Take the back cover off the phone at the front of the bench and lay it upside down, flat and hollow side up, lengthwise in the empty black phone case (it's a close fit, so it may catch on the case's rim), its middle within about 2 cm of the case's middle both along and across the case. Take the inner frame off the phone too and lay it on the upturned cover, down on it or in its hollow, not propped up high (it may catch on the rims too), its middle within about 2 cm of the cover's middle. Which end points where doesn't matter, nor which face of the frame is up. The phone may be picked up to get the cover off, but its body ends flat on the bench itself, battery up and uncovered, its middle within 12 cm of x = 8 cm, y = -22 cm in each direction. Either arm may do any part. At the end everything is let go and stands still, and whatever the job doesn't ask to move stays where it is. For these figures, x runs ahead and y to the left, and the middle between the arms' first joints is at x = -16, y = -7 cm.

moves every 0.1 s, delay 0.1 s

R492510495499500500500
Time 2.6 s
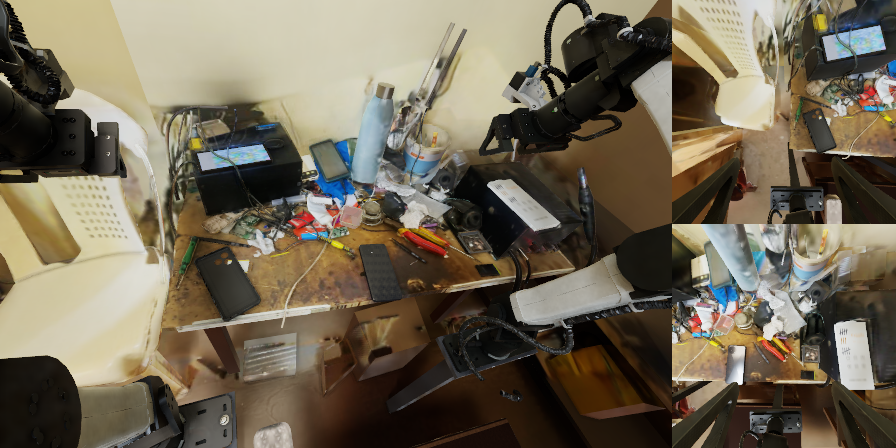C548 R594573373488588545597501525094 L423573324486588545596501527094

R484519490498501499500
R470535481497502499500
R461540476498504499500
R458544474499506499500
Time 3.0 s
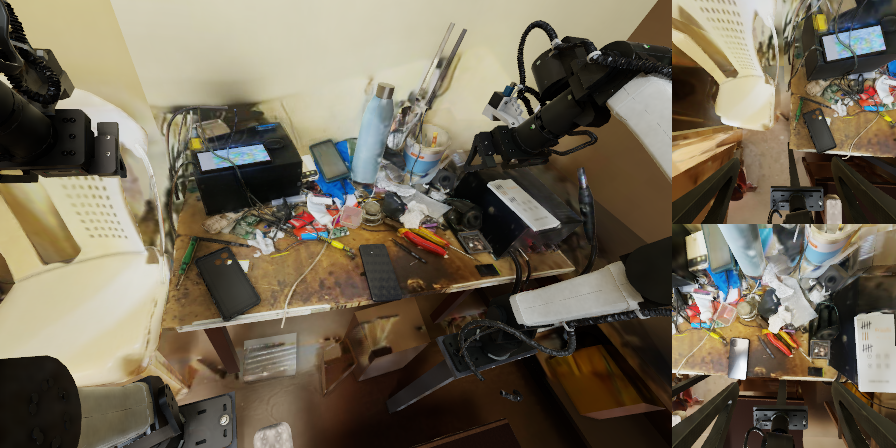C548 R585586366487592536596502529094 L423573324486588545596501527094

R459545478500509499500
R459546481501511499500
R459546482501513499500
R458545482501513500500
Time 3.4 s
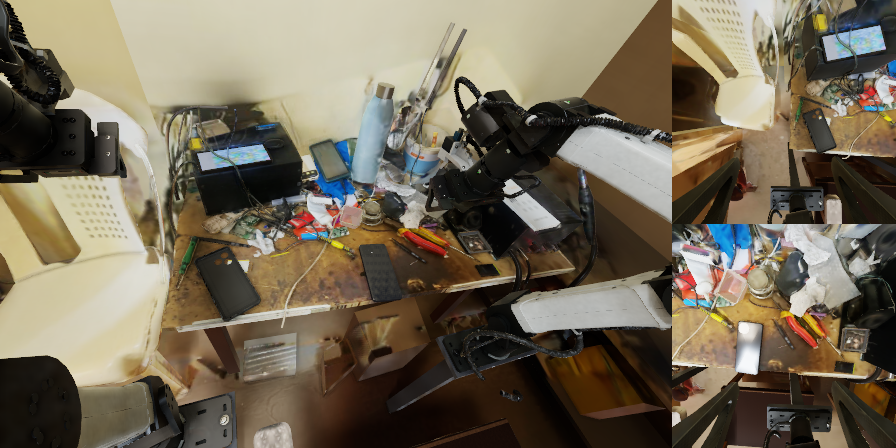C548 R569605354491595529595501530094 L423573324486588545596501527094

R457547483501513500500
R457549484500513500500
R457550485499513500500
R463540489501512501500
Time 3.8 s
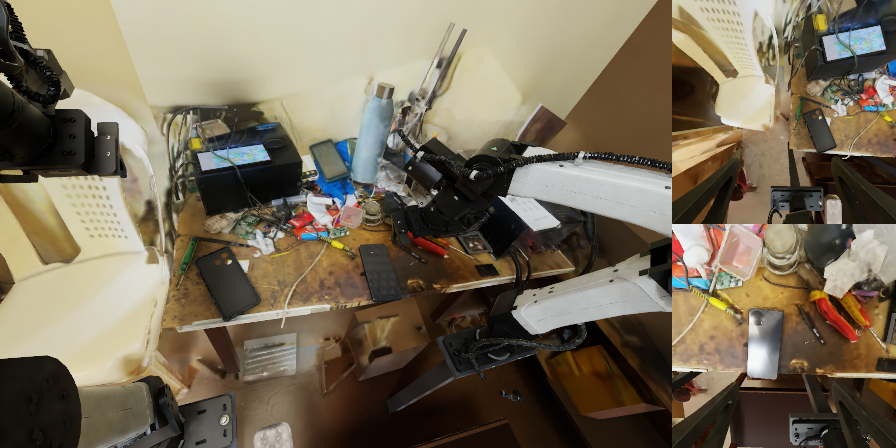C548 R557620346494597525596499527094 L423573324486588545596501527094

R468533491501511501500
R478522496502509501500
R485516498502507500500
R494509501503506500500
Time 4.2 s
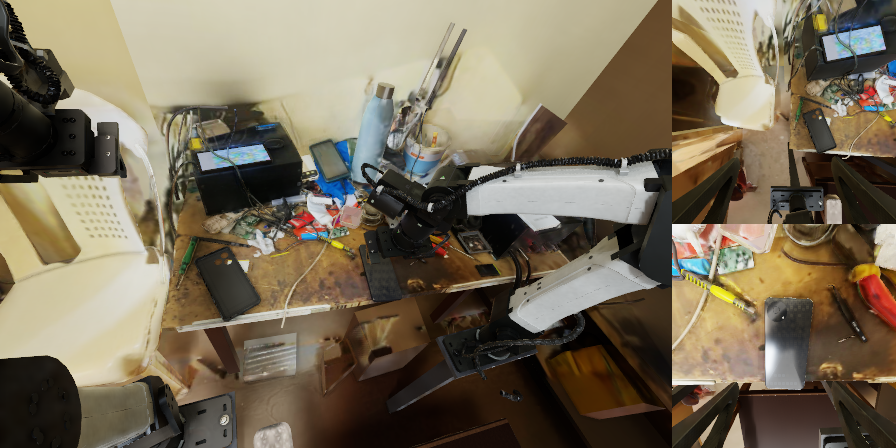C548 R546631342495597522598500521094 L423573324486588545596501527094

R499505501503504499500
R503502502503503498500
R504502502502502497500
R505502501502502497500
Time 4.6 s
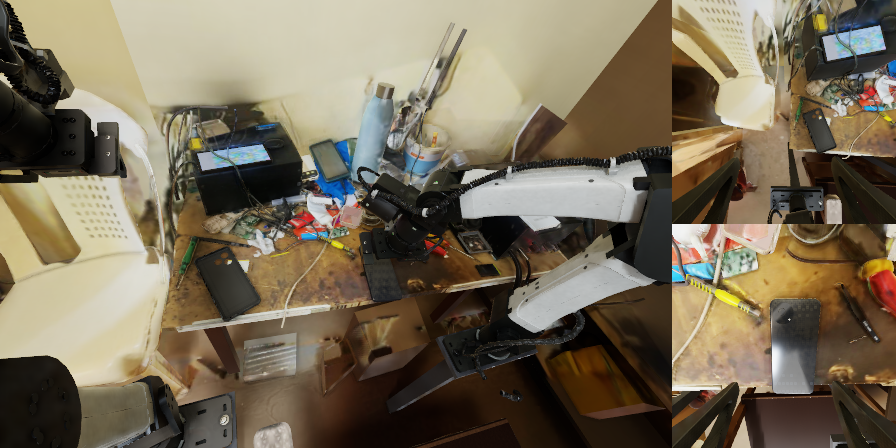C548 R544632342493597523598503518094 L423573324486588545596501527094

R505502501502501496500
R505502500501501497500
R504502500501501497500
R504501499
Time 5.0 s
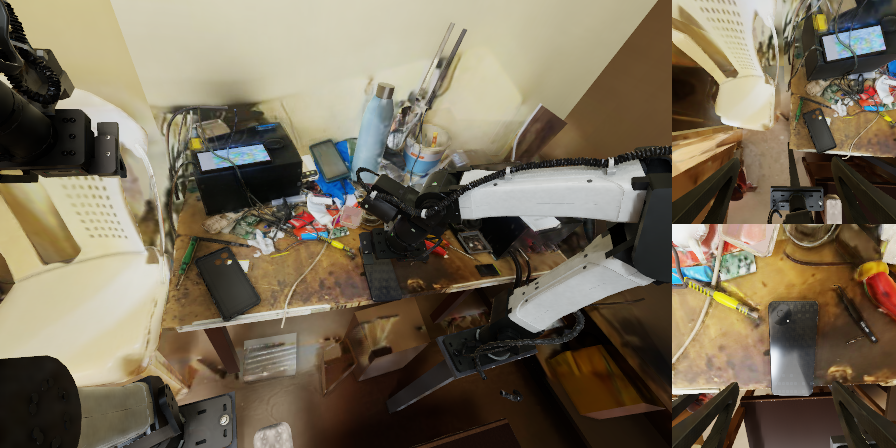C548 R545632342495597525599501517094 L423573324486588545596501527094

R503501499
R502501499
hold
hold
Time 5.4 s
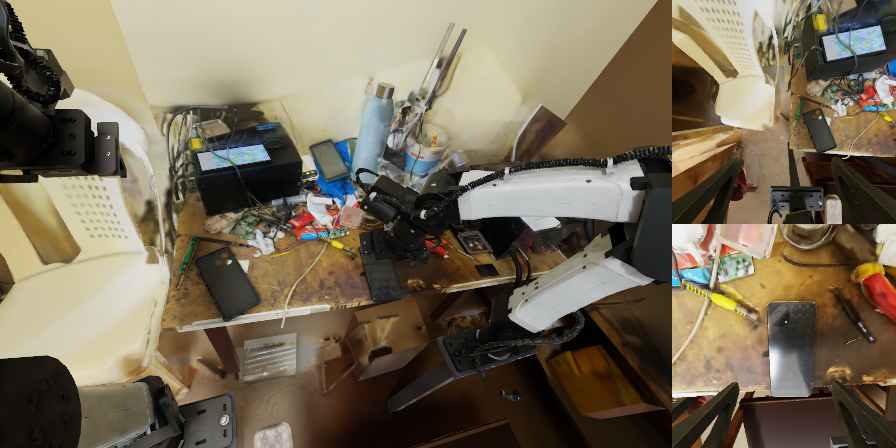C548 R545632342496596526599500516094 L423573324486588545596501527094

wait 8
R504512504
R506522508499499500500
R505526511
R497522515501498503500
R489516515502497506500
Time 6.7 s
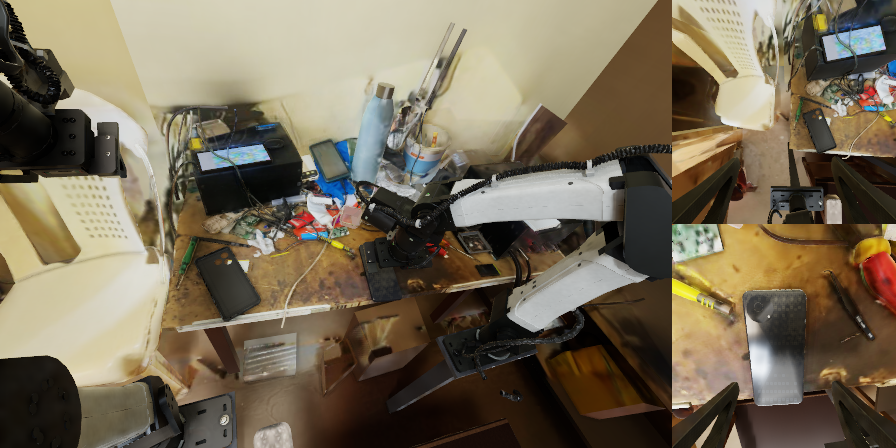C548 R550640342502597523599494515094 L423573324486588545596501527094

R487513514503497507500
R488509512502497506500
R488507511502498506500
R488506511502498506500
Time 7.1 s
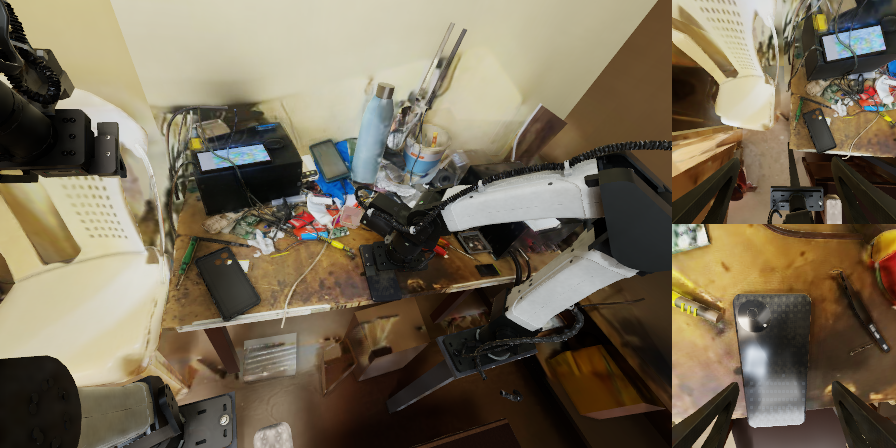C548 R549645344501597524599495516094 L423573324486588545596501527094

R490507510501498505500
R491507509501499505500
R491507509501499505500
R491506508501498505500
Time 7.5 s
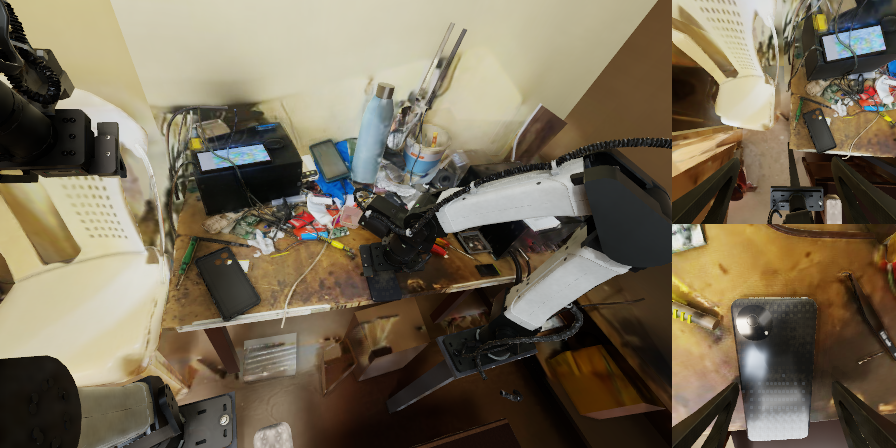C548 R549647345501597524599495516094 L423573324486588545596501527094

R491503508501498505500
R491500507501498505500
R491499507501499505500
R492499506501499504500
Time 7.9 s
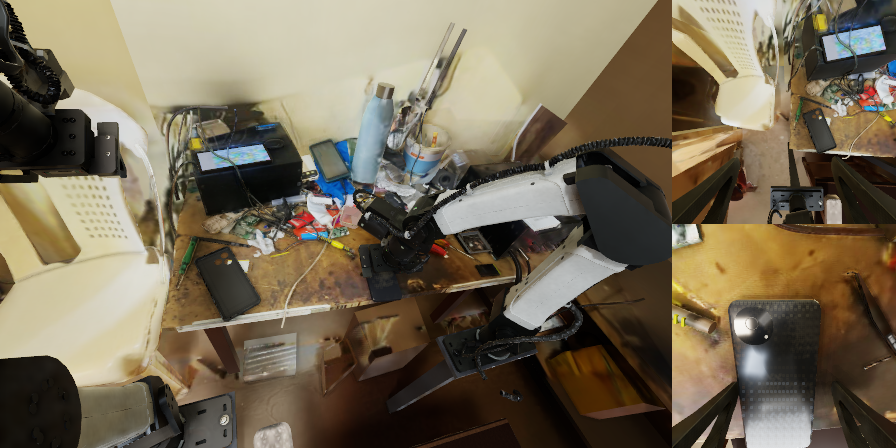C548 R549648346500597525599496517094 L423573324486588545596501527094

R493499505500499504500
R495500502499499503500
R496500501
R497500499
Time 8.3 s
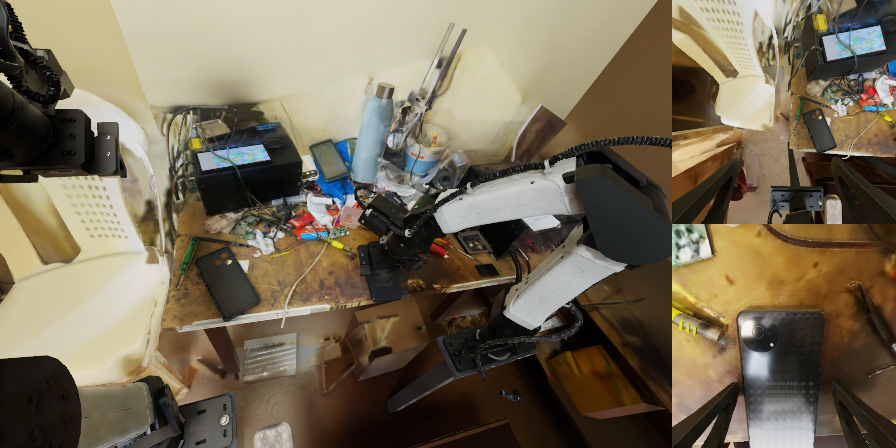C548 R547648347497597525599499517094 L423573324486588545596501527094

hold
hold
hold
hold
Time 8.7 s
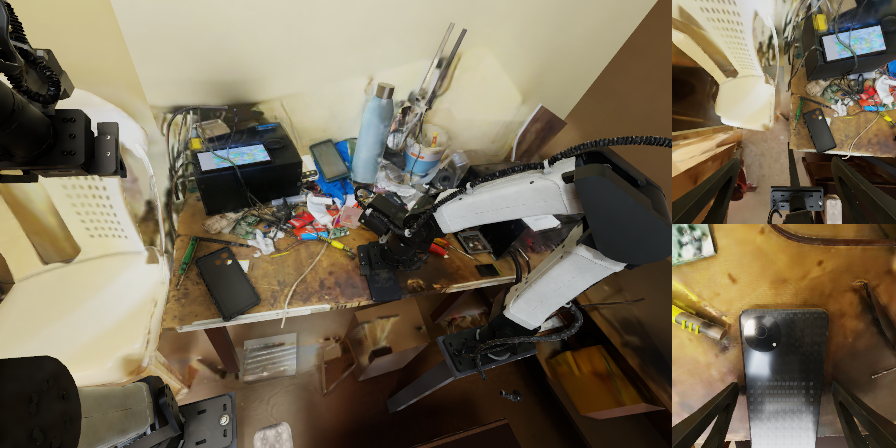C548 R547649347496597524598500518094 L423573324486588545596501527094

R500499500501500500460
R500499500501500500460
R500499501501500500460
R500499501501500500460
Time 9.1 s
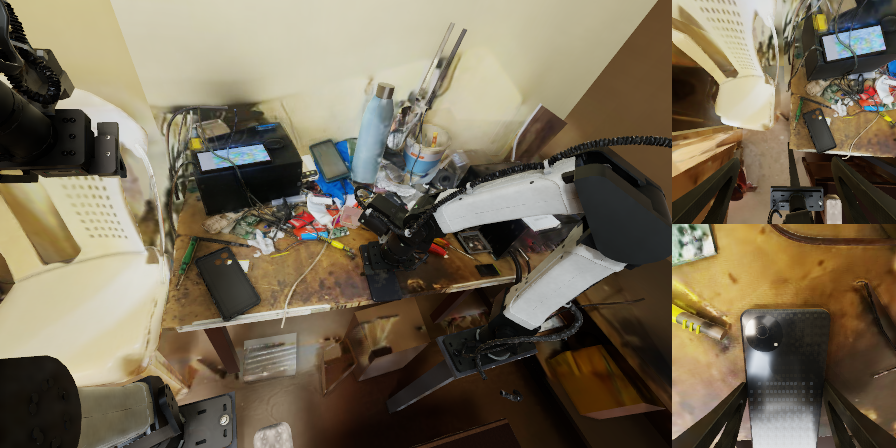C548 R547649347496597524598500518075 L423573324486588545596501527094

R500499501501500500460
R499489500500500505490 L510504502502499495500
R498479500500501511490 L520509504504499490500
R494462501499502521490 L539517508508498480500
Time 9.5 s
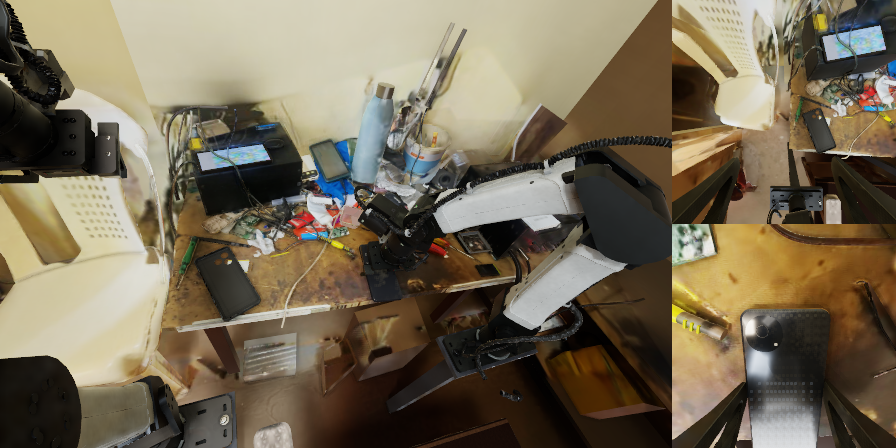C548 R547648346494597524598502517075 L424574324488589545596498528094

R489448503498503530490 L554519512513497472500
R480447506498502535490 L563517515517495468500
R474455506496501537490 L565513518520494465500
R467465508496499538490 L565512521521493464500
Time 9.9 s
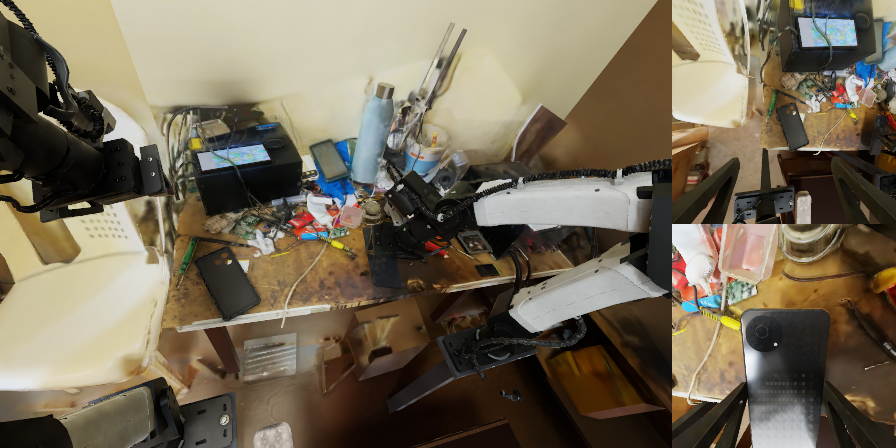C548 R545634349468591525595530511075 L441585325511585551591471530094

R460465512497499540490 L564510524521493463500
R453460517499500544490 L563507526521493462500
R448453521500501547490 L562504527521492462500
R446449524501501548490 L561502528522492462500
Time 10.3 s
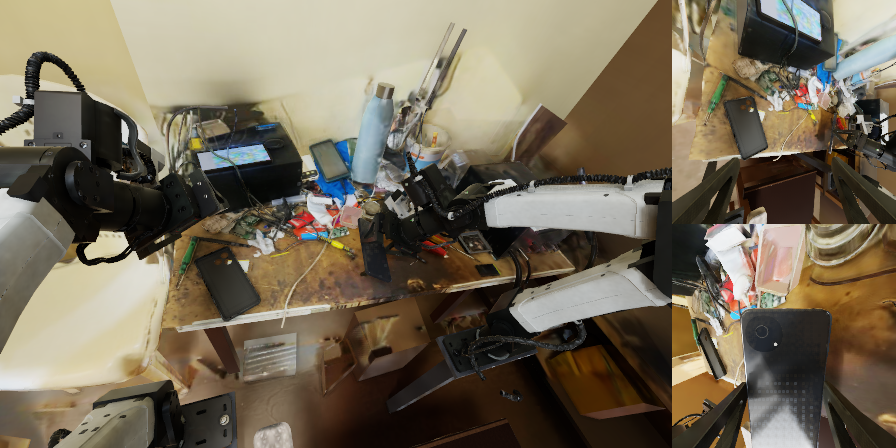C548 R538631352446581520584555505075 L459595328531573561576442530094

R446448525502501549490 L561498528523492461500
R447448525502501549490 L559495529524491460500
R450446525502501549490 L557490530524490460500
R452440526503501549490 L553484531525488461500
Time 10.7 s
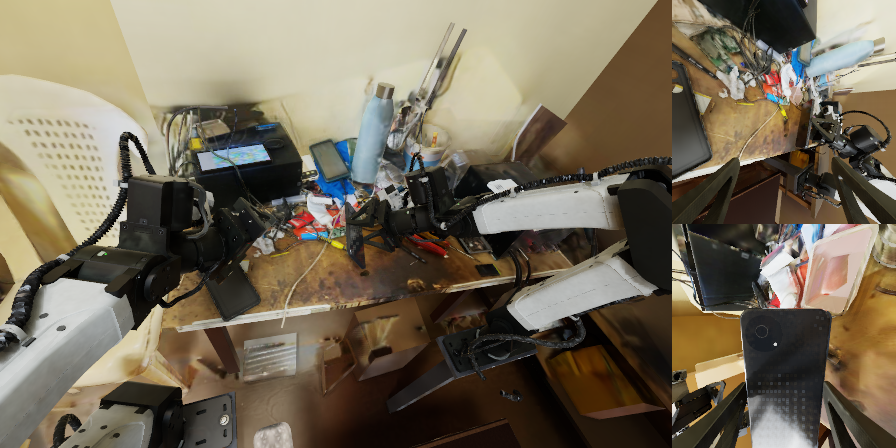C548 R525627358419555522555583496075 L483609331552550569547415525094

R454433526505502549490 L549479532526487461500
R461432522507501545490 L540475530525487463500
R468433516508500541490 L535474526525487465500
R476438510509499534490 L526466520524489469500
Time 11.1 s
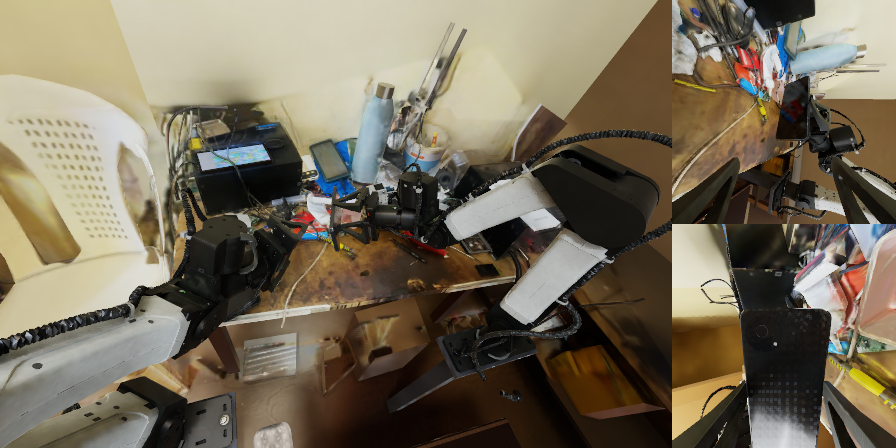C548 R516623366409531527529595490075 L496616336557534575527406521094

R480442505510498529490 L518460516523490473500
R485447500510497523490 L506456511520492479500
R488452499510497518490 L497455508517493484500
R491457499510497514490 L495464504513495489500
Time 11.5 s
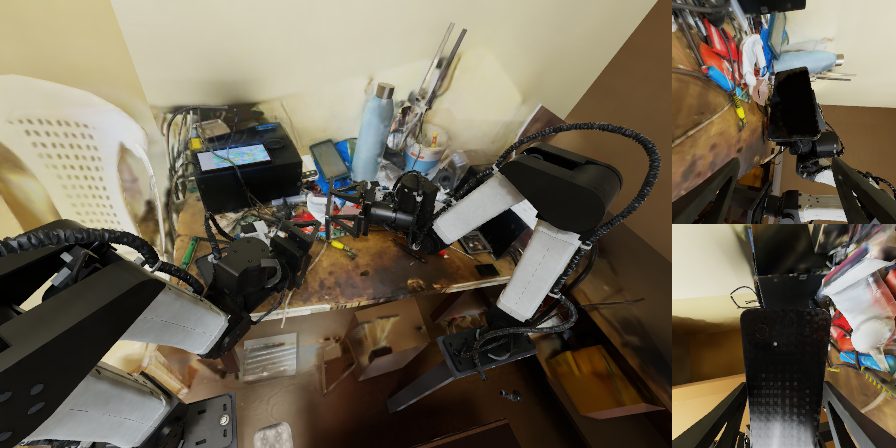C548 R512617368405514529512599489075 L503613340556511582507401509094

R492462499510497512490 L496478501508496494500
R492465498510497511490 L496485500506497496500
R492465498509497511490 L497489499504498497500
R493467499509497510490 L498491499504498497500
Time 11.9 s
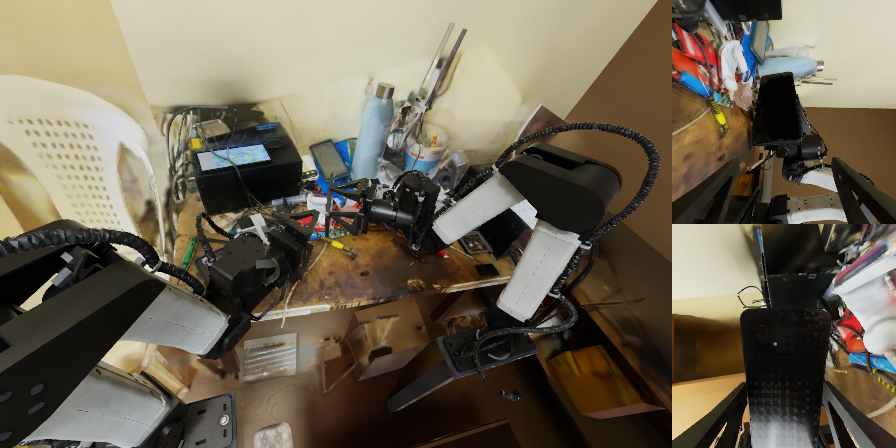C548 R511615368405512529509599490075 L503609341554506584503400505094

R495473499508497508490 L499494499502499498500
R497480499506498506490 L499496499
R499488499504499504490
R500493500502500502490
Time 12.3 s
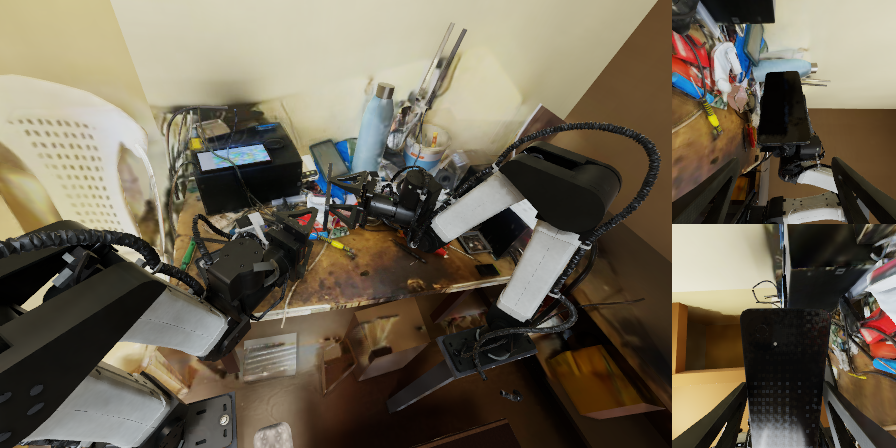C548 R510609368404504527503600496075 L502607341553503585501400502094

R500496500
hold
hold
hold
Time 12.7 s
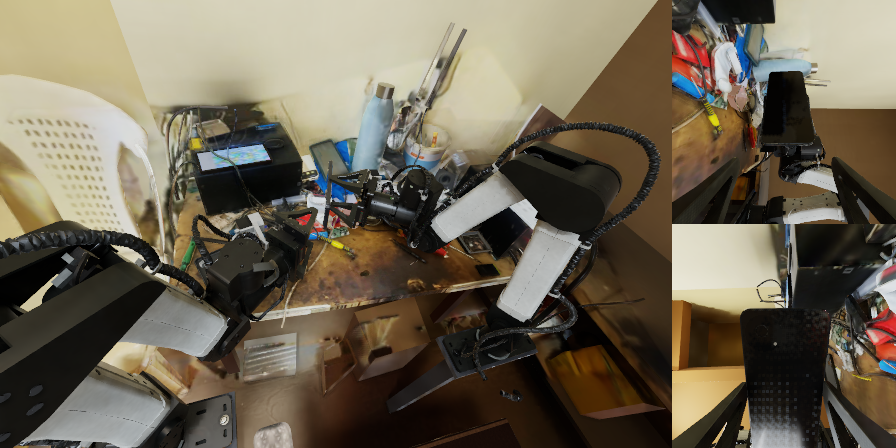C548 R509608368404502527501600498075 L502607340553502585501400502094

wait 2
L500502501
L500502500
L506502511499502500500
L510502520499503500500
L513501525499504499500
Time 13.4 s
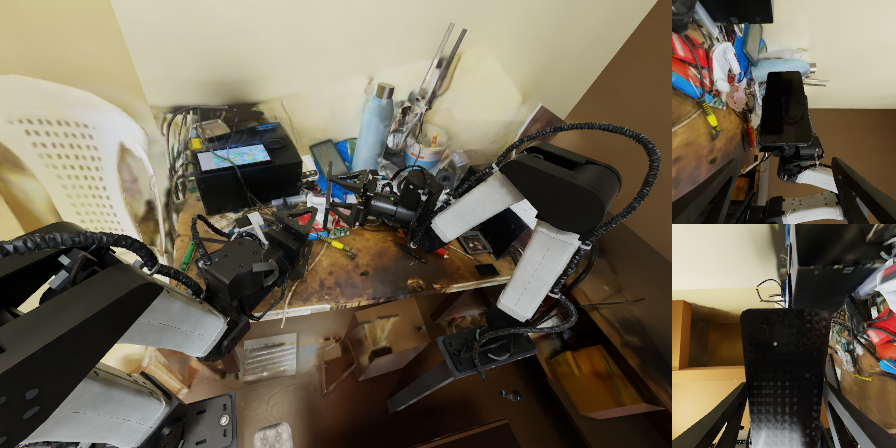C548 R509608368404502527501600498075 L502607341553502585501400502094

L515498526500504499500
L515498522500504499500
L514499519500504499500
R500502500 L512501516500503499500
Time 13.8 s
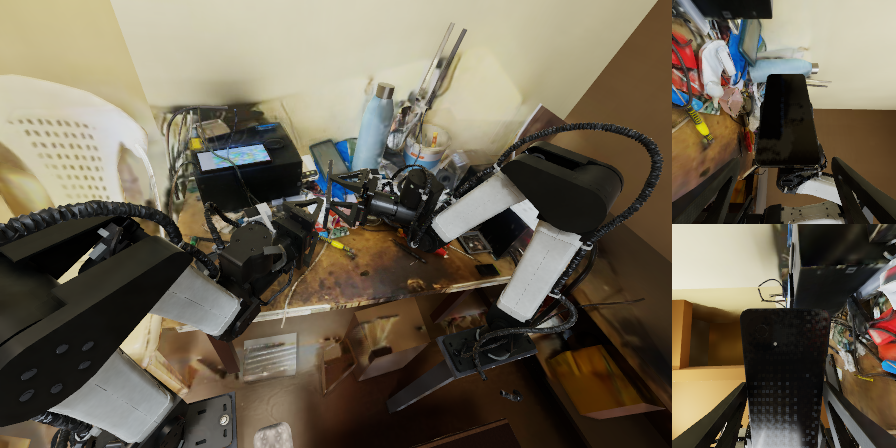C548 R509607368404501527501600498075 L506607348555502584500400502094

R500502500 L510502514499503500500
L510501513
L510499513
L510503514
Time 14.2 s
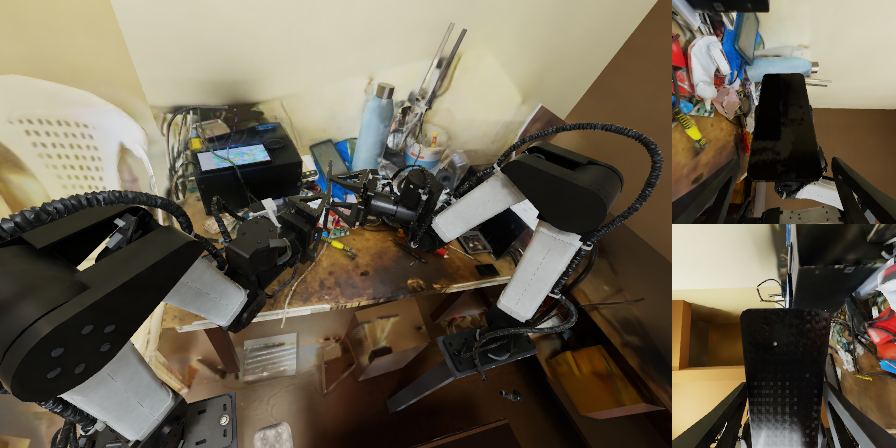C548 R509608368404502527501600497075 L507606351555500583499400501094

L510506513
L509507511
L507507508
L506506507
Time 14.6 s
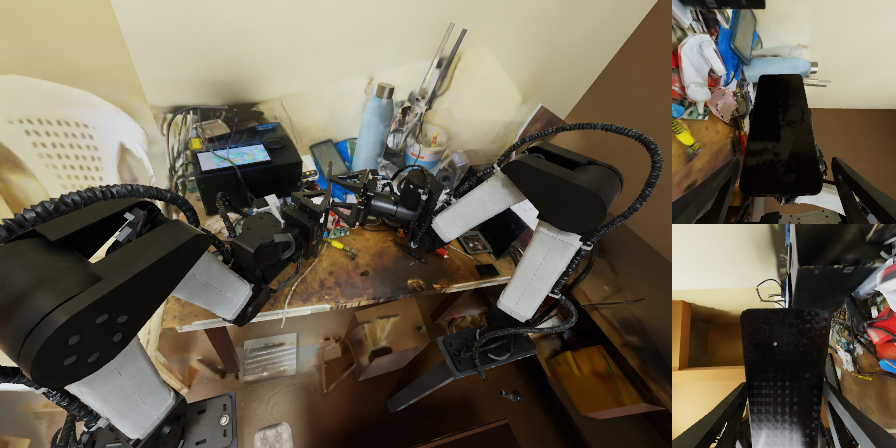C548 R509608368404502527501600497075 L508606352555500583499400501094

L506506506
L506506506
L506506506
L505505505
L503503503
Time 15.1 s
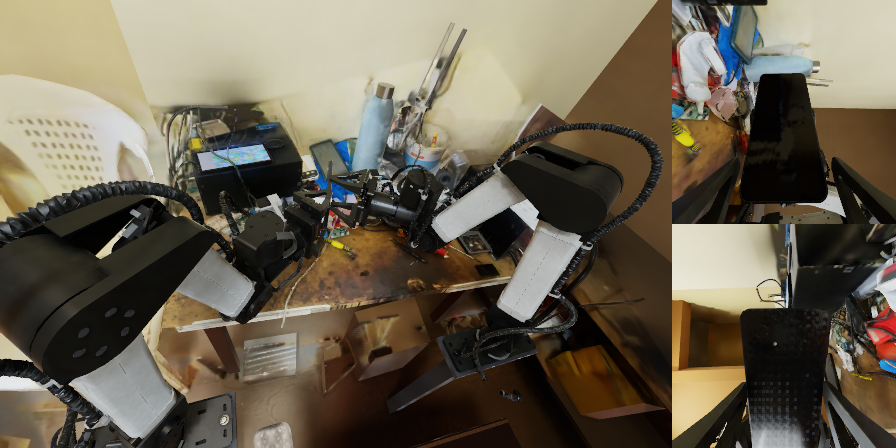C548 R509608368404502527501600497075 L509606353556502583499400502094

L501502501
hold
hold
hold
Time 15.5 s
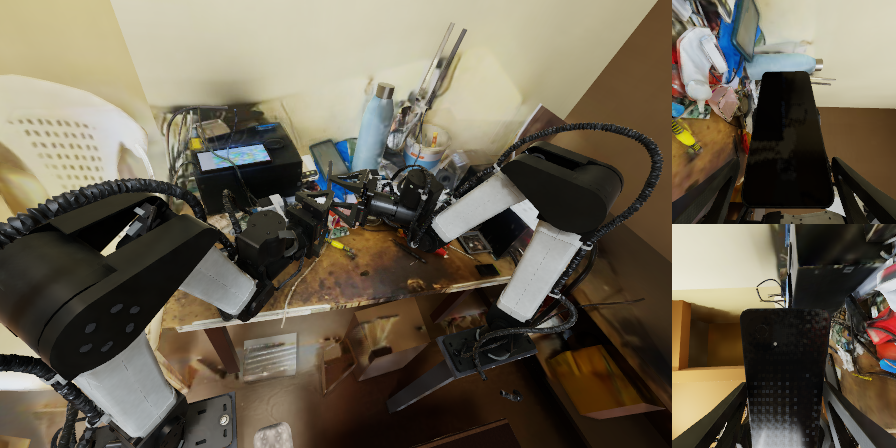C548 R509608368404502527501600497075 L510607354557503582500400503094

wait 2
L500499501501500500460
L500499501501500500460
L500500500500500500460
L500500500500500500460
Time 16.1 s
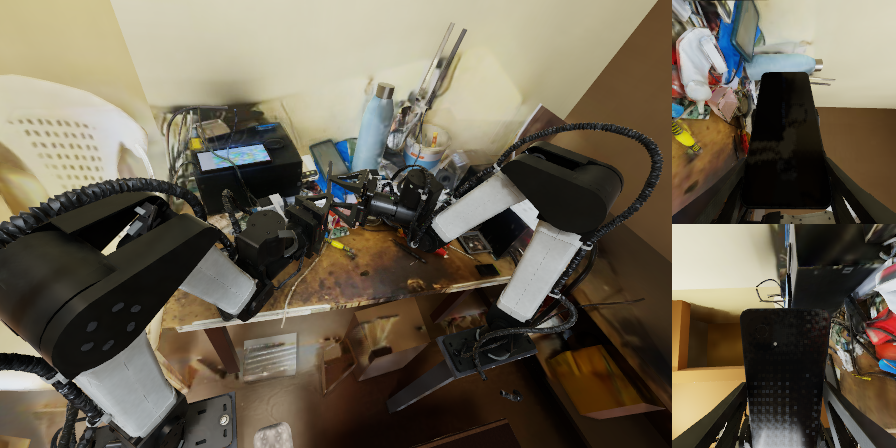C548 R509608368404502527502600498075 L510607354557502582500400503076

L500500500500500500460
hold
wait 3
R500499500500500501517
R500500500500500500517
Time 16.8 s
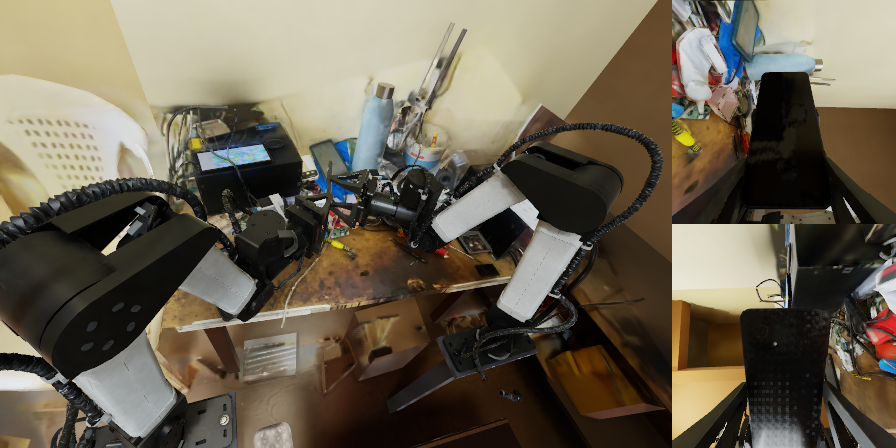C548 R509608368404502527502600497076 L510607354557502582500400503075

R500500500500500500515
L500496500
L500496500
L500496500
R511502497 L500496500
R522502494 L500496500
R533501492500500498500 L500496500
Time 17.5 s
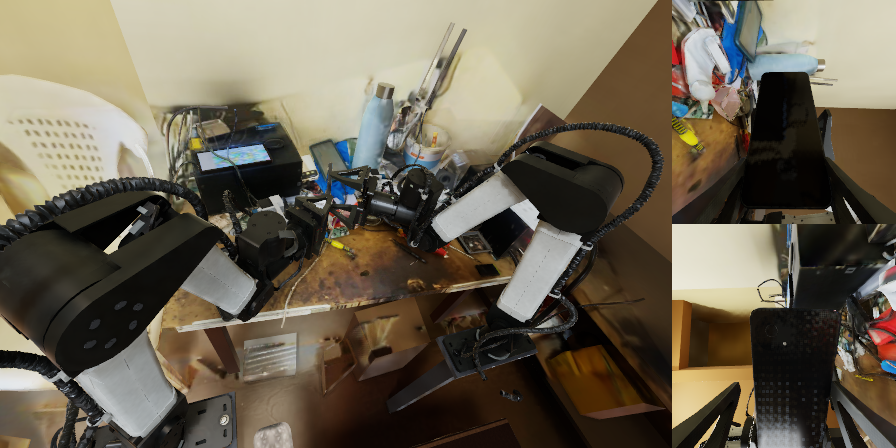C548 R510607367404502527501600498091 L510608354558503581500400504075

R540502490500499497500 L499497501
R538500492500500486500 L498501500502498505490
R532508491497499473500 L499500498505498510490
R525517490494499462500 L502504495508499520490
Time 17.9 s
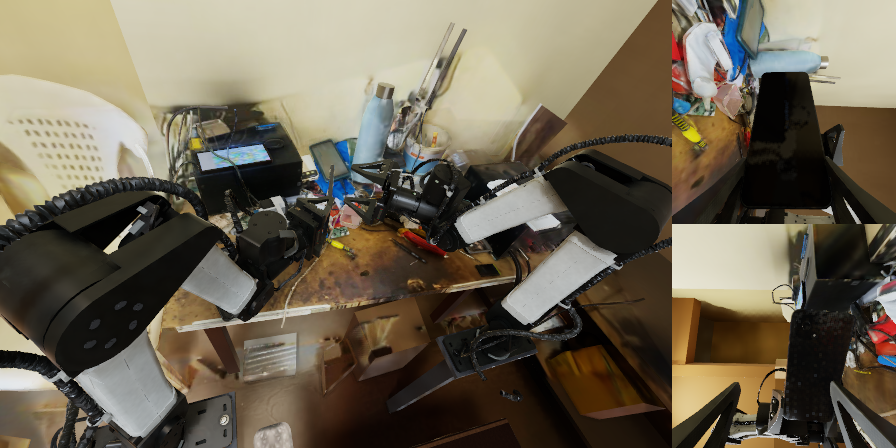C548 R520598366404500529501600504091 L510609354558506581502400506075

R520529493490500455500 L503505492510500529490
R518546495486502449500 L505505489512501535490
R521553493483504445500 L506501487514502537490
R522551490484506443500 L506502488515503538490
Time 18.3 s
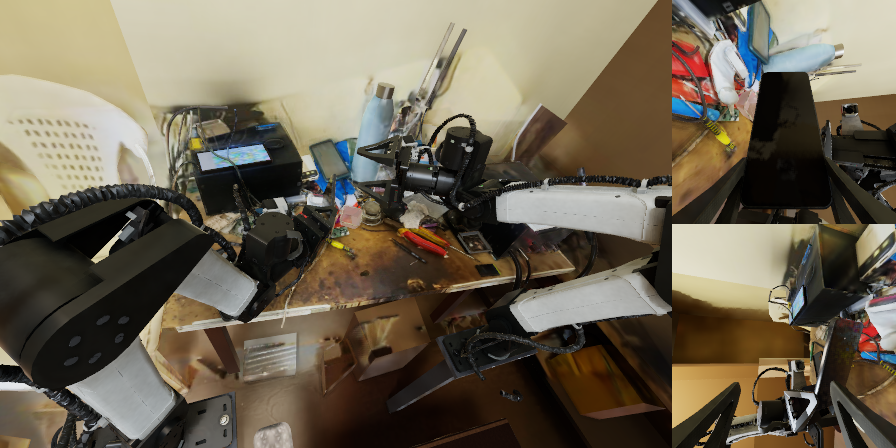C548 R523589367408526531530595508091 L511615351556519581532405501075

R522547485485505443500 L505505490514502539490
R521550482484506443500 L504505491514502540490
R522561483482507443500 L504503493515502540490
R522571483479509443500 L503499494516502539490
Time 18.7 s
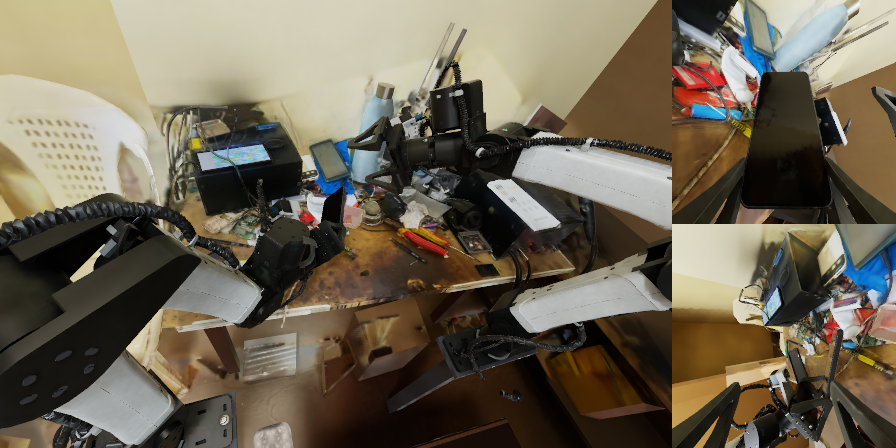C548 R521585365423554533559581504091 L513621347551532580561421493075

R522569482479510444500 L502498495516501539490
R521561481480511446482 L502498494516501539490
R520556481481512448482 L502497495516501538490
R522556480482513449491 L501498496515500537490
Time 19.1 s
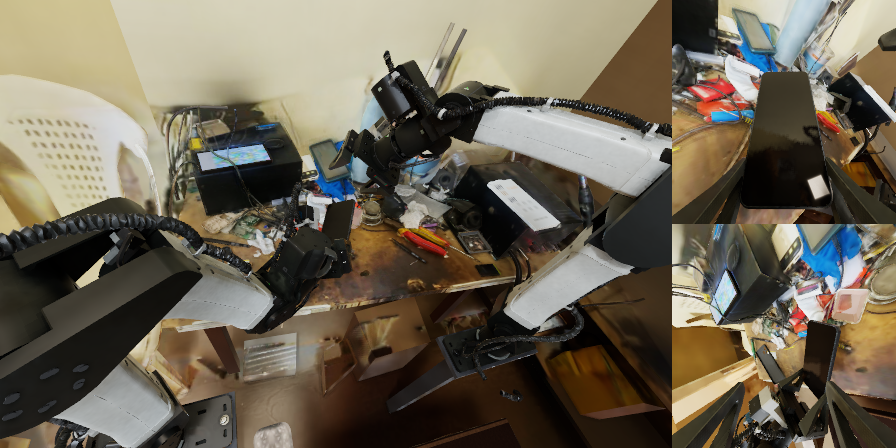C548 R515595362456586526587548491074 L516626343540542581587455480075

R525556479482513449500 L499500497514500537490
R530558480484512456500 L498502498512499533490
R535558482487510462500 L497505499510498530490
R539550484490507470500 L496504499507498523490
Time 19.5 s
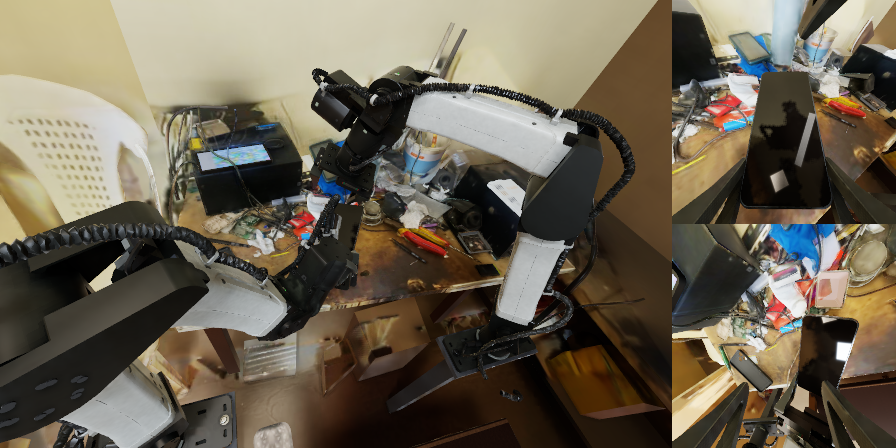C548 R512605358483597519596521480074 L517627341529544585596486474075

R535541488493505476500 L496501500506498517490
R532535490494503479500 L496497502505498511490
R530533490494503480500 L498496502504498507490
R528530491494502481500 L500496502503498505490
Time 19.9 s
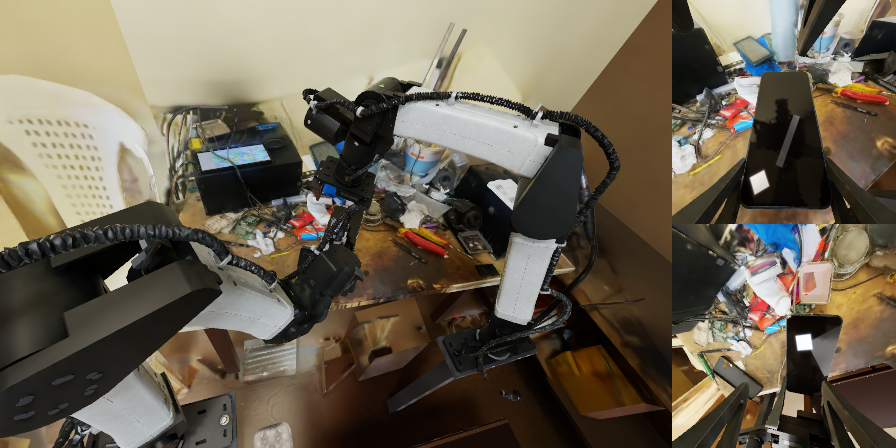C548 R514608358488598518596516477074 L516629341524545586596498474075

R528529491494502481500 L501496502503498503490
R528529491494501482500 L501496501503499503490
R527529491494501482500 L500497501502499502490
R526526490494501483500 L500497501
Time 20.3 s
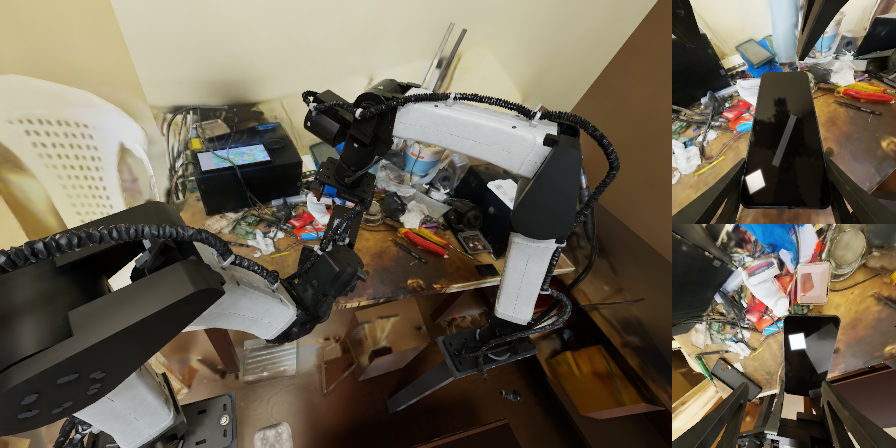C548 R515610358490598518596514476074 L516628341522544587597501474075

R521519491494501486500 L500497501
R517509492496501490500
R512502494497500494500
R508499496498500497500
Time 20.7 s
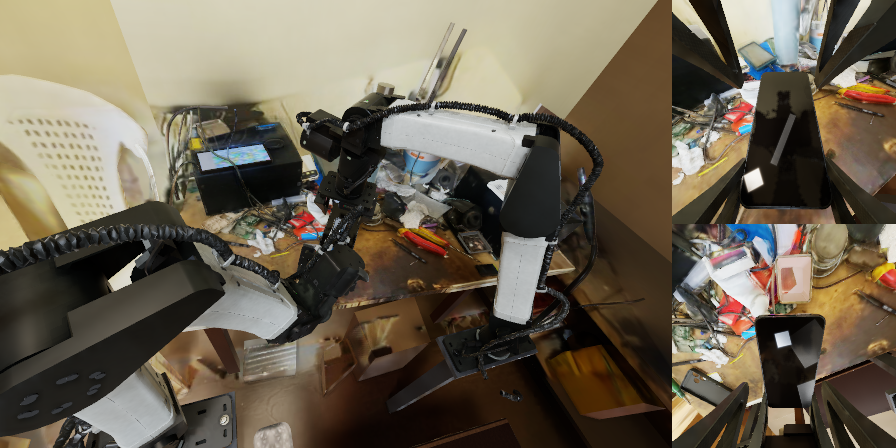C548 R520616356503599514597501475074 L516628341521543588597503475075

R504499497
R501499499
hold
hold
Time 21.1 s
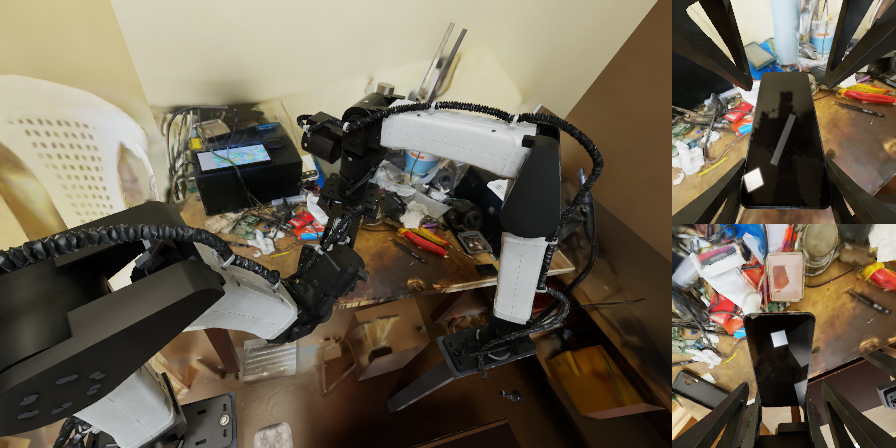C548 R521616355505599513597499475074 L516628341521543588597503475075

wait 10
R498506498
R497511496500499502500
R496514495
R493511496501498504500
R489506497502498506500
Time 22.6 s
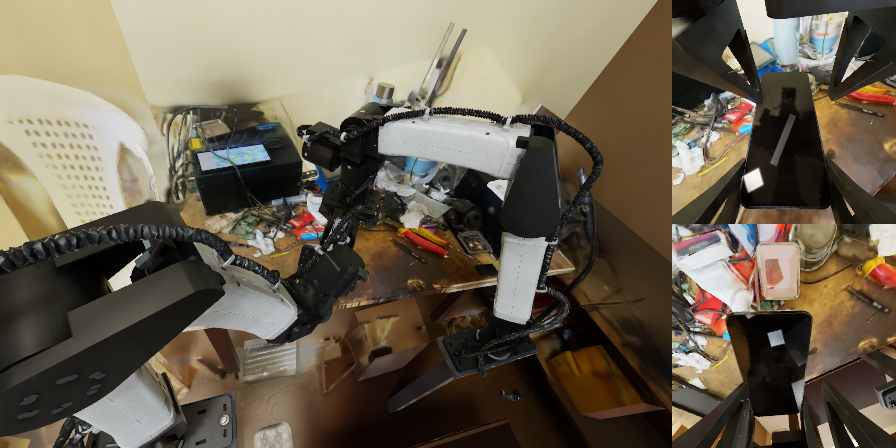C548 R522620354508599511597495475074 L516628341521543588597503475075

R489504497502498506500
R490501498502498506500
R491499499502499506500
R492500499502499506500 L501498501
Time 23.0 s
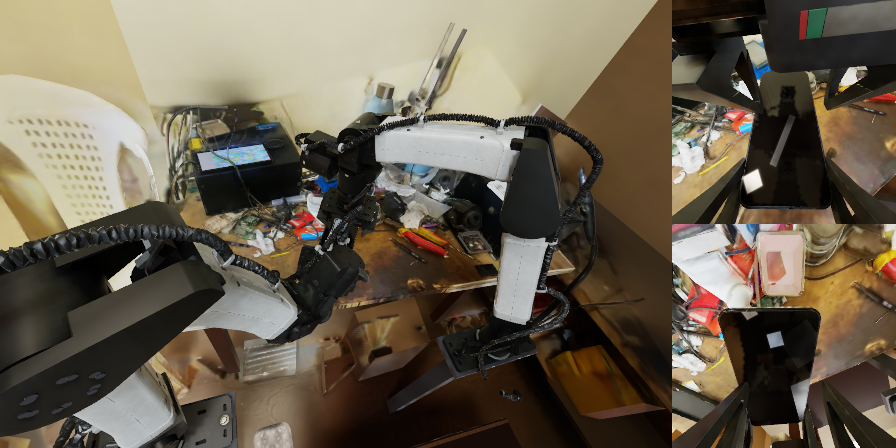C548 R522624353507599512597496476074 L516628341521545587597504475075

R492500499502499506500 L502497501
R492501500502499506500 L502496501
R492500500501499505500 L502495502502500498490
R493499500501499505500 L502495502502500498490
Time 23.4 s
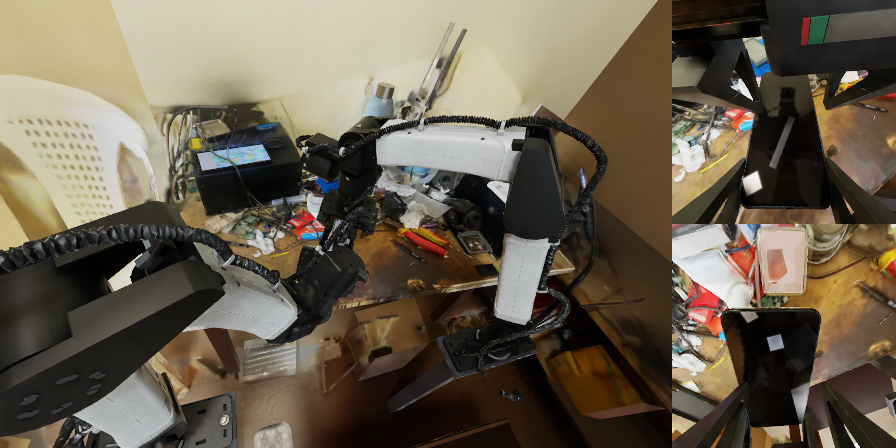C548 R522625353506599512597497476074 L515629341521545587597504475075

R493499500501499504500 L502495502502500498490
R493499500501499504500 L502495502502500498490
R493499500501499504500 L502495502502500497490
R493499500501499504500 L502495502502500498490
R494499500501499504500 L502495502502500498490
R494499499500499503500 L502495502502500498490
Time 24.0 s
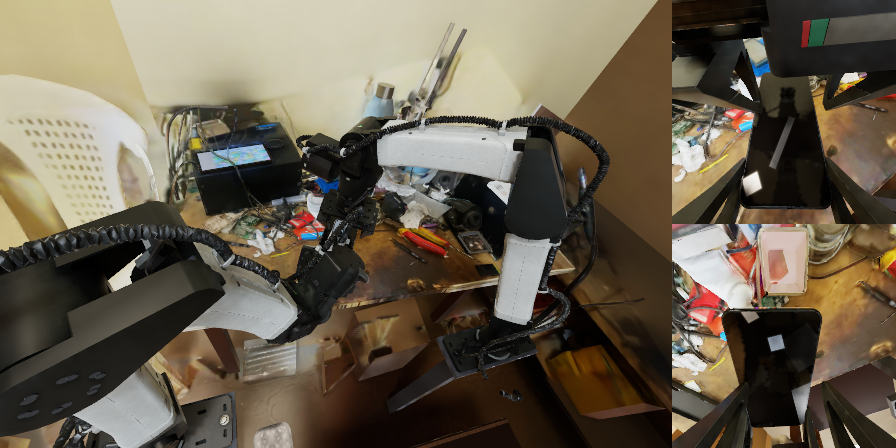C548 R521624353505599513597498476074 L516629341521545587597504475075

R496499499 L501496501
R497500499 L501497501
R498500499 L501498501
R498500499 L501498501
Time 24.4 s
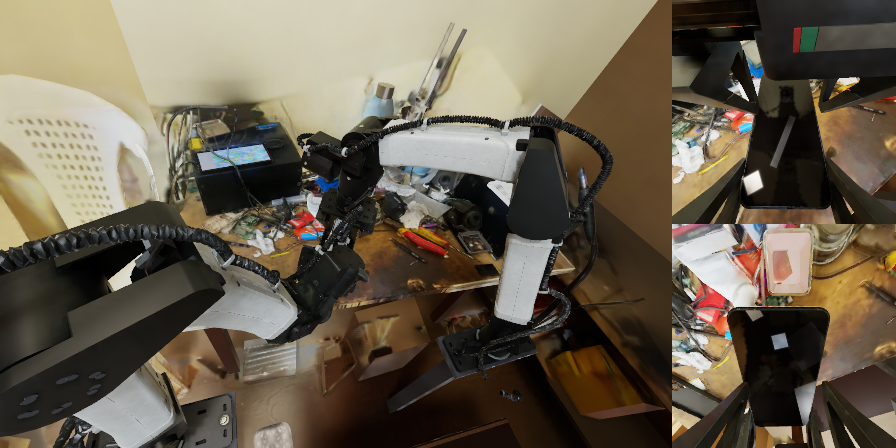C548 R520624353503599513597501476074 L516628341521544587597503475075

hold
hold
hold
hold
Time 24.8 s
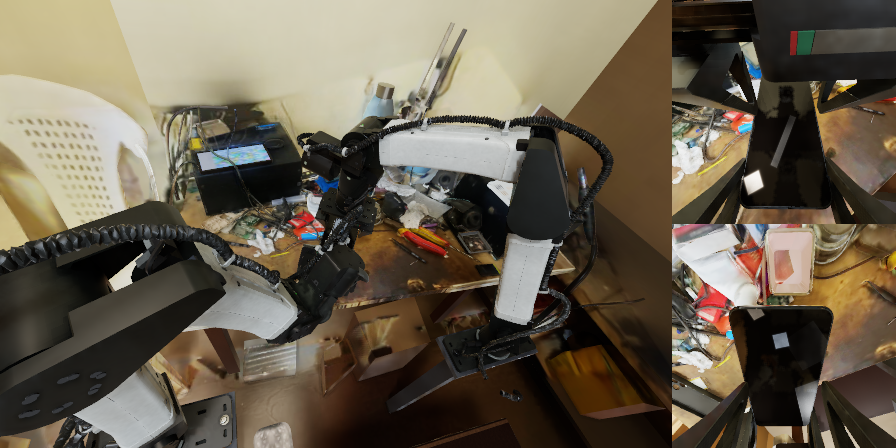C548 R520624353502599513597501477073 L516628341521544587597503475075

hold
R498499500
R497498500
R497498500
R497499500
R498502500 L499503499
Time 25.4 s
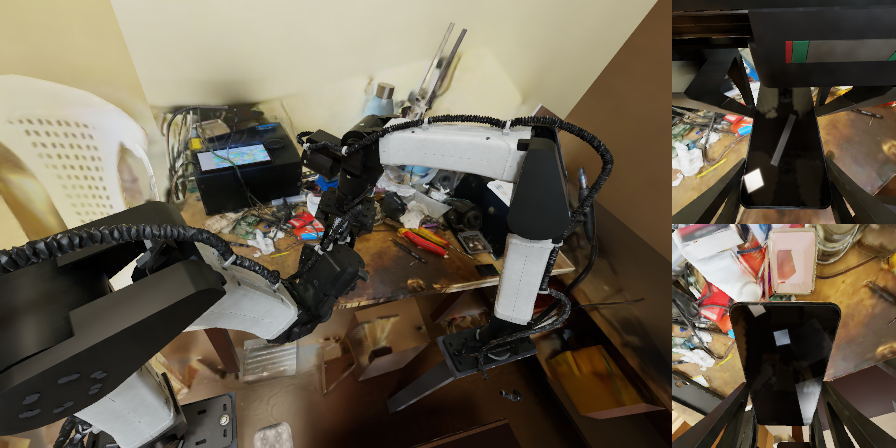C548 R520623353501599513597502477073 L516627341522542588597502475075

R498503500 L499503499
R498503500 L499503499
R498503500 L499503498
R498503500 L499503499
R498503500 L499503499
R498503500 L499503499
R498503500 L499503499
R498503500 L499503499
R499502500 L499502499
L500502498
R501501501 L500502498
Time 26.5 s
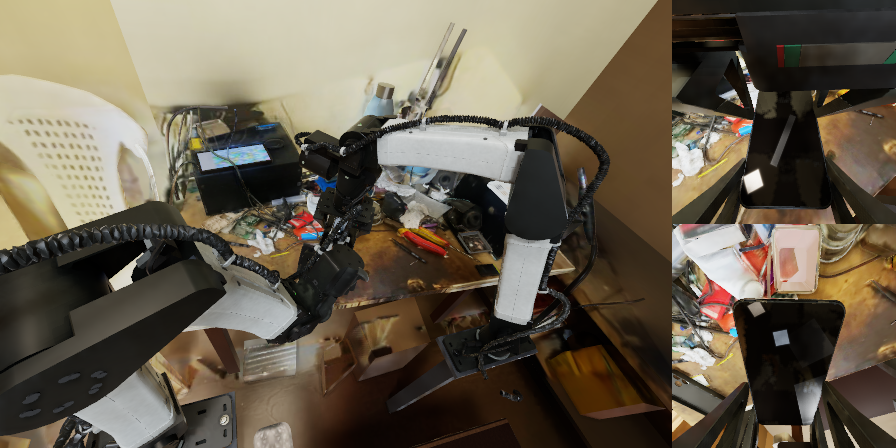C548 R519624353501599513598501478073 L516627341522543588597503475075

R502501503
R502500503
R502500502
R502500502
R502500502
R502500502
R501500502
hold
R501499500
R502498500
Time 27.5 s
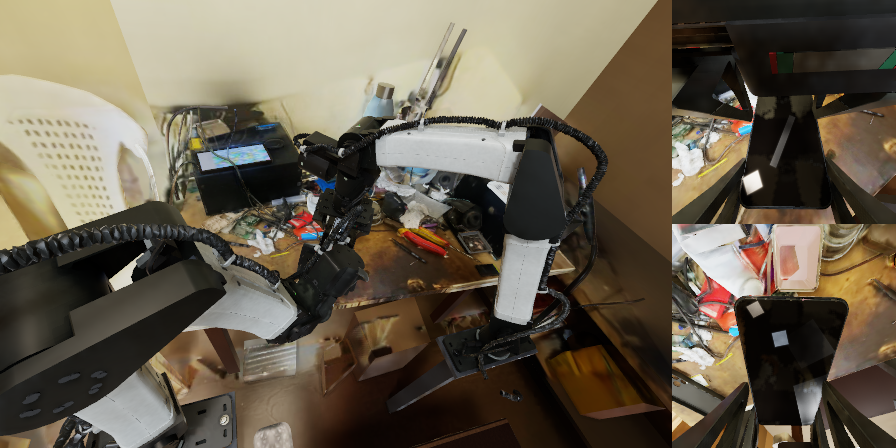C548 R519624353502599513598501478073 L516627341522543588597502475075

R502498500
R503498500
R502499500
R502500500
R502500500
R502500500
R502500500
R503500500
R503500500
R503500500
R503500500
R503499500
R503499500
R502498501
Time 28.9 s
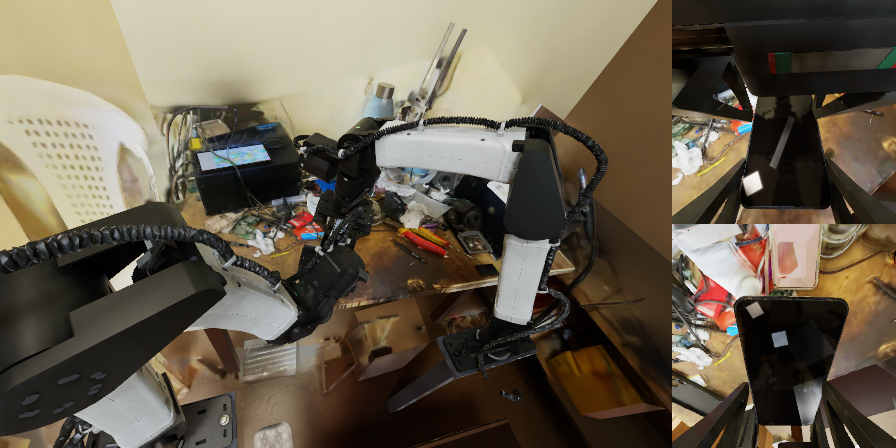C548 R519625352502599512598501478073 L516628341522543587597503475075

R502498501 L499499502
R501497502 L499498502
R501497502 L499498502
R501497502 L499498502
R501497502 L499498502
R501497502 L499498502
R501497502 L499499502
R501497501
R500498501
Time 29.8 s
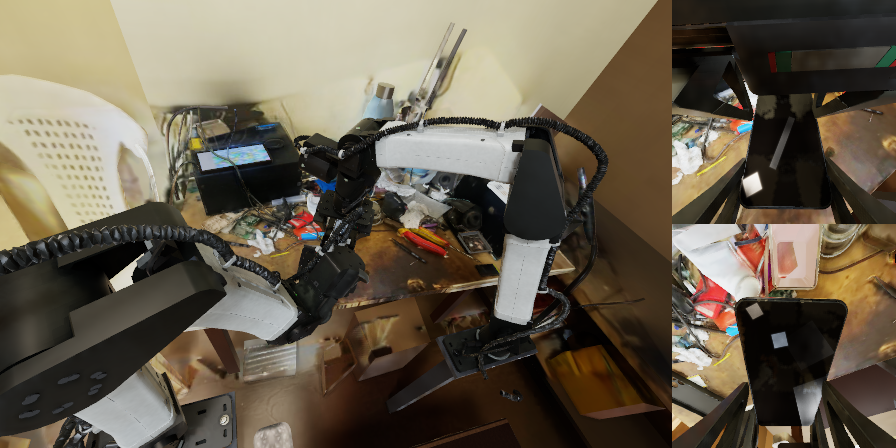C548 R519625352502599512597501478073 L516628341522544587597503474075

R500498500
R500498500
R500498500
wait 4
R501499500
R502499499
R502500499
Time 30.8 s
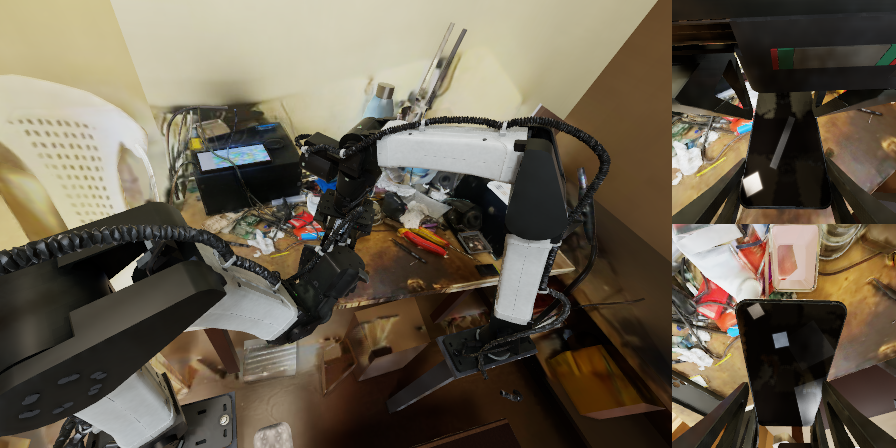C548 R519624353501599513597501478073 L516628341522543587597502474075

R502501499
R501502499500500500480
R501502499500500500480
R500502499499500500487
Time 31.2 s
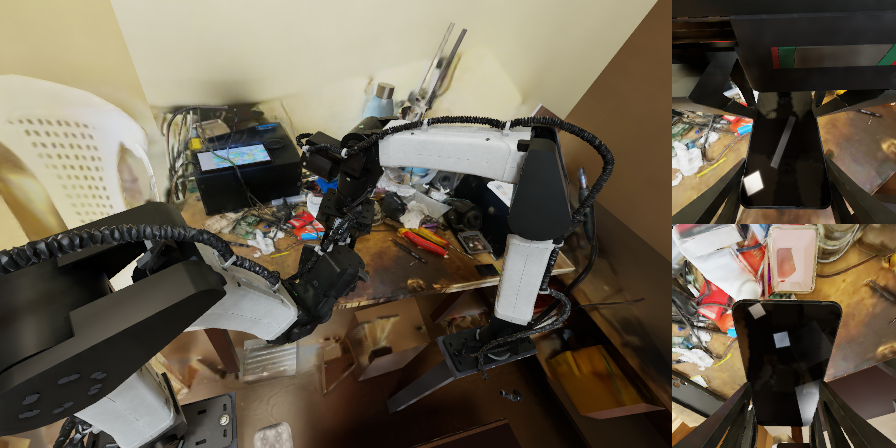C548 R520624353501599513597502478068 L516627341522543588597502475075

R500503499499500500487
R500502499499500500487
R500502499
R500502499
R500502499
R500502499
R500502499
R500502499
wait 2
R500498499
R500495499
R501491499
R501488499
R500485499
R501482499
R500479499
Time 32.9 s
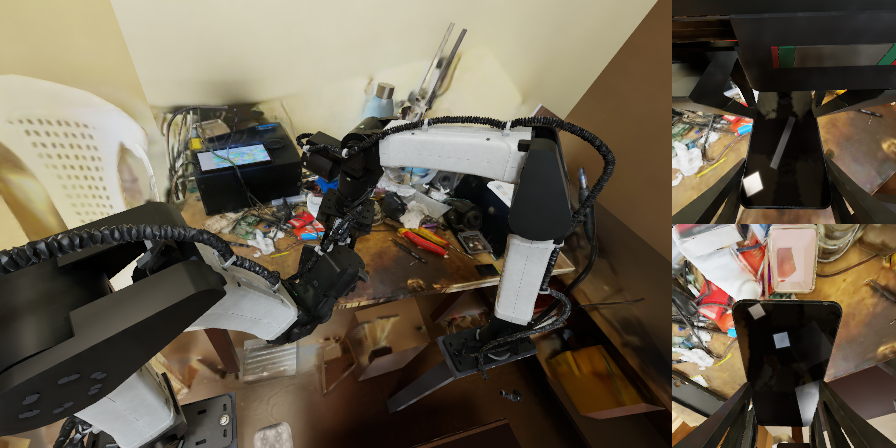C548 R520623353502599513597502477068 L517627341522542588597502475075

R500478498 L499502499
R499481498 L498504498
R498484497 L498507497
R497486497 L497508497497500502490
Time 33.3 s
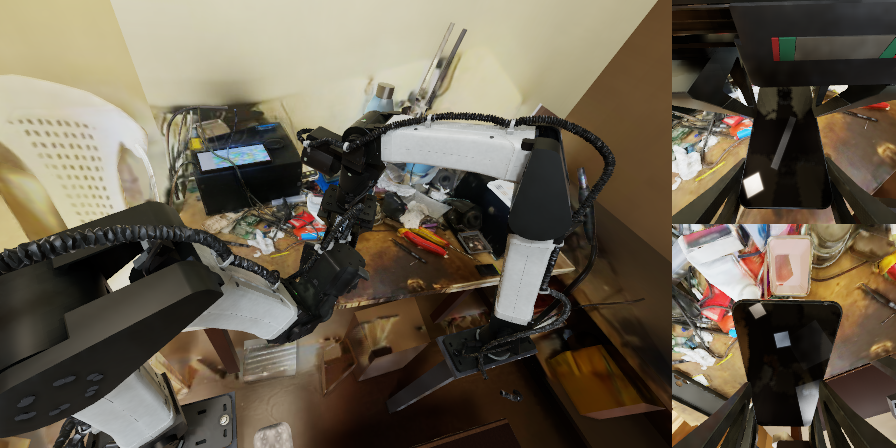C548 R520621353503599514597501477068 L517625342523541588597501475075

R497486497 L497508498497499502490
R497486497 L497508498498499502490
R498486497 L497508497498500502490
R497489496 L496510497497499503490
R497493497 L495512497496499504490
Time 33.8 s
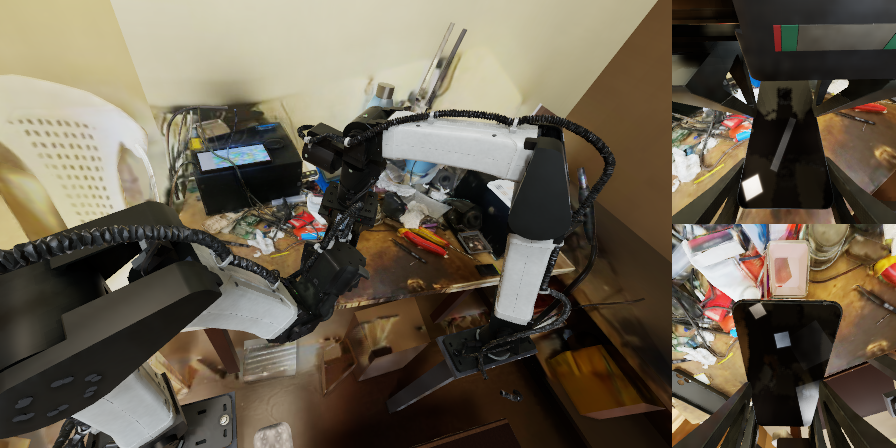C548 R521619354503599514597501477067 L518624342523539589597500475075

R498497498 L495513496496500504490
R499499498 L497510497497500503490
R501502498 L500503499
R501502499
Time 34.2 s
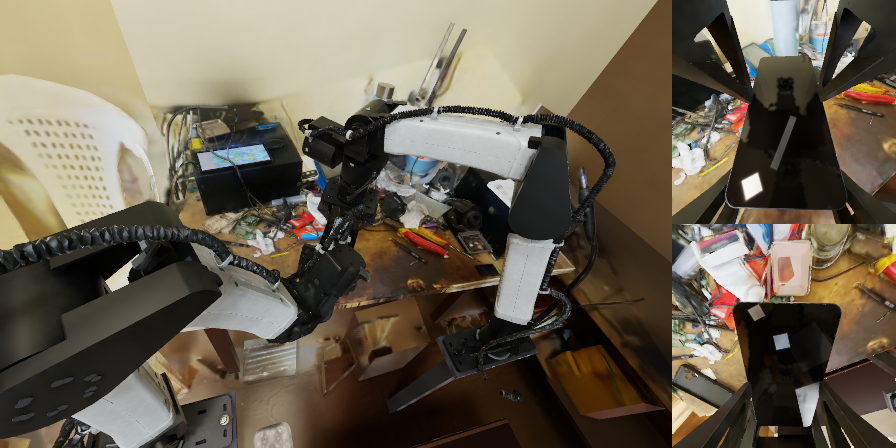C548 R520617353501599512597502477067 L516627341521544587597503475075

R500502499
R500502499
R500502499
R500502500
R501502500
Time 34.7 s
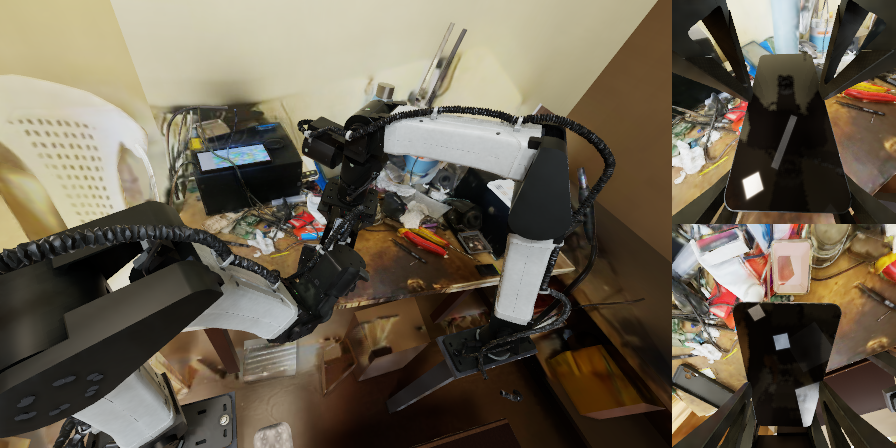C548 R520617353501599512597502477067 L516628341521544587597503475075

R501502501
R501502501
R501502501
hold
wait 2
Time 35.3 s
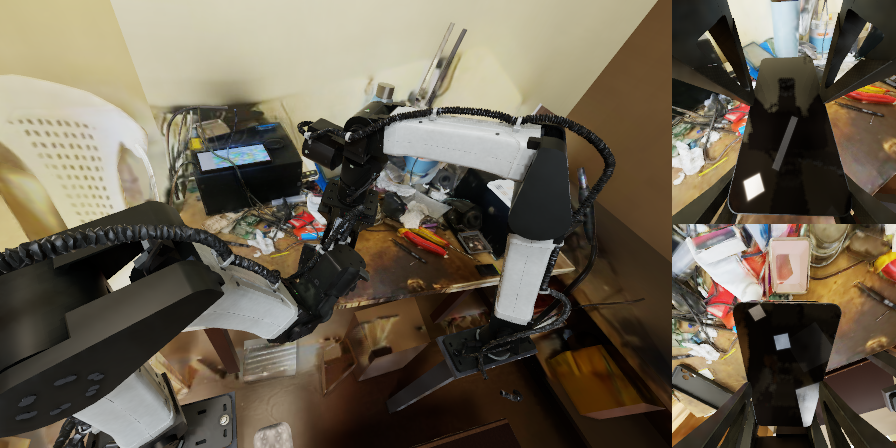C548 R520618353502599512597501477067 L516627341521543588597503475075

hold
hold
hold
R501495509 L498505494
R503490517 L496508487
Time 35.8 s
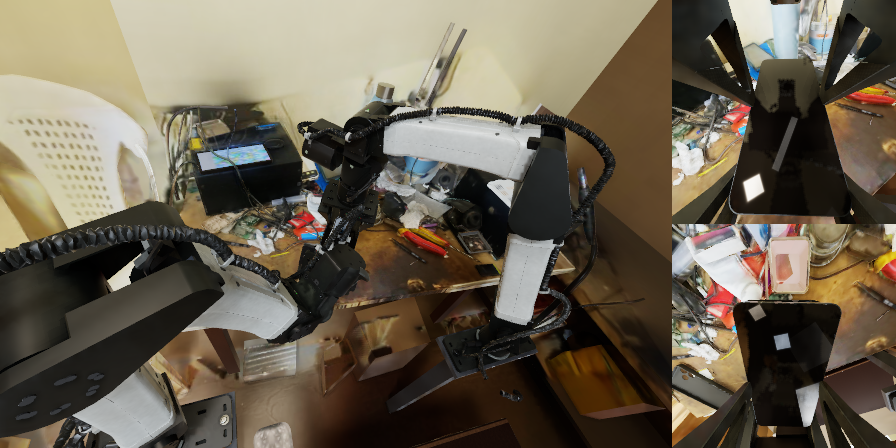C548 R520618353502599512597501477067 L516627341521543588597503475075

R504483526501498507490 L484510485498489499490
R505478533501497514490 L473507487498478498490
R504481527500494523490 L463502494497468498490
R498480517501491532490 L453501497496462500490
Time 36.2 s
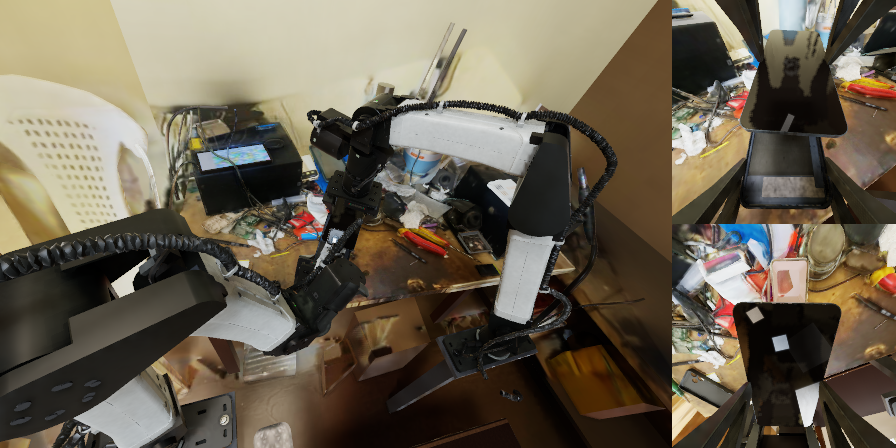C548 R522616359497599513597506475067 L513632336515546588599500483075

R491482506502488537490 L451497500496459501490
R481482504503486541490 L452494500497458501490
R475482508504486544490 L450497497496459503490
R472480510505486546490 L445502494494460506490
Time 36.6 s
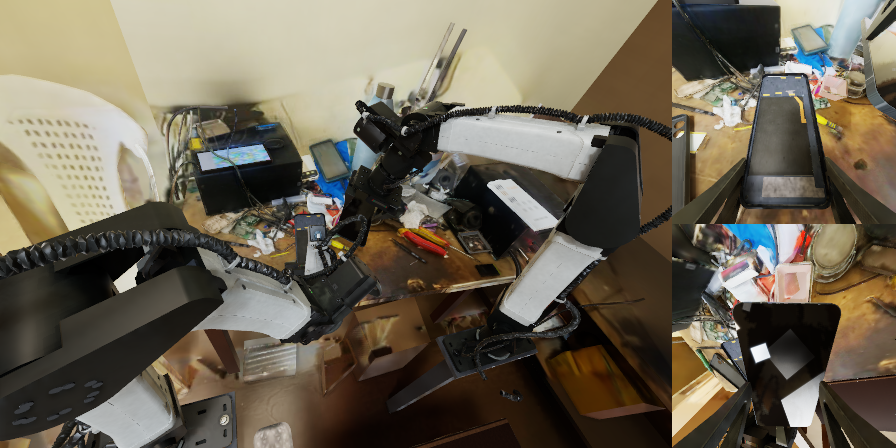C548 R528615360466594510591535479067 L503632337484551585597493523075

R472476510506486547490 L447502491494464508490
R471471510508485548490 L450499491495469509490
R471467509509485549490 L459495491497477509490
R472463510510485550490 L465493492497483510490
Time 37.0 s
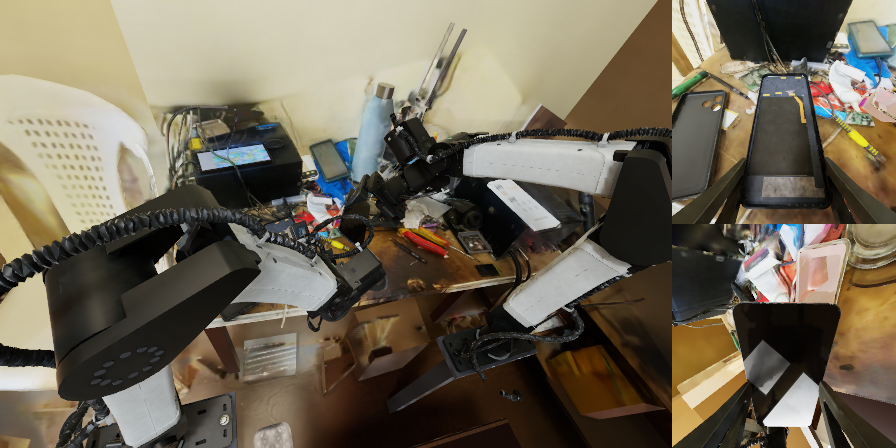C548 R527618360439579506577561481067 L495634337463556574587493549075

R474460509511485551490 L474490494498489510490
R476456508512485552490 L481489496499493510490
R479453507512486551490 L484488497500496510490
R481452506512486549490 L486488498500497510490
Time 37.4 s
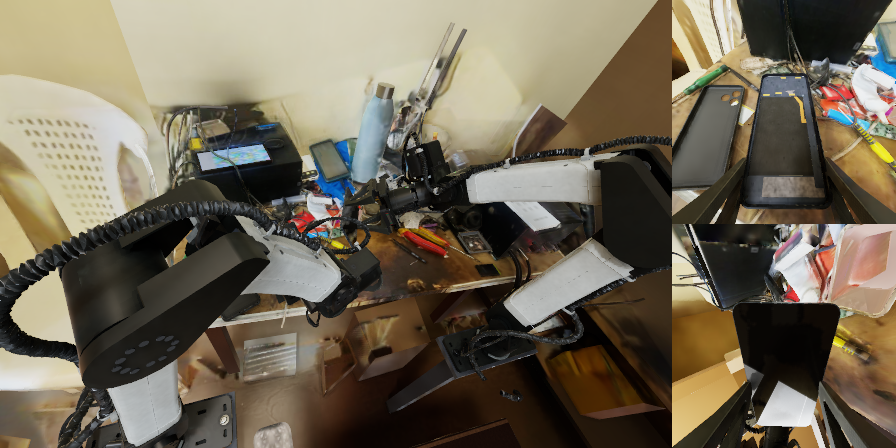C548 R524618361414551504550585484067 L491635335456558569582494558075

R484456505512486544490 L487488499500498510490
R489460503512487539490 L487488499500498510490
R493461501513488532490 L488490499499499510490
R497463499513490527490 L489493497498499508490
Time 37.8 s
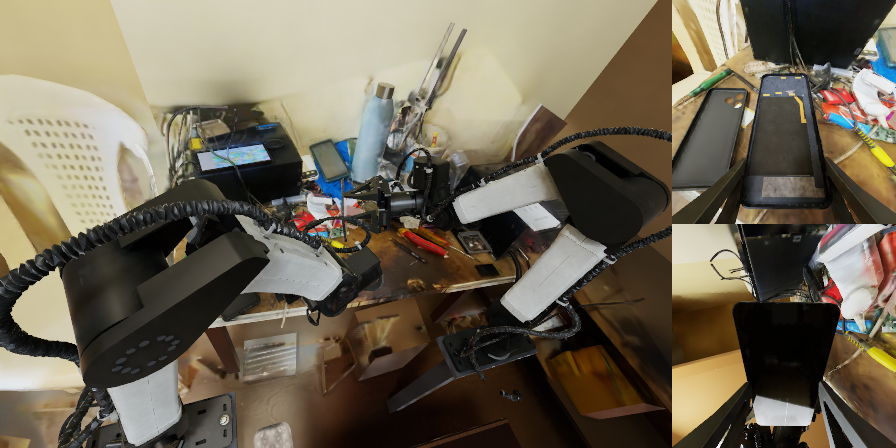C548 R519614364402518500518597486067 L490633336453555569581495559075

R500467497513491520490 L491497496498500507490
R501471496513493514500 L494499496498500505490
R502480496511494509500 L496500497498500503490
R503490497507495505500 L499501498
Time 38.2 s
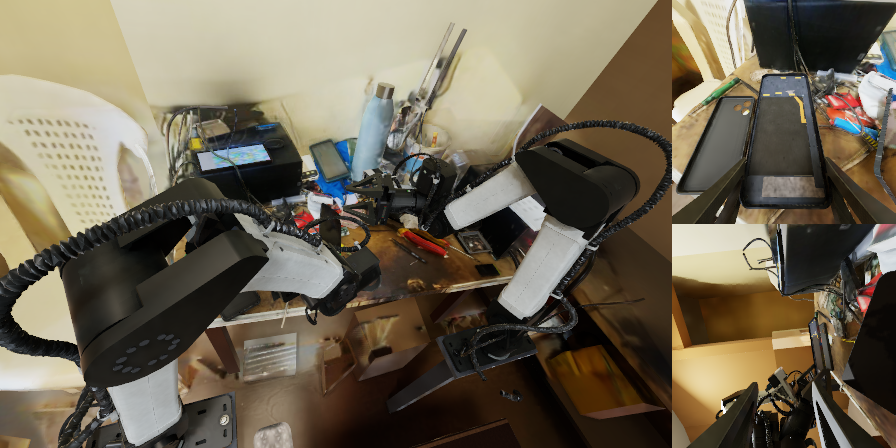C548 R518607364400504497504600493054 L487632335449553568580501559075

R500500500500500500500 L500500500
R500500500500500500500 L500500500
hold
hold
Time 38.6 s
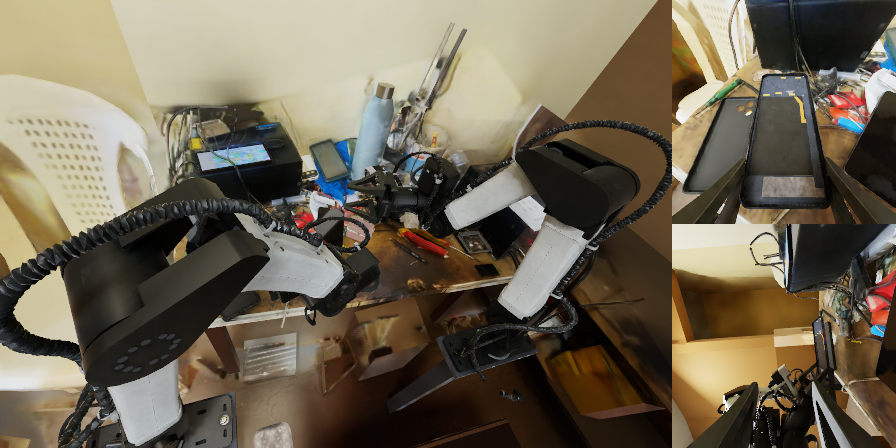C548 R519606363400502496503600494054 L487632335449553567580502559075

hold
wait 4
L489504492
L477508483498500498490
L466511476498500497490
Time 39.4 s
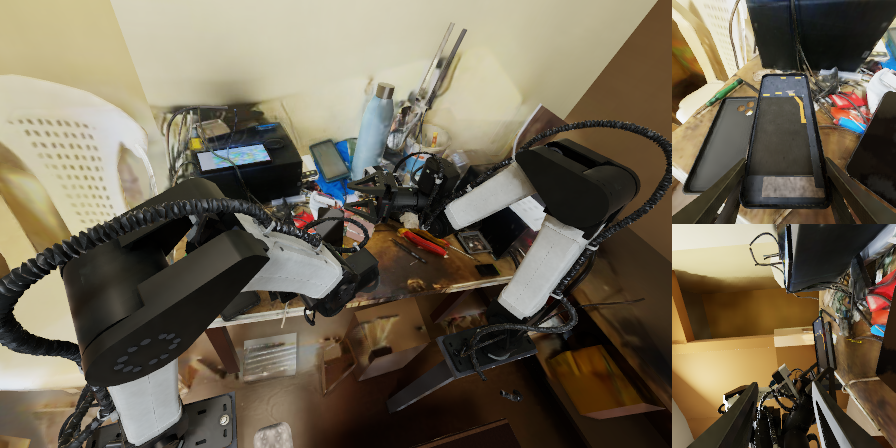C548 R519606363400502496503600494054 L484634333447553567580504560075

L477505483499501495490
L481506485499502493490
L482509484499502493490
L476512480498502494490
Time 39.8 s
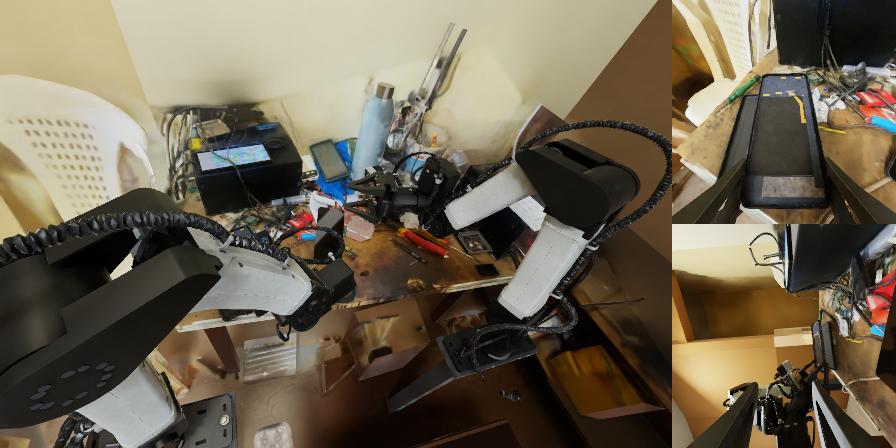C548 R519606363400502496503600494054 L475635327448555565580504560075

L484509486498502494490
L490510490499502494490
L494512493499502494490
L492514491499502495490
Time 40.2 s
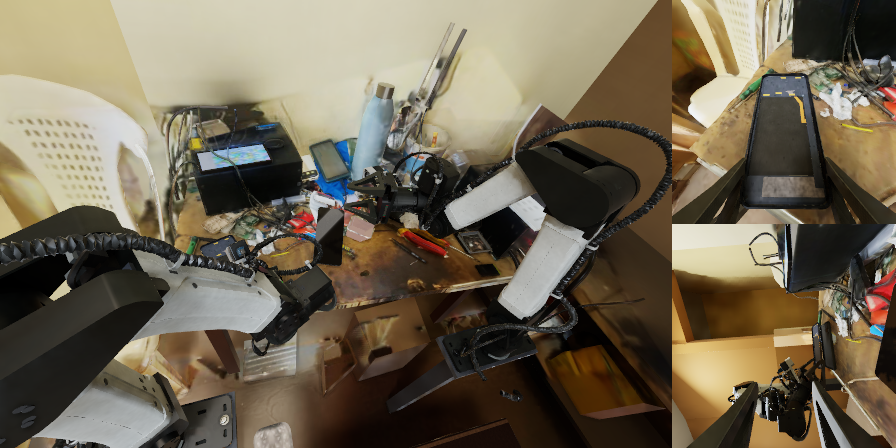C548 R519606363400503496503600494054 L468637322449557564580503561075

L494512493499502495490
L499511496500502495490
L502510498501502496490
L503511499501502496490
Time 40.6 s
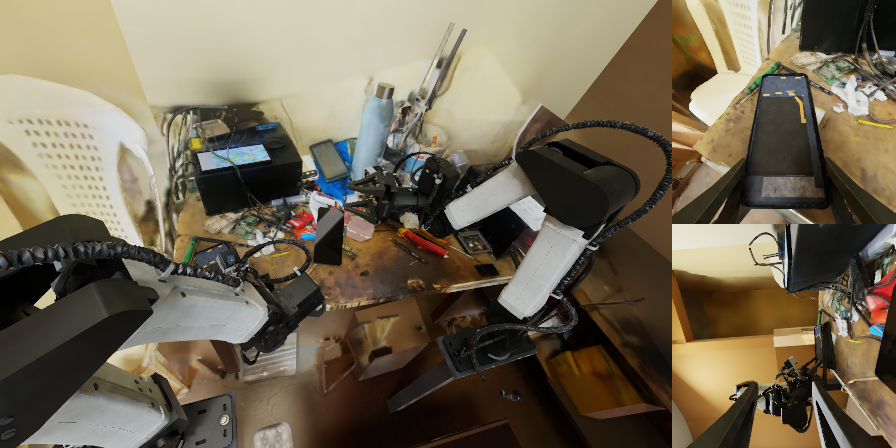C548 R519606363400503496503600494054 L465640320450558564580503560075

L502512498500502497490
L502514498499502498490
L502515498
L501514498
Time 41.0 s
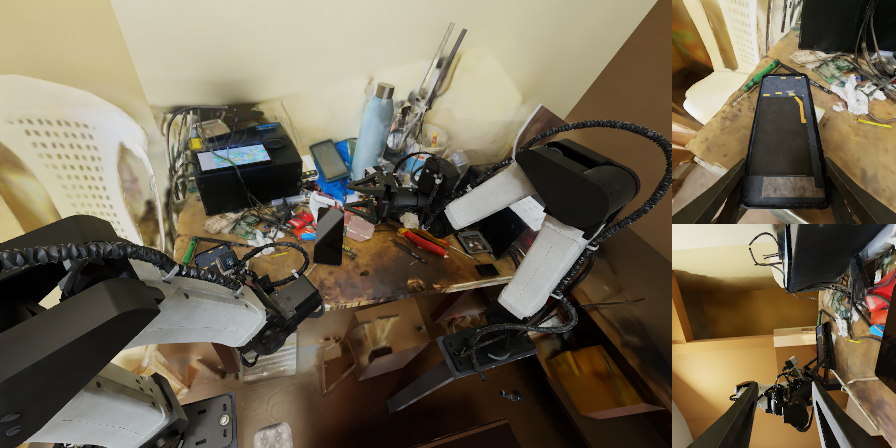C548 R519606363400503496503600494054 L465642320451558565580501560075

L501511498
L501508498
L501508498
L501508497
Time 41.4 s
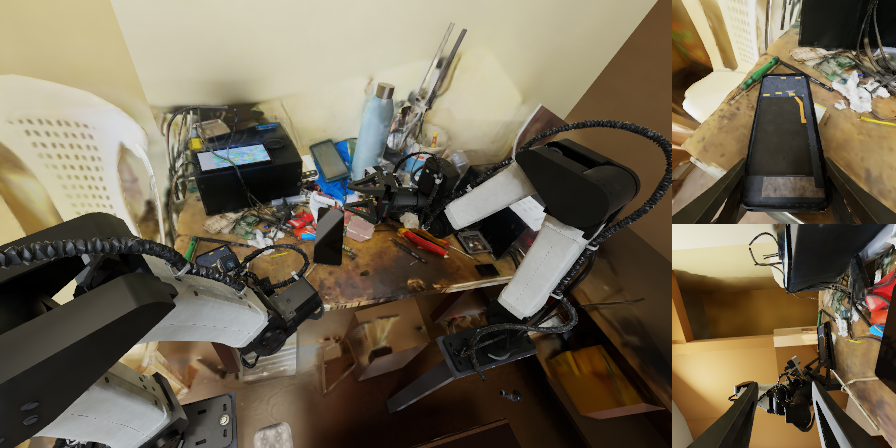C548 R519606363400503496503600494054 L465643320451558565580501560075

L500508497
L500506497
L501504498
L501502499
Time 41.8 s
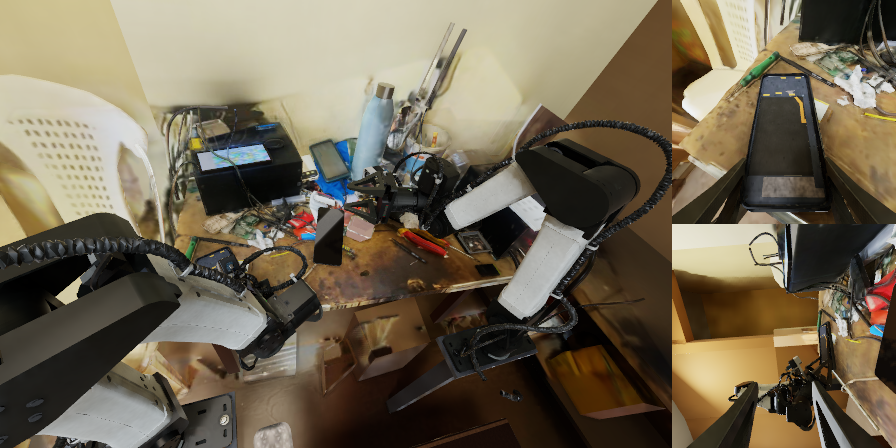C548 R519606363400503496503600494054 L465645320452560564581501559075

hold
hold
L501500500500500499515
L501500500500500499515
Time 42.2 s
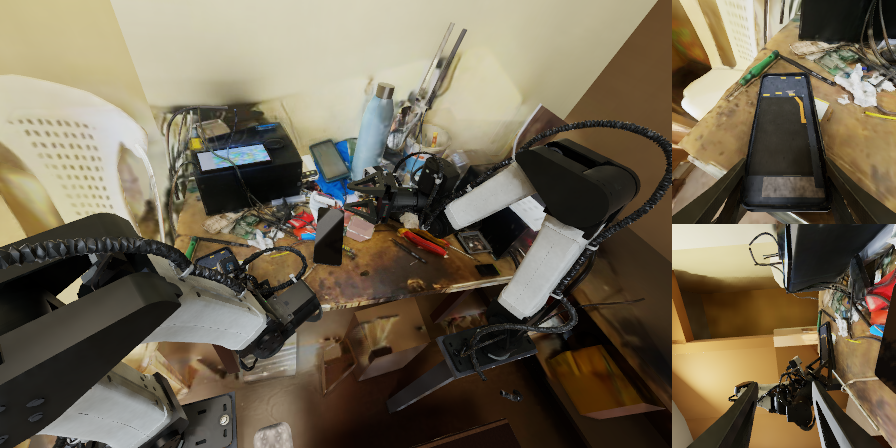C548 R519606363400503496503600494054 L465645319452560564581501559076

L501500500500500499514
hold
hold
hold
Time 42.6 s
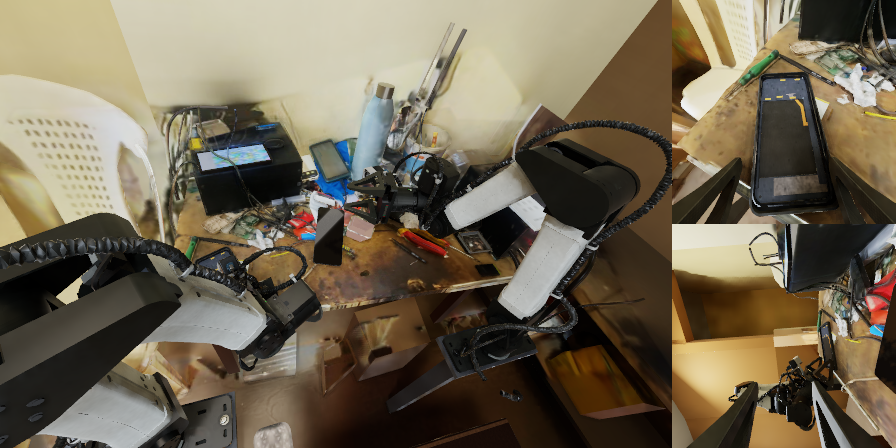C548 R519606363400503496503600494054 L465645320452560564581501559089

L501487498500500500505
L503473496500500500505
L505455494
L508441493
L503455493
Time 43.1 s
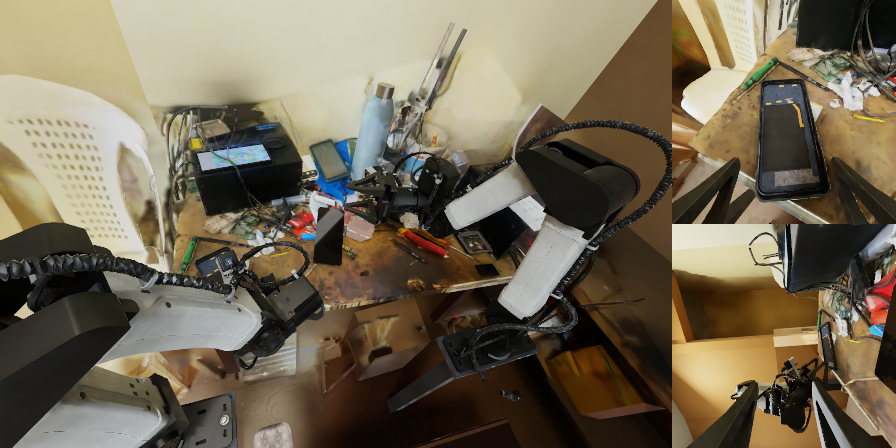C548 R519606363400503496503600494054 L467638319454560566581498558094

L495475492498498504500
L489491491497498506500
L493493494498498504500
L496493497
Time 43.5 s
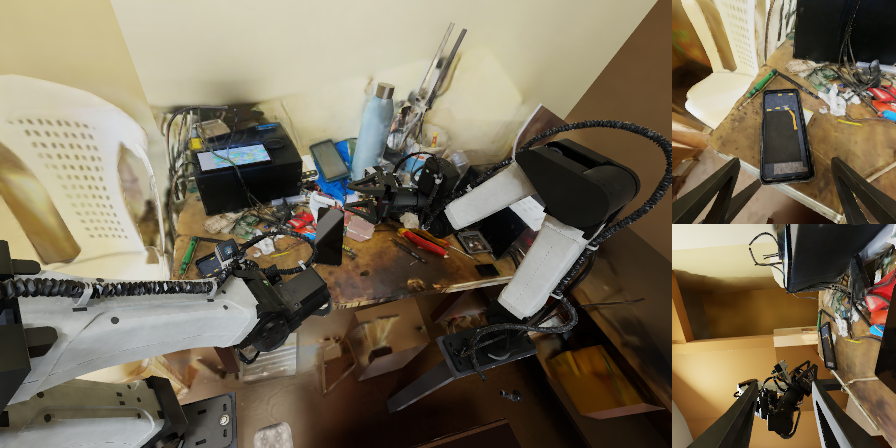C548 R519606363400503496503600494054 L467631318454561565581499559094

L498492499
L500492501
L501493502
L501495501
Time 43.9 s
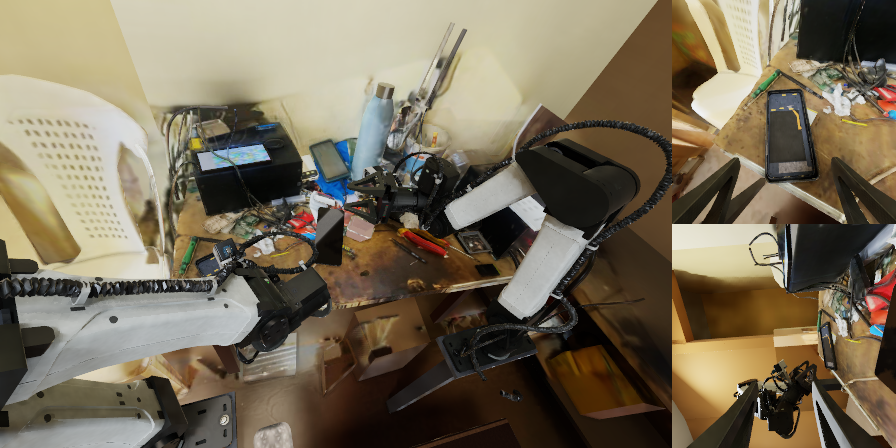C548 R519606363400503496503600494054 L467630317452561563580501560094

L500497501
L500497501
L500497502
L500497502
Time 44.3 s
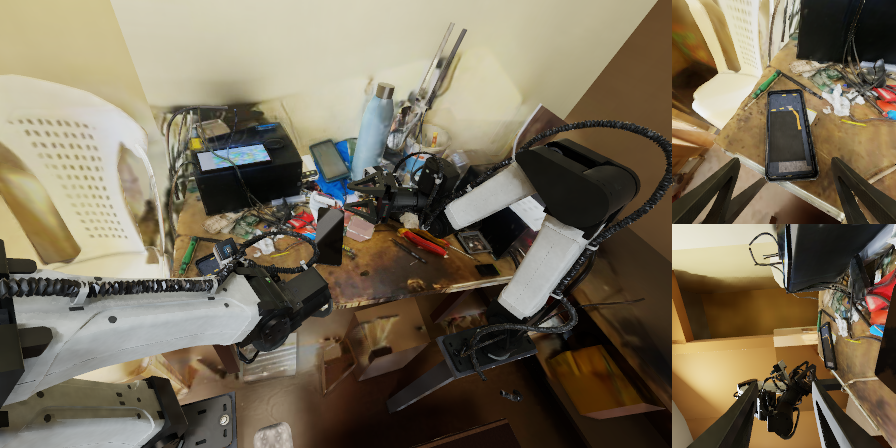C548 R519606363400503496503600494054 L467630317452561563580501560094

L500498502
hold
hold
hold
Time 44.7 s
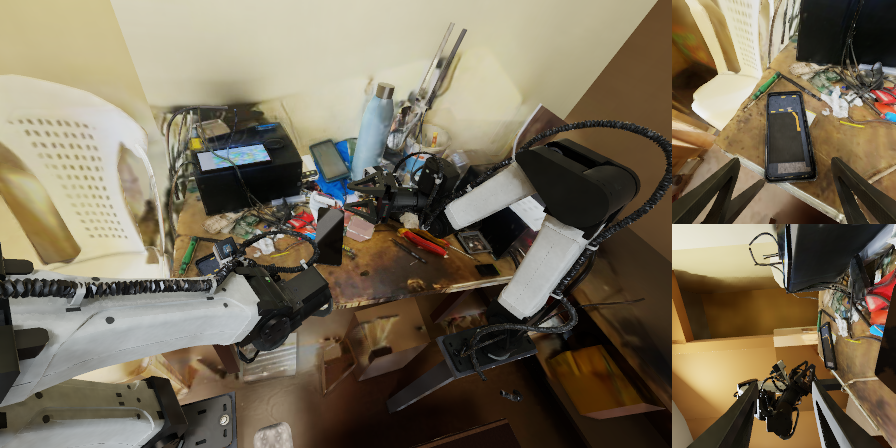C548 R519606363400503496503600494054 L467629317452560564580501560094

hold
R499503500501501495540
R499505500502502490540
R498508501504503480520
R496506501507504474500
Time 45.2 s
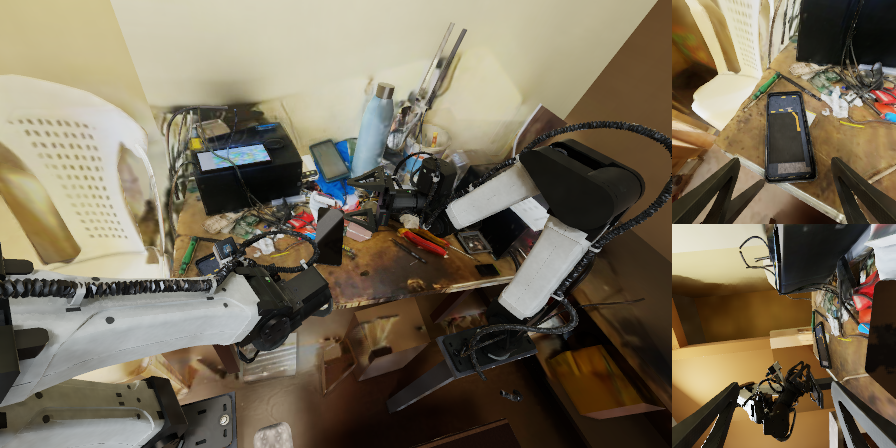C548 R519609363400509497509599493093 L467629317452560564580501560094

R494509501509504468500
R496520497507504464500
R501529495504505460500
R504530495504505459500
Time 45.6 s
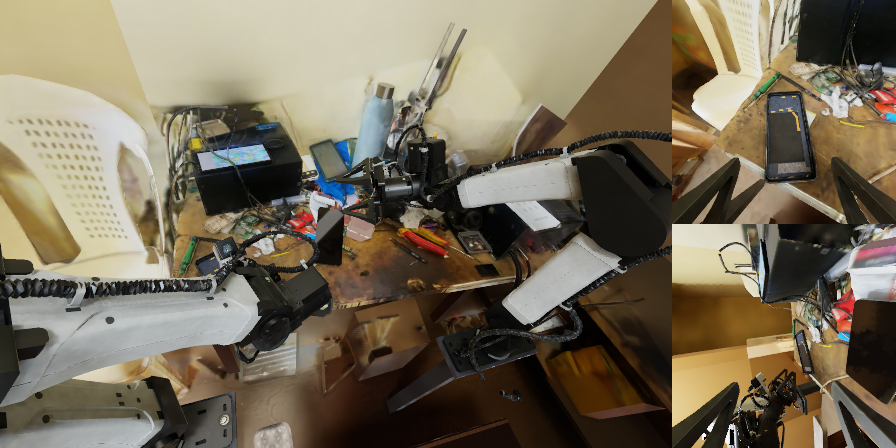C548 R516609365407535504536593501093 L467629317452560564580501560094

R506525495505505460500
R506521497506505461500
R507522498506506461500
R508526500505506460500
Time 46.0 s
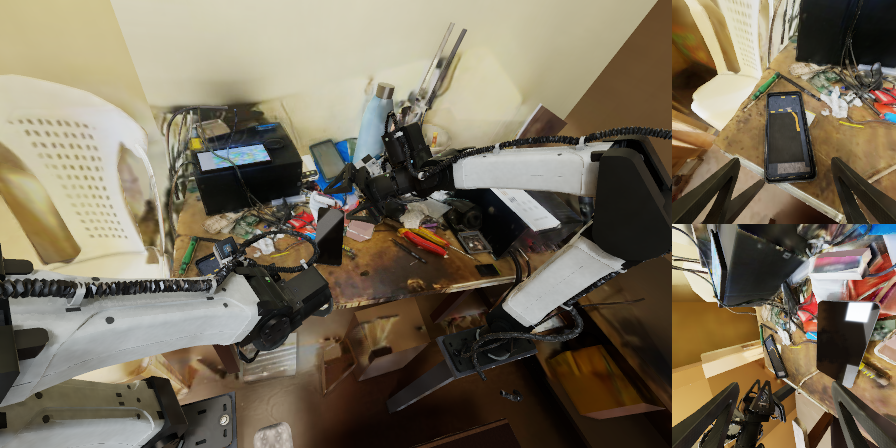C548 R514615364428569512570572504093 L467629318452560564580500560094

R510528500505507459500
R512526500505507459500
R513522500506507460500
R514519500506508462500
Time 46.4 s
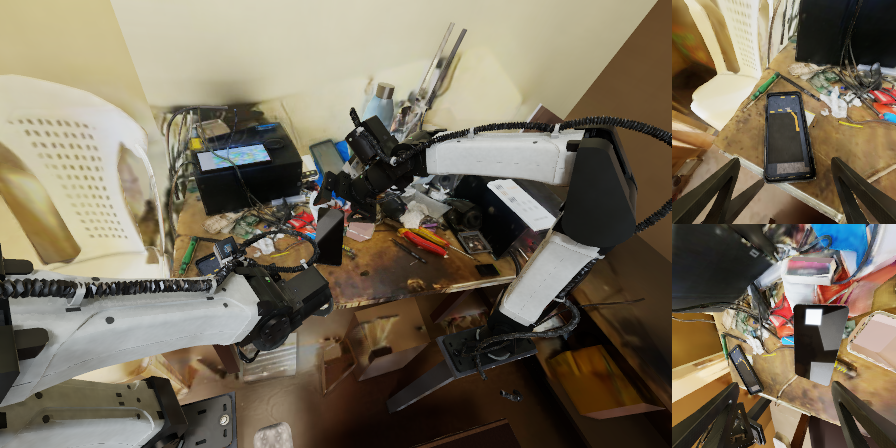C548 R512621364458589519591542505093 L467629318452560564580500559094

R515516500505508466500
R517514500504508470500
R517510500503507477500
R516506499502507482500
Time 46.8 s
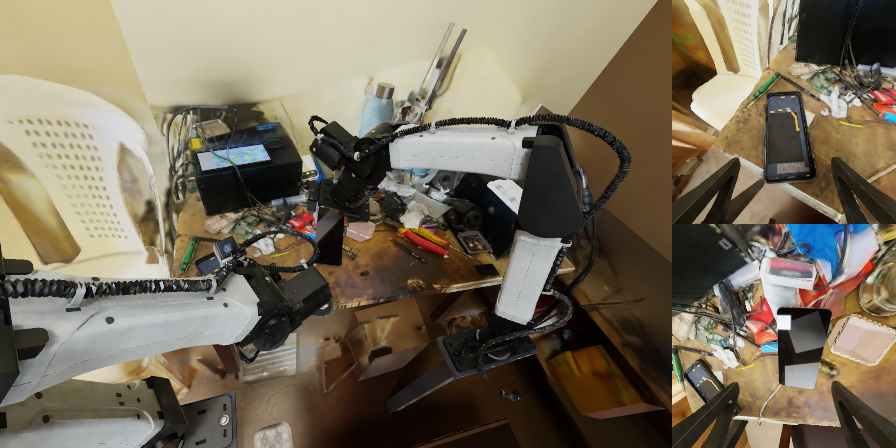C548 R512625365481595525598518504093 L467629318452560564580500559094

R513503498501505487500
R510501498500504491500
R508501497500504494500
R506501497500503495500
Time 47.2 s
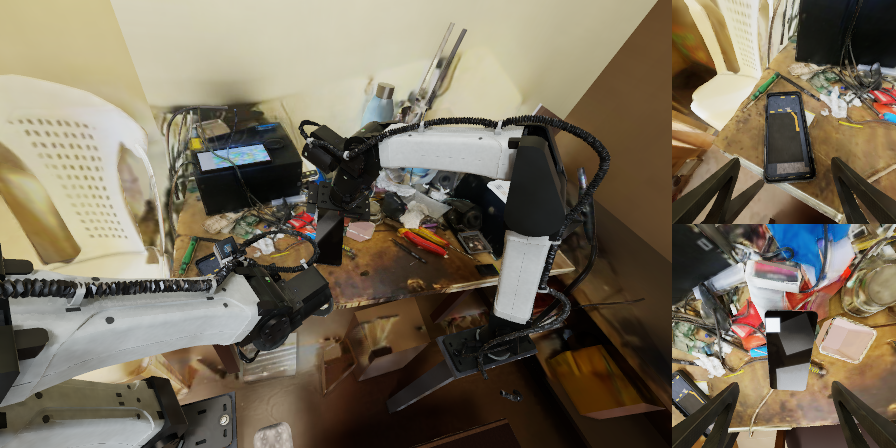C548 R515626365491596527600508502093 L467629318452560564580500559094

R504501497500503496500
R504501497499503496500
R503501497499502497500
R502501498
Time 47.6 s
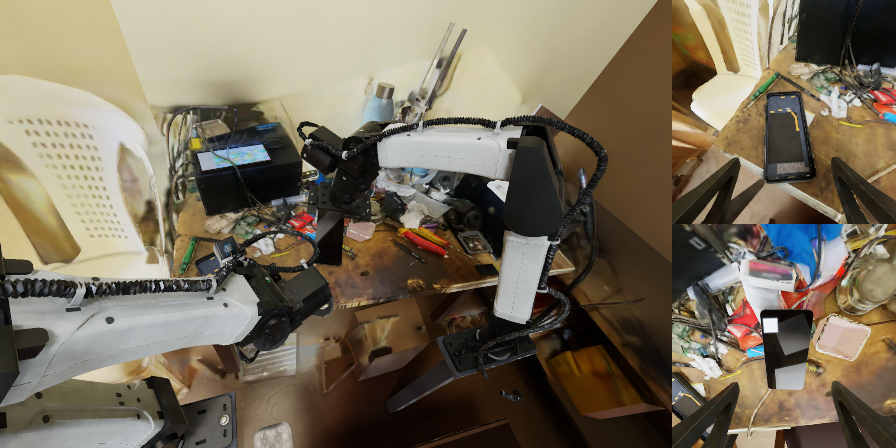C548 R515626365494596527600506500093 L467629318452560564580500559094

R502501499
hold
hold
hold
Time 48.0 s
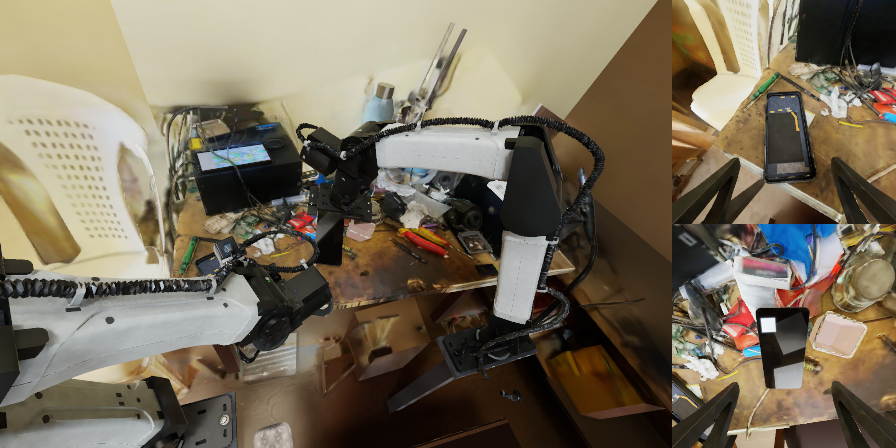C548 R516626364496596527600505499093 L467629318452560564580500559094

hold
R498515500500500500490
R497527499500500500490
R497531499499500500495
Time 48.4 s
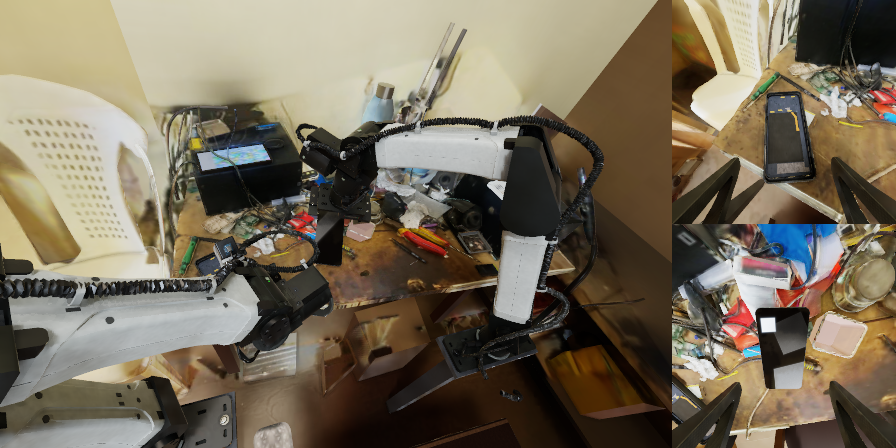C548 R516627364496596527600504499087 L467629318452560564580500559094

R497533499
R495528501
R495525502
R495518502
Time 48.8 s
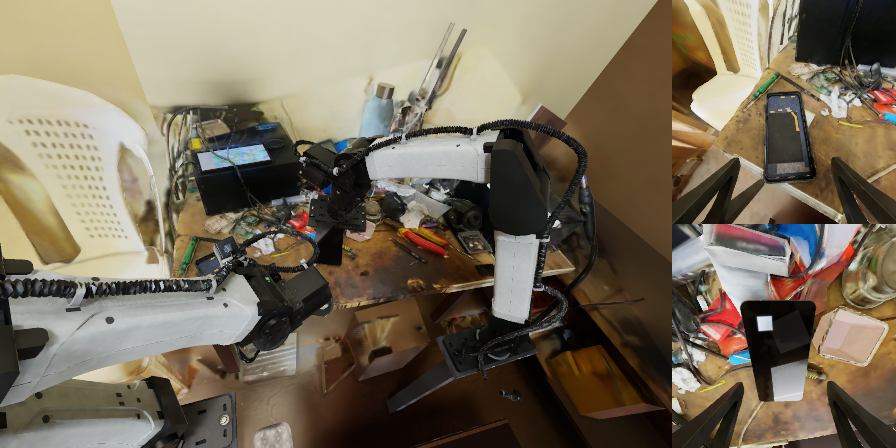C548 R516636364499597525600502499084 L467629318452560564580500559094

R496517502
R497515503
R498516502
R499515501
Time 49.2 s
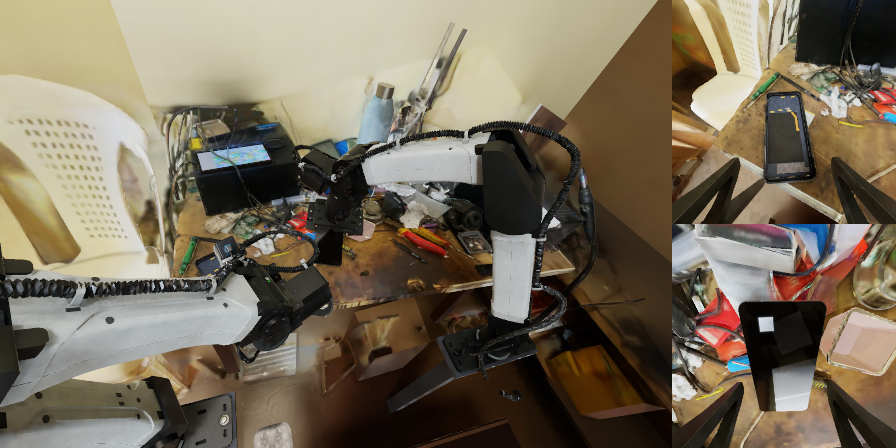C548 R515639364498597526600503499084 L467629318452560564580500559094

R500515502
R500515502
R501516503
R501515503
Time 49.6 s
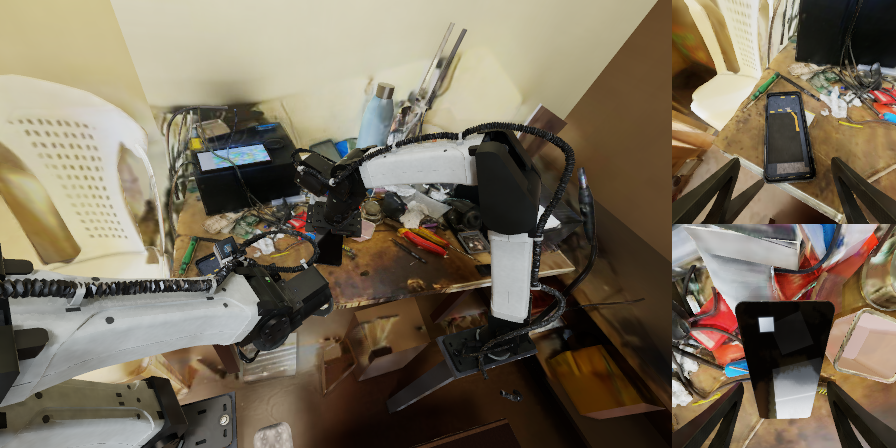C548 R514641365497597526600503499084 L467629318452560564580500559094

R502513502
R502510502
R502508502
R502508502
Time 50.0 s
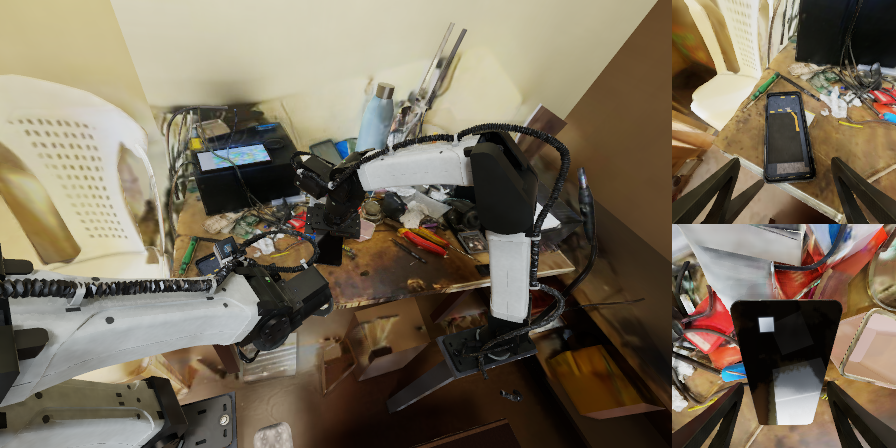C548 R514643365497597526600503499084 L467629318452560564580500559094

R503508501
R502507500
R500504500
hold
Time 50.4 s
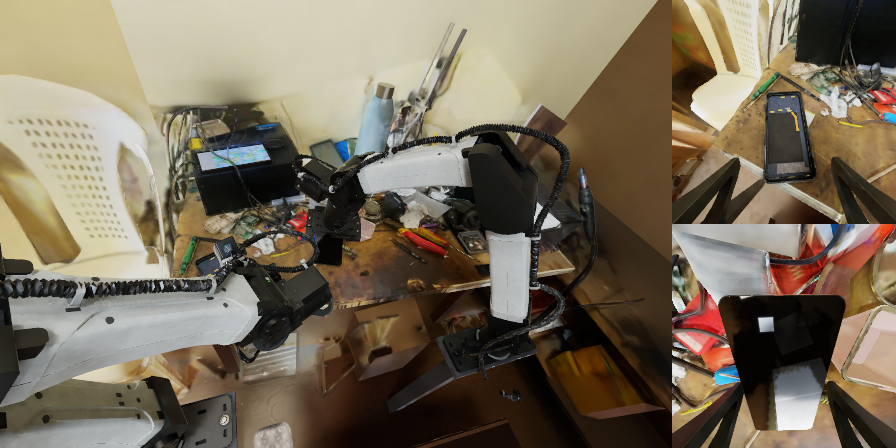C548 R515645365497596526600503499084 L467629318452560564580500559094

hold
hold
hold
hold
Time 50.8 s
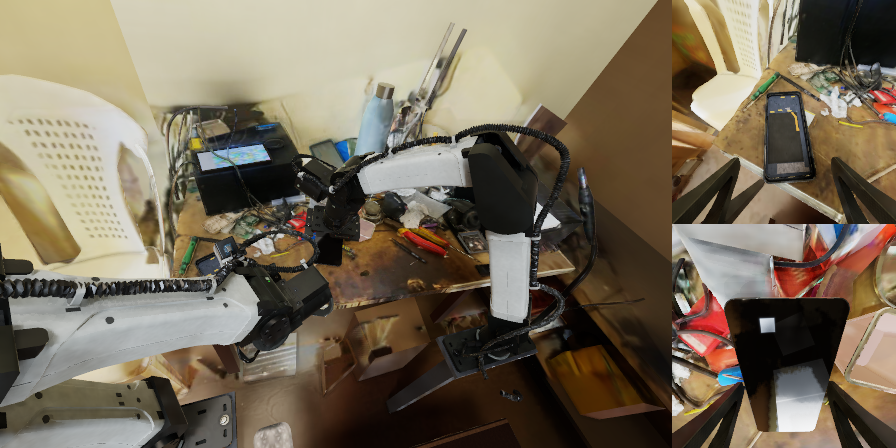C548 R514644365496596527600504499084 L467629318452560564580500559094

hold
hold
hold
hold
R501500499499500500460
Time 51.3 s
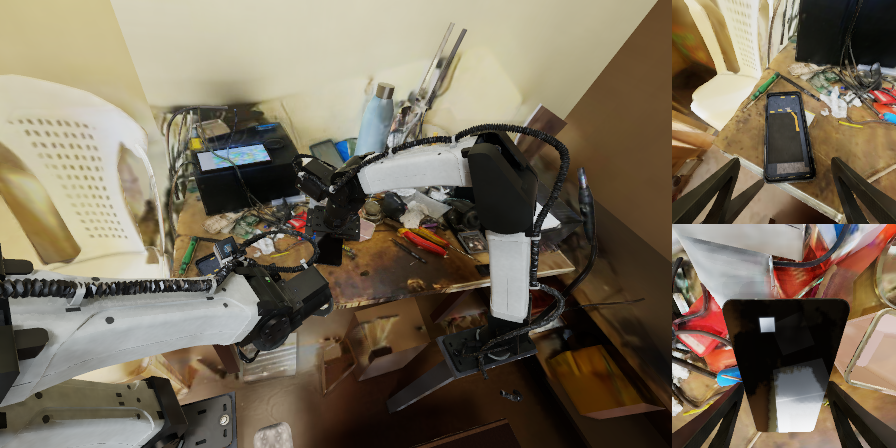C548 R514645365496596526600504499084 L467629318452560564580500559094

R501500499500500500460
R501500500500500500460
R501500500500500500460
R501500500500500499460
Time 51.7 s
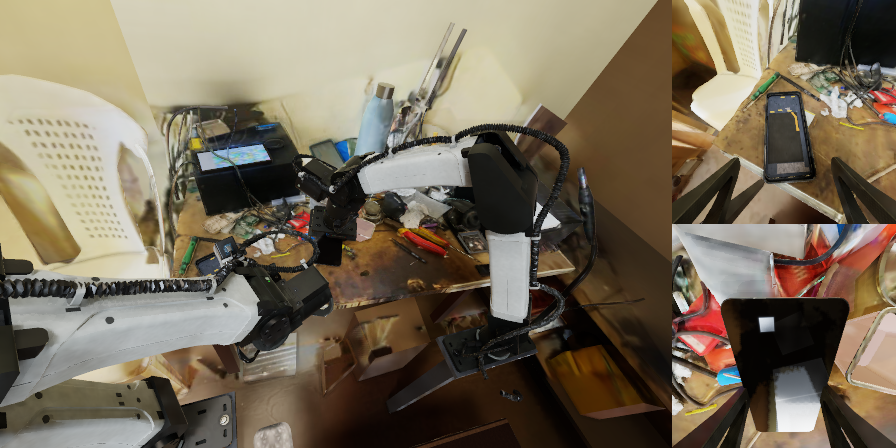C548 R514645365496597526600504499067 L467629318452560564580500559094

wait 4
R500492499
R501484497
R501469493500500502490
R502454489500500504490
R502446489499498513490 L505498503501503495500
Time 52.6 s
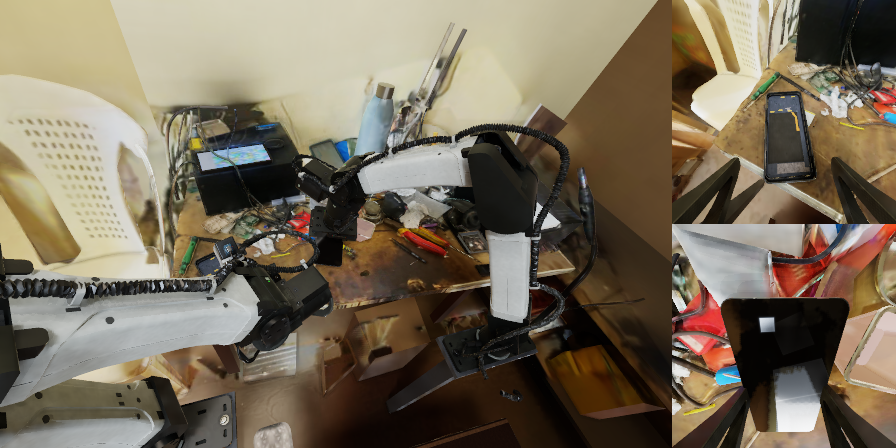C548 R515645364497597525600503499067 L467629318452560564580500559094

R499439491498497523490 L509495506502505490500
R496442494498496530490 L519491512503510480500
R493450499498495534490 L527488517503513473500
R486457502499494536490 L534488521503517469500
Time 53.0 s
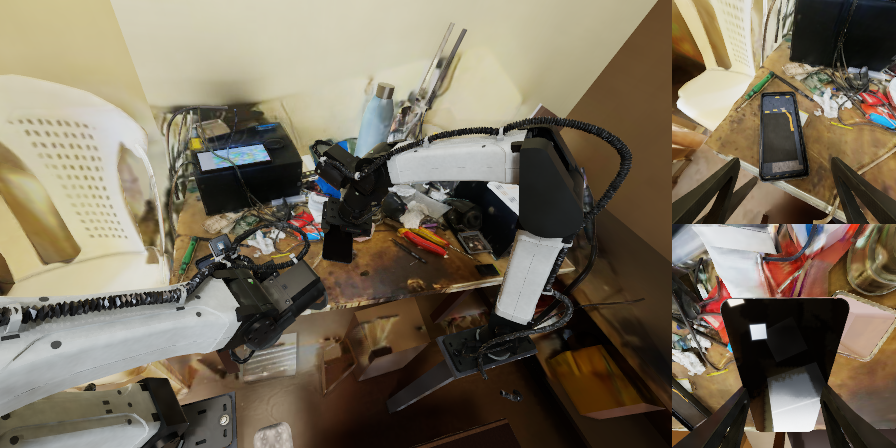C548 R520633361481596518598519499067 L468627319464564568582487555094

R481459502500492538490 L541487523504519467500
R477456503501492540490 L545487523504521467500
R475452504502492542490 L548484524505523465500
R474448505503491543490 L549480525507523463500
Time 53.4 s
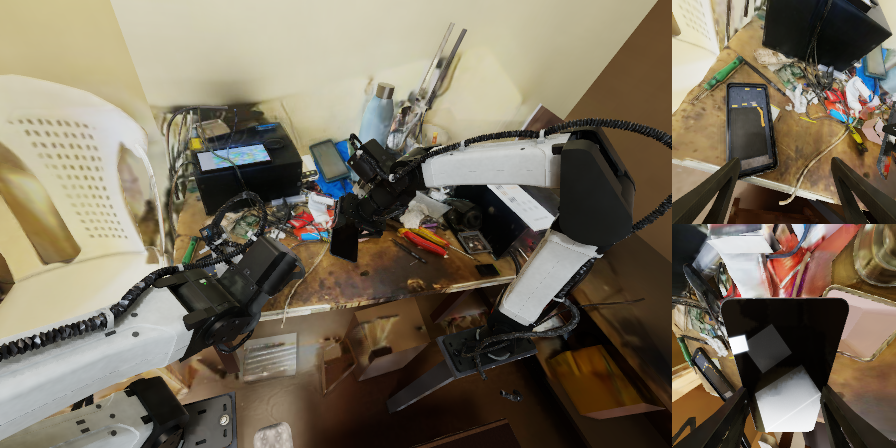C548 R523632360460591512592540498067 L474625324490568572581463546094

R475446505503491544490 L551476525508524462500
R475444504504490544490 L553472524510525461500
R476442504504490545490 L554468524511525460500
R476439503505490545490 L554466524512525460500
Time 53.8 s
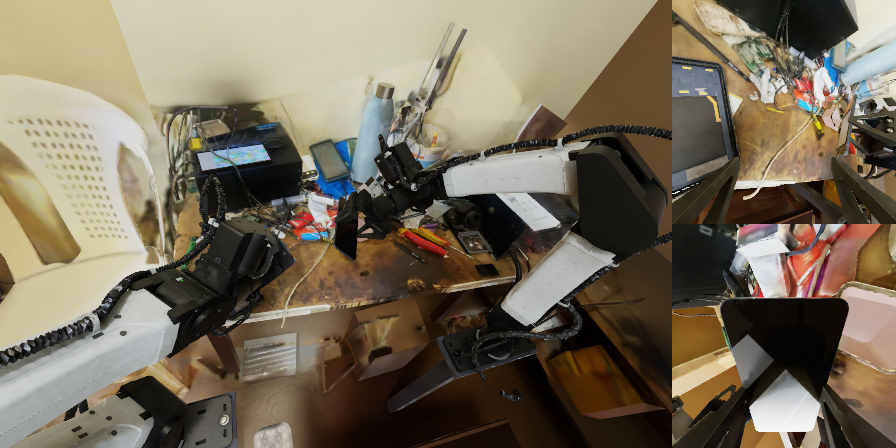C548 R522629361432574505573568496067 L484622331526563573567434533094

R478436503505491546490 L554464523512525460500
R479434502505491546490 L553460523513524458500
R482432502506491546490 L551455522514523457500
R483431502507490545490 L548452520515523458500
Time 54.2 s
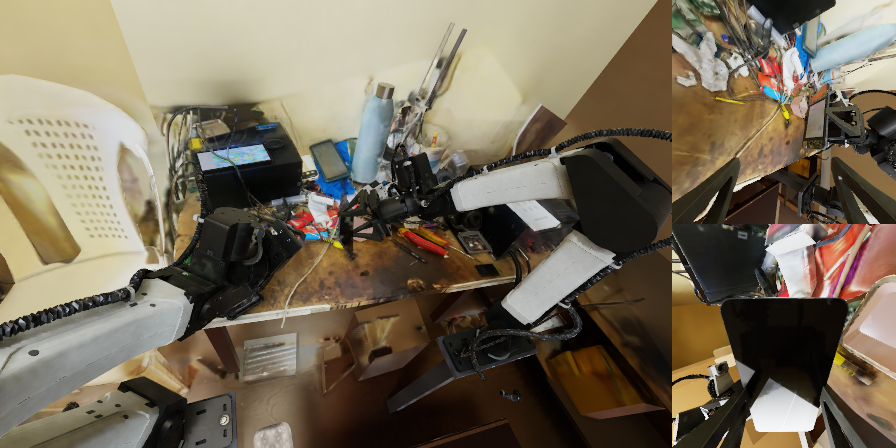C548 R521625361413549502548587492067 L495621337555547568545414523094

R486434501507490543490 L544449518516522459500
R488441499507490538490 L538448515517520463500
R491446497507490533490 L532449511517518467500
R493447496509491528490 L525450507516515474500
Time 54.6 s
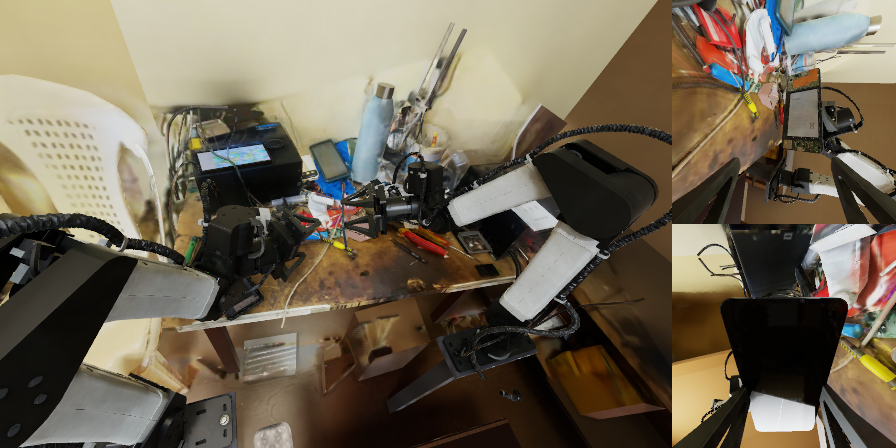C548 R519619363403524500524596489067 L503618342573527562521404517094

R495450496510492523490 L519452505516512479500
R497456494511493518490 L513456504515509485500
R498463494510494513490 L510463504513507490500
R499470494509495510490 L508469503511506493500
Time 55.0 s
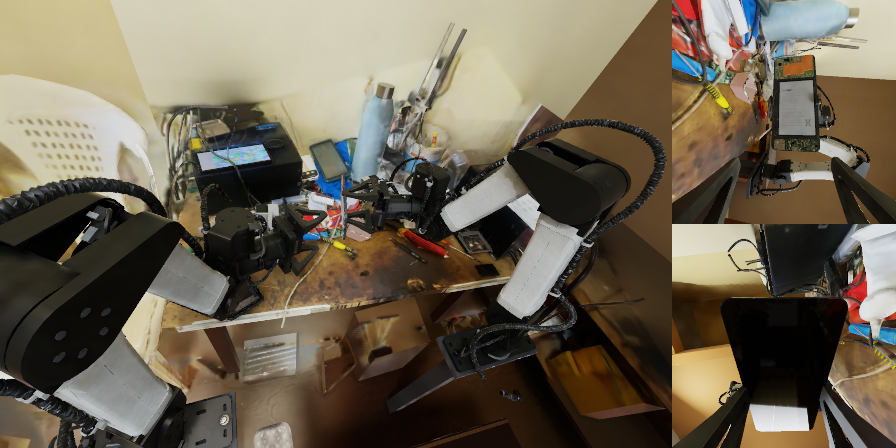C548 R518613363400509498509599490067 L507613343580512559506401512094

R499474494508496508490 L507474503510506494500
R500477495508496507490 L507476503509506495500
R500480496507497506490 L507477503509505495500
R500483497507498505490 L505481502508504496500
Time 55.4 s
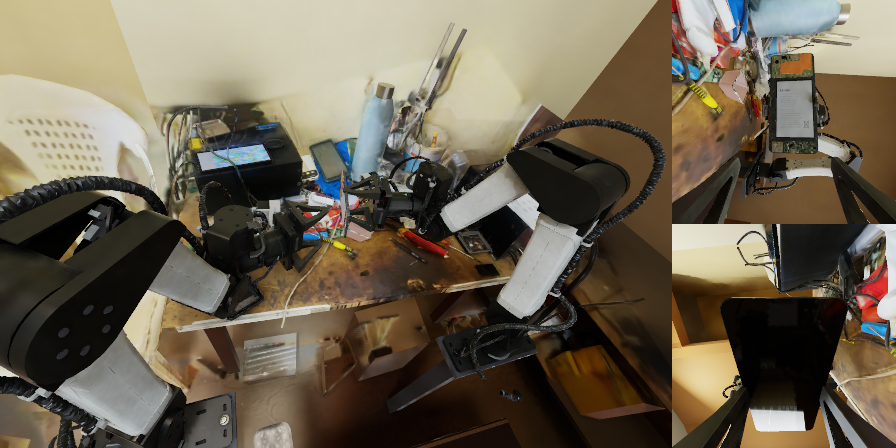C548 R517610362400505495505600492067 L508610344582507557503400508094

R500486499506499504490 L503488500506503498500
R500489500504500503490 L501493500503502499500
R500492501503500502490 L500496501
R500494501
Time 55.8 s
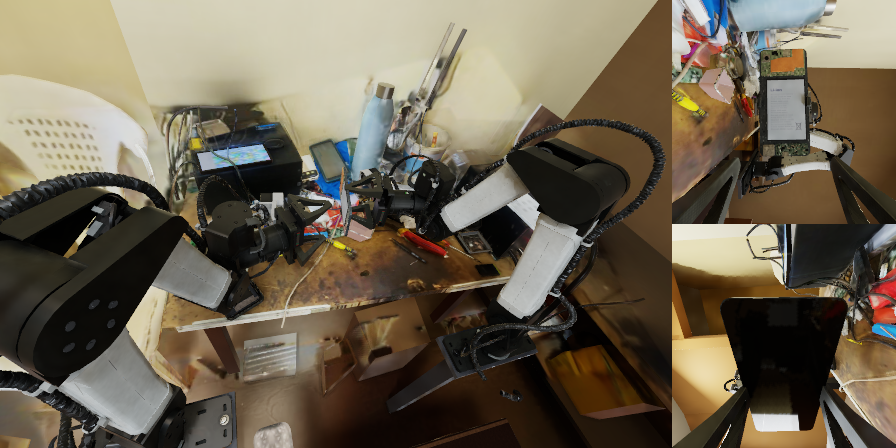C548 R517607361400502493502600496067 L509606344584502555500400502094

R500496501
R500496502
R500497501
R499498501
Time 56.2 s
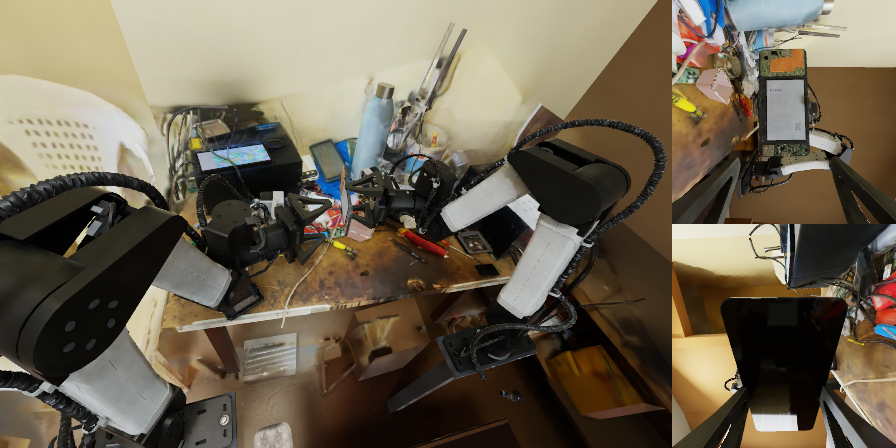C548 R517607361400501493501600497067 L509605344584501555500400502094

hold
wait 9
L509501506
L516500512
L520501516
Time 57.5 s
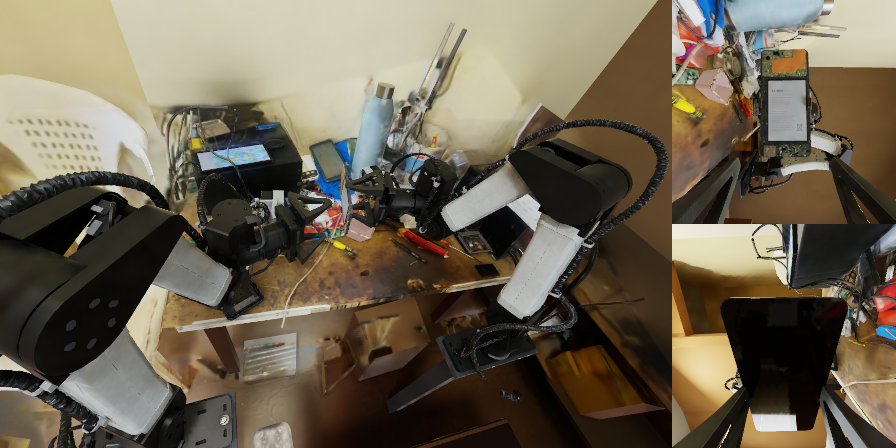C548 R517606362400501493501600498067 L510604346584501555500400501094

L519504513
L514506509
L511506507
L510505507
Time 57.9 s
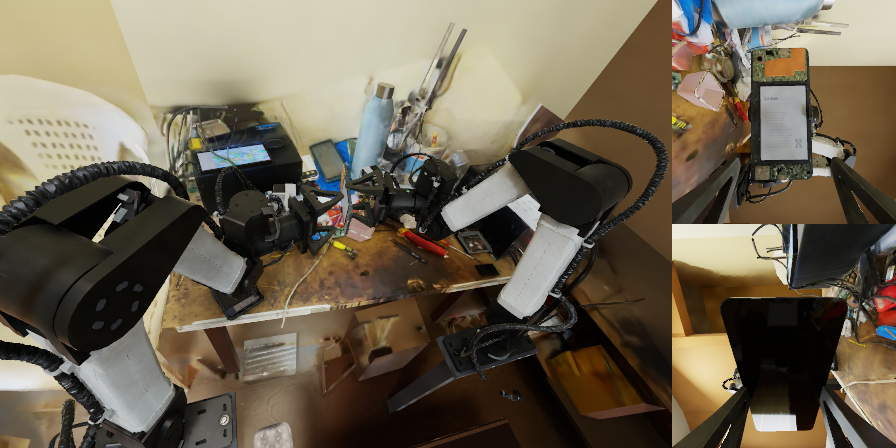C548 R517606362400501493501600498067 L515604350584500554500400501094

L510505507
L510505506
L510506505
L510506505
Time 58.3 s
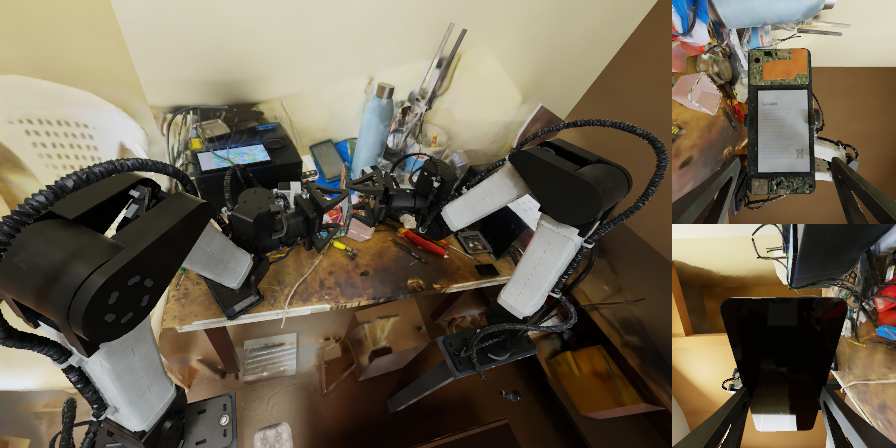C548 R517606362400501493501600498067 L518604352584501554500400501094

L509505504
L506505503
L504505501
L503506501
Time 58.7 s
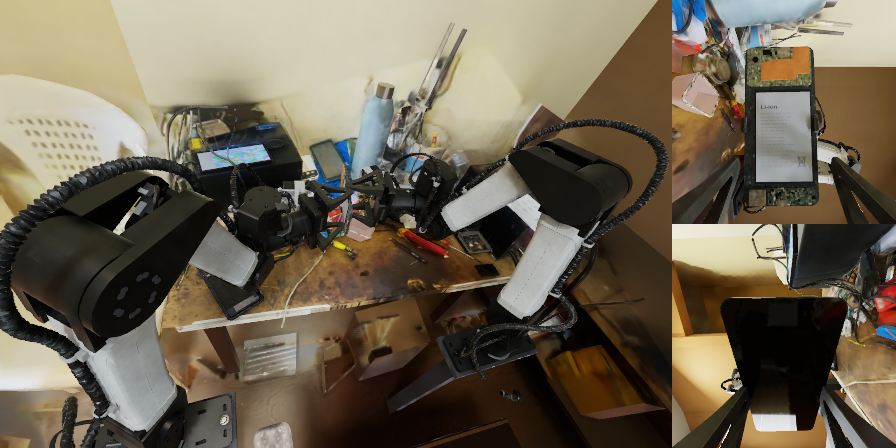C548 R517606362400501493501600498067 L519604353584501554500400501094

L503505500
L503505500
L503504500
L502503500
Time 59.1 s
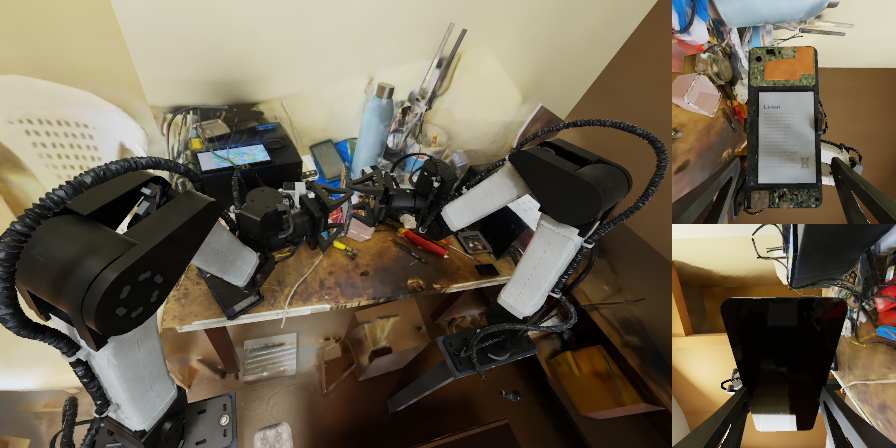C548 R517606362400501493501600498067 L520605353584502555500400502094

hold
hold
hold
L500499500500500499460
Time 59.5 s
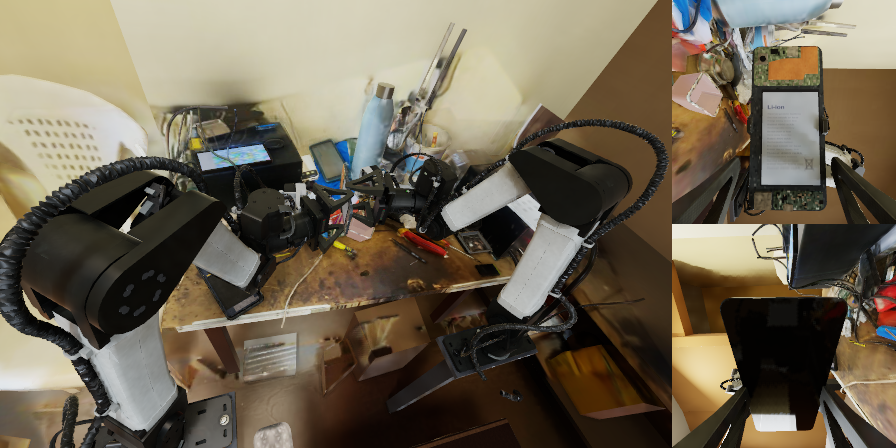C548 R517606362400501493501600498067 L520606353583502555501400503094

L500499500500500499460
L500499500500500499460
L500500499500500500460
L500500500500500500460
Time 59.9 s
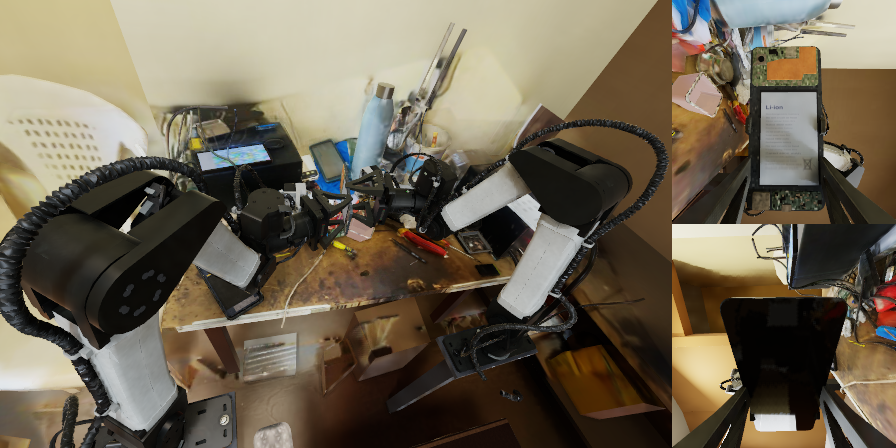C548 R517606362400501493501600498067 L520606353583502555501400502068

L500500499500500500460
hold
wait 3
R500500500499500500523
R500500500499500500523
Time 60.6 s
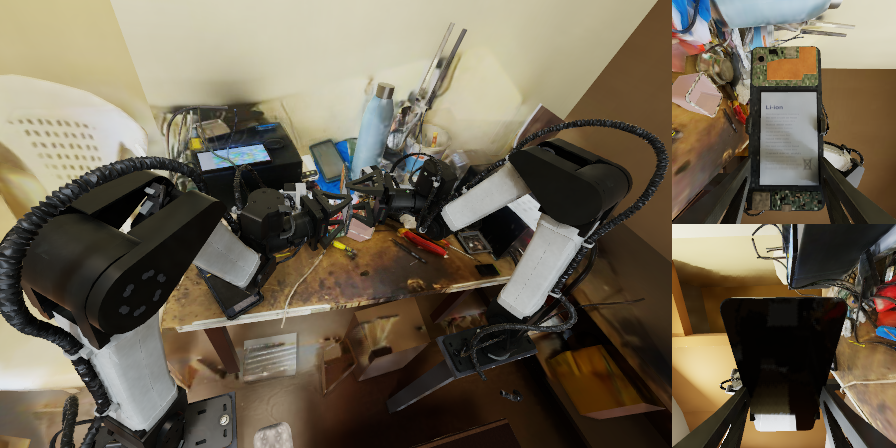C548 R517606362400501493501600498069 L520606353583502555501400502068

R500500500499501500520
L499497500
R501502499 L499496500
R501502500 L499496500
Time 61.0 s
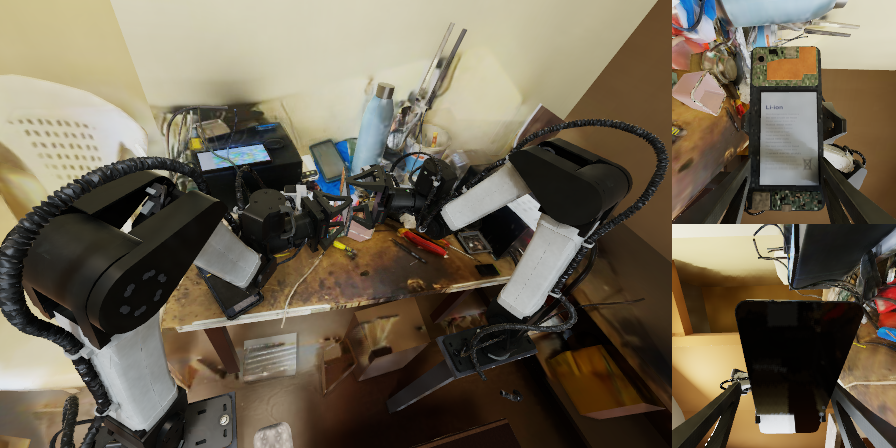C548 R517606362400501493501600499089 L520607353583503555501400504068

R512502500 L499496500
R523501501 L499496500
R536501500 L499496500
R543500499501499499500 L499496500
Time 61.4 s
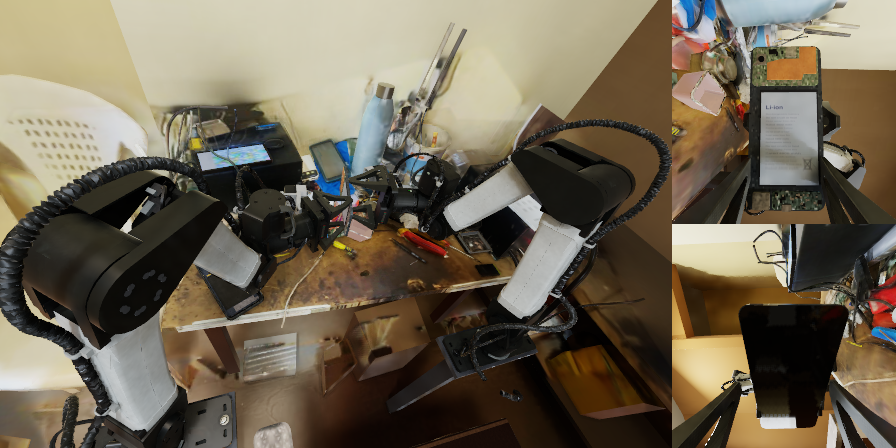C548 R521606364400501496501600497089 L520607353583503555501400504068

R552491496505498489500 L503500498501500505490
R559485495509498478500 L507504495500500510490
R560481493511499469500 L515512491499499521490
R562488493509500461500 L522514487499499530490
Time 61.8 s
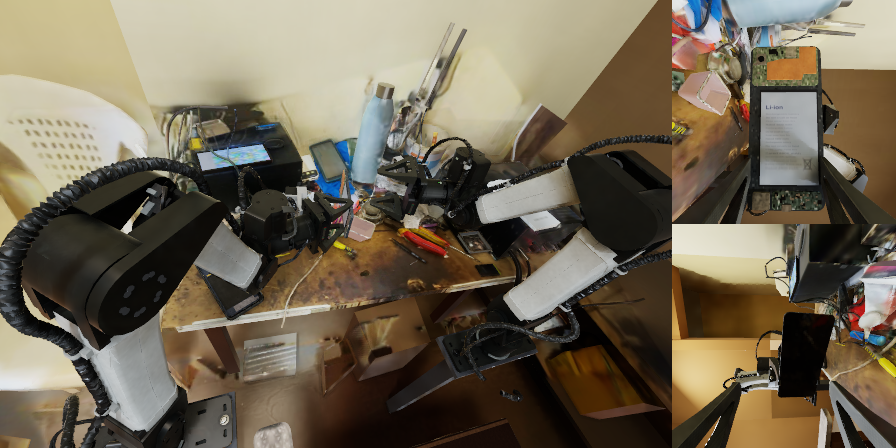C548 R534599368400507503507600507089 L521609352583508555506400506068

R572493490507502454500 L525514487499498536490
R583485486509504447500 L523516490499497539490
R591474482514505442500 L518524491498496542490
R597467477516505437500 L513530489496495544490
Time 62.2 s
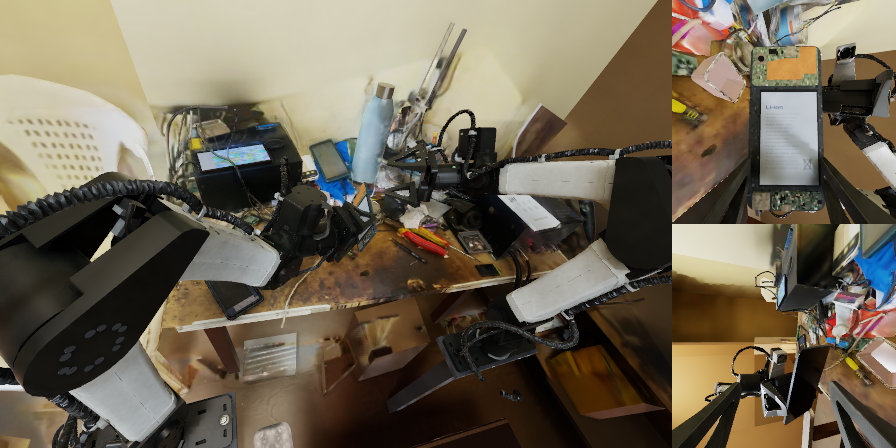C548 R542597374403525509526596513089 L532613347577533554535407507068

R600466471515504433500 L510531487496495545490
R601468466513504431500 L509531487496495545490
R598473463510503431500 L507537487495495546490
R592479462507503435500 L503544486494495547490
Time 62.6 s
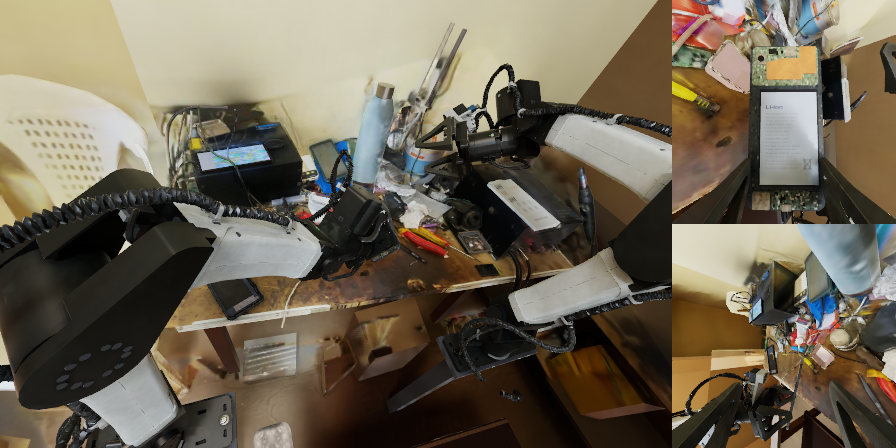C548 R565582380428562533570567526089 L543619343557561555569428509068

R579491465503503443500 L499545485493495548490
R565504471498504453500 L497542485494495548490
R554508481496504461500 L494543487494495548490
R546501488498504468500 L489546488495495549490
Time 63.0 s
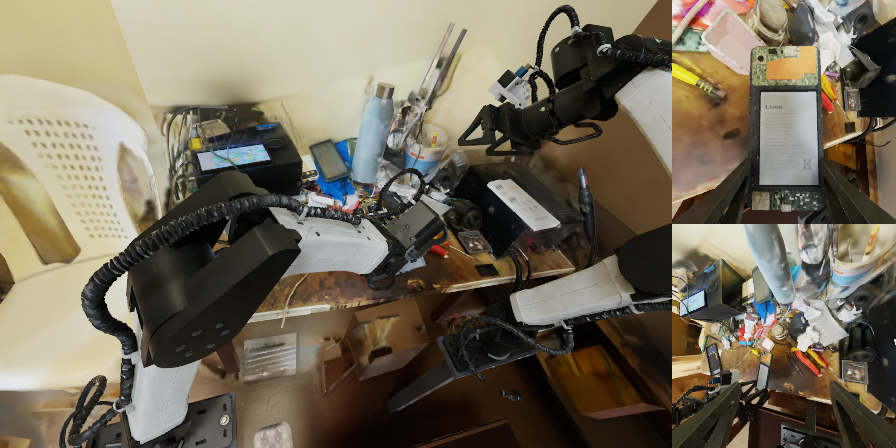C548 R585574375467583545594523526089 L553631340529580552590459512068

R534500491499502476500 L480549490495494545490
R526502492498501482500 L473549492495494541490
R516504492496500488500 L467535493496495531490
R510503492496500492500 L468519495498495522490
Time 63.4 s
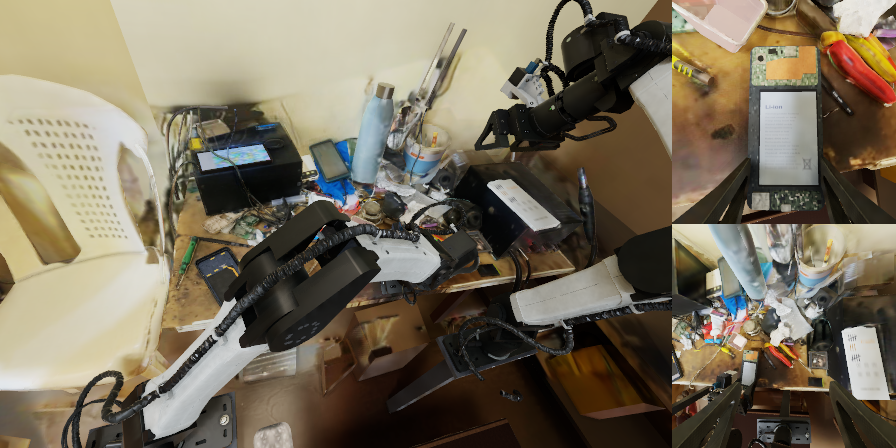C548 R592573375483586548597506524089 L556645339505586550598486514068

R506503492496499495500 L471505495499496516490
R505505492496499496500 L476502496500497513490
R504505492496499497500 L478502496499498512490
R503505492496498497500 L479502496499498511490
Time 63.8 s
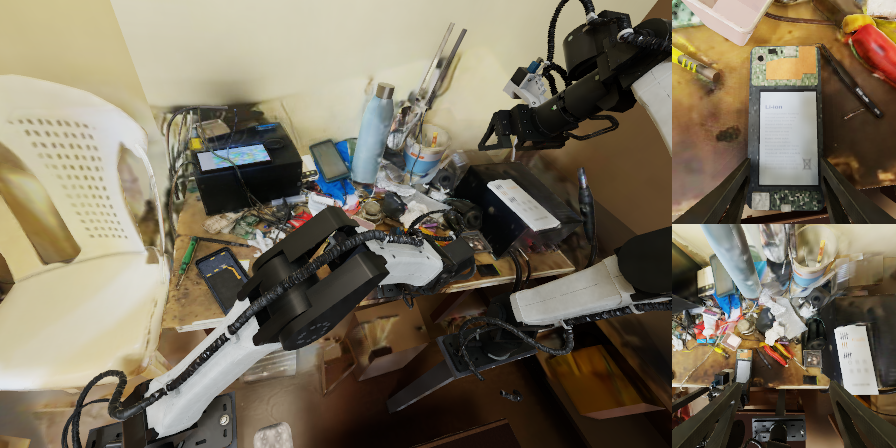C548 R593572374486586548597503523089 L554648339499587550598492516068

R502504493496499498500 L479502495499498511490
R501503495497499499500 L478502495499498512490
R500502498 L478502495499498512490
L480503495498498511490
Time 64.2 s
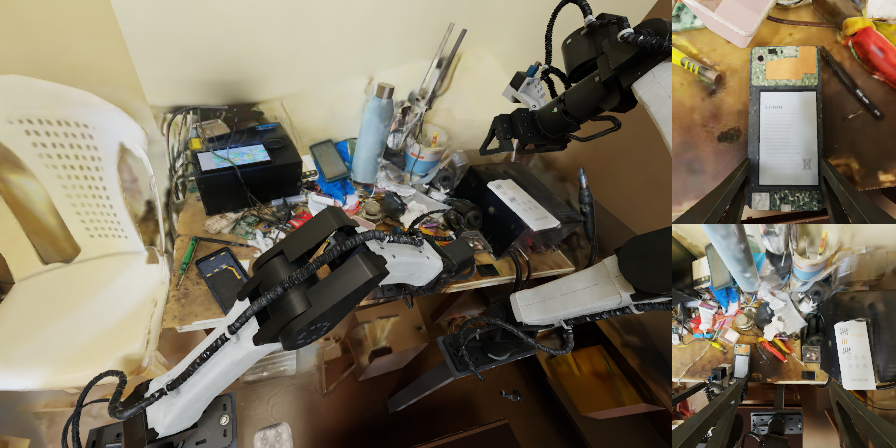C548 R594573372487588545597501524089 L553648339498586551598493516068

L483503494498498509490
L487502495498499507490
L491501495498500505490
L495501496498500503490
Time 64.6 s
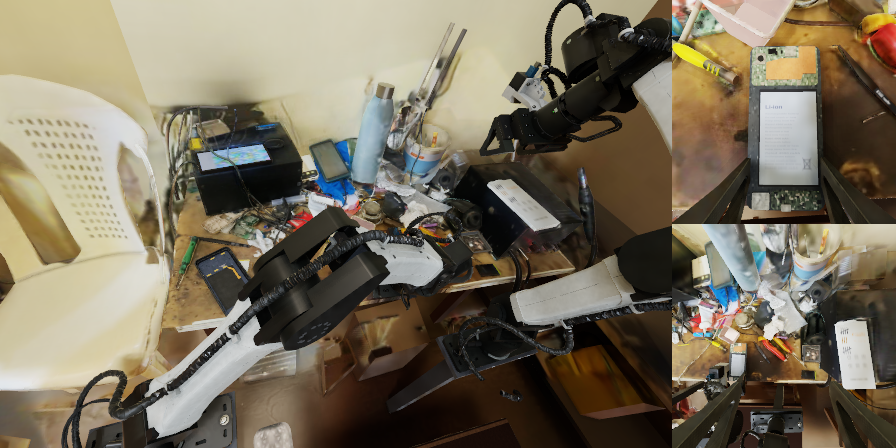C548 R594573372487588545597501524089 L549648338491586550598500518068

L498500498
hold
hold
hold
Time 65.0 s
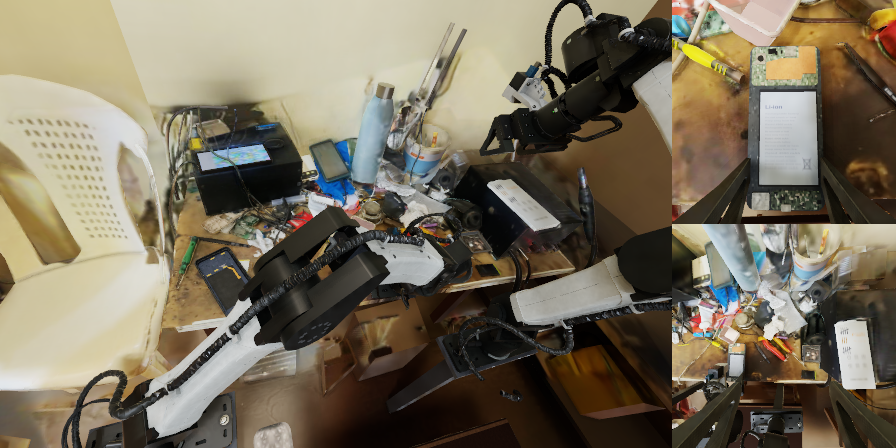C548 R594573372487588545597501524089 L548648338489586549598502518068

hold
hold
hold
hold
L501501499500500500521
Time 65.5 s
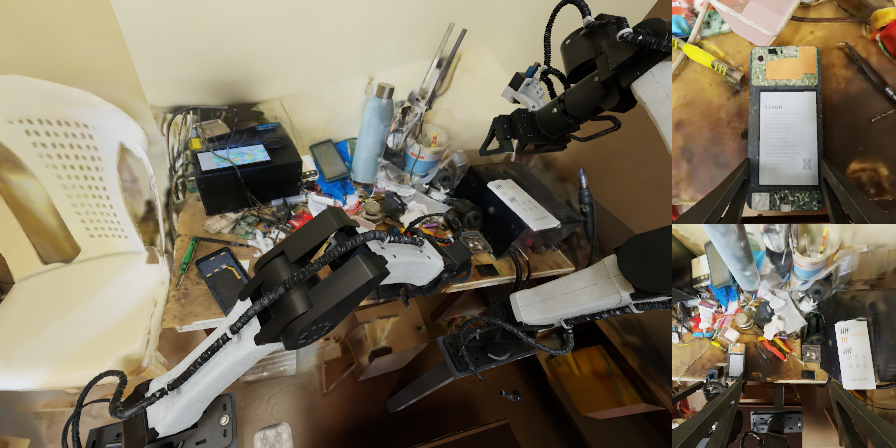C548 R594573372487588545597501524089 L548648338489586549598502518068

L501501499500500500521
L501501499500500500518
L500502499
L499503499
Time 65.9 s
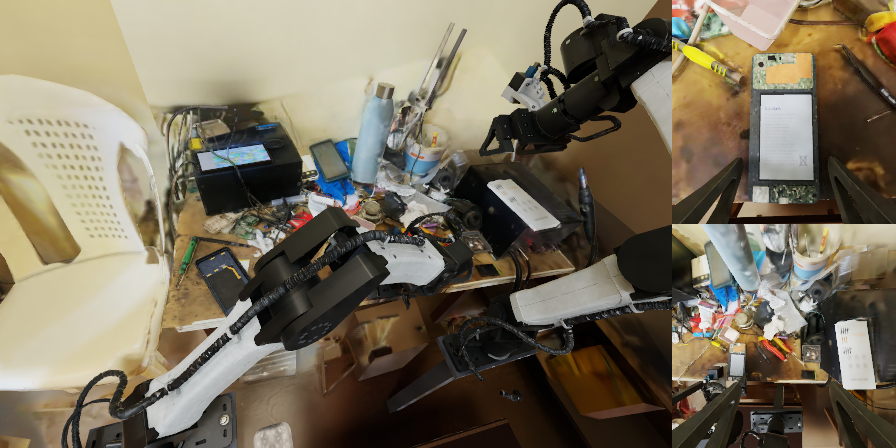C548 R594573372487588545597501524089 L549647338490586550598501518087

L499503499
L500491493
L501479488
L502467483
L502457482
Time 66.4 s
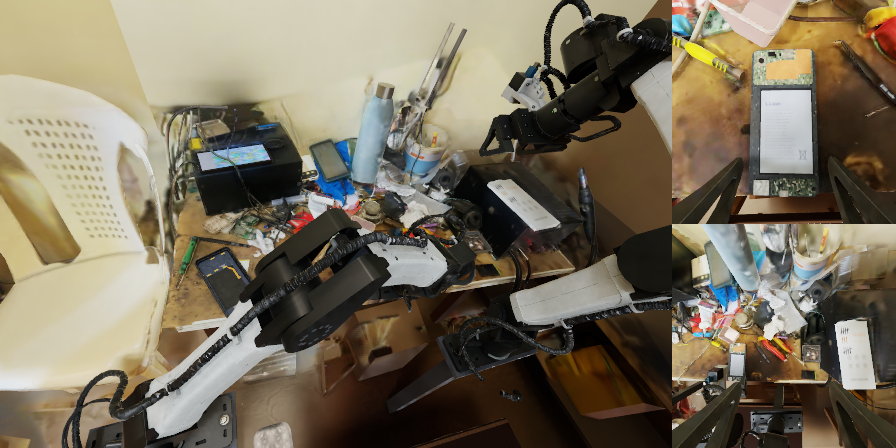C548 R594573372487588545597501524089 L549646336489586549598502518087

L500450483
L497444483
L496451489
L494461494502499498500
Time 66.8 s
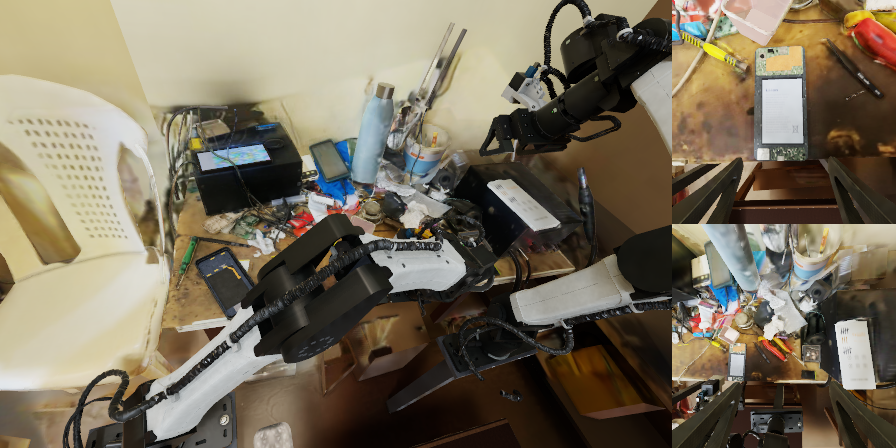C548 R594573372487588545597501524089 L552639331488587548598504517087

L493473498
L493479499
L495479499
L495480499
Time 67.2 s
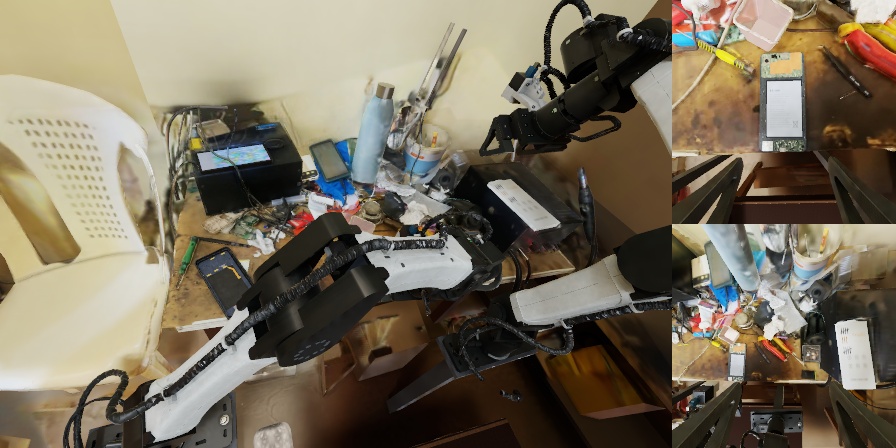C548 R594573372487588545597501524089 L551636330488587549598504518087

L496481500
L497486500
L497496500
L498504500
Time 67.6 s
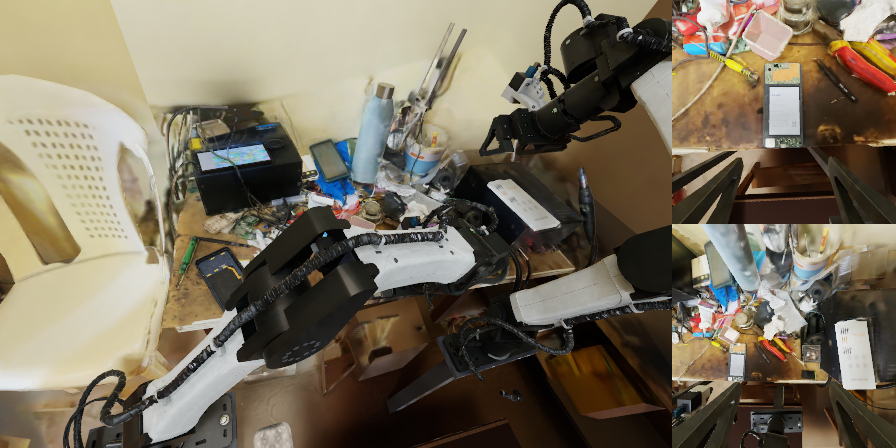C548 R594573372487588545597501524089 L551629330490586550598501518087

L498507500
L498507500
L499506500
L499506499
L499506499
L499506500
L499506500
L500505499
L500505499
L500505500
L500504500
L500504500
L500504500
L500504500
L500503500
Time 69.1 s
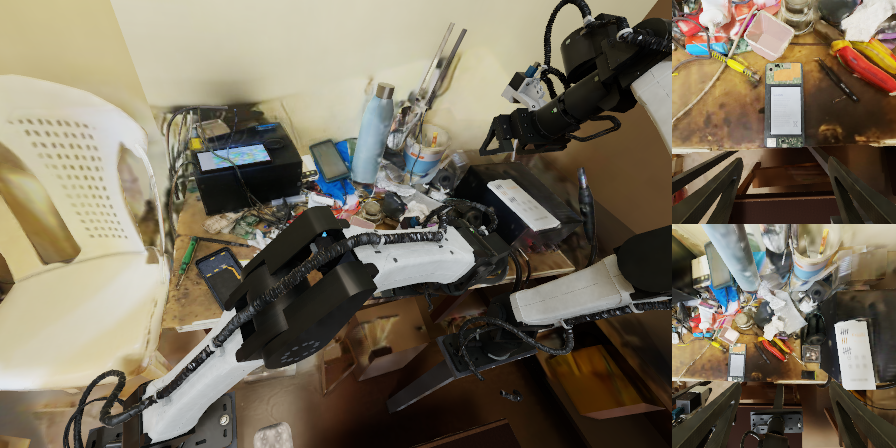C548 R594573373487588545597501524089 L550630330489586550598502518087

hold
hold
hold
hold
R494504500499497498482 L490492499499500499507
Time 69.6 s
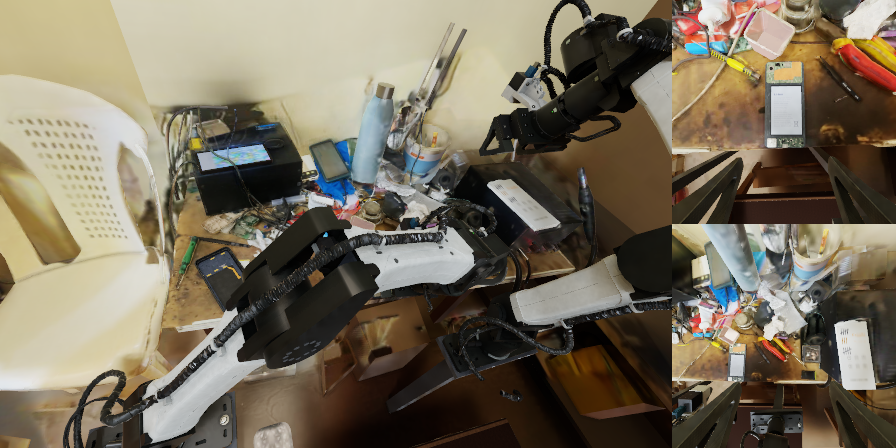C548 R594573373487588545597501524089 L550630329489586550598502518087

R488509500498494497482 L478484498499500499507
R477519501496489495491 L459465497
R469528501493485494500 L449437500502499494500
R466536500491483492500 L445419502504499490500
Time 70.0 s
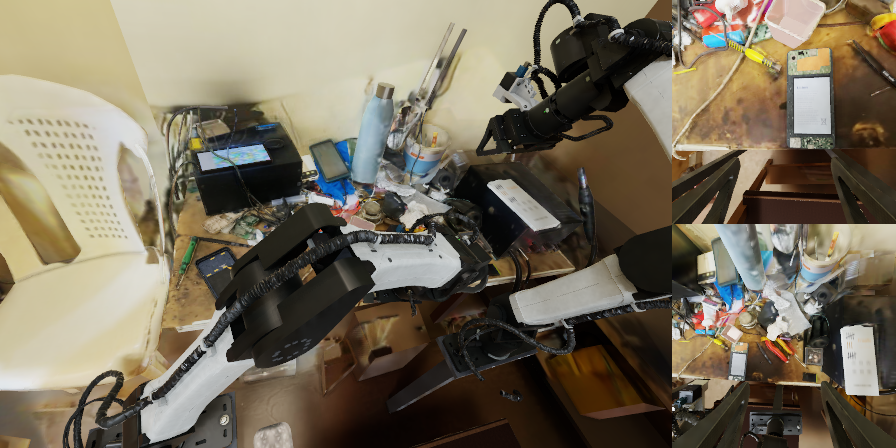C548 R589575373485589543595500531072 L539632327481587546598511519094

R466538501491482491500 L441419500504500490500
R467537500492482490500 L433435495501501495500
R467535500493481490500 L428448493
R468535500493481490500 L426455492498502500500
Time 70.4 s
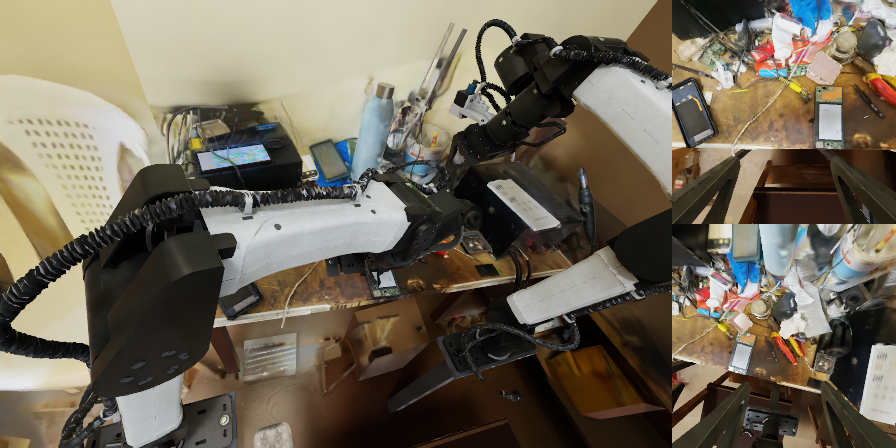C548 R576585373484593532587498549072 L520610328487586550597502523094

R468536500493481490500 L424456491498503499500
R468538499492481489500 L423457490498504499500
R468538498492481489500 L423459489499504498500
R469538498492480489500 L424462488499505499500
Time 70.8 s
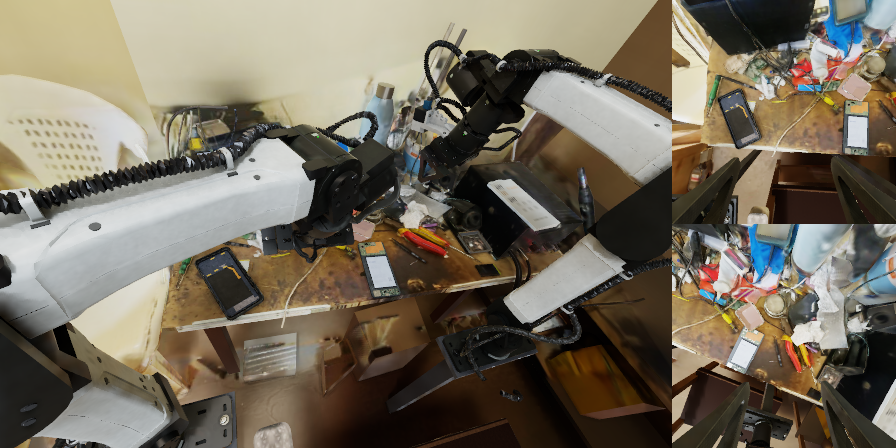C548 R564594374485596523575496566072 L494598328484586548596502528094

R469537498492480490500 L426466488498506499500
R469535499493480490500 L427468488498507499500
R468532499494480491500 L428469488498508499500
R468531499495480491500 L431469489499510499500
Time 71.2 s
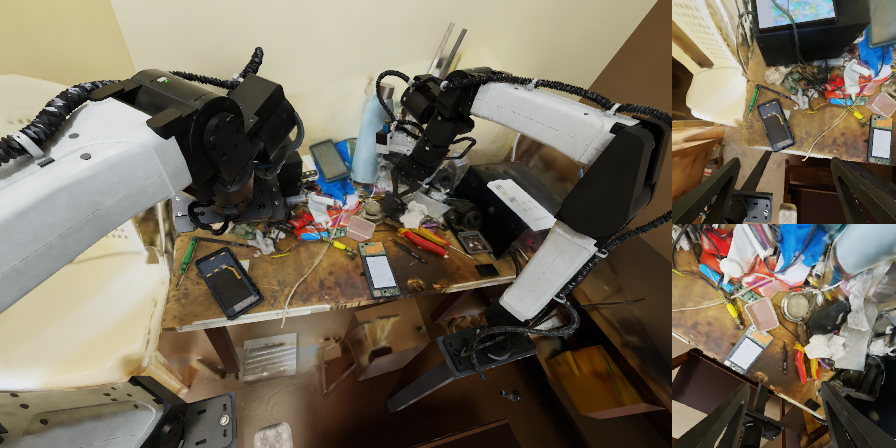C548 R551608374491599510558497581072 L462588327481587544594503534094

R470532499494480491500 L434465490501511498500
R474535498494481491500 L440460494504513497500
R479537497494483492500 L445457496506514497500
R486534495495486493500 L458462499506515498500
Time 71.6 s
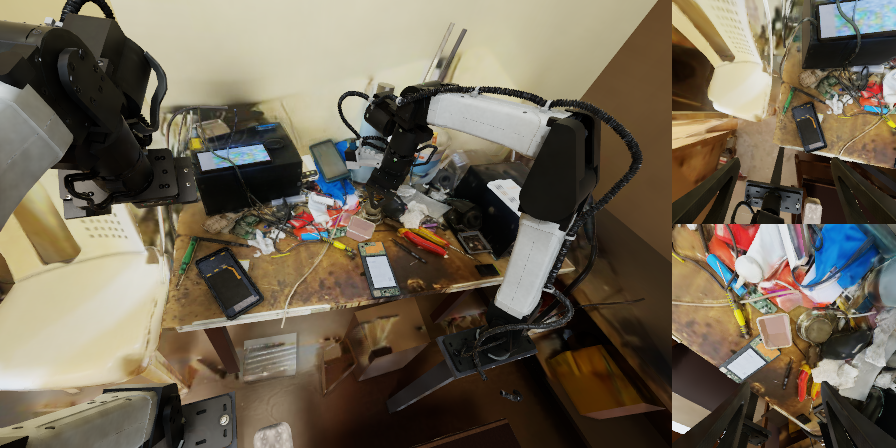C548 R541618375495600504544499590072 L437583323480590539592504539094

R489529496496488494500 L468469503505516499500
R493520496498491495500 L482477504505515499500
R496515496498492495500 L491478505507513499500
R500509495498494496500 L501480504508511500500
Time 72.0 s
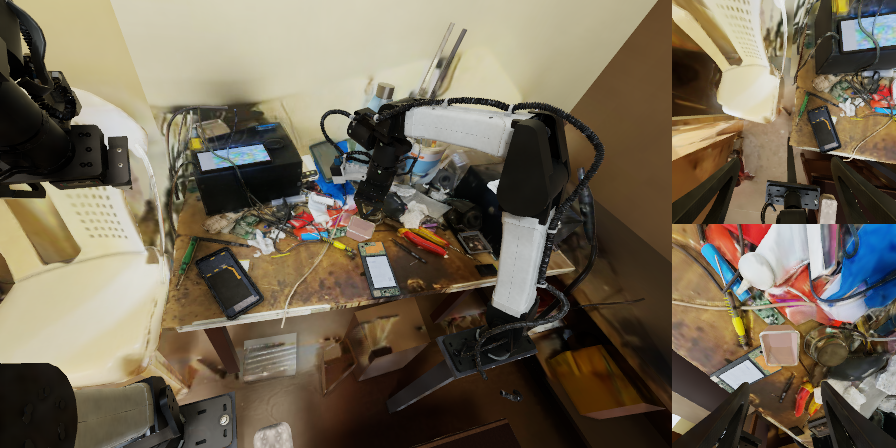C548 R536626375497600501536500593072 L422578322483591538594503535094

R502506495498496496500 L506480505508509500500
R504505495498497496500 L507481506508508500500
R504504494498497495500 L506481506509506500500
R505505494498497495500 L505481506509505500500
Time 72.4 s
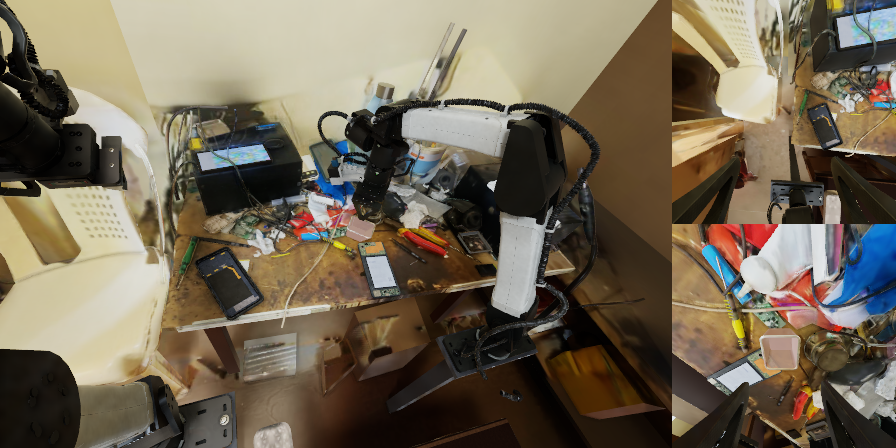C548 R535627376497600502534500594072 L422577322485591539595502531094

R505505494497498495500 L505482506509504500500
R505504493497498496500 L504483505508503501500
R505503493497499496500 L503488503506502501500
R505501493498499497500 L502491502504501501500
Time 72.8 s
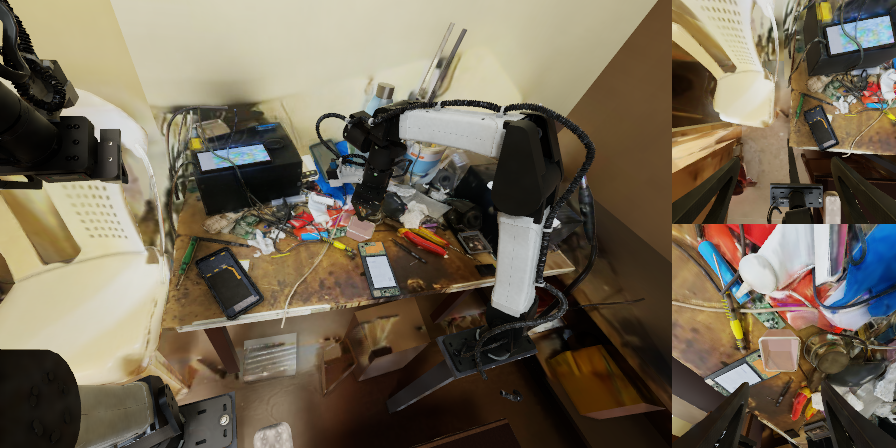C548 R535628376499600501532499595072 L423575323488590543596500527094

R505500495498500498500 L501492501504501501500
R504500496 L500494501503500502500
R503500498 L499497500
R502500499 L498499501
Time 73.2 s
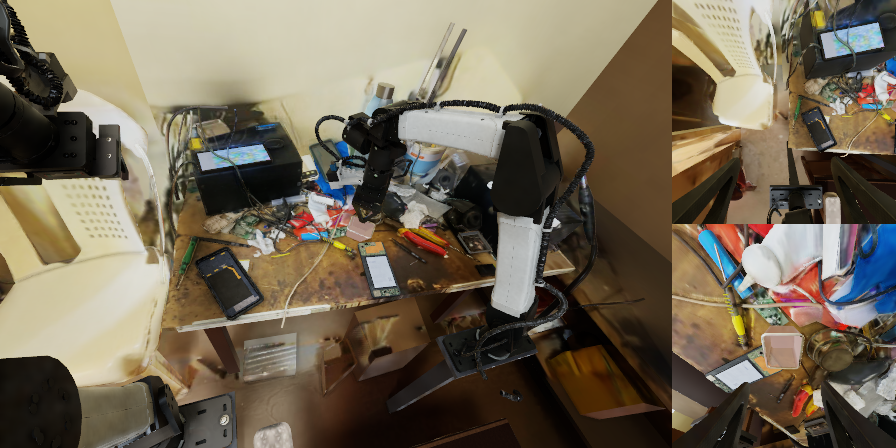C548 R536628374501600500531500595072 L424573323488588546596500527094

L498501502
L498502502
L498502502
L498502501
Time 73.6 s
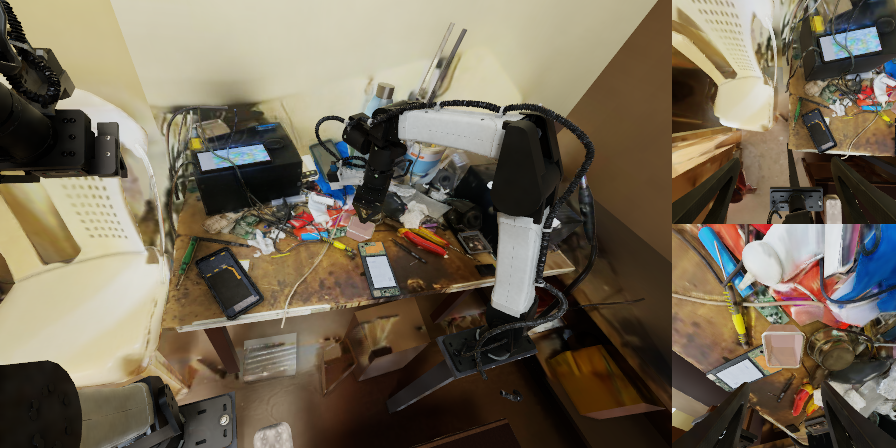C548 R536628374501600500531500595072 L423572323487587547596500527094

L499503500
L499503500
L499503500
L499503499
L499503499
L499503500
L499503500
L500503500
R500512499502500504500 L500503500
R500522499504500507500 L500503500
R499526500506500510500
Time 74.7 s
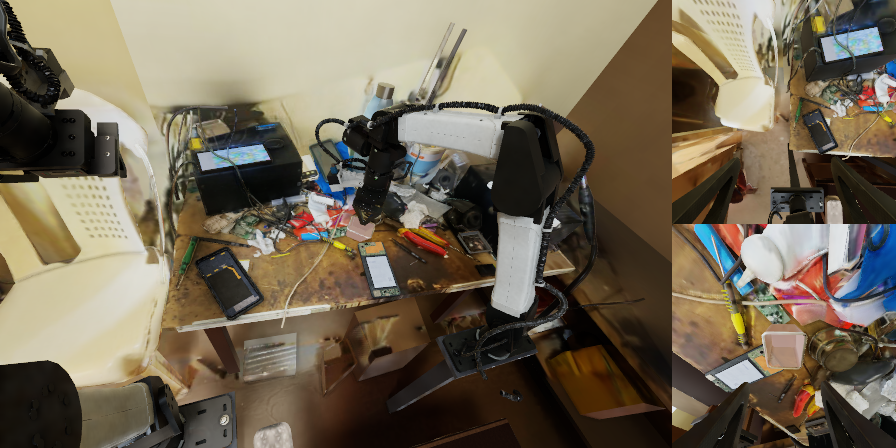C548 R539633372503600497531502595072 L423573323486588546596501527094

R491512508509500513500
R484501516511500514500
R482497517510500514500
R485499514508499512500
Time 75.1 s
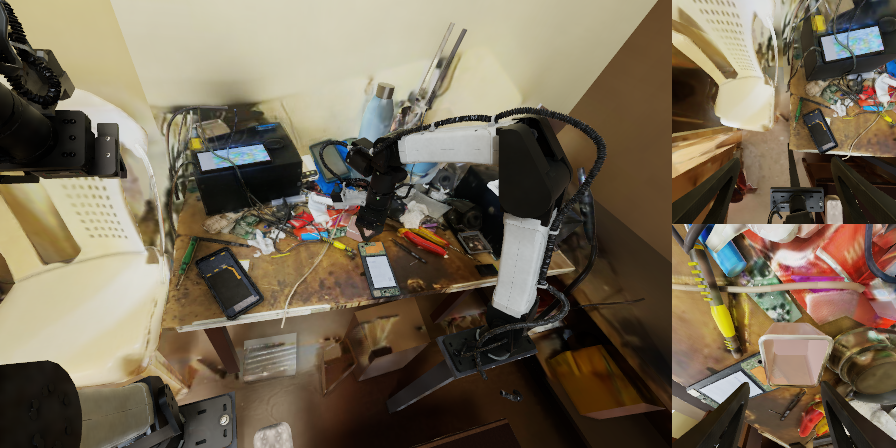C548 R539640371499600501531499595072 L423573323487588546596501527094

R488499510506499510500
R489497510505499509500
R489496510505500508500
R489498509504500508500
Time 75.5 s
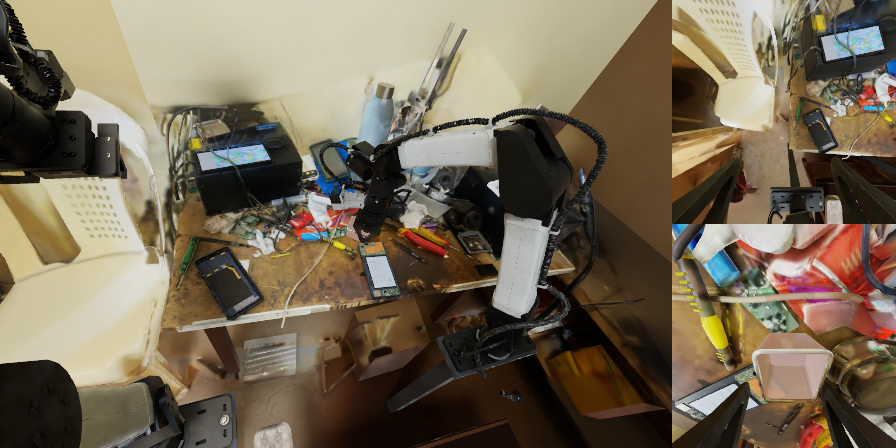C548 R539643372497600503531498595072 L423573324487588546596501527094

R491500508503500507500
R492499507503500507500
R492498506502500506500
R492497505502500506500
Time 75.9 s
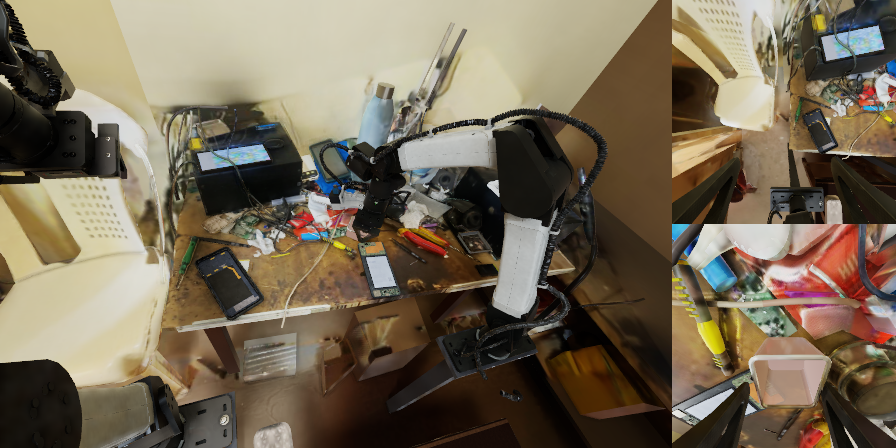C548 R538644372496600504531498595072 L423573324487588546596501527094

R492496505502500506500
R492496505502500506500
R493496505502500505500
R494496504501500505500
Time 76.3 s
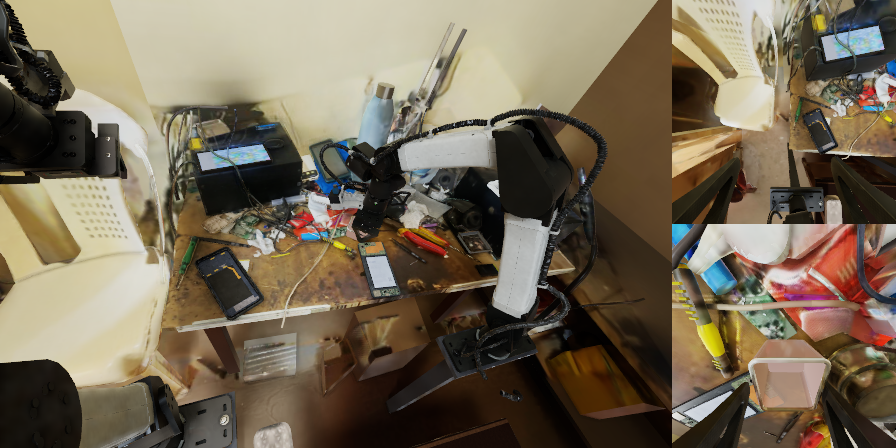C548 R537644373495600504531498595072 L423573324487588546596500527094

R496496504501500504500
R497496502
R499496501
R499496500
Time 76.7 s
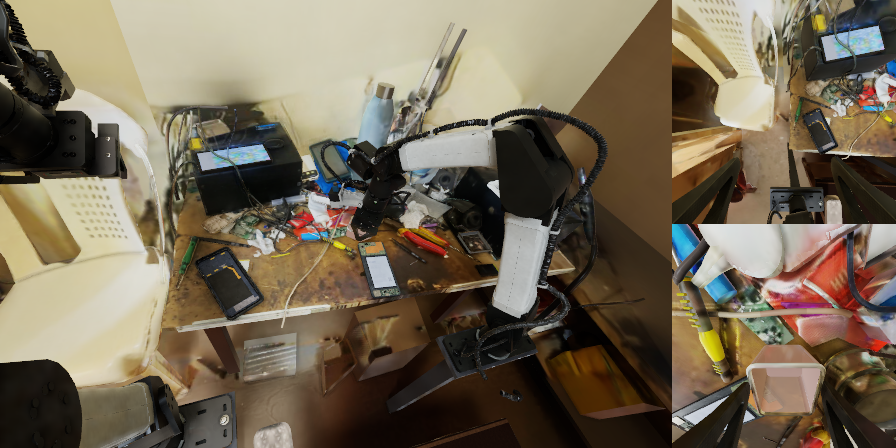C548 R536644374491600505532498595072 L423573324487588546596500527094

R499497500
R500498500
hold
hold
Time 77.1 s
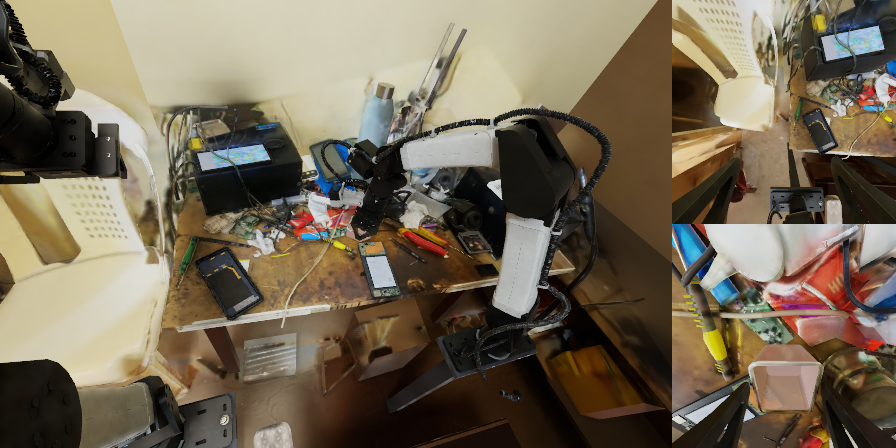C548 R536643374490599505532498595072 L423573324487588546596500527094

hold
R500500500500500499476
R500500500500500499476
R500500500500500499488
R500500500500500499493
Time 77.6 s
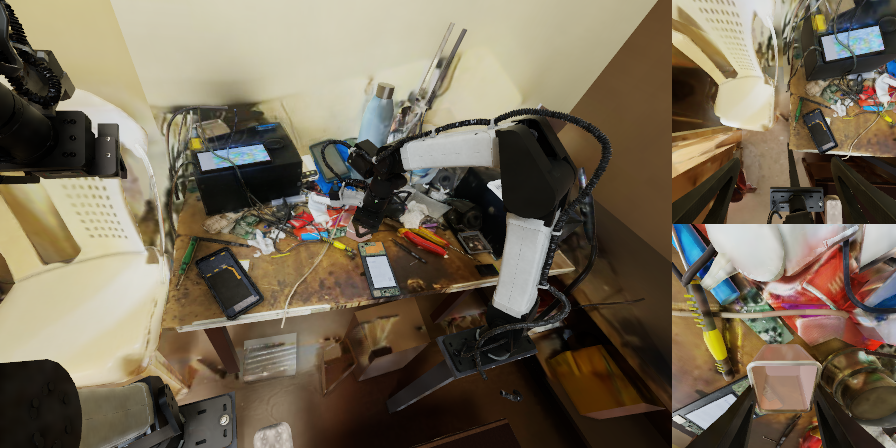C548 R536643374490599505532498595056 L423573324487588546596500527094

R500500500500500499493
R500500501500500499493
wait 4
R499491502501502500490
R499482502500503500490
R499473502499512499490
R500466501498520499490
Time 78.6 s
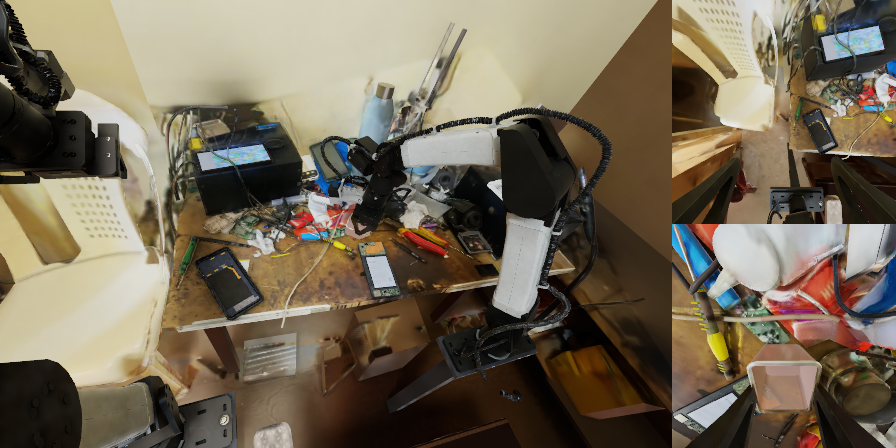C548 R535641375489599506532497595056 L423573324487588546596500527094

R500473500496530498490
R502483499495536497490
R503494498494540496490
R503502498493542495490
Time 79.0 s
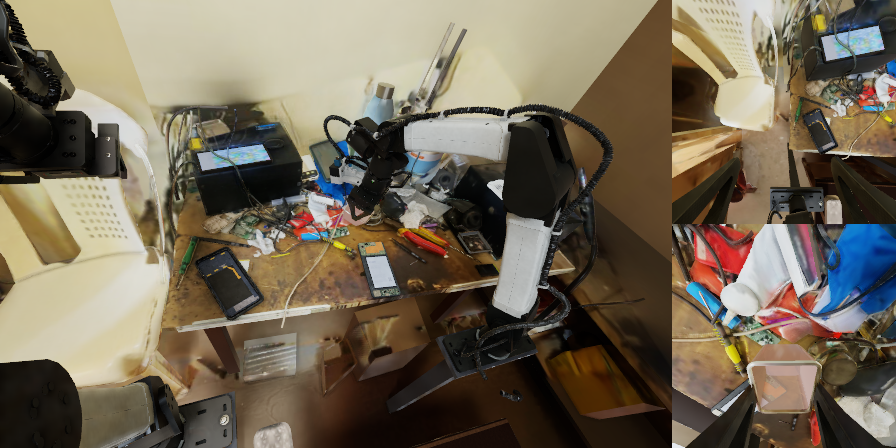C548 R532630378488599509559500581056 L423573324487588546596500527094

R501509498492543495490
R500514499492544494490
R501515499492544494490
R500514499492544494490
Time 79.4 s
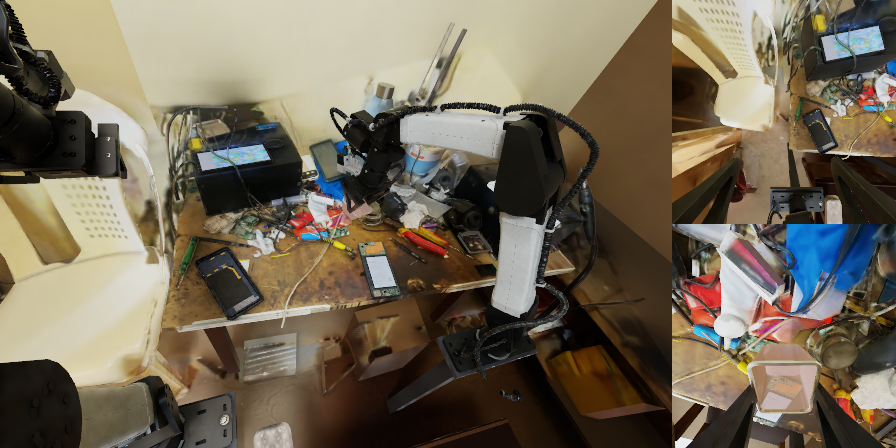C548 R531629380491599507583503556056 L423573324487588546596500527094

R500513500492544494490
R500513500492544494490
R501515499492544493490
R502516497492544493490
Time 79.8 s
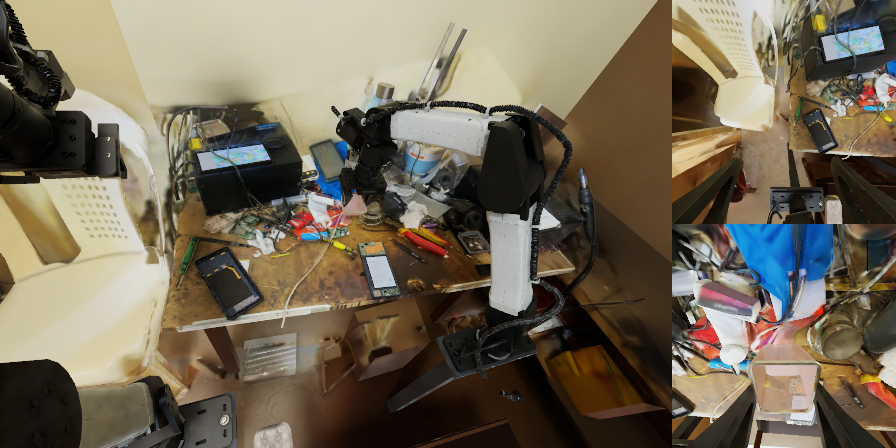C548 R529630382493600505598506519055 L423573324487588546596500527094

R503523497493539493490
R503529496493534493490
R504533494494523494490
R504533495495514494490
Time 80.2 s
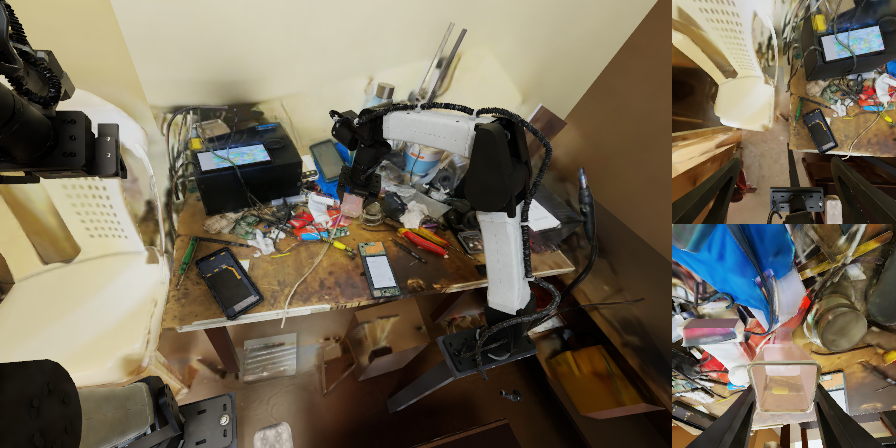C548 R528633383496600502599505484055 L423573324487588546596500527094

R504528495497508495490
R504528495497505496490
R504527495497504495490
R504524495497503495490
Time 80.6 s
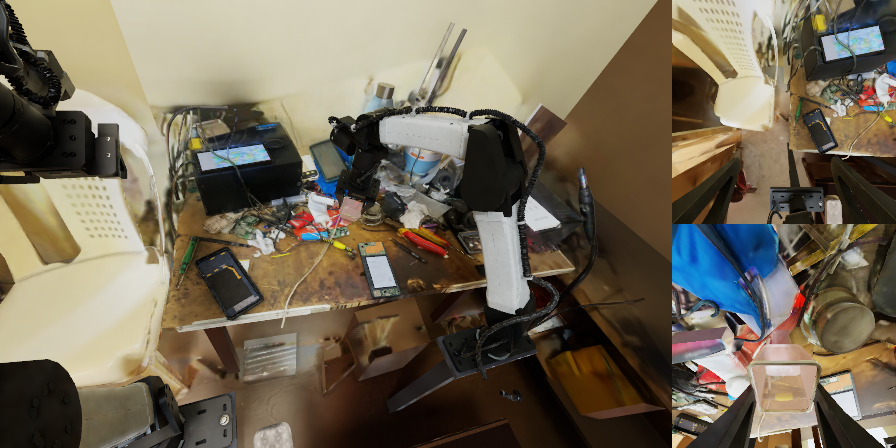C548 R528636383497600501597504476055 L423573324487588546596500527094

R504522495498502496490
R504520495498502496490
R504520495497502495490
R503517496498502496490
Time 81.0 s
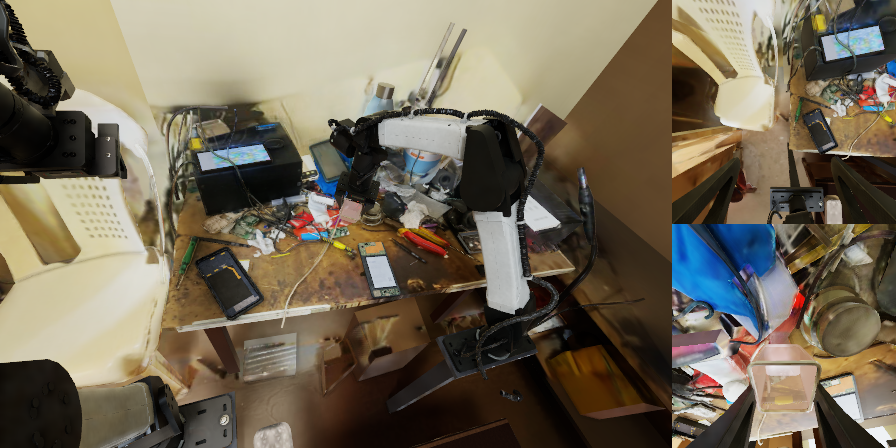C548 R528637383497600501597503476055 L423573324487588546596500527094

R503516496498501496490
R503512497499501497490
R502506498
R502503499
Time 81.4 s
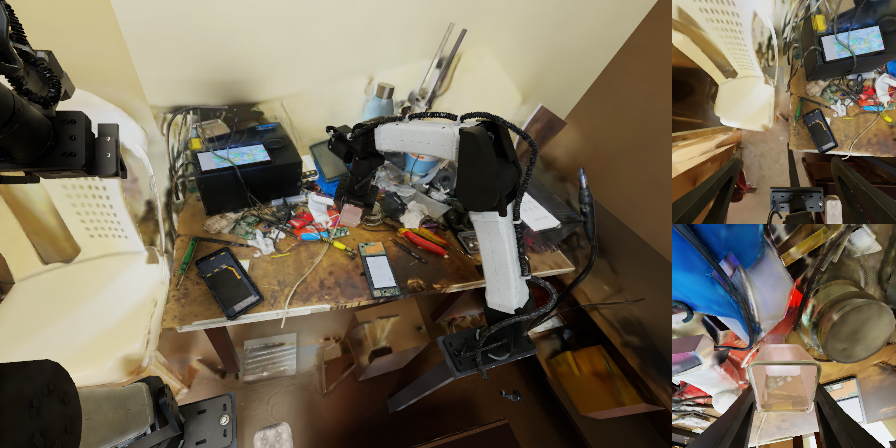C548 R529640382499600500597500474055 L423573324487588546596500527094

R501503499
R501502500
hold
hold
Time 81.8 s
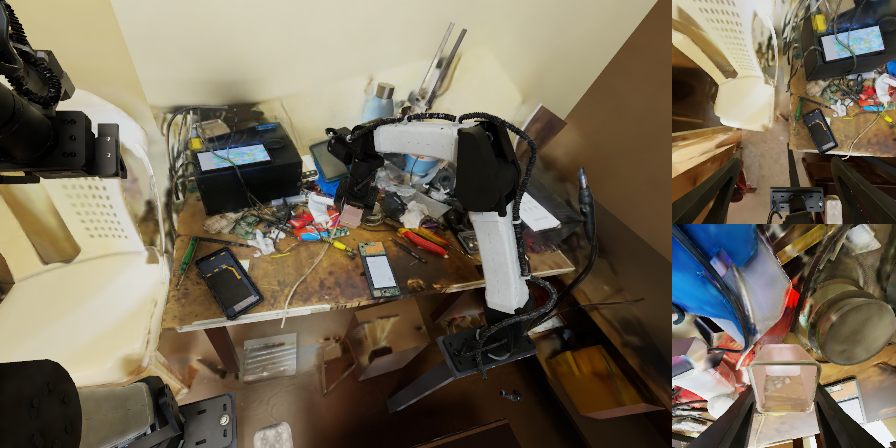C548 R529642382501600499596499474055 L423573324487588546596500527094

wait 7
R500500500
R500501500
R500502500
R500504500
R500505500
R500506500
R500506501
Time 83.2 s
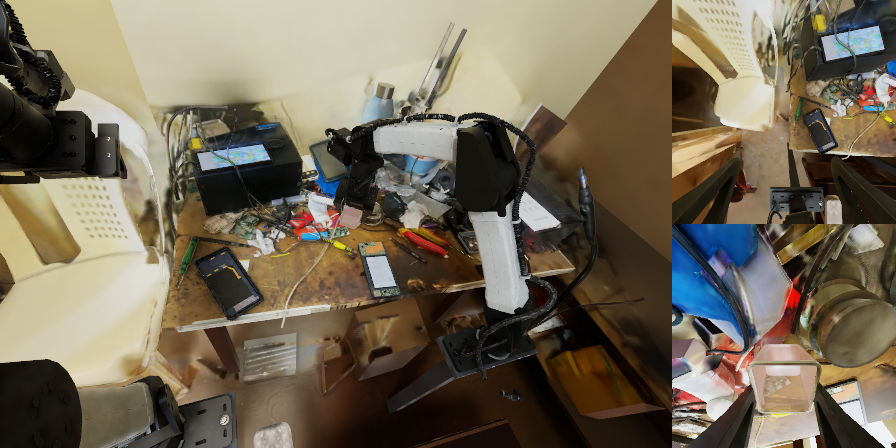C548 R529642382500600500596499474055 L423573324487588546596500527094

R500507501
R501508501
R501509500
R501508500
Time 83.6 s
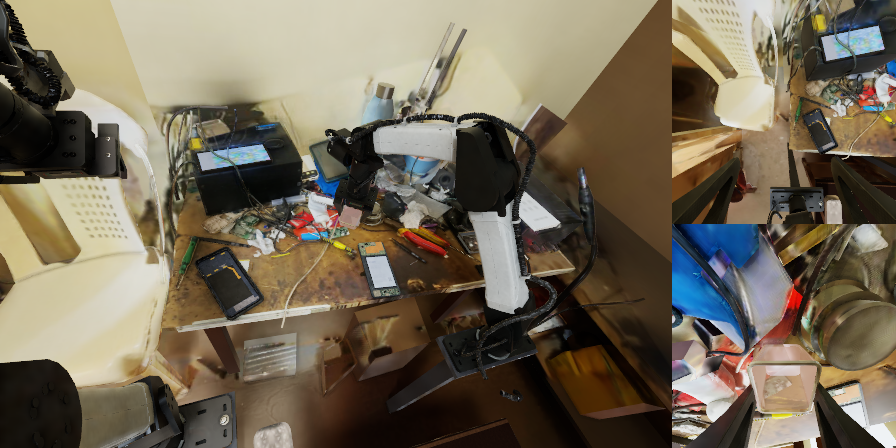C548 R529643382500600500596500474055 L423573324487588546596500527094

R501507500
R501507500
R501507500
R501507500
R500500500
hold
R500499500
R500498501
R500497501
R500496501
R500496501
R501496501
R500496501500500500514
R500496501500500500513
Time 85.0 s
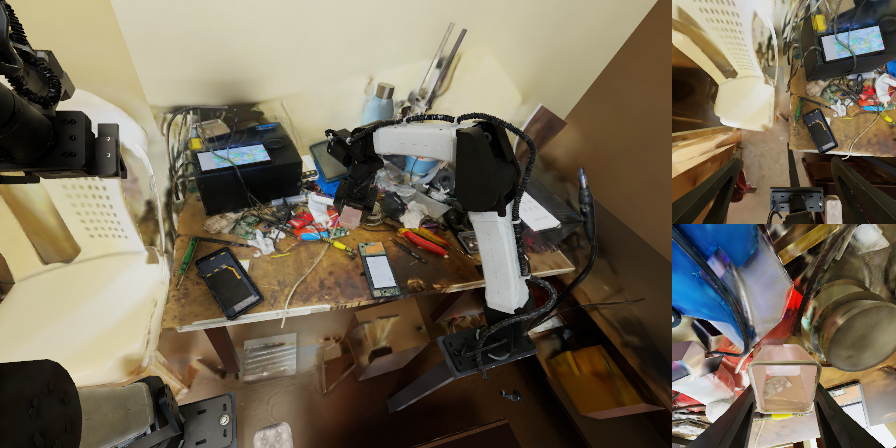C548 R529643382500600500596500474057 L423573324487588546596500527094

R500496501500500500509
R500496501
R500496501
R501496500
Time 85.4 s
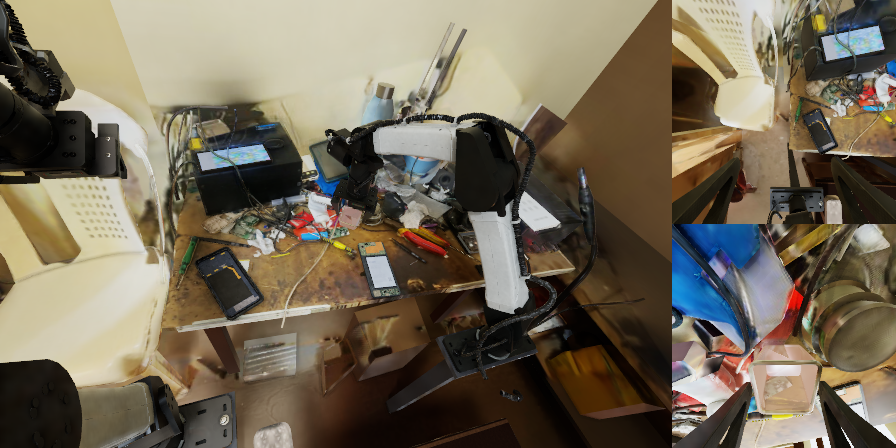C548 R529642382500600500596500474068 L423573324487588546596500527094

R502482499
R502468499
R507455498501498500500
R513450495501495500500
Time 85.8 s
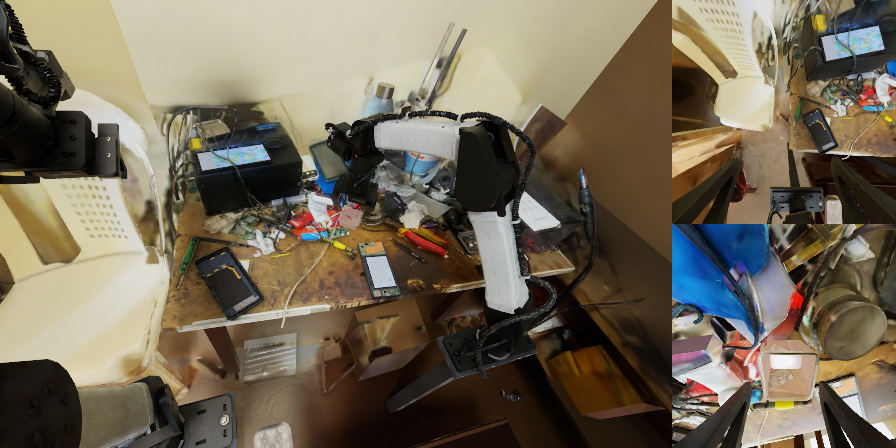C548 R527636383499600501597501474068 L423573324487588546596500527094

R528448488503489498517
R537439487506484500517
R546434488510480501508
R553438487510478500500
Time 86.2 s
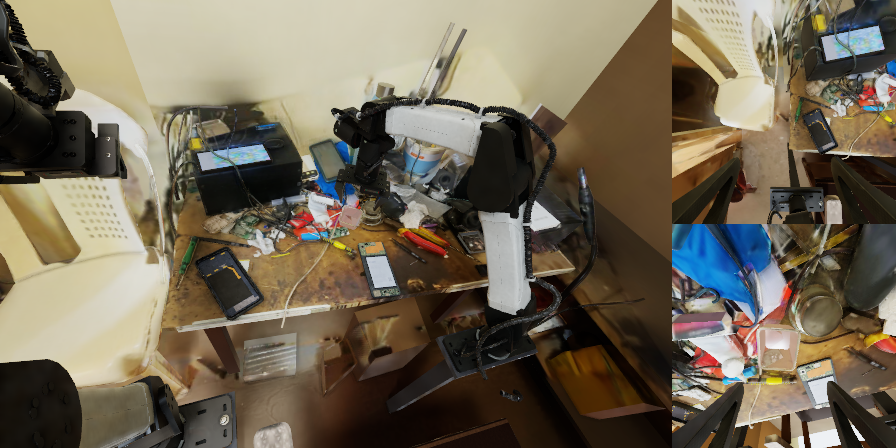C548 R534623380499600503599501486084 L423573324487588546596500527094

R554446487510476498500
R552453486509474497500
R537469490506481497500
R523481493504487498500
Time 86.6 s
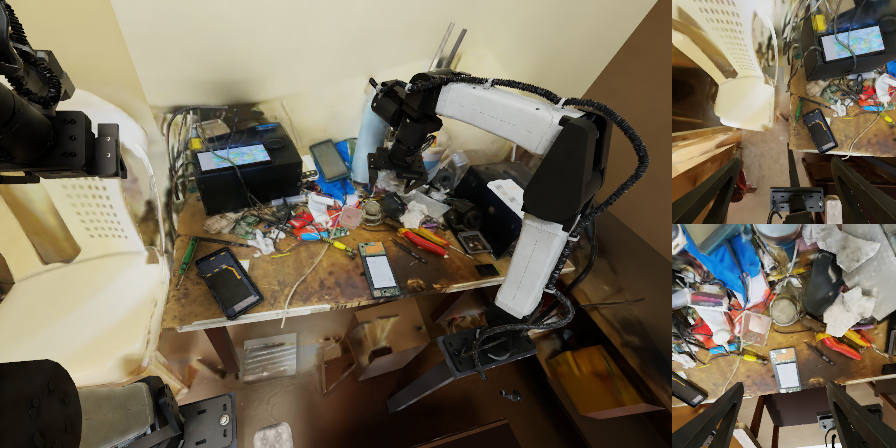C548 R549607377498599511600502507084 L423573324487588546596500527094

R511492496502493498500
R507497496502496499500
R507496497502498499500
R507496497
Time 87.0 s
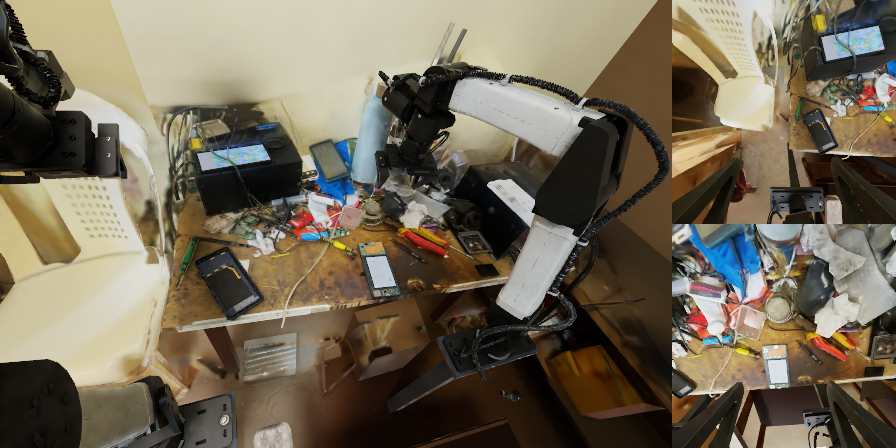C548 R550607376498599511599500512084 L423573324487588546596500527094

R505494499503499501500
R503493500503500501500
R501494502
R500498503
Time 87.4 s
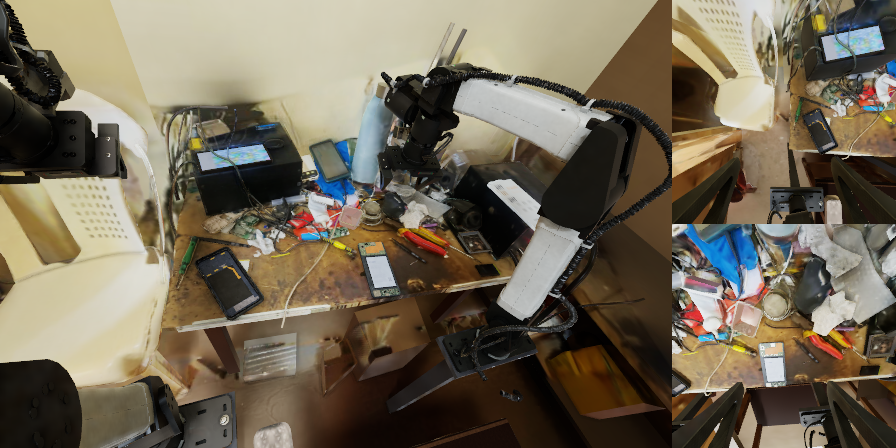C548 R552606375499599513599499514084 L423573324487588546596500527094

R499500503
R499500503
R498500502
R498500502
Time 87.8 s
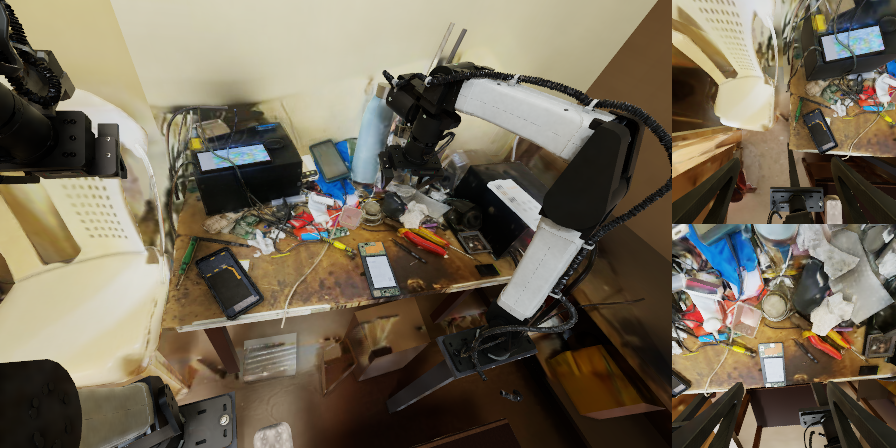C548 R552606375499599513599499513084 L423573324487588546596500527094

R499500501
hold
hold
hold
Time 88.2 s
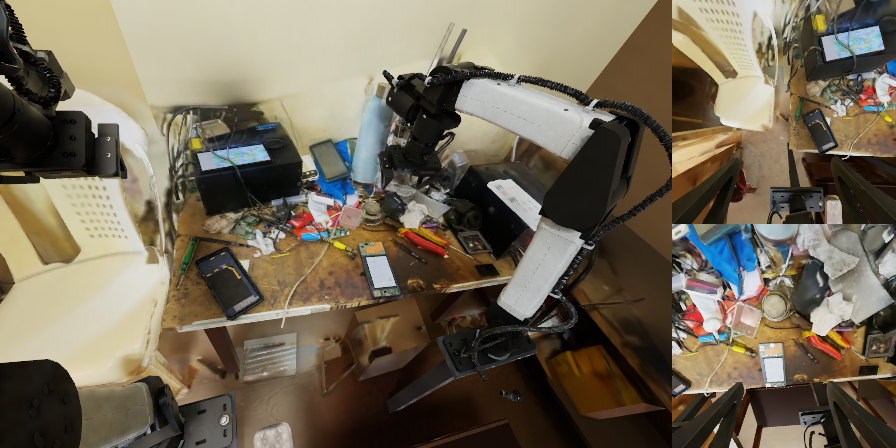C548 R552606375499599513599499513084 L423573324487588546596500527094

hold
hold
hold
hold
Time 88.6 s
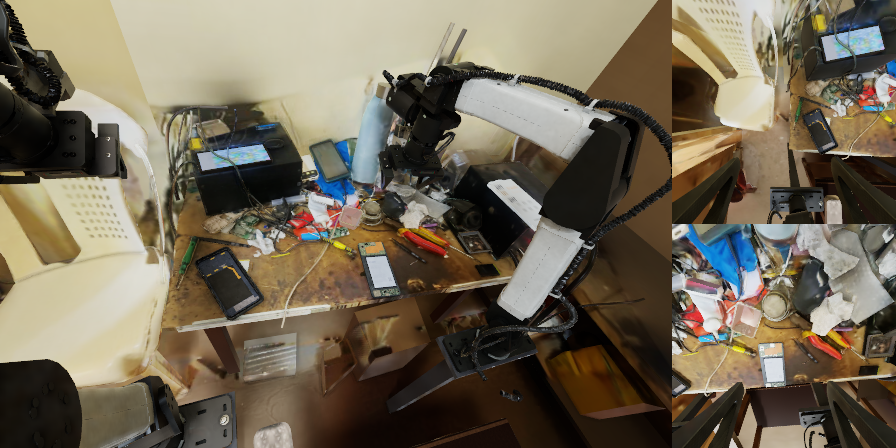C548 R552606375499599513599499513084 L423573324487588546596500527094

done
